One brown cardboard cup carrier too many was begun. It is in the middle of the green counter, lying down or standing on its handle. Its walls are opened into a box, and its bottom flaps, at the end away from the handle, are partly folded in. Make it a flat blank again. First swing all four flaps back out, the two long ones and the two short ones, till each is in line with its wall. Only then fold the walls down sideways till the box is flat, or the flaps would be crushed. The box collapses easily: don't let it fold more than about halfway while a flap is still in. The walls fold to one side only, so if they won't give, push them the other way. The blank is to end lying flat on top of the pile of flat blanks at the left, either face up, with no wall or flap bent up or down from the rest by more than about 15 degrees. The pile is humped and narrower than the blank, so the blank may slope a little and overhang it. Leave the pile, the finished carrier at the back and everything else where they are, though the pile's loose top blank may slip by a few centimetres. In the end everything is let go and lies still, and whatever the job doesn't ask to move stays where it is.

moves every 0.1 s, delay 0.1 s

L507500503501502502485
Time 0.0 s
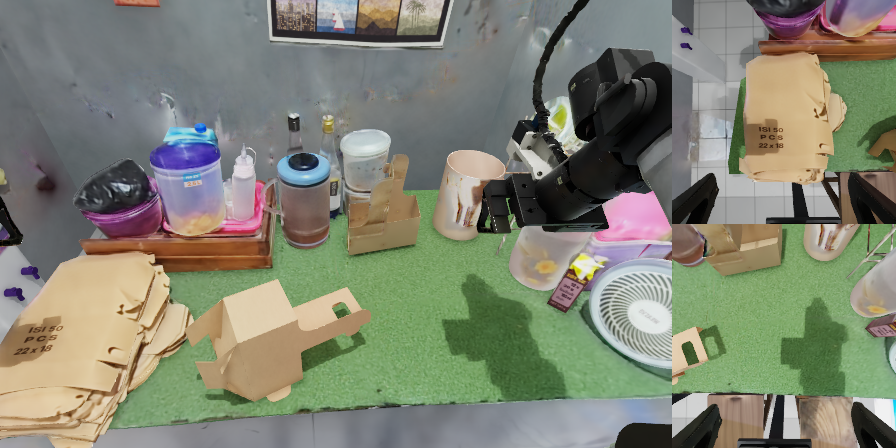C541 R564578342497589546600499508094 L391578332496587549600501507093

L514501506502504504485
L527500511505507507492
L534497513508508509500
L536493514511508510500
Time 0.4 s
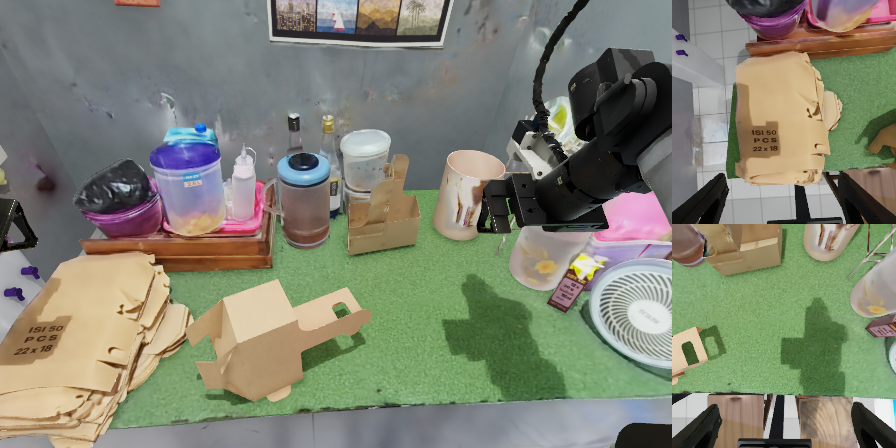C541 R564578342497589546600499508094 L398580334497587549600504499079

L535490514514506510500
L534489513516504510500
L533489513516503510500
L533487511518502509500
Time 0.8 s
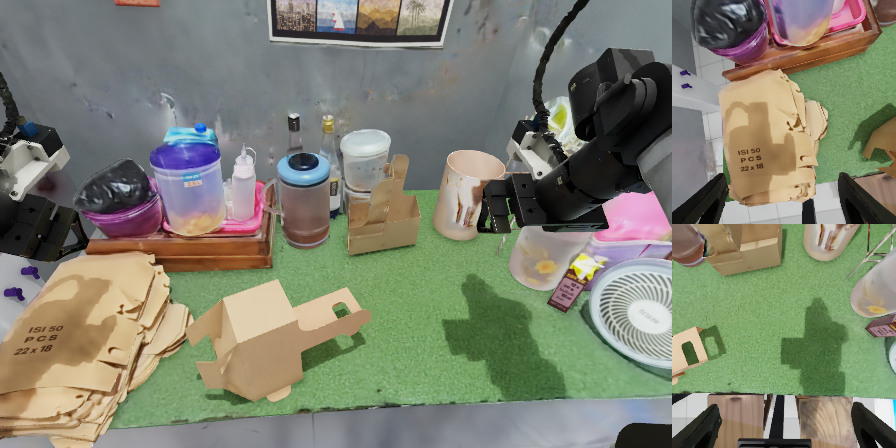C541 R564578342497589546600499508094 L413580336496582558598515485079

L533486510518502509500
L533486508519501508500
L533484506519501508500
L533485504520500508500
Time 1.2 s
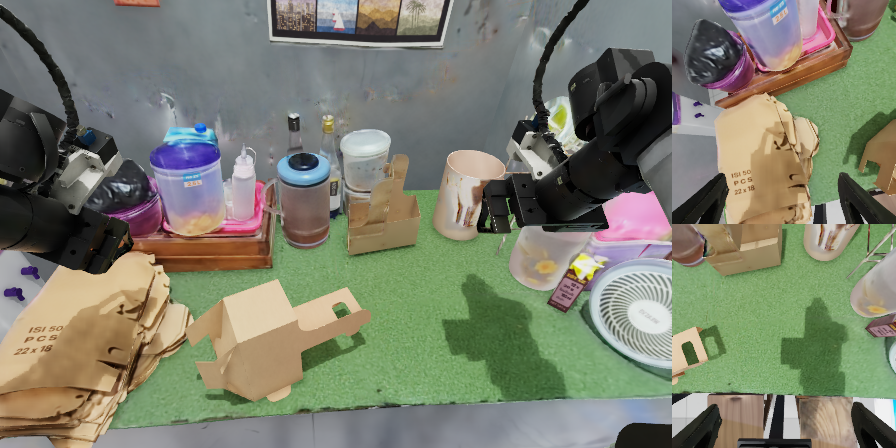C541 R564578342497589546600499508094 L430579337496572570593528477079

L533484502520500507500
L519485503516498504500
L519485502515498504500
L523487501515499505500
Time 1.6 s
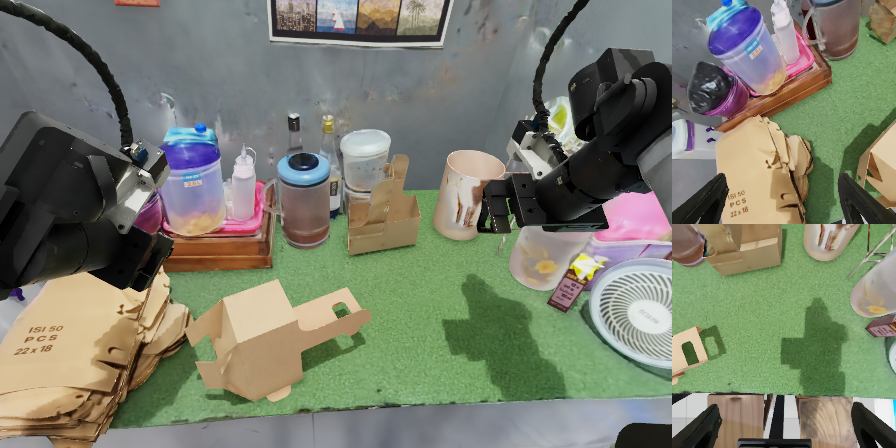C541 R564578342497589546600499508094 L441578336496562578589537475079

L535490497516502507500
L526494499513500506500
L525495499513500506500
L527494497513500506500
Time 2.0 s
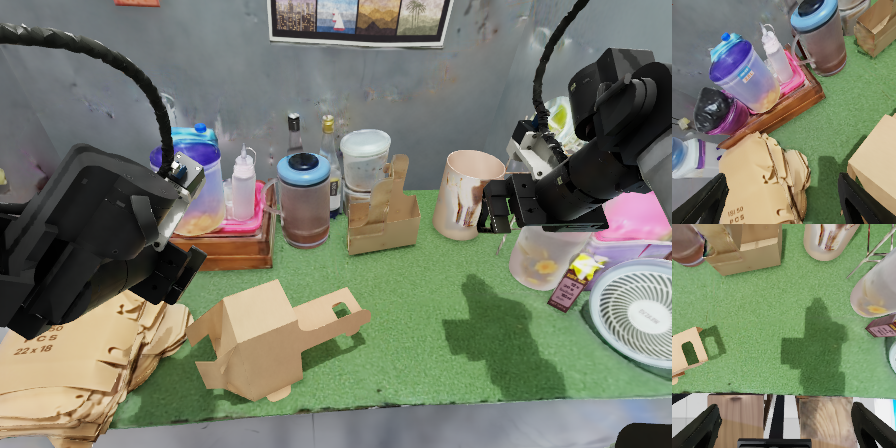C541 R564578342497589546600499508094 L452577334497552585585547474079

L535494494514502507500
L528495496512501506500
L526497496512502507500
L528498494512503508500
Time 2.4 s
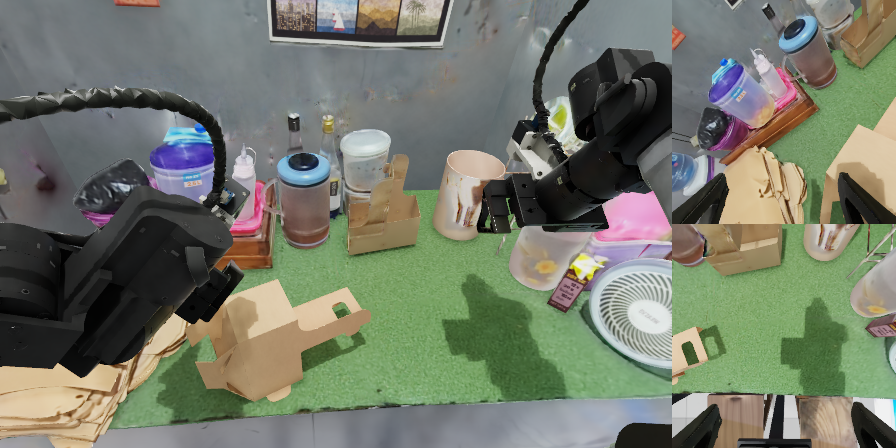C541 R564578342497589546600499508094 L464577330500544590579555474079

L535499492513504509500
L530499493511503508500
L528501494511503509500
L529502493511504509500
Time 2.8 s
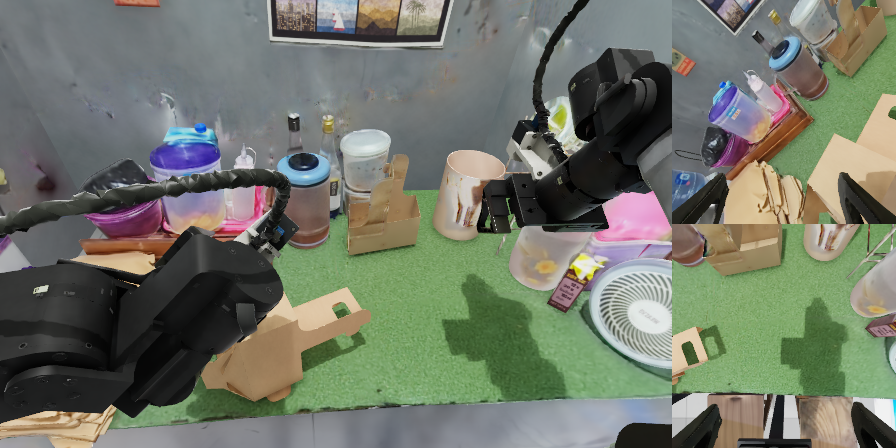C541 R564578342497589546600499508094 L475579327503536593572564473079

L536505490511505510500
L529504493509504508500
L528506493509504509500
L528507493510504510500
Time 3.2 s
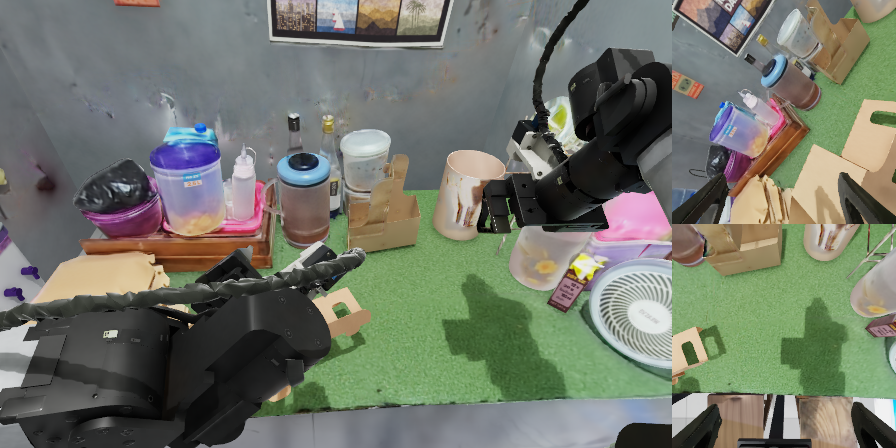C541 R564578342497589546600499508094 L486583323508530595563573472079

L535511490511506512500
L526509493508504509500
L524511494508503509500
L525512495509503509500
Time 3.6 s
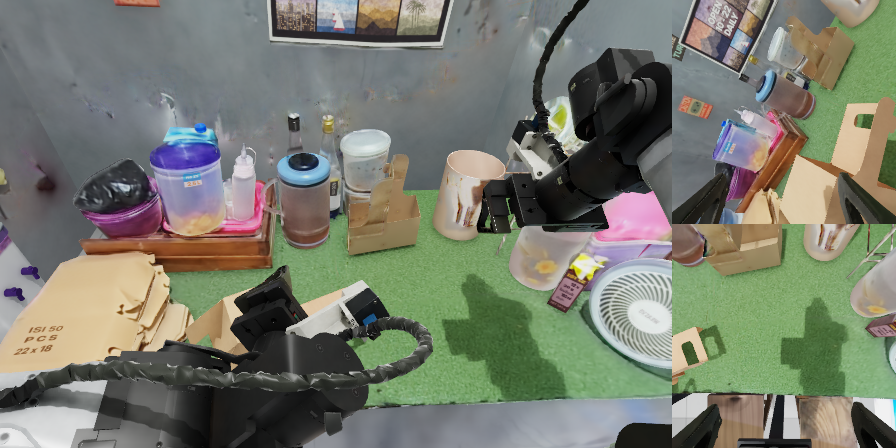C541 R564578342497589546600499508094 L495588320512525596552581473079

L529519493509504511500
L529528494509504514500
L526529497509503515500
L522526499509502513500
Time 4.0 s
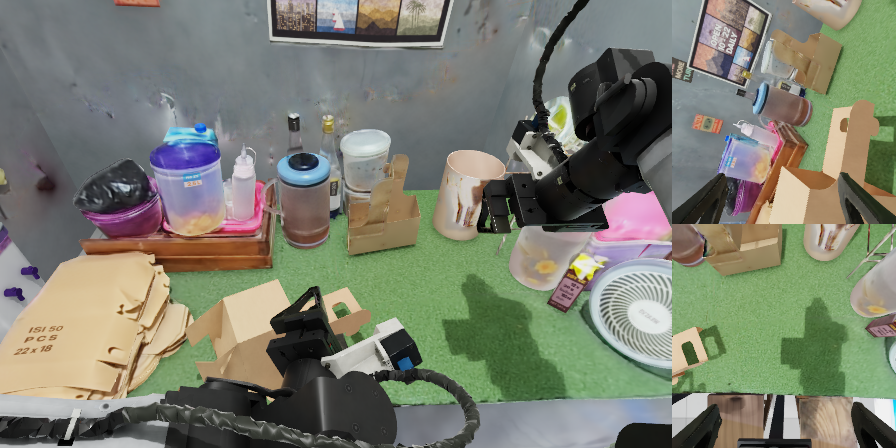C541 R564578342497589546600499508094 L504598318515520597537590476079

L516528502509500513500
L512531504509498513500
L508534506509496513500
L503536510509493513500
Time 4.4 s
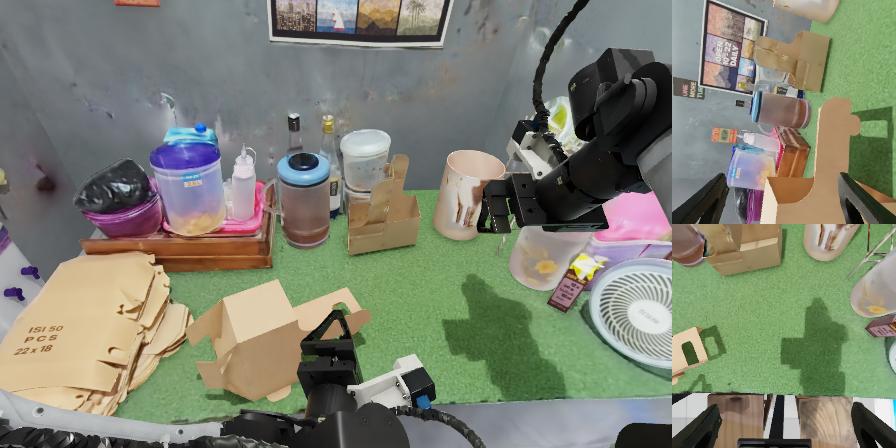C541 R564578342497589546600499508094 L509611319513516598520596482079

L497532512509491511500
L494526512509491509500
L492514511507492505500
L490509512506492503500
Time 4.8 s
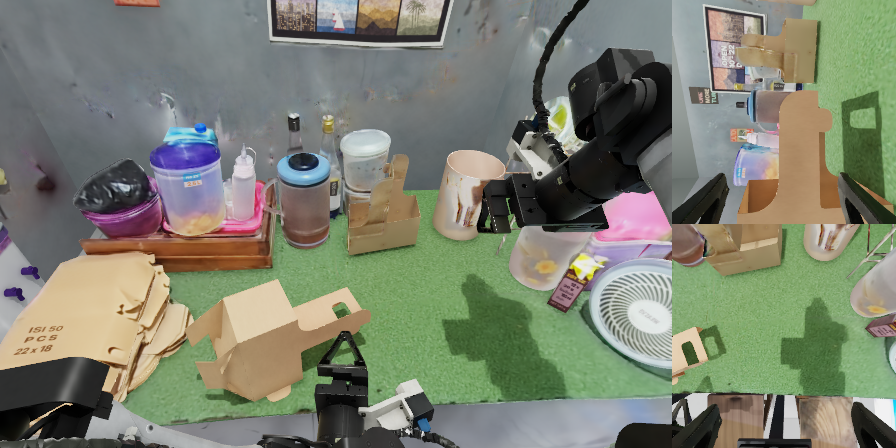C541 R564578342497589546600499508094 L510622320508511599508599489079

L490506512505492502500
L490509511504492502500
L489512510503493503500
L490511508503493503500
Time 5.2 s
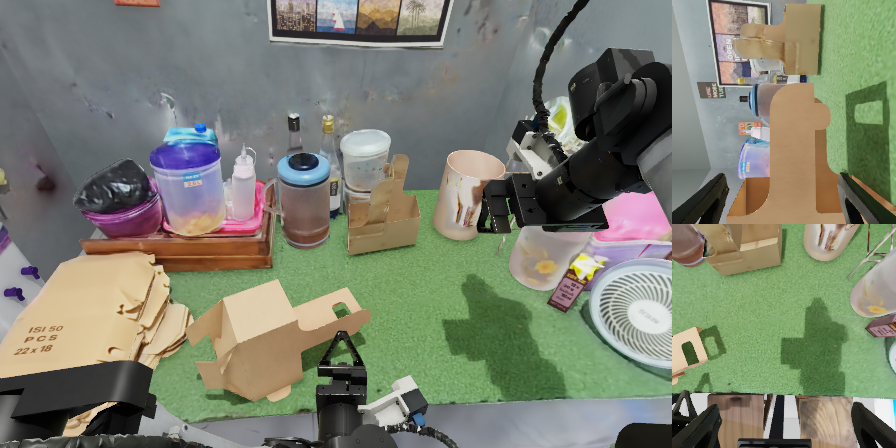C541 R564578342497589546600499508094 L508626323502506600504600493079

L491509507503494502500
L492508507503494502500
L491507508502495501500
L491507508502495501500
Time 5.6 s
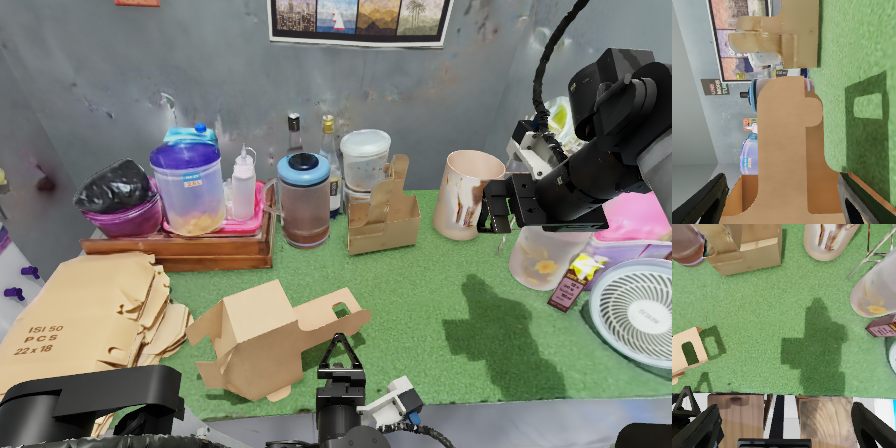C541 R564578342497589546600499508094 L507628324499504600501600496079

L492506507502495501500
L493506505501496501500
L494504504501497501500
L495502504
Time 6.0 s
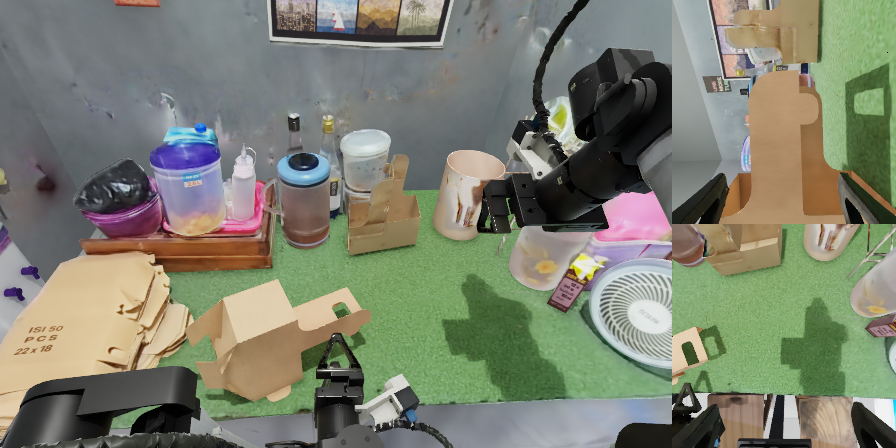C541 R564578342497589546600499508094 L506629325497503600500600497079

L495502504
L495504504
L496504503
L497503502
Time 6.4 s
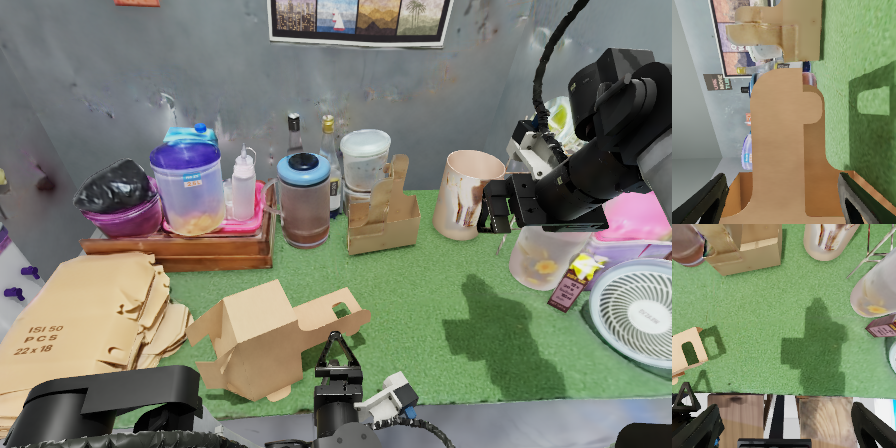C541 R564578342497589546600499508094 L505629326495502600500600498079

L499502500
hold
hold
hold
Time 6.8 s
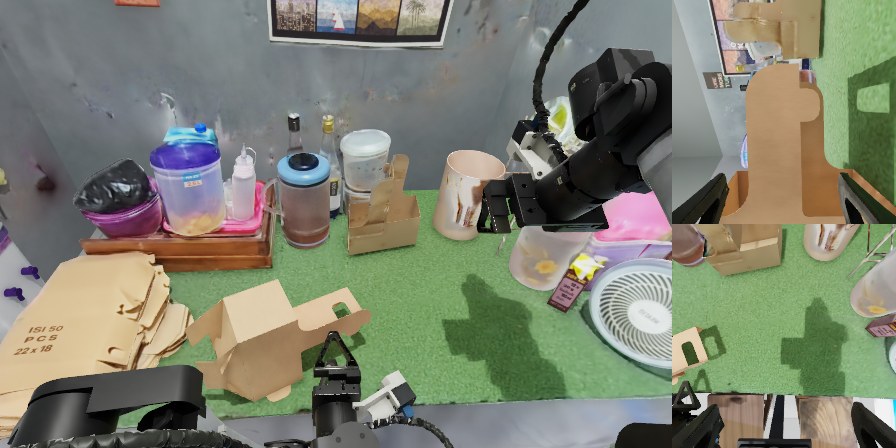C541 R564578342497589546600499508094 L504630326495502600500600498079

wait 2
L499500505500499499500
L498499509
L497499518500498499500
L497498523
L500497519500499499500
L504495516
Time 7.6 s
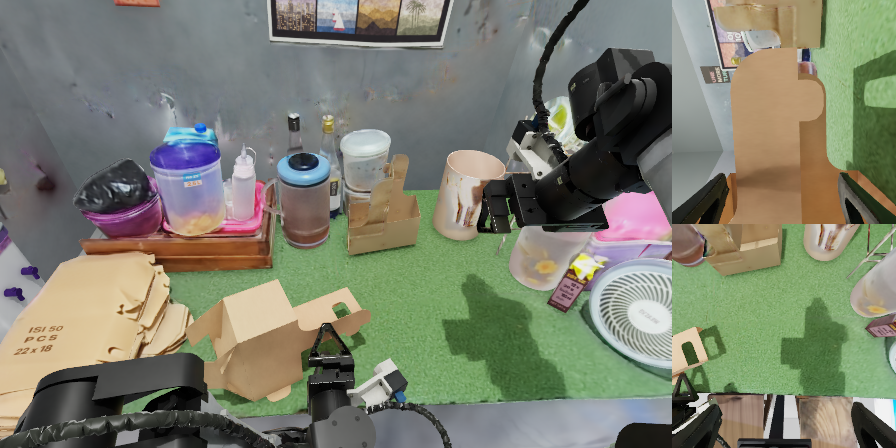C541 R564578342497589546600499508094 L501631331490502599499600497079

L507494513
L507495513500502498500
L506496512
L506496511
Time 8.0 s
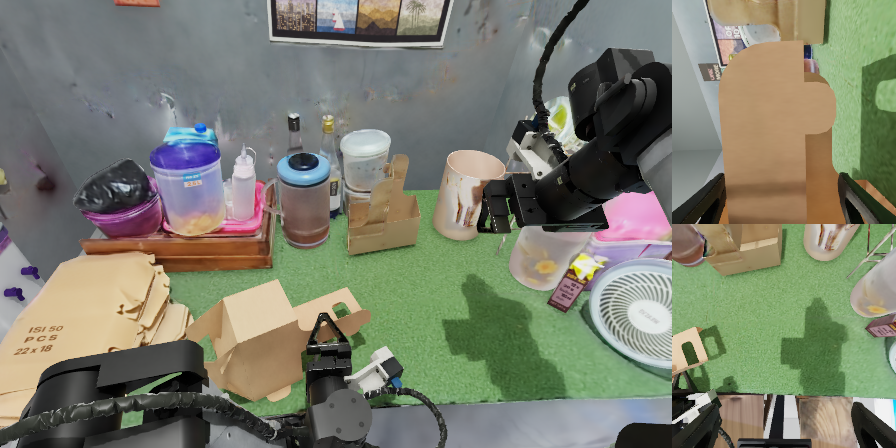C541 R564578342497589546600499508094 L500630335488503599500600497079

L507496510500501498500
L507497510
L507497509
L506498507
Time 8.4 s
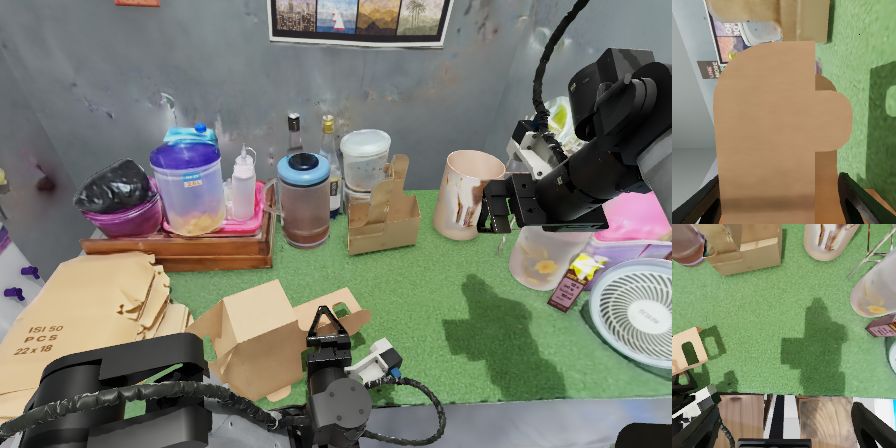C541 R564578342497589546600499508094 L500630339487502599501600498079

L506498506
L507498505500502499495
L507497504500502499495
L507497503500502499493
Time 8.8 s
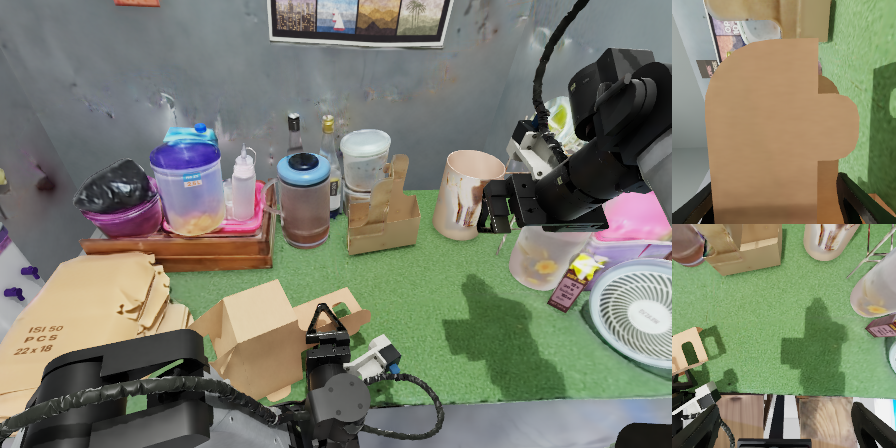C541 R564578342497589546600499508094 L500630340487503599501600497075

L507497502500502499493
L507497502500502499493
L507497502500502499493
L506497502500502499493
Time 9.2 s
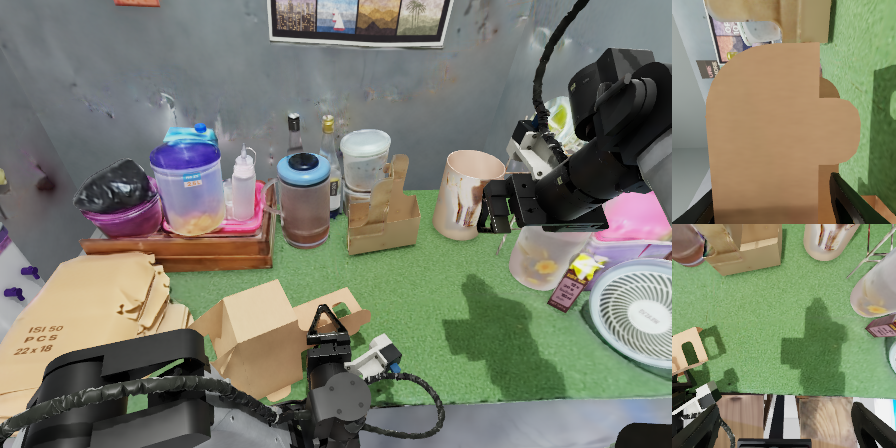C541 R564578342497589546600499508094 L501629340488503599502600498065

L503499501500501500493
L501500501500500500493
L500500500500500500493
L500500500500500500493
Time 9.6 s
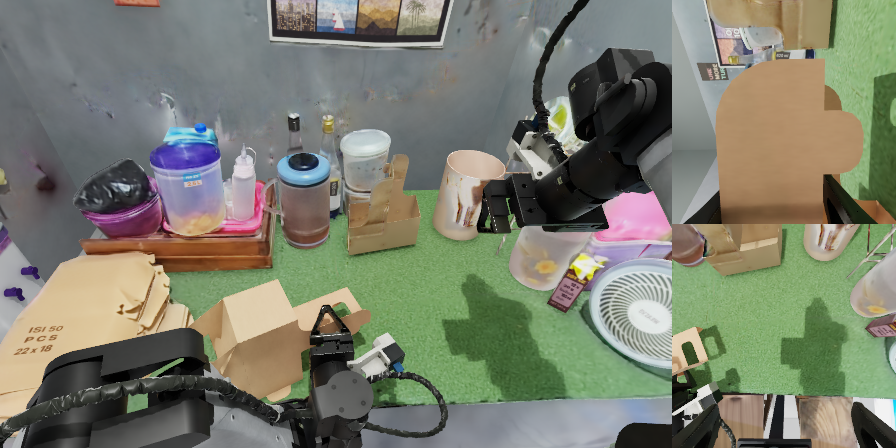C541 R564578342497589546600499508094 L502629340489503599502600498055

L500500500500500500493
L500500500500500500493
L500500500500500500493
L500500500500500500493
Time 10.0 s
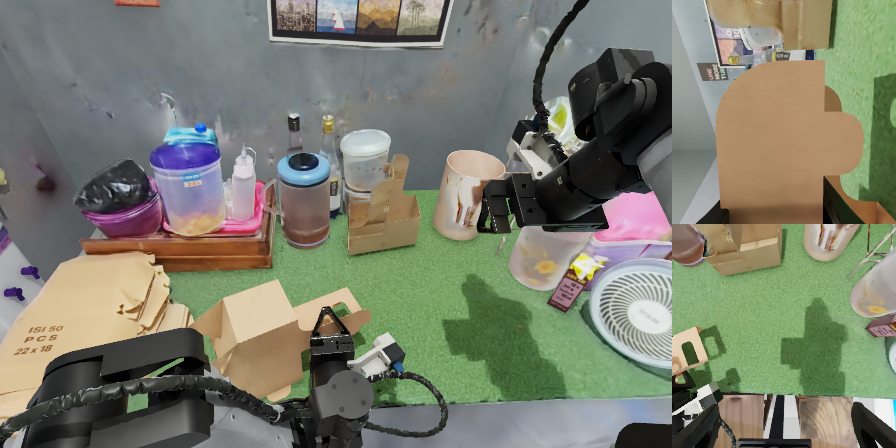C541 R564578342497589546600499508094 L502629340489503599501600497046

L500500500500500500493
L499501500500500500493
L499501500500500500493
L499501500500500500495
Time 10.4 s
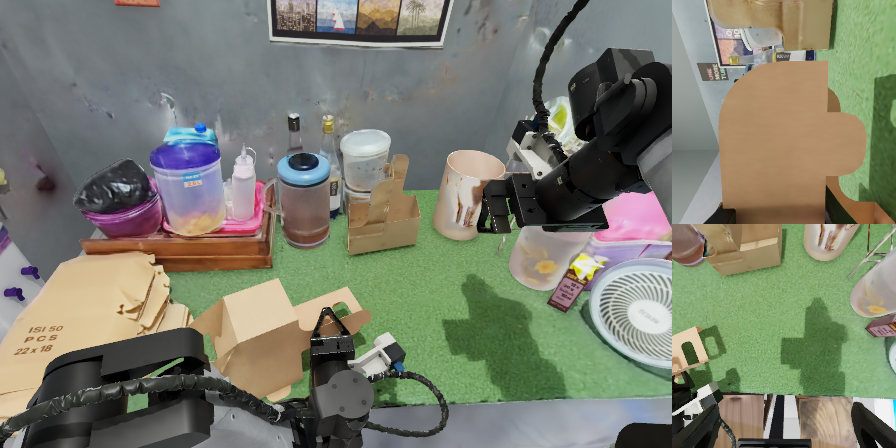C541 R564578342497589546600499508094 L502629340489503599502600498041

L499501500500500500506
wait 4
L497495502499499499500
L495490503499499498504
L489478508498498494500
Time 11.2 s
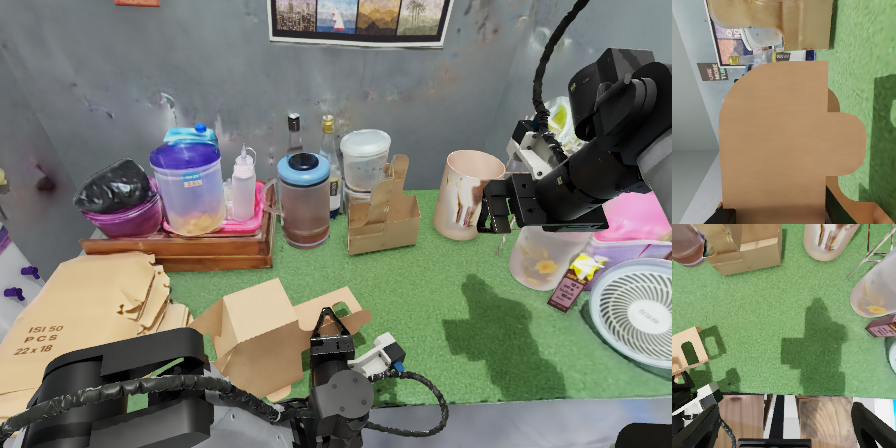C541 R564578342497589546600499508094 L502629340489503599502600497041

L483465512498497490500
L484463511498497490500
L483458510499496487500
L482461509499496486500
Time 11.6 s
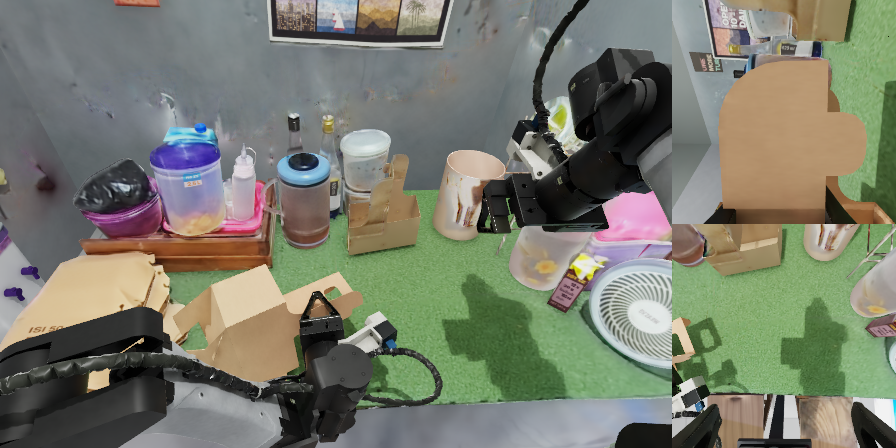C541 R564578342497589546600499508094 L497621345486506599512599496041

L482465509499496487500
L477461512499495483500
L475458513499494479500
L481463510500495482500
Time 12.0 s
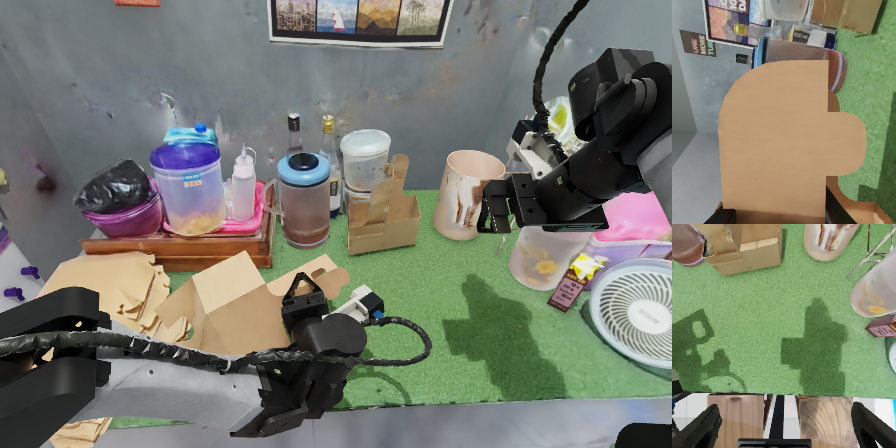C541 R564578342497589546600499508094 L490614349481511598525597494041

L478464510500494480500
L475468509499493478500
L470469510499492475500
L467467510499490473500
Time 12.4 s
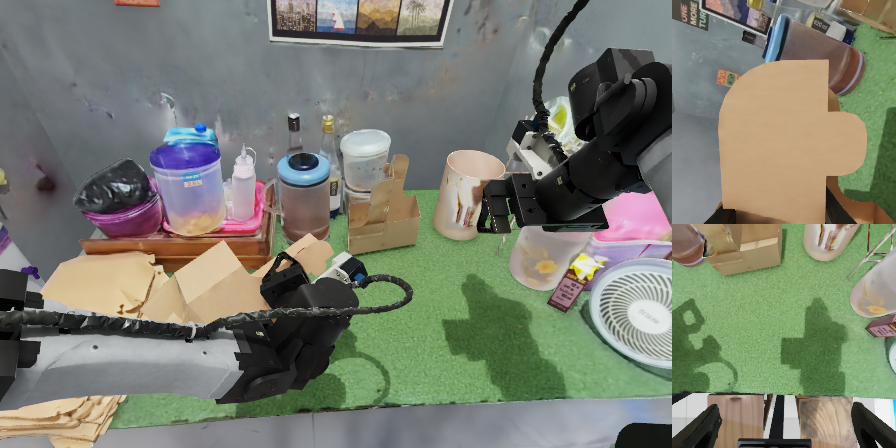C541 R564578342497589546600499508094 L482607354477516596544590495041

L467471508498489472500
L469476505497489473500
L469482503496488474500
L468486500495487475500
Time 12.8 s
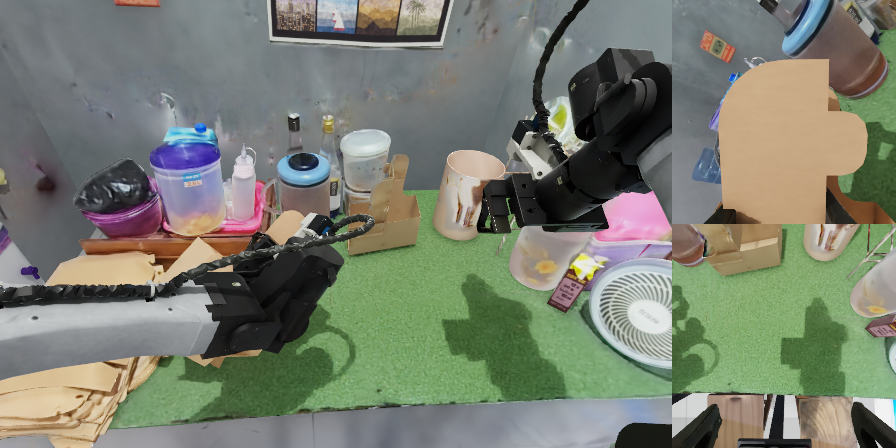C541 R564578342497589546600499508094 L473601359471526592566575500041

L469488498494486475500
L470489496494485475500
L472492494493484476500
L473495493492484477500
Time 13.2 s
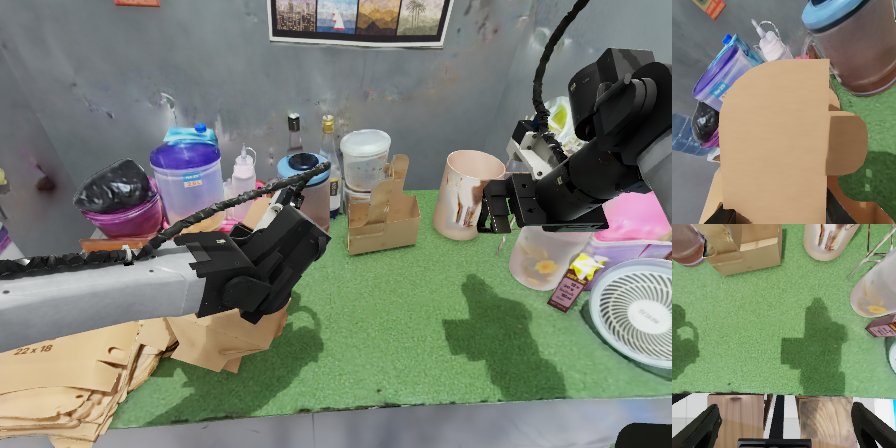C541 R564578342497589546600499508094 L466600361466538586580559505041

L475500492491483479500
L477505491490482481500
L480510490489482483500
L482512489488481484500
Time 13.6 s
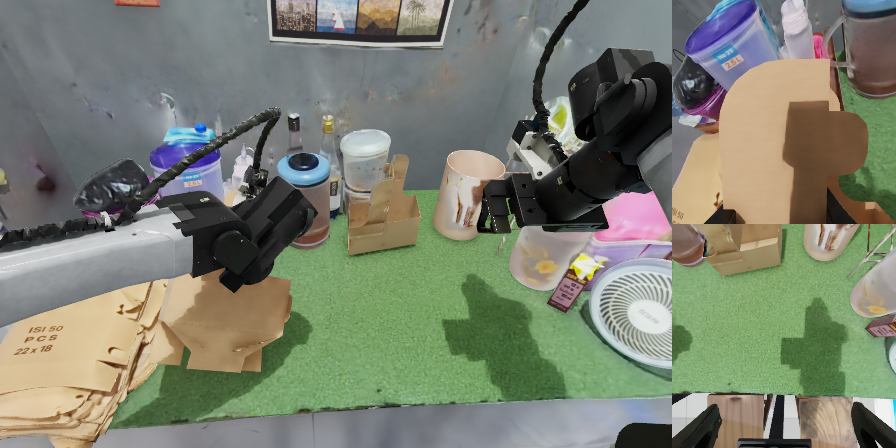C541 R564578342497589546600499508094 L458601362463554575591537518041

L483512488488481484500
L485511487488480484500
L486511486488480484500
L487511486488480485500
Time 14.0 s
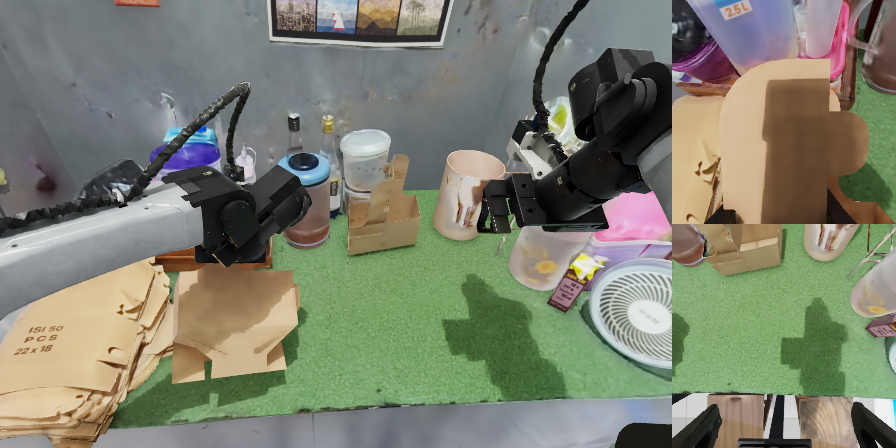C541 R564578342497589546600499508094 L455605361461567563592525531041

R495501501501498500495 L489512486488479485500
R491503502503496500500 L491512486488479486500
R478507506506489501489 L493512486489479486500
R466508509510484502489 L494512486489480486500
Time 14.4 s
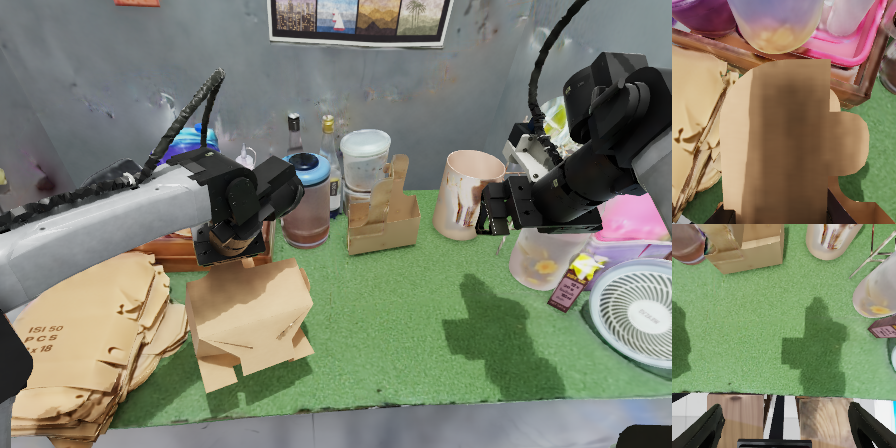C541 R562580343496589546599499510086 L453611361463581546586510550041

R457506512514479503489 L495511486489480485500
R455504515517478504489 L497510487490480485500
R455502518518477504489 L499510488490480485500
R454501519519477504489 L500510488490480485500
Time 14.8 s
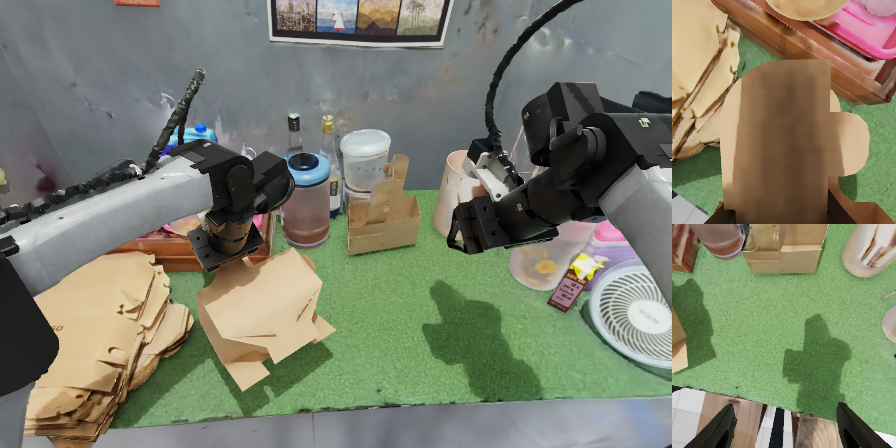C541 R551585344485585551596500528071 L452616360469589533576502565041

R453500520519476504489 L501510489489480484500
R452500519519476505489 L501509489489480484500
R452499519519476505489 L502508490489480484500
R453498518519477505489 L504508489489481484500
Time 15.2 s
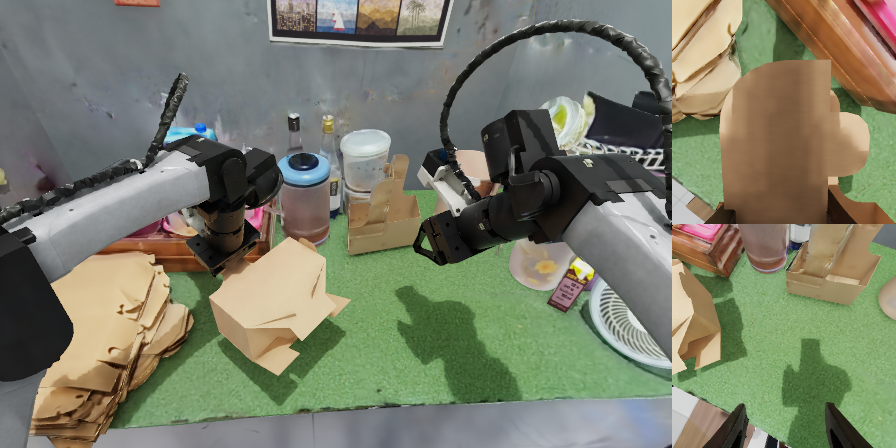C541 R538591347470578555587498549054 L452621360480596521561496579041

R466493514516483504489 L504504489491487489500
R469492513515484504489 L504502489491489490500
R471493512514485504489 L503501489491490491500
R470497510512485504489 L502500490492491492500
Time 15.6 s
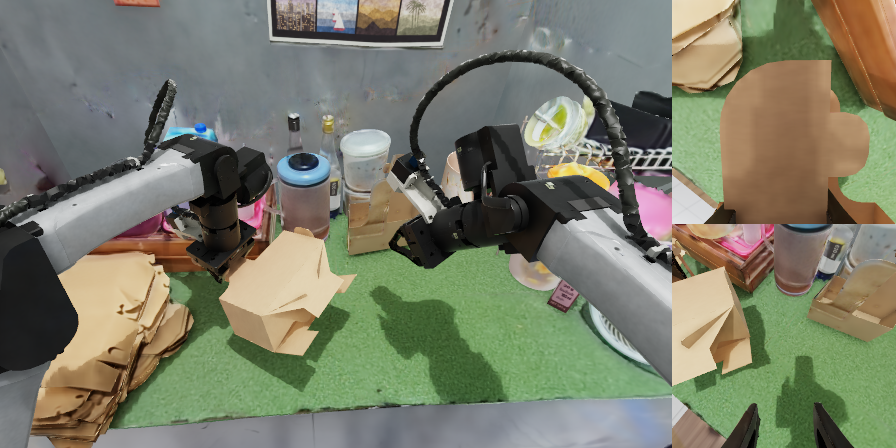C541 R527593351457569558576493564036 L453624360492599511546494589041

R475498508510487503489 L500499490492492494500
R478497508509489503489 L500498490493494495500
R481497507508490503489 L501498490493495496500
R482497506506491503489 L500498489493496497500
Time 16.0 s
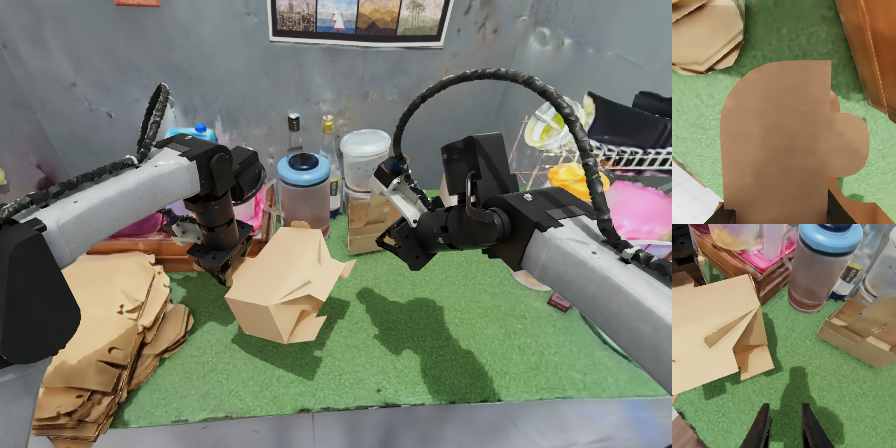C541 R522594352451565558570490570022 L454626359498600506539495592041

R484498505505492502490 L499497490494496498500
R484498504505492502492 L498497489494496499500
R488498502505494502495 L498496490495497500500
R488499502504494502495 L497496490494498499500
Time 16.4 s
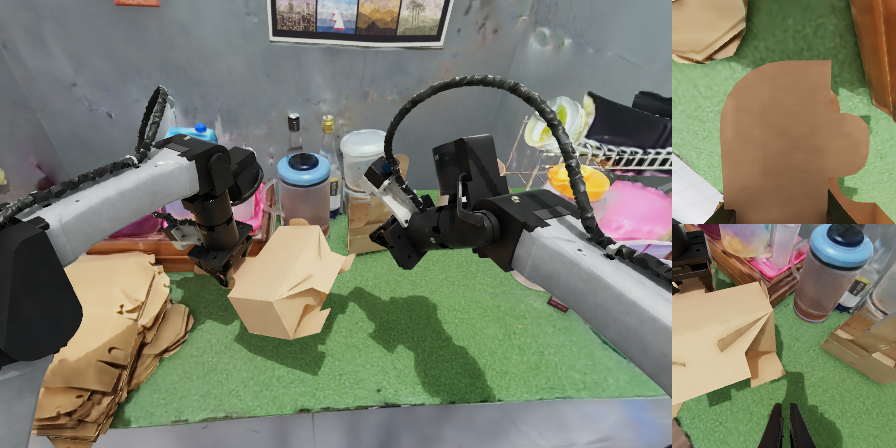C541 R519594354447562557566488574005 L454627359502600503534496594041

R488499502504494502495 L497496490494498499500
R489498502504494502500 L497496490495498500500
R491498501503495501500 L497495489495499501500
R493498501502496501500 L497495489496500501500
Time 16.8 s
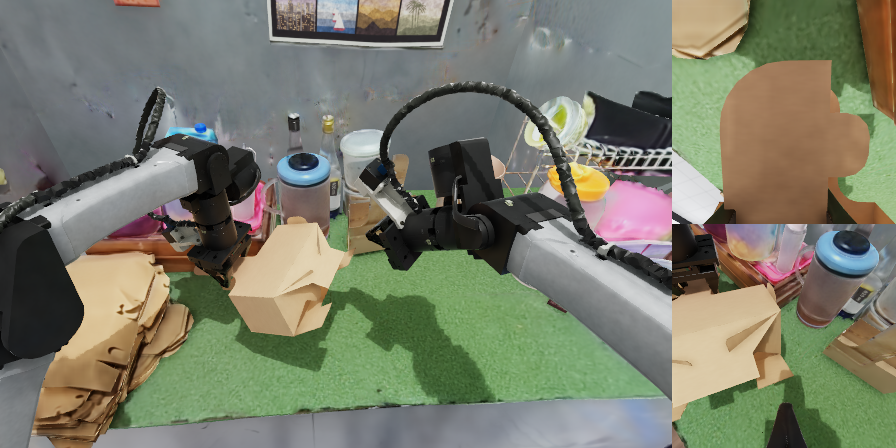C541 R517595354445561557564487576000 L454627359504600502532497595041

R494498501502497501504 L497495490496500502500
R494497501502497501500 L497495490496500502500
R494497500502497502500 L497495491497500502500
R495498500 L498497493
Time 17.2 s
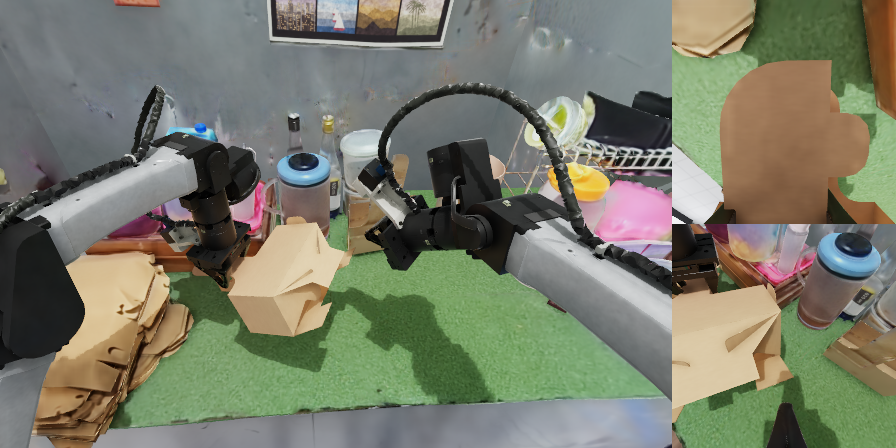C541 R517595354444561557563486576000 L454626358503600500532499595041

R497499500 L499499495
L500499497
hold
hold
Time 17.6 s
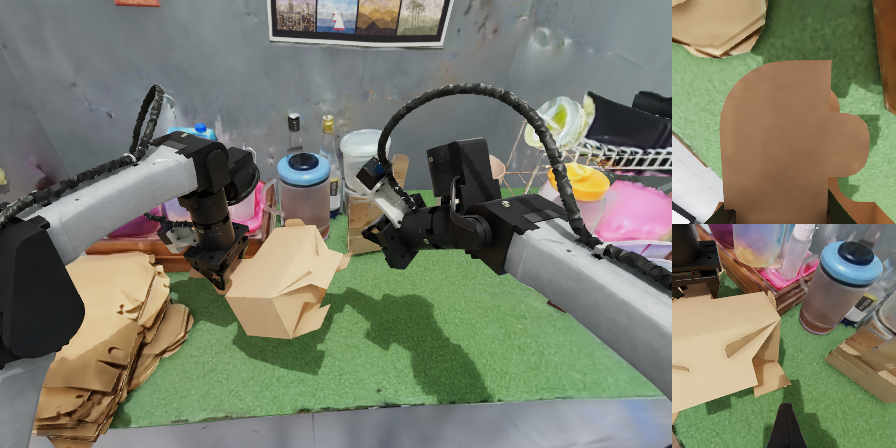C541 R516594354442559557562486577000 L453626357502600498531501595041

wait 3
R496510505
R491519511
R487527515500500501500
R486528518
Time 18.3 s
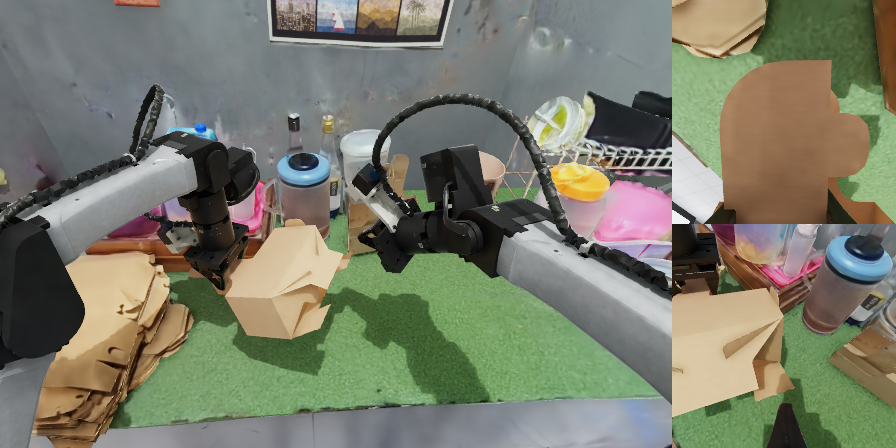C541 R514599355442560555561487579000 L453626357502600498531501595041

R486520520502501502500
R485512522504502502500
R488504519504502502500 L501498501
R492501515503503502500 L500498501
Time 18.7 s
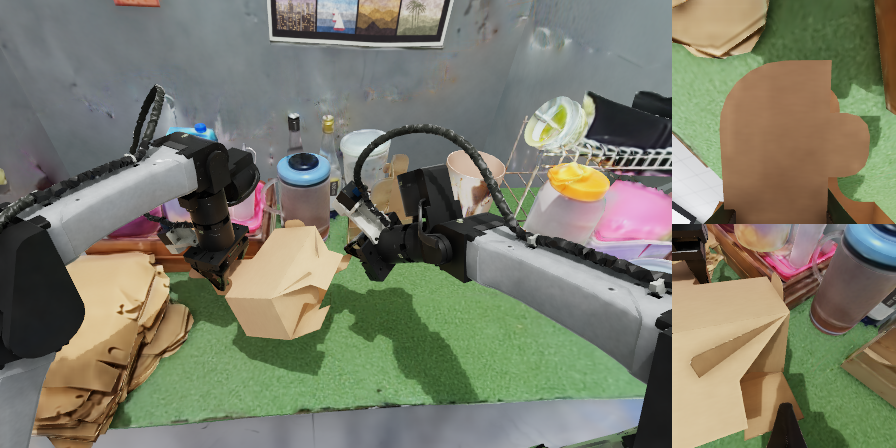C541 R508608360440560553559488580000 L453627357502600498531502595041

R499501510502503501500 L500498501
R503503506502504501500 L500498501
R509512503501503500500 L501498500
R514520502500503500500 L501498500
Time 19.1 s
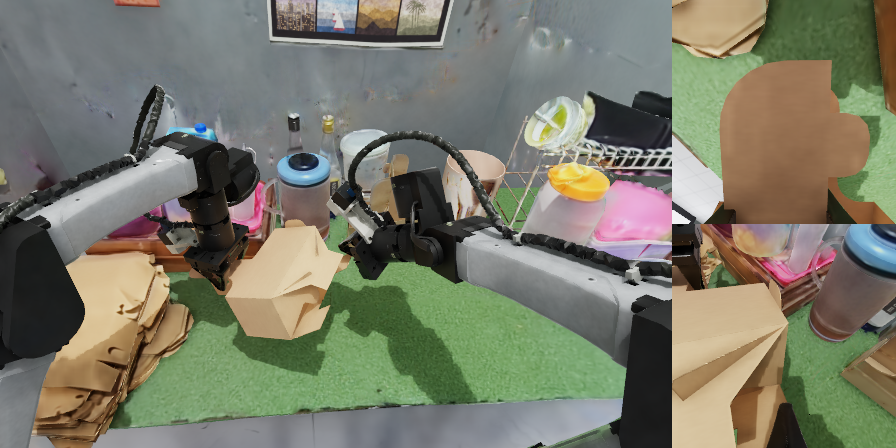C541 R507611361440559554559488580000 L453627357502600498531501595041

R513518502501503500500
R512513503502502501500 L500498501
R507505503503501501500
R505500504503501501500
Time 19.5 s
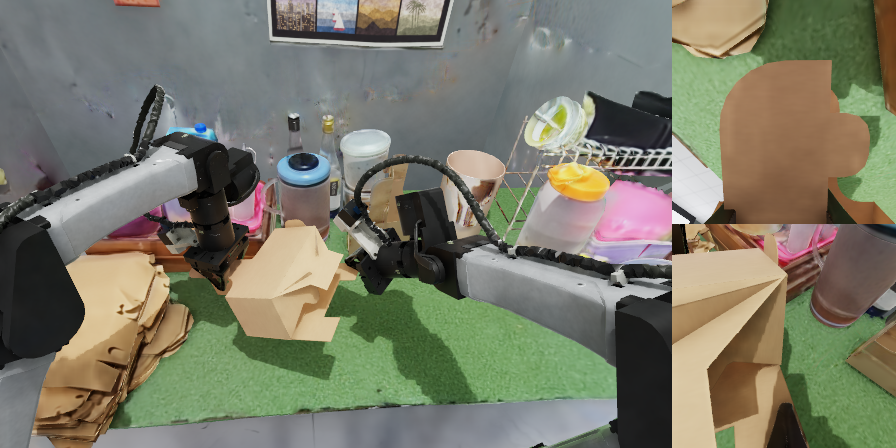C541 R510617360440560554560489579000 L453627357502600498531501595041

R517486494
R530474484
R531469473504501504500
R521471467506499507500
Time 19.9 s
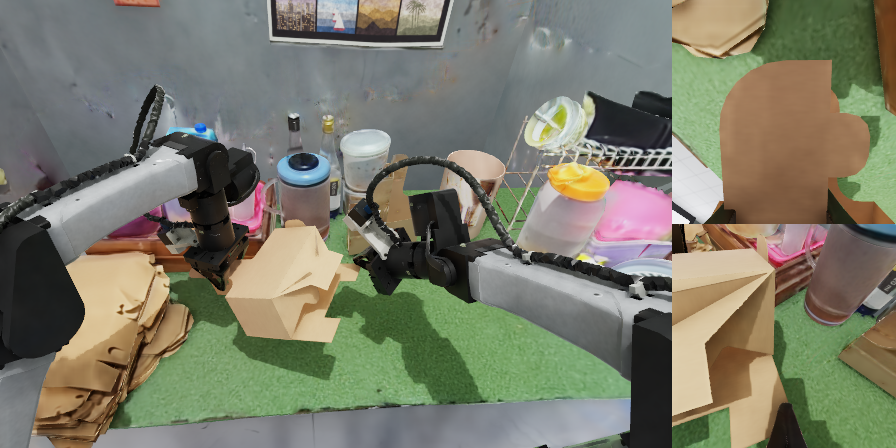C541 R517611359441556558562486577000 L453627357502600498531501595041

R509487471503497506500
R500495476501497507500
R496495482502498507500
R495493483504499508500
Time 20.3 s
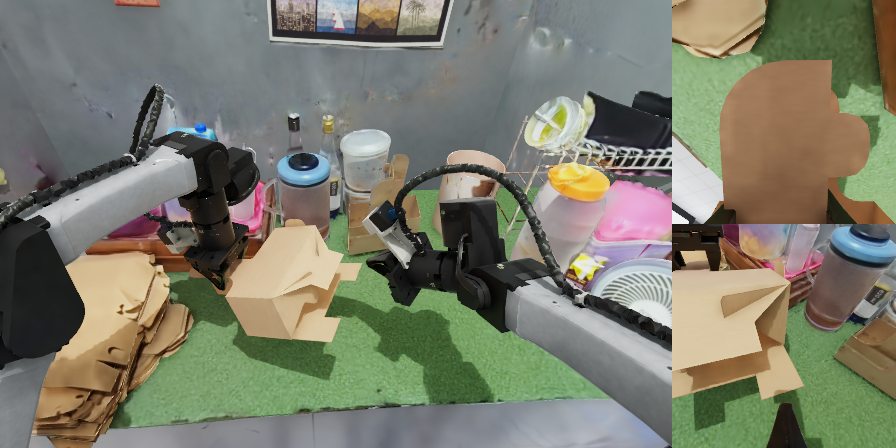C541 R519609350436550558560487579000 L453626357502600498531501595041

R495486487506500509500
R494484490506500508500
R495485492506500508500
R496487496504501506500
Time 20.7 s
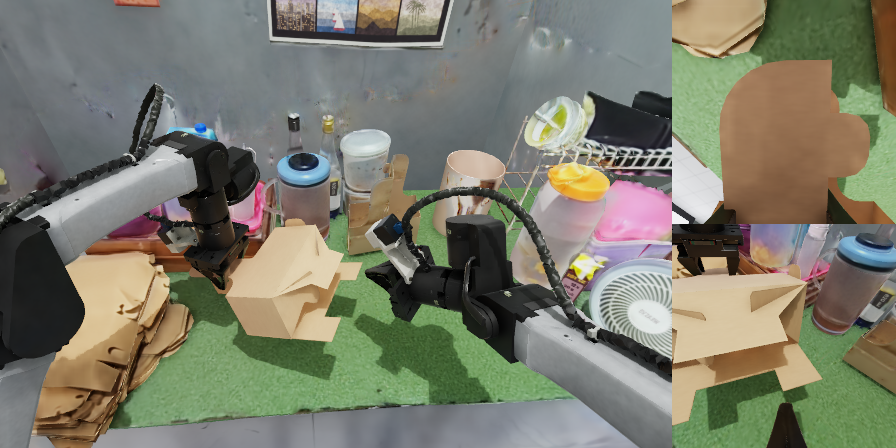C541 R517608346433544559560487579000 L453626357502600498531501595041

R497489496504501506500
R497489496504501505500
R497489494504501506500
R497489495503501505500
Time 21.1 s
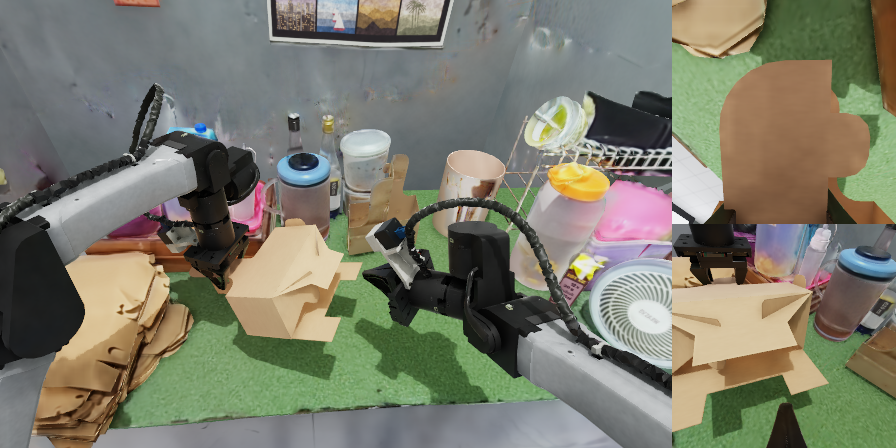C541 R516607343430539560560487579000 L453626357502600498531501595041

R499489498503501504500
R500491500502501503500
R501493500
R501494500
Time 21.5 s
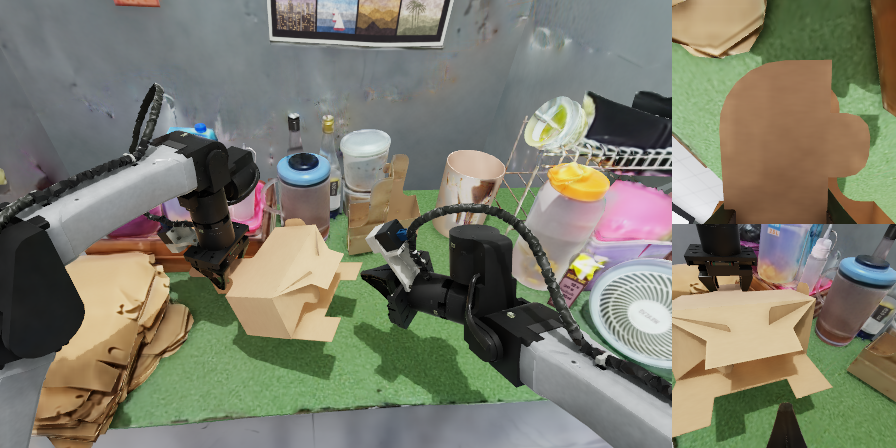C541 R516606343429537560560487579000 L453626357502600498531501595041

R501494500
R501494501
R501496501
hold
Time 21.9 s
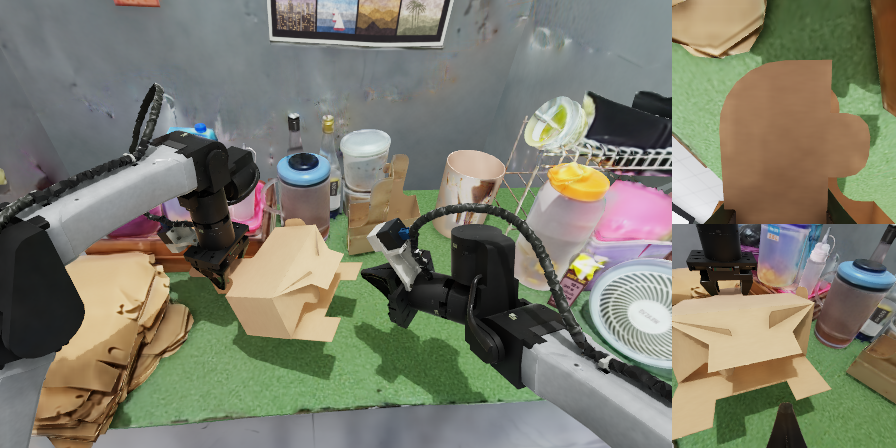C541 R516605343429536561561488578000 L453626357502600498531501595041

hold
hold
R489505507
R478511514501501500500
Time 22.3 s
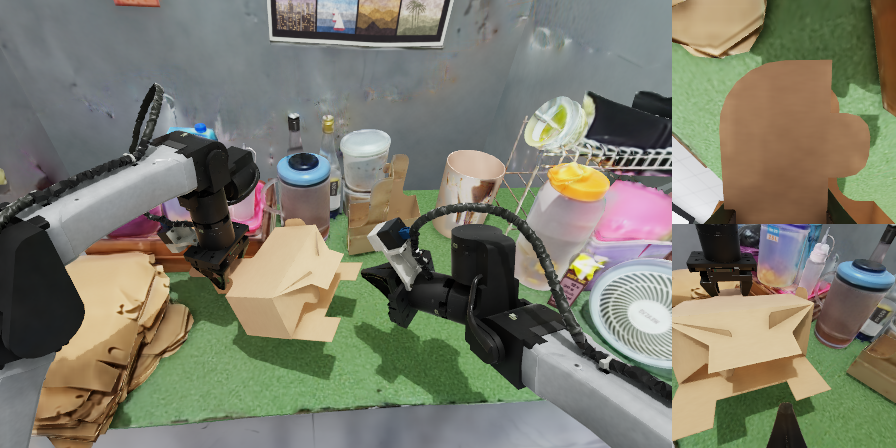C541 R515605343429535561561488578000 L453626357502600498531501595041

R477514517
R484512517501503500500
R493505516503505501500
R494504514503504500500
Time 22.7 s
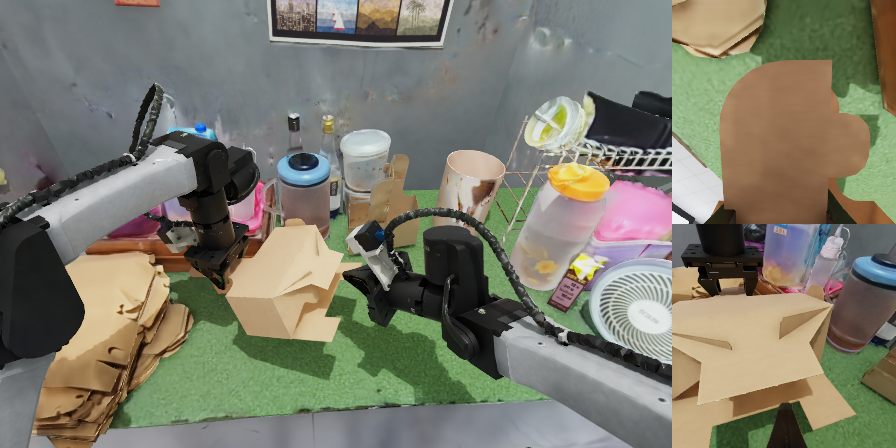C541 R508609346428535560560489579000 L453626357502600498531501595041

R493507512502503500500
R493509511
R495505509
R497500507
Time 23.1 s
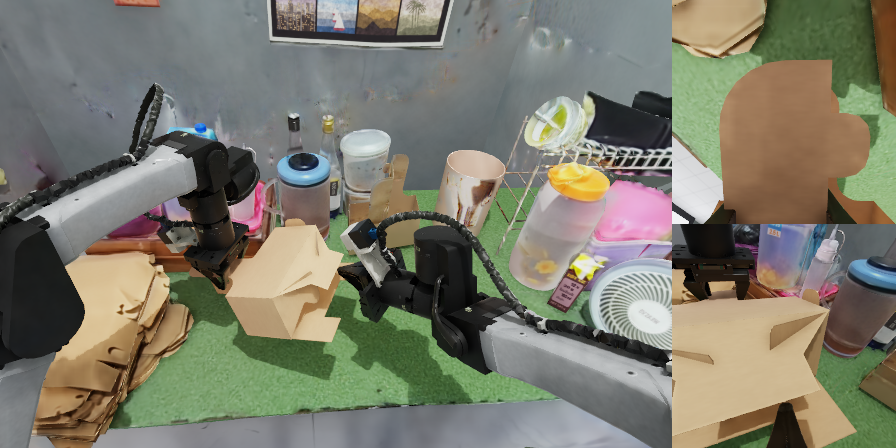C541 R506611349429535561561488578000 L453626357502600498531501595041

R497489506
R495481507
R495477507
R495478506
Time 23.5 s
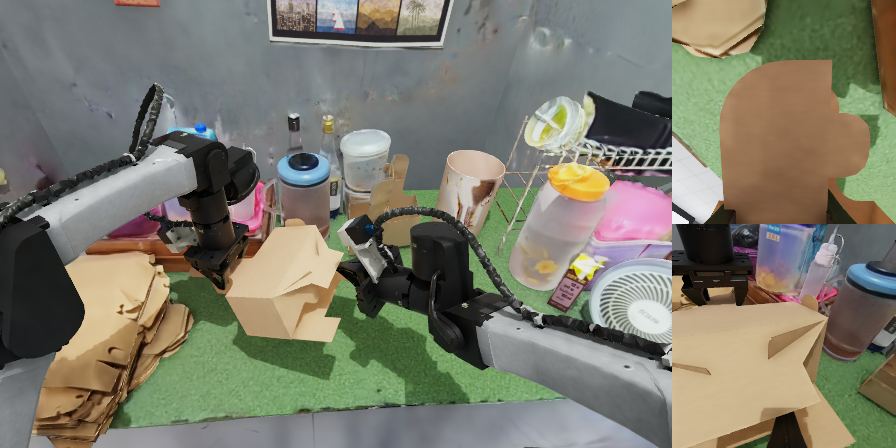C541 R505607350429533562561487578000 L453626357502600498531501595041

R498487503
R499493502
R500501501498501498518
R501504502499501498518
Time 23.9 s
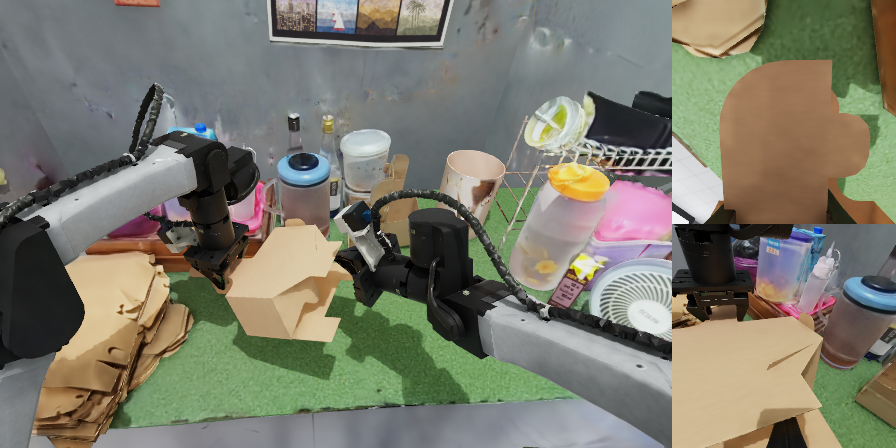C541 R504604351428533561561488578006 L453626357502600498531501595041

R501505503499501499531
R502507503499501499520
R502509504500502498529
R502511504499502498519
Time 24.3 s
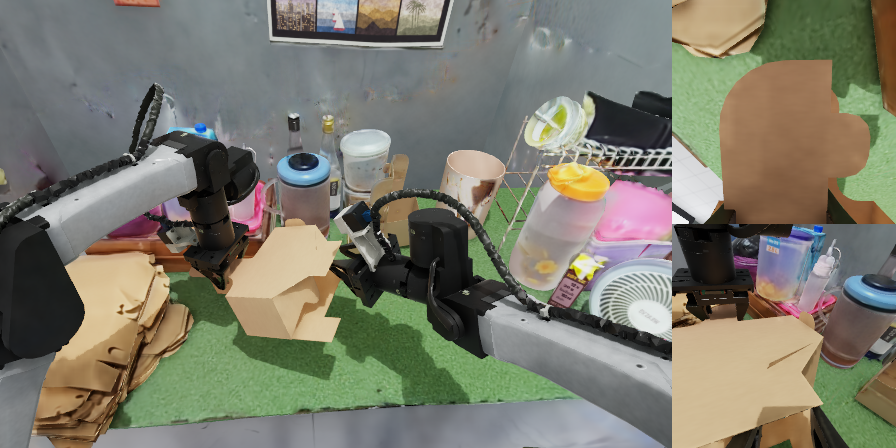C541 R504604351428533561561488578041 L453626357502600498531501595041

R495515510499501498510
R488517516
R487517516
R489509514
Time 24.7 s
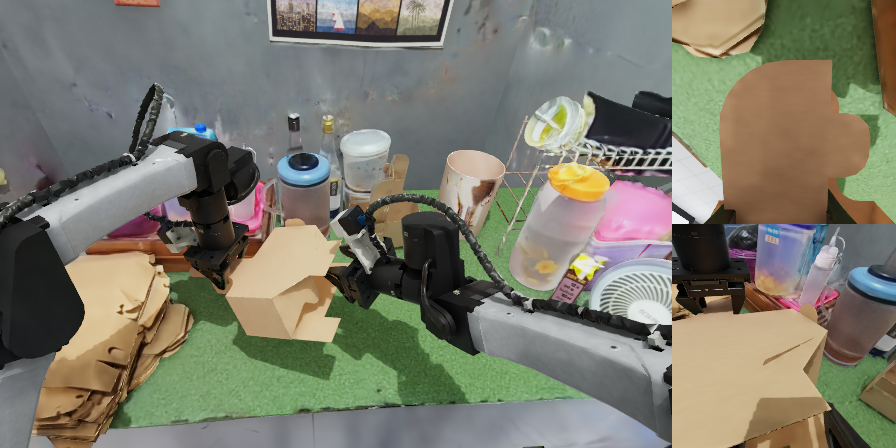C541 R502611353429537560561489579055 L453626357502600498531501595041

R497496515504502501500
R502491516504502501500
R514489517503502501500
R525487517
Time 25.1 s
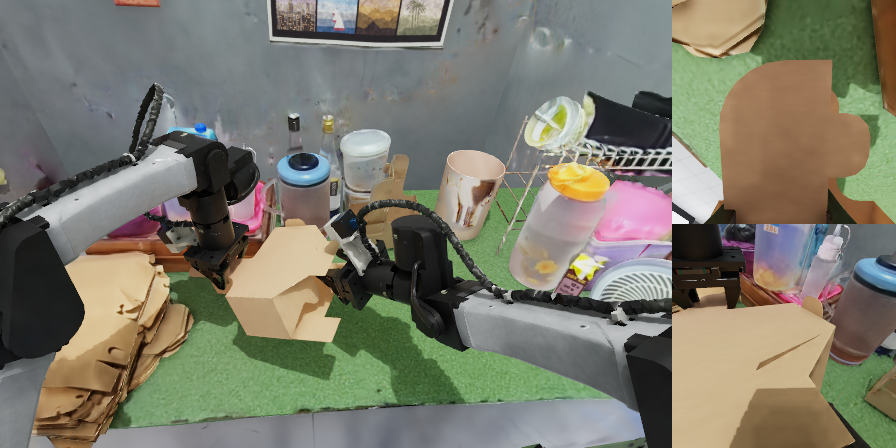C541 R502611355429536561562489578055 L453626357502600498531501595041

R531488520
R531489521
R525490521502497499500
R520496521501496498500
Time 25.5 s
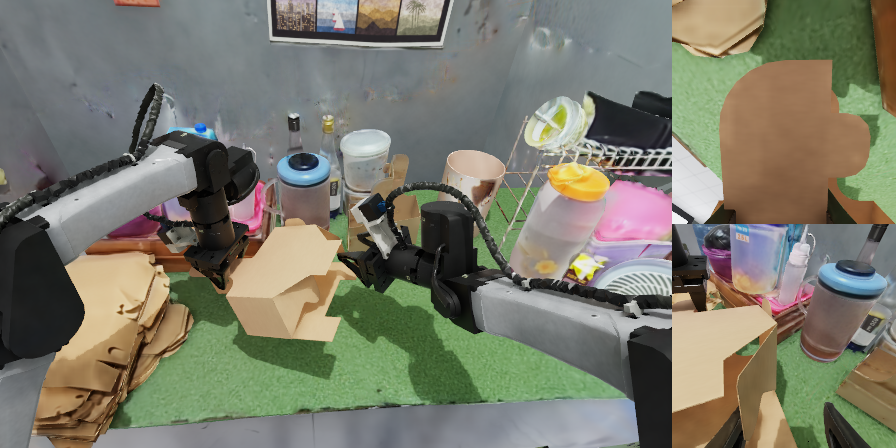C541 R513606363431533565565488575055 L453626357503600498531501595041

R512503517499496498500
R506506513498496498500
R512500498497494498500
R522494486497493499500
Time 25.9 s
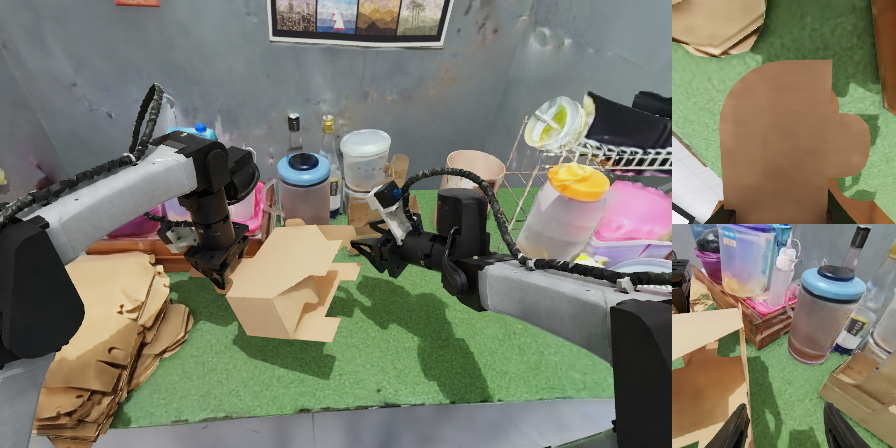C541 R517606367430533563563488577055 L453626357503600498531501595041

R521494485497494499500
R506493474496487500500
R490497465493479501500
R484500458491474501500
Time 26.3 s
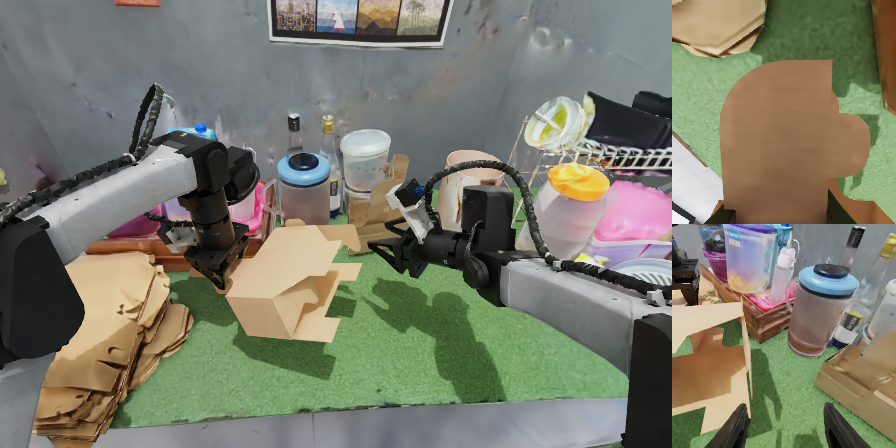C541 R523604364426534559559490580055 L453626357502600498531501595041

R483499455490472502500
R485498453490472503500
R486499455490474503500
R489502462490479503500
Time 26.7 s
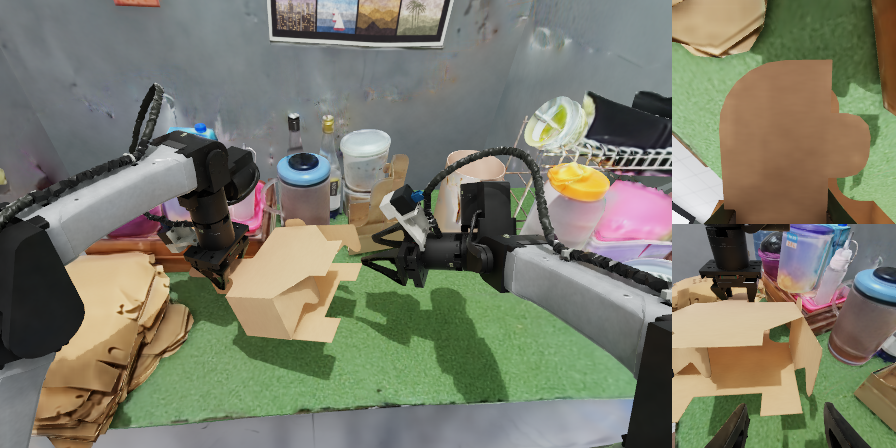C541 R518602352413536534535497594055 L453626357502600498531501595041

R491505467490482502500
R492505470490484502500
R493503473491485502500
R494502476492487502500
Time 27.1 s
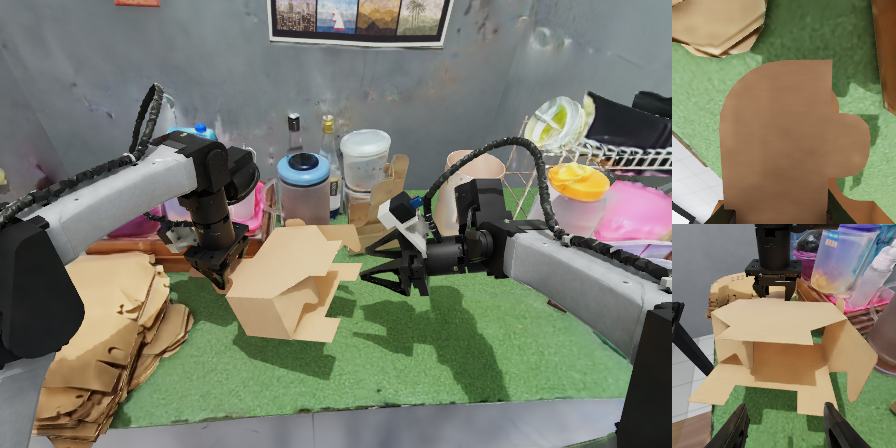C541 R516603345409537519521502598055 L453626357502600498531501595041

R494502478492489502500
R494501480493490502500
R494500481493491503500
R494499483493491503500
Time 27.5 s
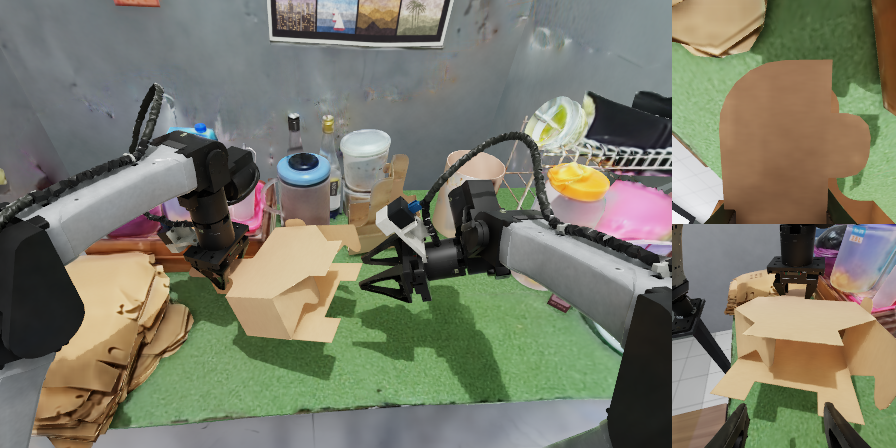C541 R515603342408537511513505599055 L453626357502600498531501595041

R495499483493492503500
R496499486494493502500
R497499488494495502500
R497498491495496502500
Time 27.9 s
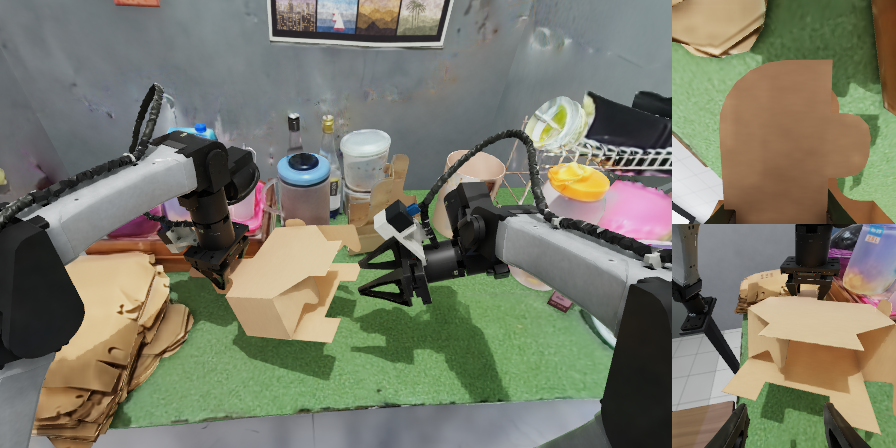C541 R514603339407537506508506600055 L453626357502600498531501595041

R497499493495497502500
R497498494495498502500
R497498494495498502500
R498499495495498502500
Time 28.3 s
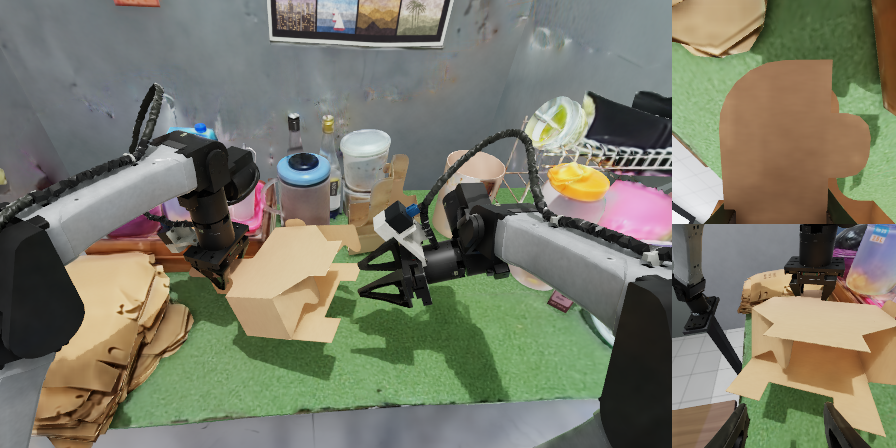C541 R514603339407536504507507600055 L453626357502600498531501595041

R499499496496499501500
R499500497
R500500498
hold
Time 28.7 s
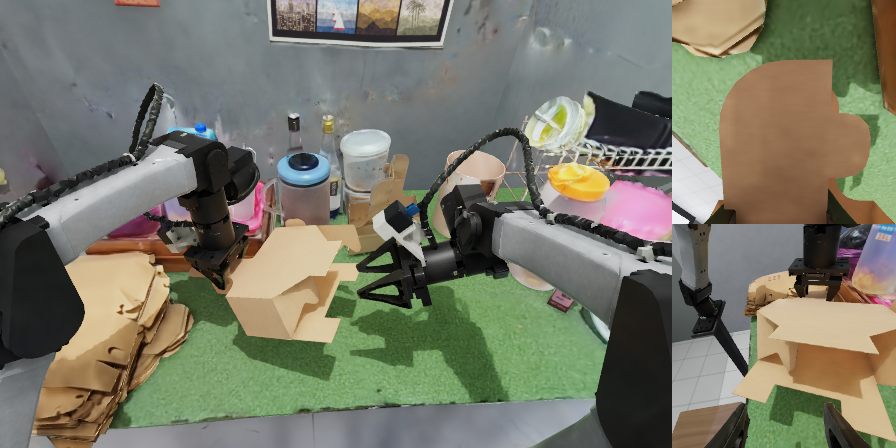C541 R514603338406535502506510599055 L453626357502600498531501595041

hold
hold
hold
R492503501
R483507503
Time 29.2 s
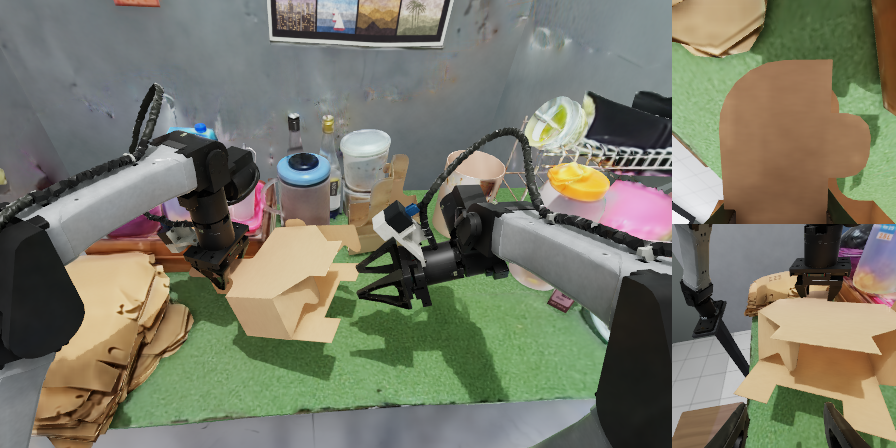C541 R513603338406535501506511599055 L453626357502600498531501595041

R476511504
R474512506501501500500
R475511510502503500500
R475511513503504500500
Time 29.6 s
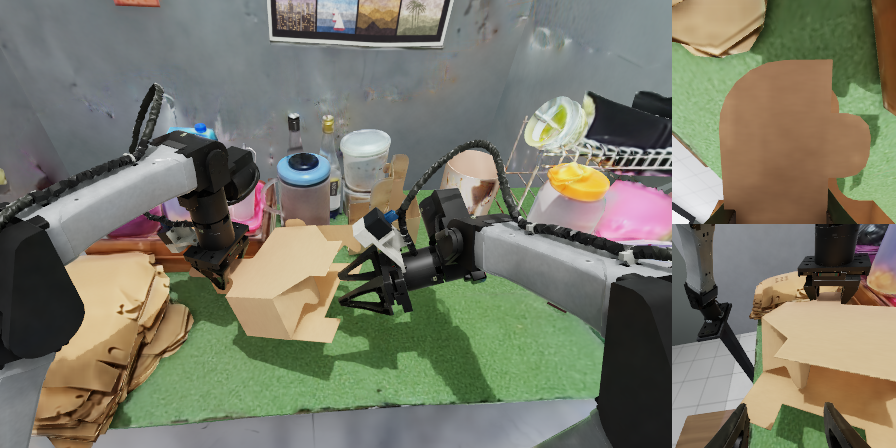C541 R505606336406534497501514599055 L453626357502600498531501595041

R479508512503504499500
R483504511503505499500
R485505510503505498500
R485509507502505498500
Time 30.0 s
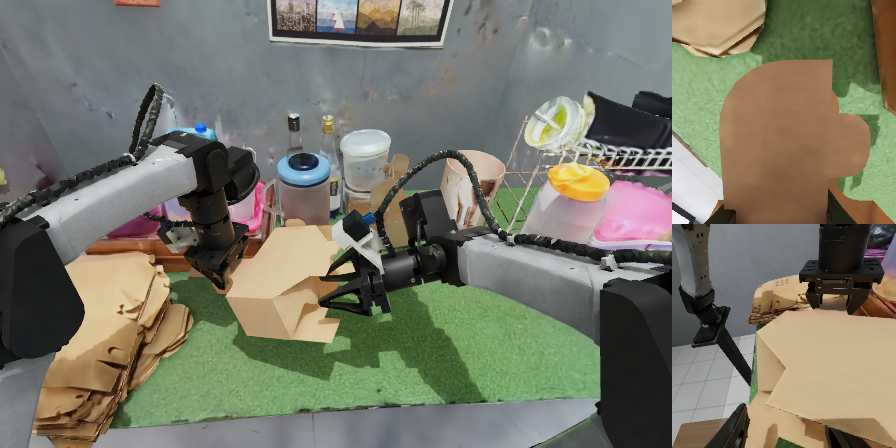C541 R498607337406533497501513599055 L453626357502600498531501595041

R488510502502504498500
R491511499502505498500
R496508498503505499500
R498503496504505499500
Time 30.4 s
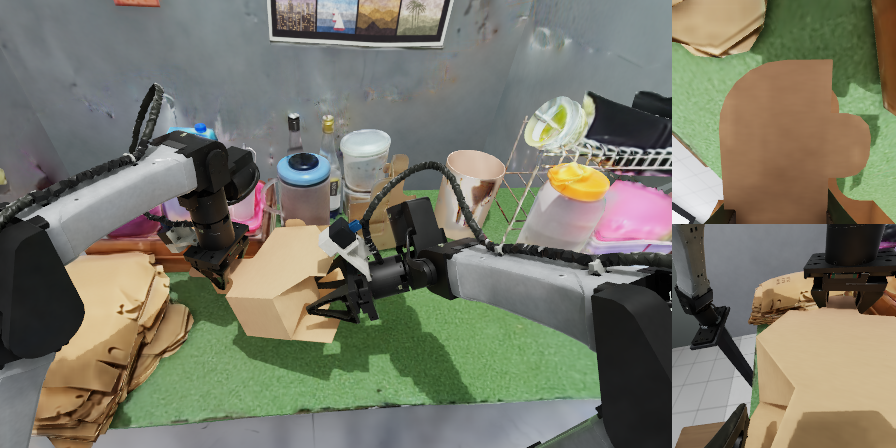C541 R495610335406534496502515599055 L453626357502600498531501595041

R502496496505504500500
R505493496505504500500
R508494495504503499500
R509496493503503499500
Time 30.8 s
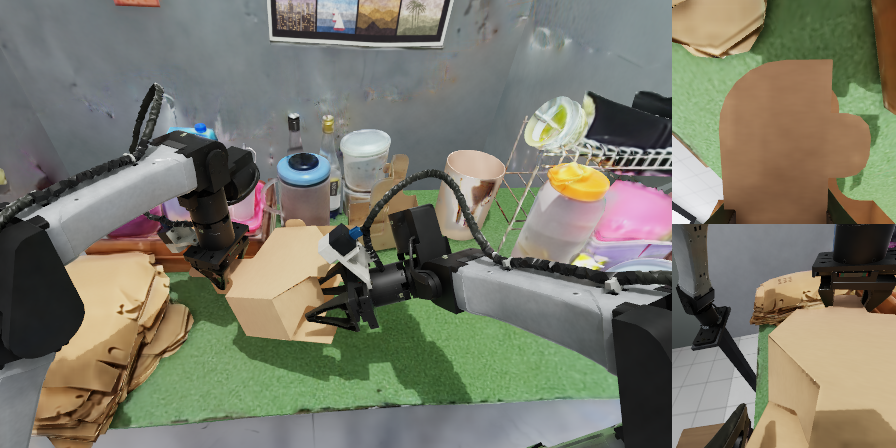C541 R495609332406533498503514599055 L453626357502600498532501595041

R511496483502503498500
R512495474502503498500
R510494469502503498500
R506495469501503498500
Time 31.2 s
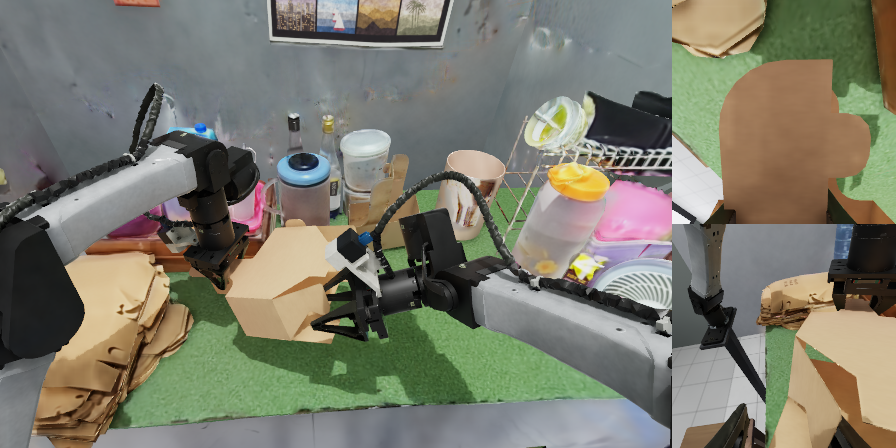C541 R498605324405533499503511599055 L453626357502600498532501595041

R501501476499503498500
R500505486499504497500
R510504494499505497500
R519500494499504498500
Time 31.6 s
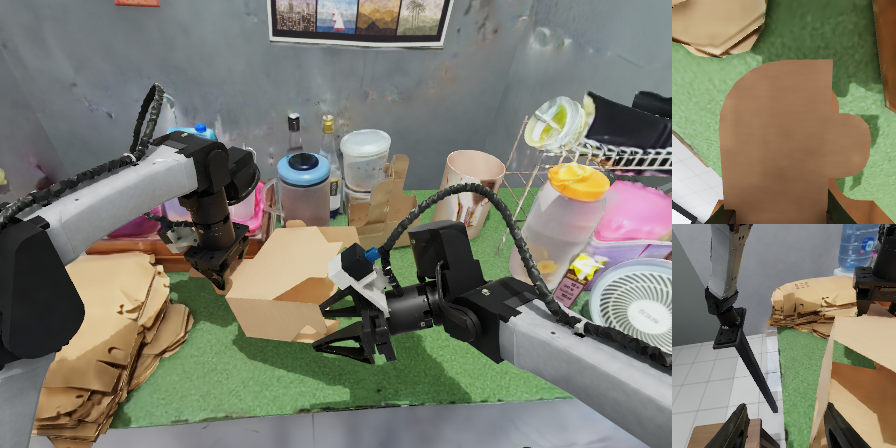C541 R499603316406533499503510599055 L454626356502600498532501595041

R518500495499503498500
R520499494
R518498493
R519494495
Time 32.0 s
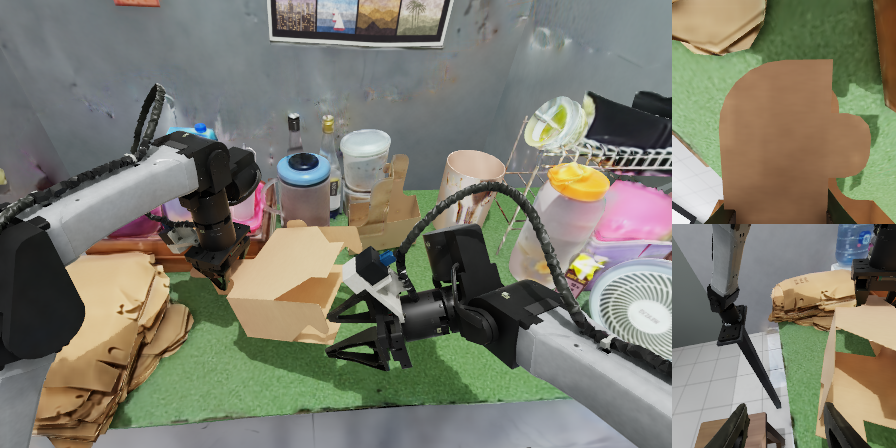C541 R505603314406535500505514599055 L454626357503600498532501595041

R516491495503500500500
R513492495503499500500
R511494495
R510495496
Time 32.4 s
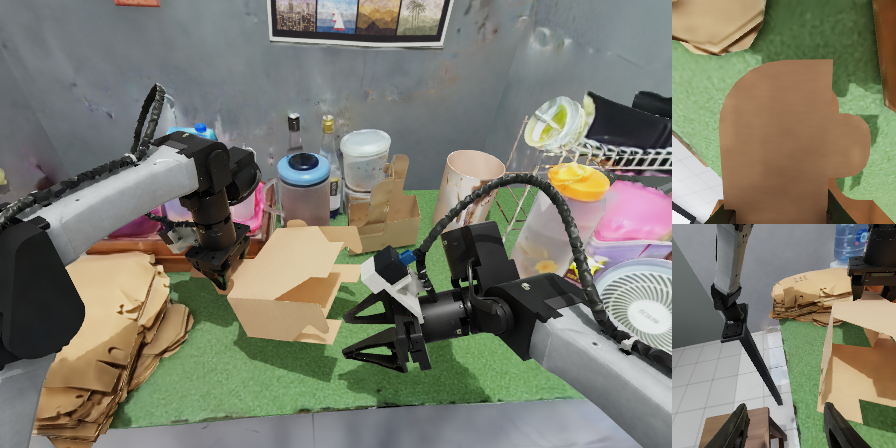C541 R509601313406535500506514599055 L454626357503600498532501595041

R509495496503499500500
R509495497503500500500
R508495497
R506496499
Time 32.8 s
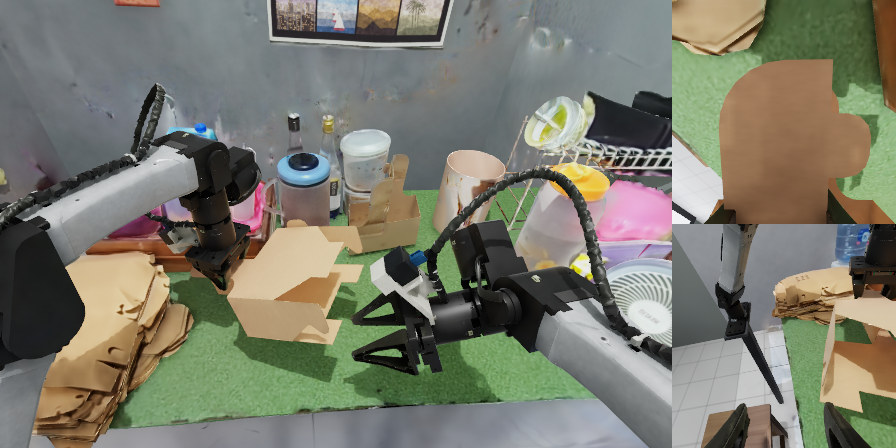C541 R511600312406535500505514599055 L454626357503600498532501595041

R503496499503500501500
R502497501503500501500
R502497502503500501500
R502497502503500500500
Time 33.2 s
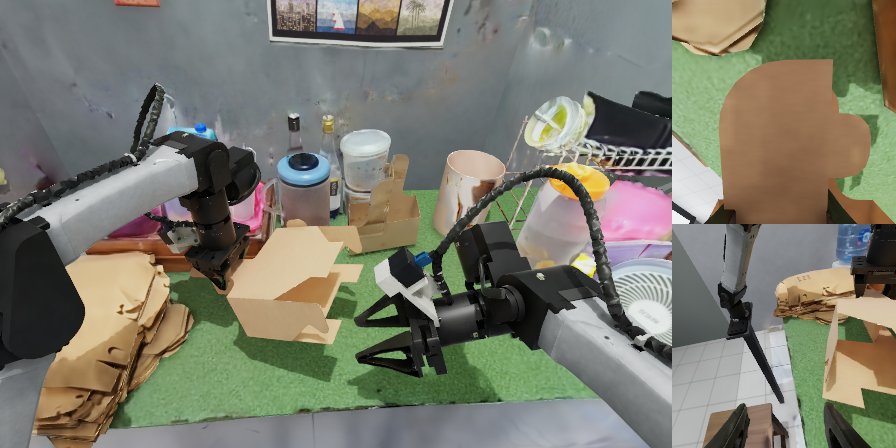C541 R512600311406535500505514599055 L454626357503600498532501595041

R501497503
R500498502
R500500502
hold
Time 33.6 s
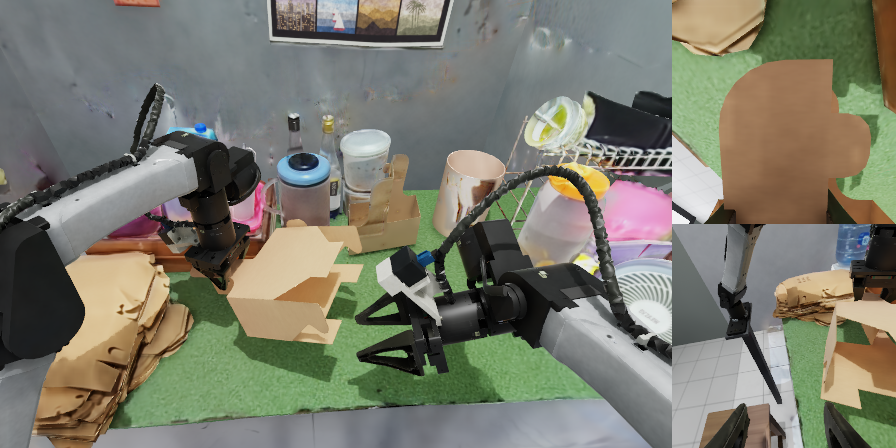C541 R512599311406534500504512599055 L454626357503600498532501595041

hold
hold
hold
hold
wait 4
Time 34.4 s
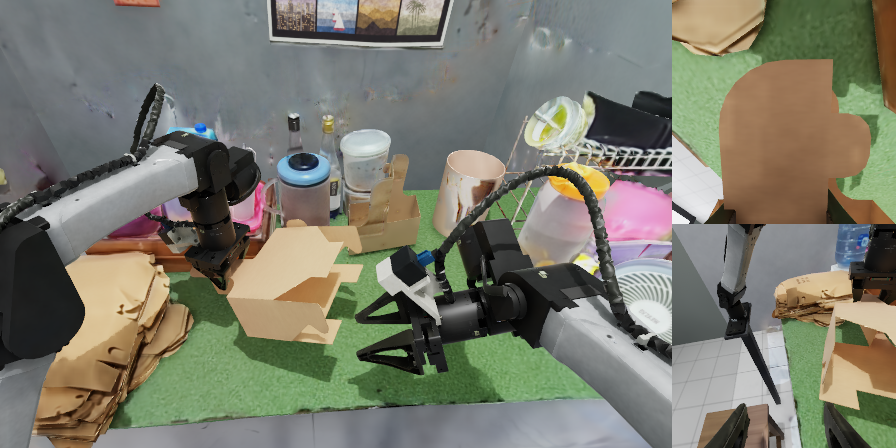C541 R512599312406534500504511599055 L454626357503600498532501595041

L494497499500499502500
L489494498500497504500
L474484497501492509500
L460474495502488514500
L450466494506484516500
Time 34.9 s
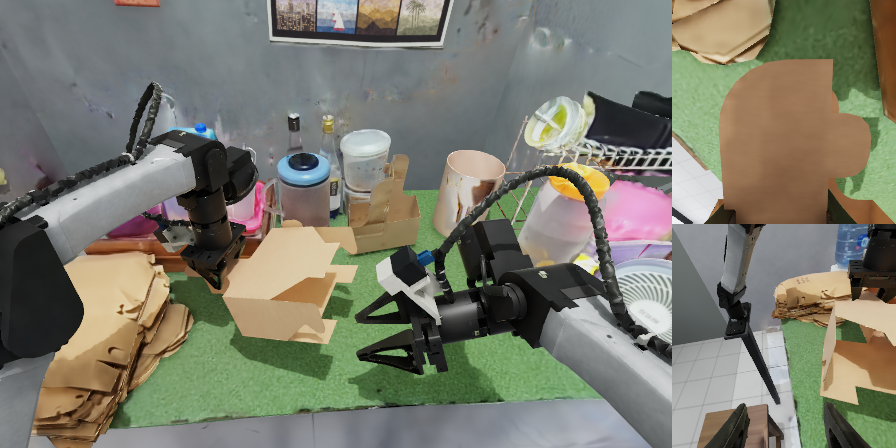C541 R512599312406534500504511599055 L450625357498600498529502596041

L445462493510482516500
L446468491509484516500
L447477490506485515500
L456488493503488513500
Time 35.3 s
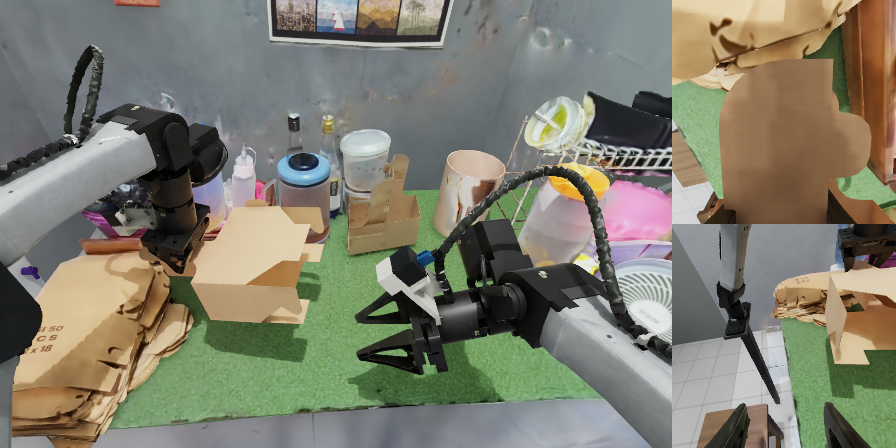C541 R512599312406534500505511599055 L435613356485599508513494599041

L456496493500490512500
L455498493499492511500
L454498492499493511500
L452497492498494510500
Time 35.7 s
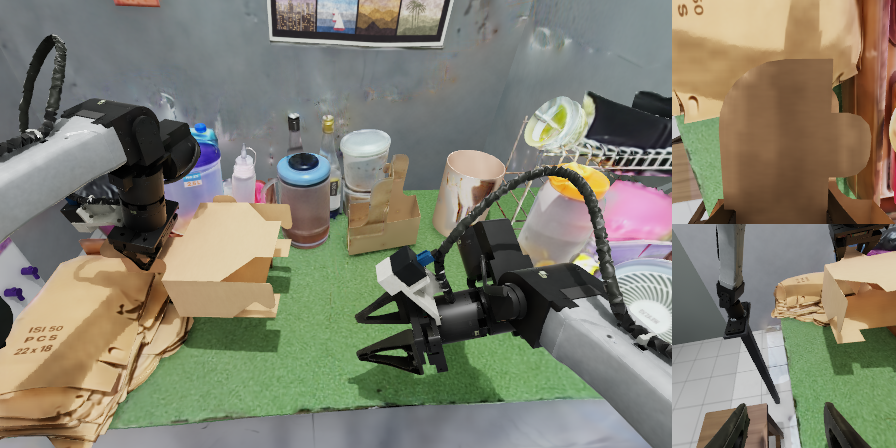C541 R512599312406535501505511599055 L419610354473596507502494600041

L453498493497495510500
L452499494495496510500
L467501495495499508500
L467501493495500507500
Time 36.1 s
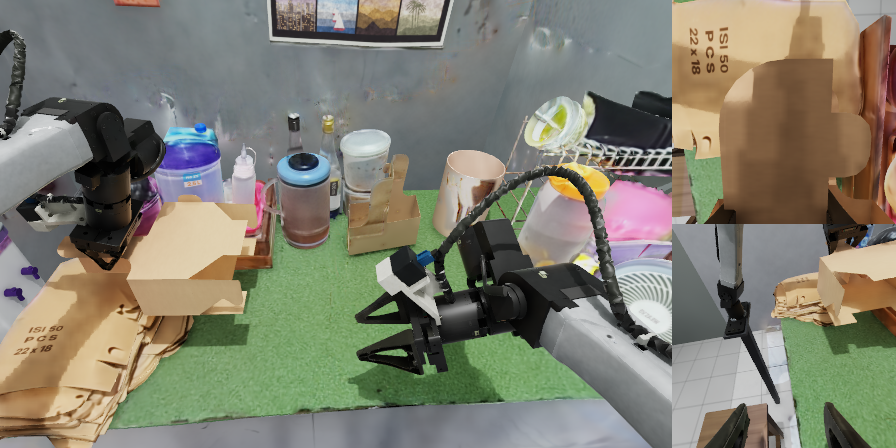C541 R512599312406535501505511599055 L406609353467594504495494600041

L464502491494500507500
L456502491494498508500
L465500494496499507500
L466499495497499507500
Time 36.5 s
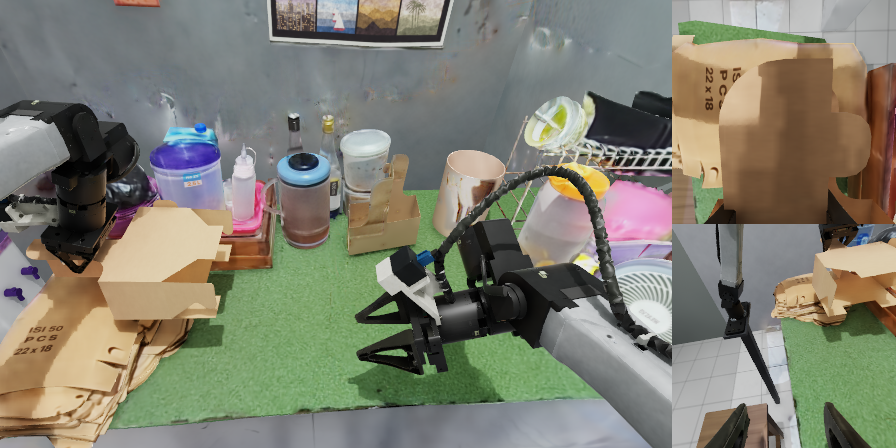C541 R512599312406535501505511599055 L393610351461592497491499600041

L465499495497500507500
L458499495497499507500
L466499496498499506500
L470501497499500506500
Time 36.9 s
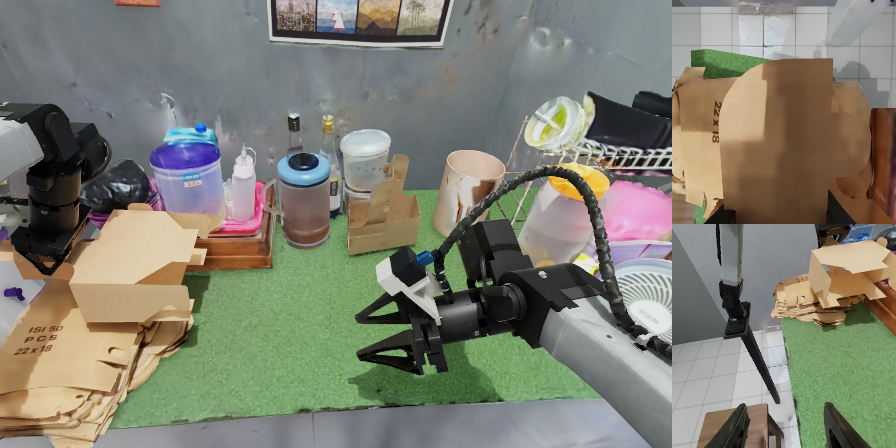C541 R512599312406535501505511599055 L382610349457590494487501599041

L474502498499501506500
L474502498499500505500
L475501499500500505500
L480504499500500505500
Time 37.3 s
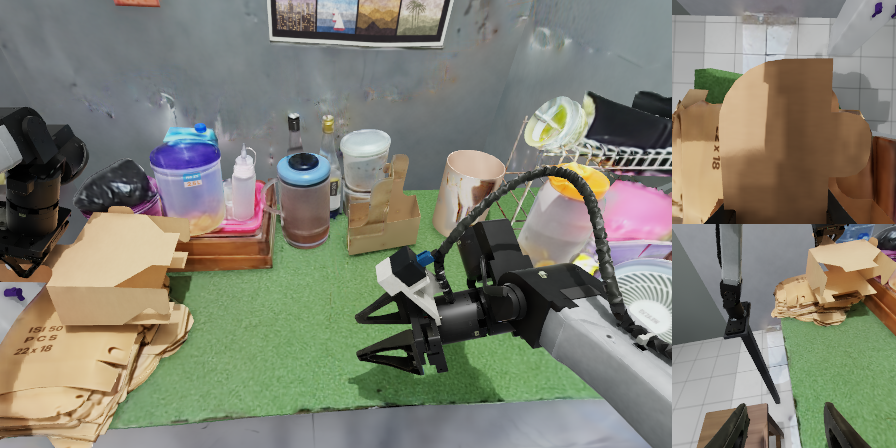C541 R512599312406535500505511599055 L374610348455589493486500599041

L486507500499501504500
L488508501499501503500
L490506501500501503500
L492508500500501503500
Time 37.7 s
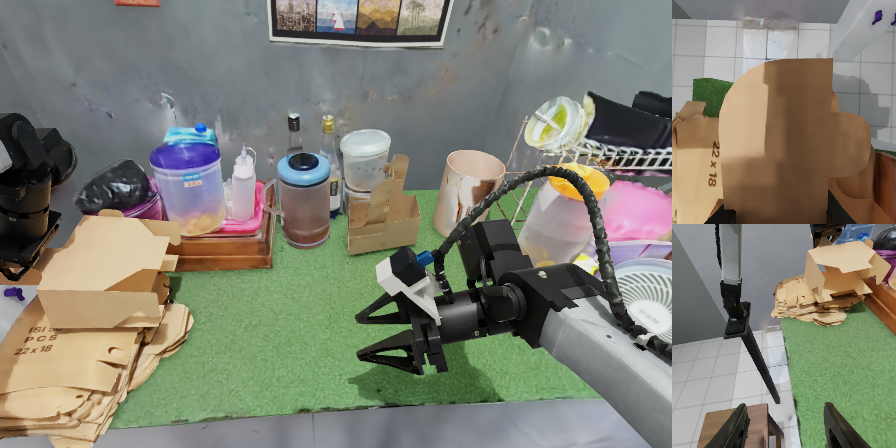C541 R512599312406535500505511599055 L371612348454588493486500599041

L494508500500501503500
L495506501
L495504502
L496503501
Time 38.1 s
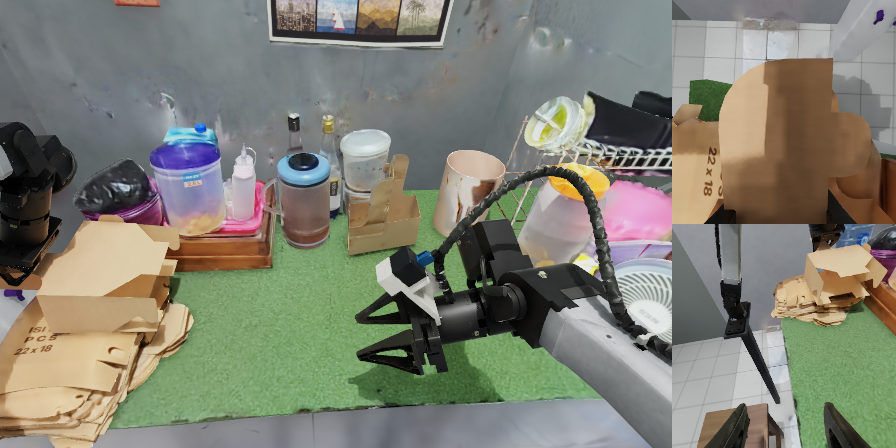C541 R512599312406535500505511599055 L370615348453588493486501599041

L496502500
L496503499
L496501499499500502526
L497500499499500502526
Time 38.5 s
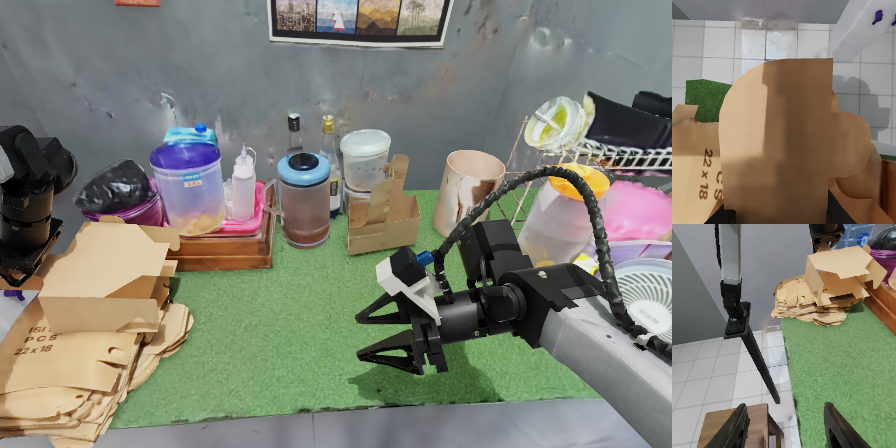C541 R512599312406535500505511599055 L370616348453588493486500599050

L497500499499501502516
L497500500
L497500499
L497500499
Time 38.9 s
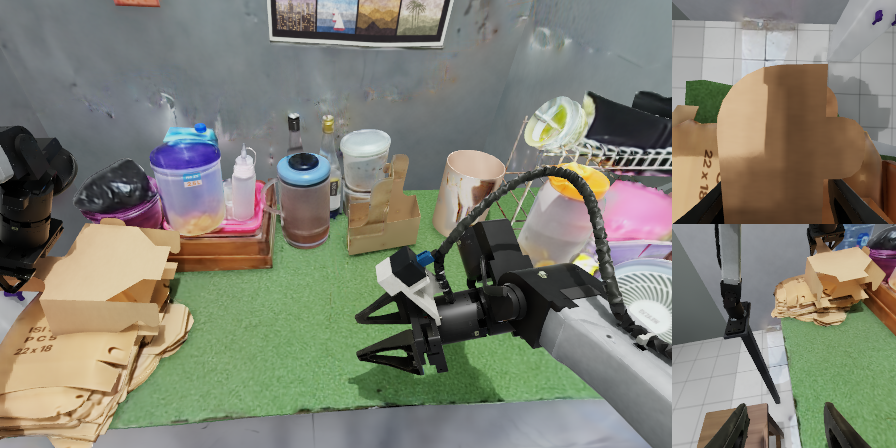C541 R512599312406535500505511599055 L370616348453588494487500599066

L498500499
hold
hold
hold
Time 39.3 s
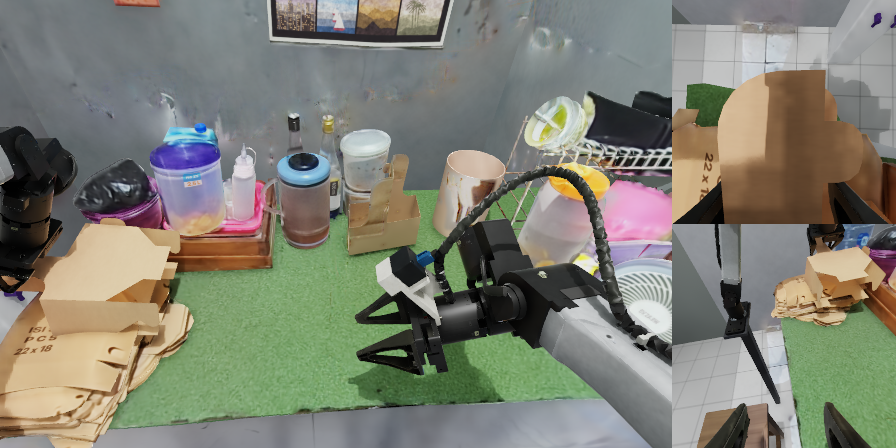C541 R512599312406535500505511599055 L369616348452587493487501599066

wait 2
L502494500
L503487500
L507469501502500500500
L511453502504500500500
L522459509507500495494
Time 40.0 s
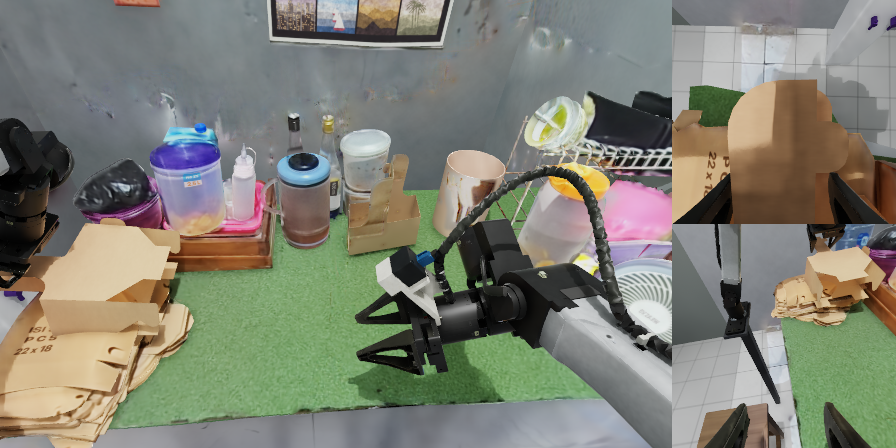C541 R512599312406535500505511599055 L369608349451587497487496599066

L532474512508501490494
L542497517506503483489
L547510522504503479489
L543514523503503480489
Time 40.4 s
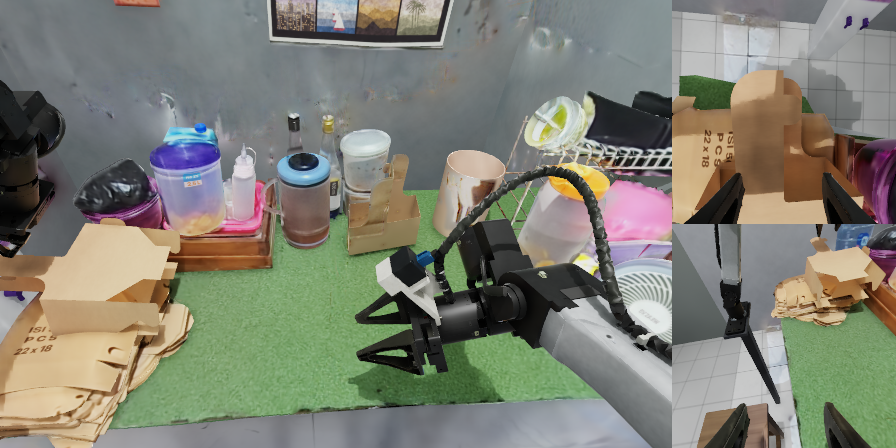C541 R512599312406535500505511599055 L377599354458591507489487598052

L544520526501503480489
L547525525500503479489
L538520520499502483489
L534524514499501487489
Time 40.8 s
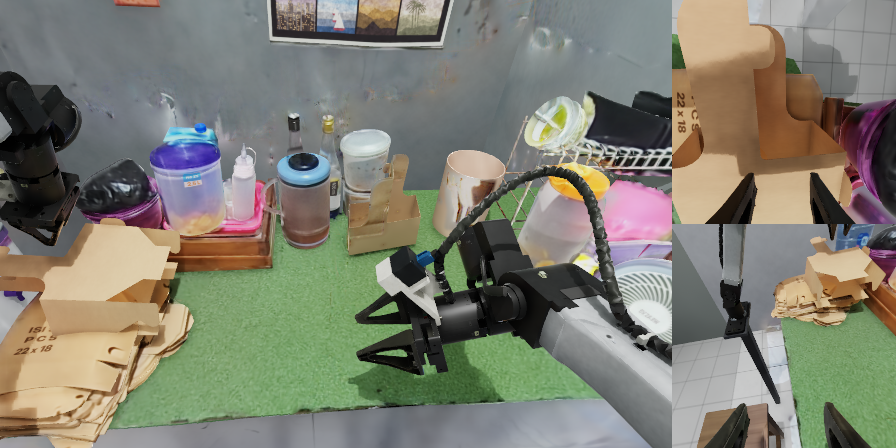C541 R512599312406535500505511599055 L385603360471595511490486598038

L531527510500500491489
L528529507499500494489
L526525507501500495489
L518514507503499496489
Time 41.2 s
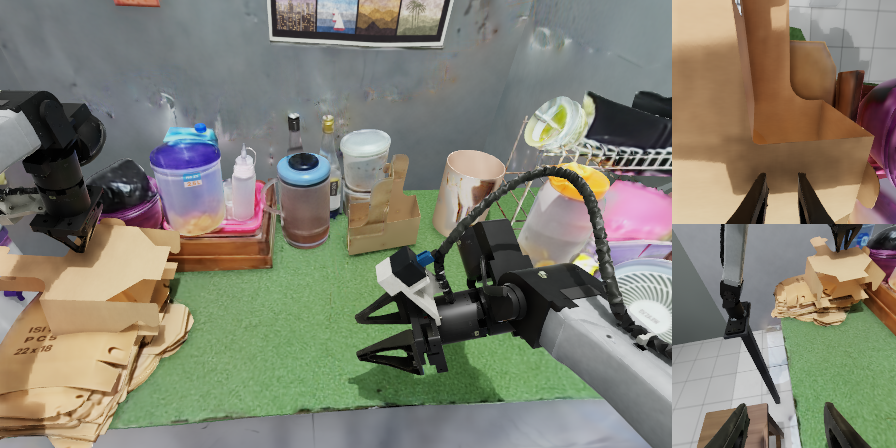C541 R512599312406535500505511599055 L393612361477597507490490599019

L512510505504499496490
L511507496503499496492
L512507489502499496494
L513507483500499496495
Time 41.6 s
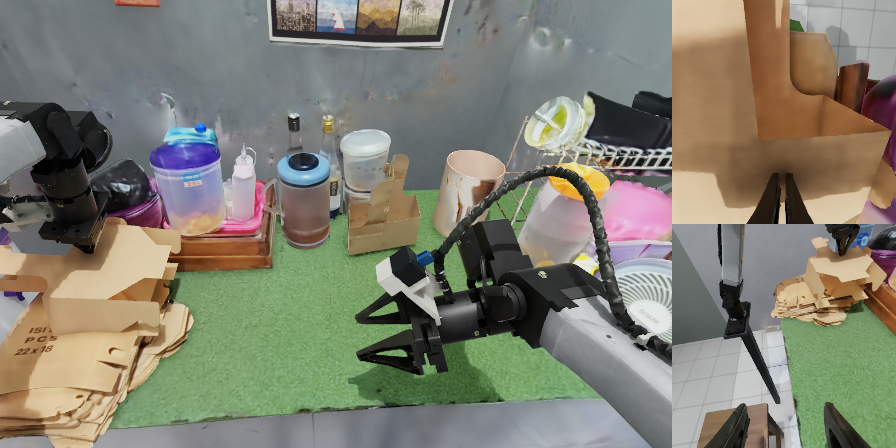C541 R512599312406535500505511599055 L393613360477597511489487599004

L513508479499500496500
L513513475498500496500
L513517472498500496500
L511524472498500496500
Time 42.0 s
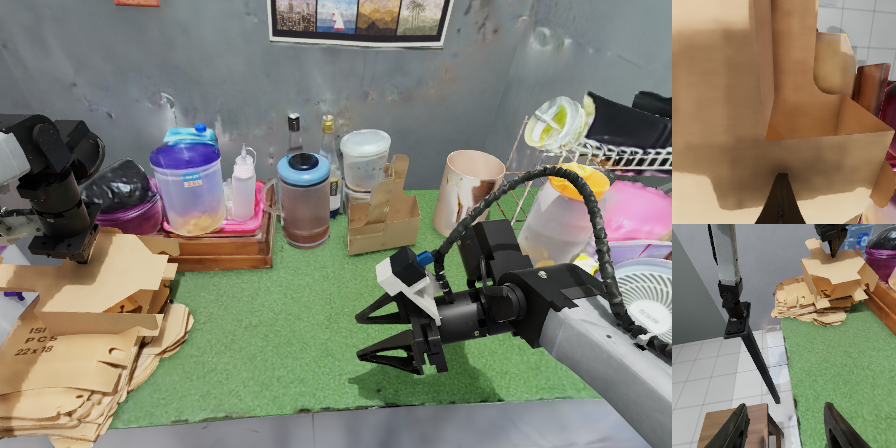C541 R512599312406535500505511599055 L394613352477597511489486598000

L510529474499500496500
L508533481501500496500
L508531490503500496500
L507524498504500496500
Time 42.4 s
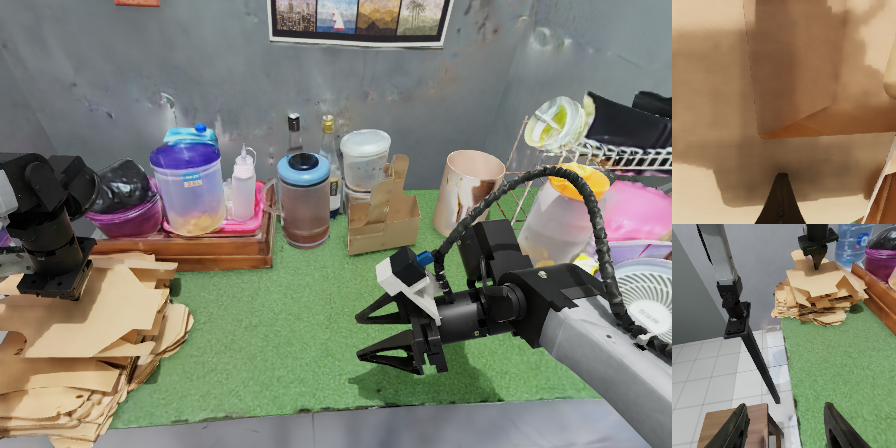C541 R512599312406535500505511599055 L394622340477597506489491599000

L507519503504500496500
L507516504504500496500
L506515504503500496500
L506513503503500496500
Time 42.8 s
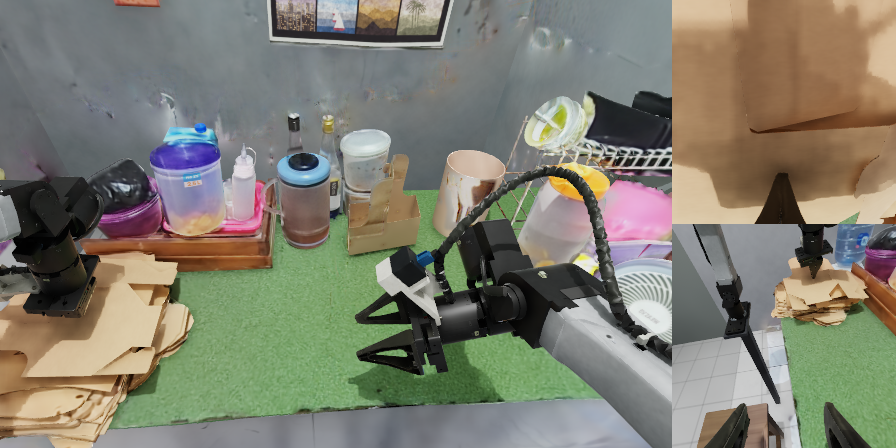C541 R512599312406535500505511599055 L394628338477597508489489599000

L505511503503500496500
L505508503502500497500
L505508503502500497500
L505509503501501497500
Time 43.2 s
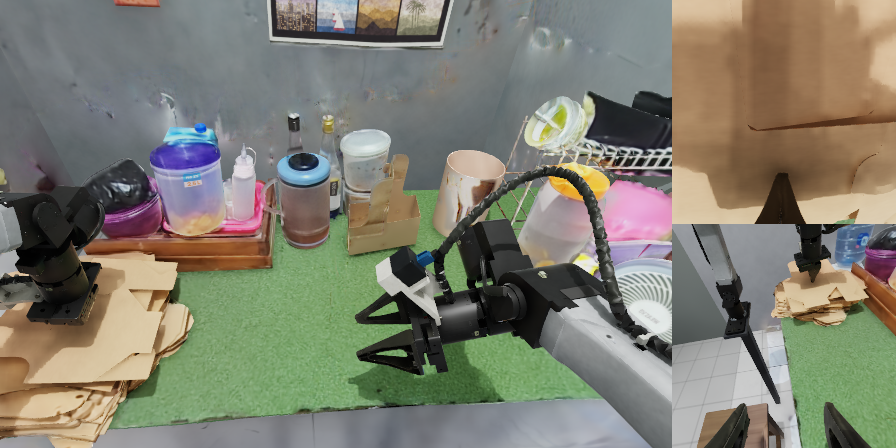C541 R512599312406535500505511599055 L394631338477597510489487599000

L504511502500501497500
L504508503500501497500
L504505503501500497500
L505505502500500497500
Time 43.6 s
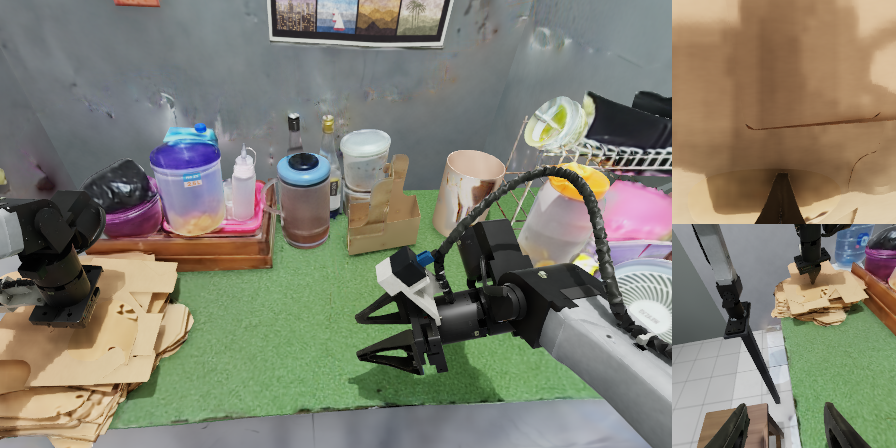C541 R512599312406535500505511599055 L394633338477597510489487599000

L505504501500500497500
L505503502500500497500
L505503502500500497500
L504503501499500497500
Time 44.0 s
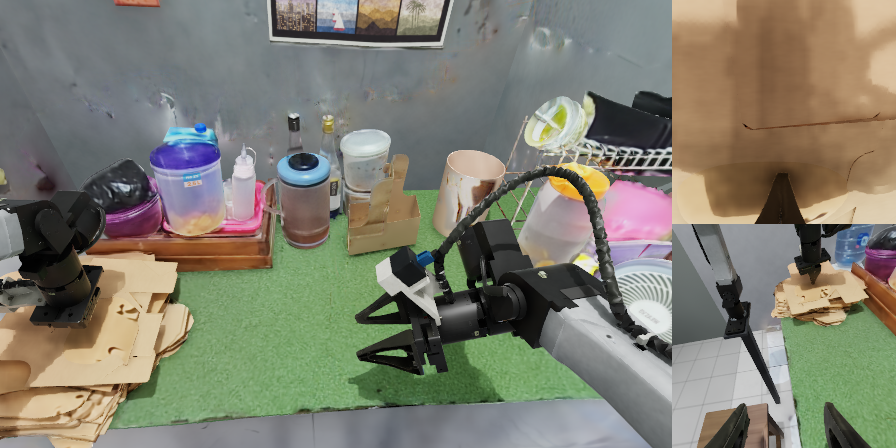C541 R512599312406535500505511599055 L394633338478597511489486598000

L504503501
L503503501
L501502500
L500502500
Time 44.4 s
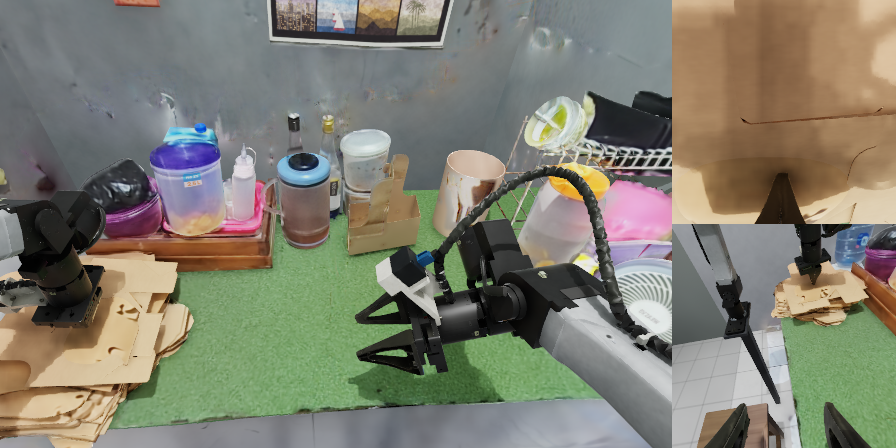C541 R512599312406535500505511599055 L395634338480597511489487598000

hold
hold
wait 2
L499496500
L499493500501500500500
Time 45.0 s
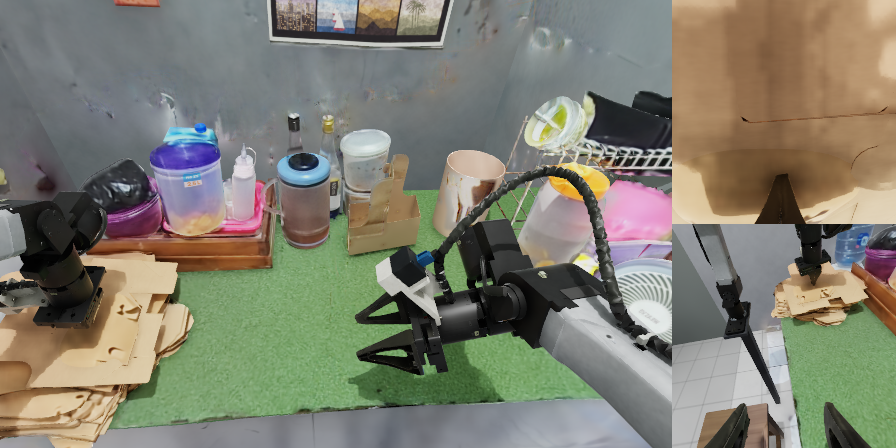C541 R512599312406535500505511599055 L396634338480598510489487599000

L499485498502500500507
L498477496503500500507
L498467495504500500524
L498459494505500500521
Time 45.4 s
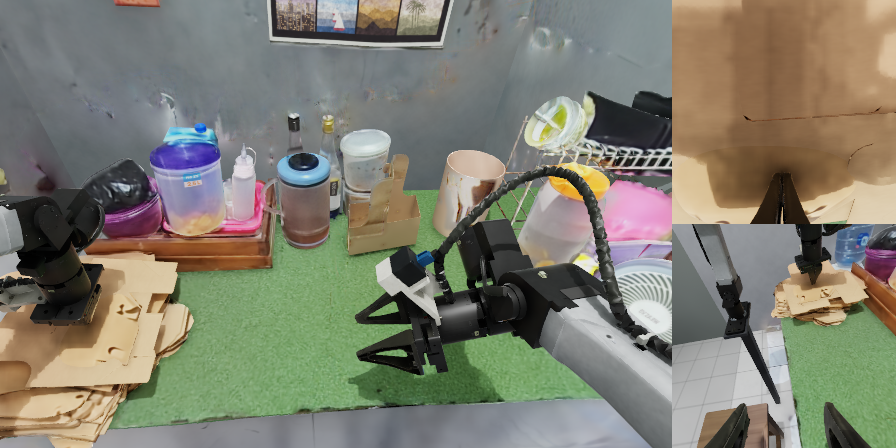C541 R512599312406535500505511599055 L395631338480597511488487598014

L498457492505501501531
L498459489504501501521
L497460487503501501530
L497460487503501501520
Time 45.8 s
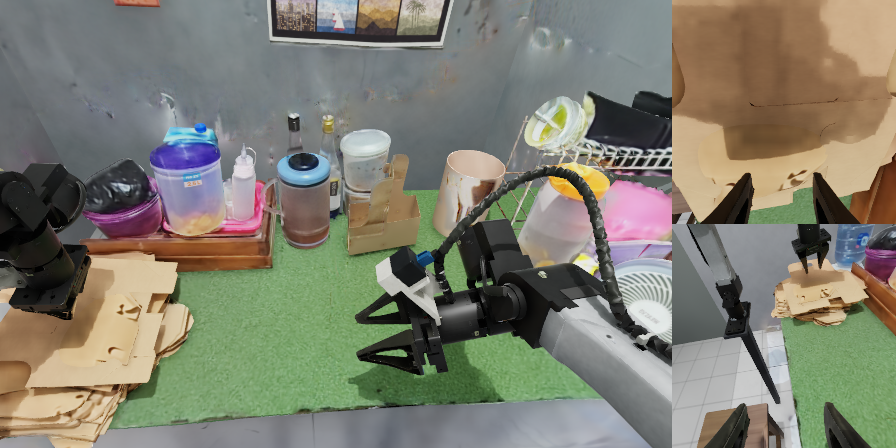C541 R512599312406535500505511599055 L395619337480597516488481598053

L497462488503501501527
L497464488502501501517
L497469489502501501519
L498473489502501501511
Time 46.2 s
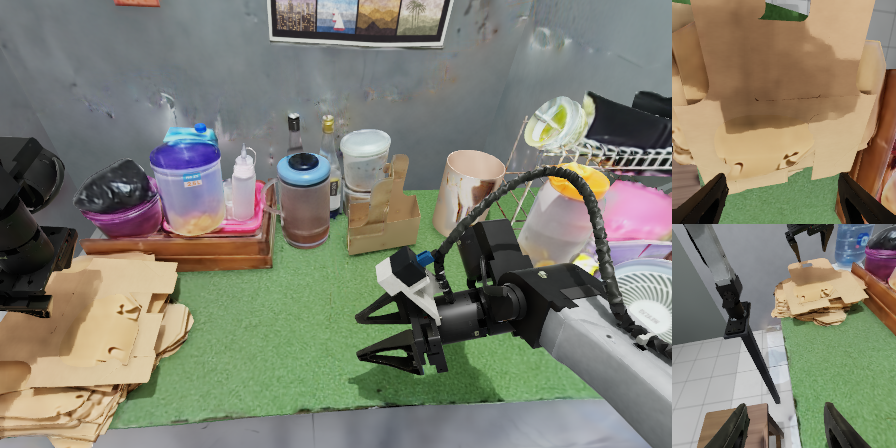C541 R512599312406535500505511599055 L394608336480596519488478597084

L498480490501501501509
L499484491
L499489494
L499492495
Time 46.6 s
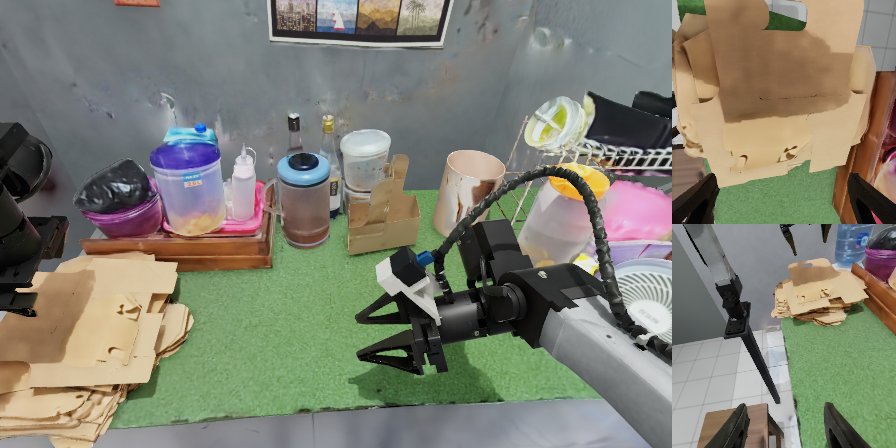C541 R512599312406535500505511599055 L394605335480596519488479597093

L499493496
L499493497503501501500
L499493498503501501500
L499493498
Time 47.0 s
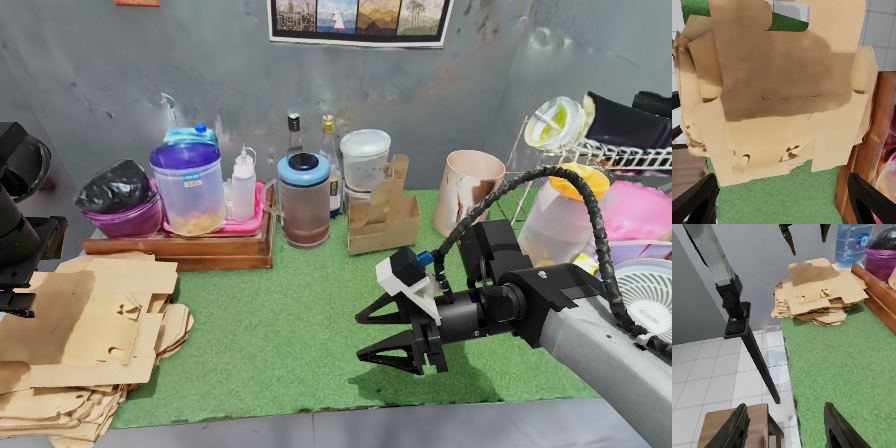C541 R512599312406535500505511599055 L394604334480596519488478597093

L499496499
hold
hold
hold
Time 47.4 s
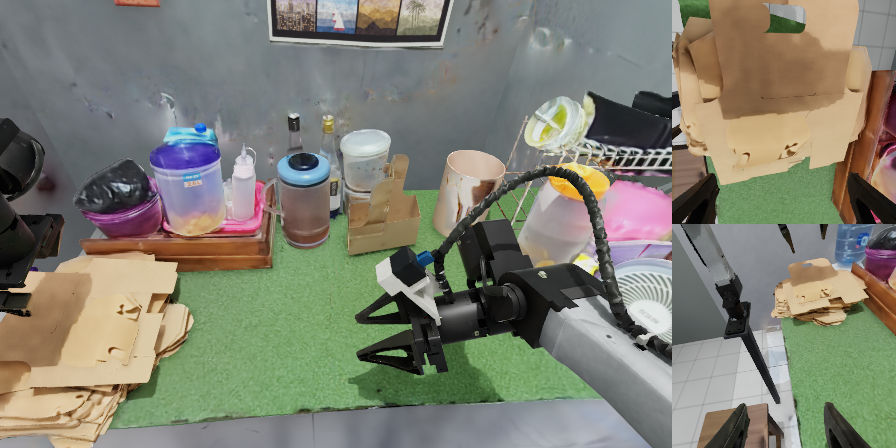C541 R512599312406535500505511599055 L394603333480596521489477597093

hold
hold
hold
hold
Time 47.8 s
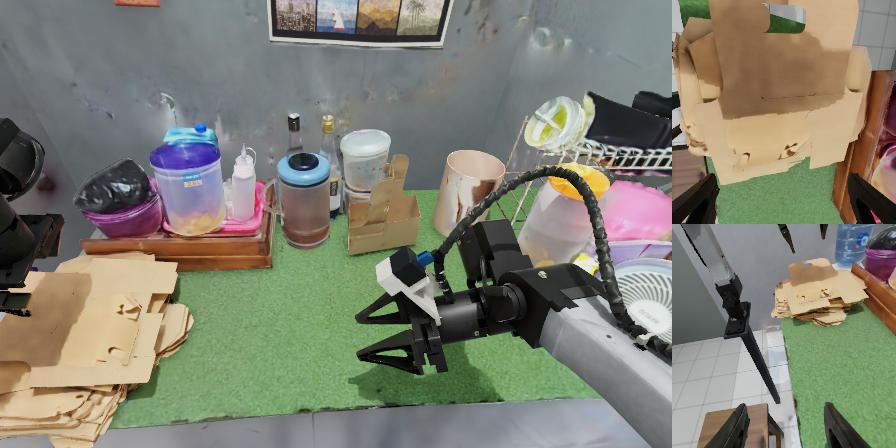C541 R512599312406535500505511599055 L394603333480596521489477597093

hold
hold
hold
hold
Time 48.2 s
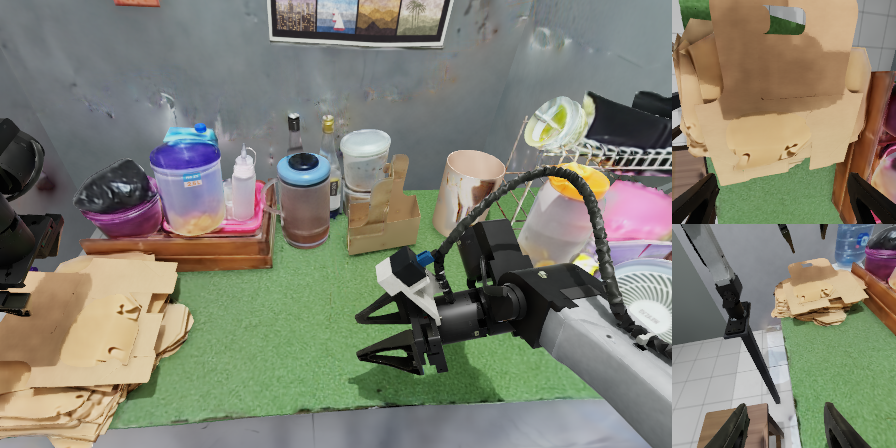C541 R512599312406535500505511599055 L393603333479596521489477597093

hold
hold
hold
hold
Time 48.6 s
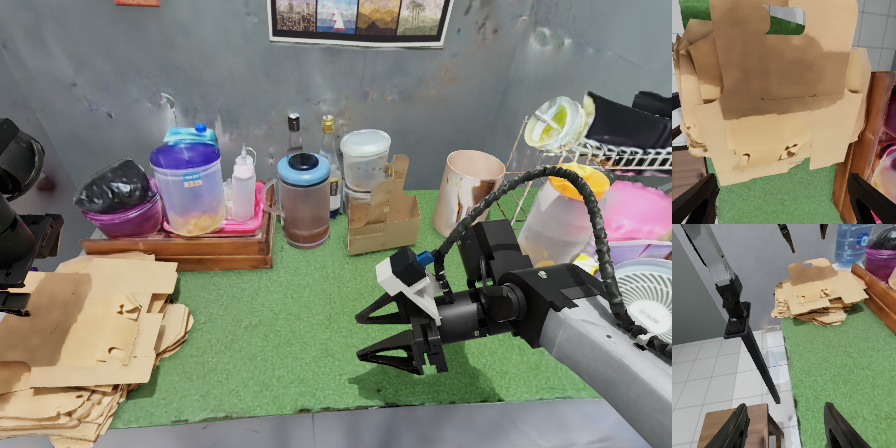C541 R512599312406535500505511599055 L393603333479596521489477597093

done
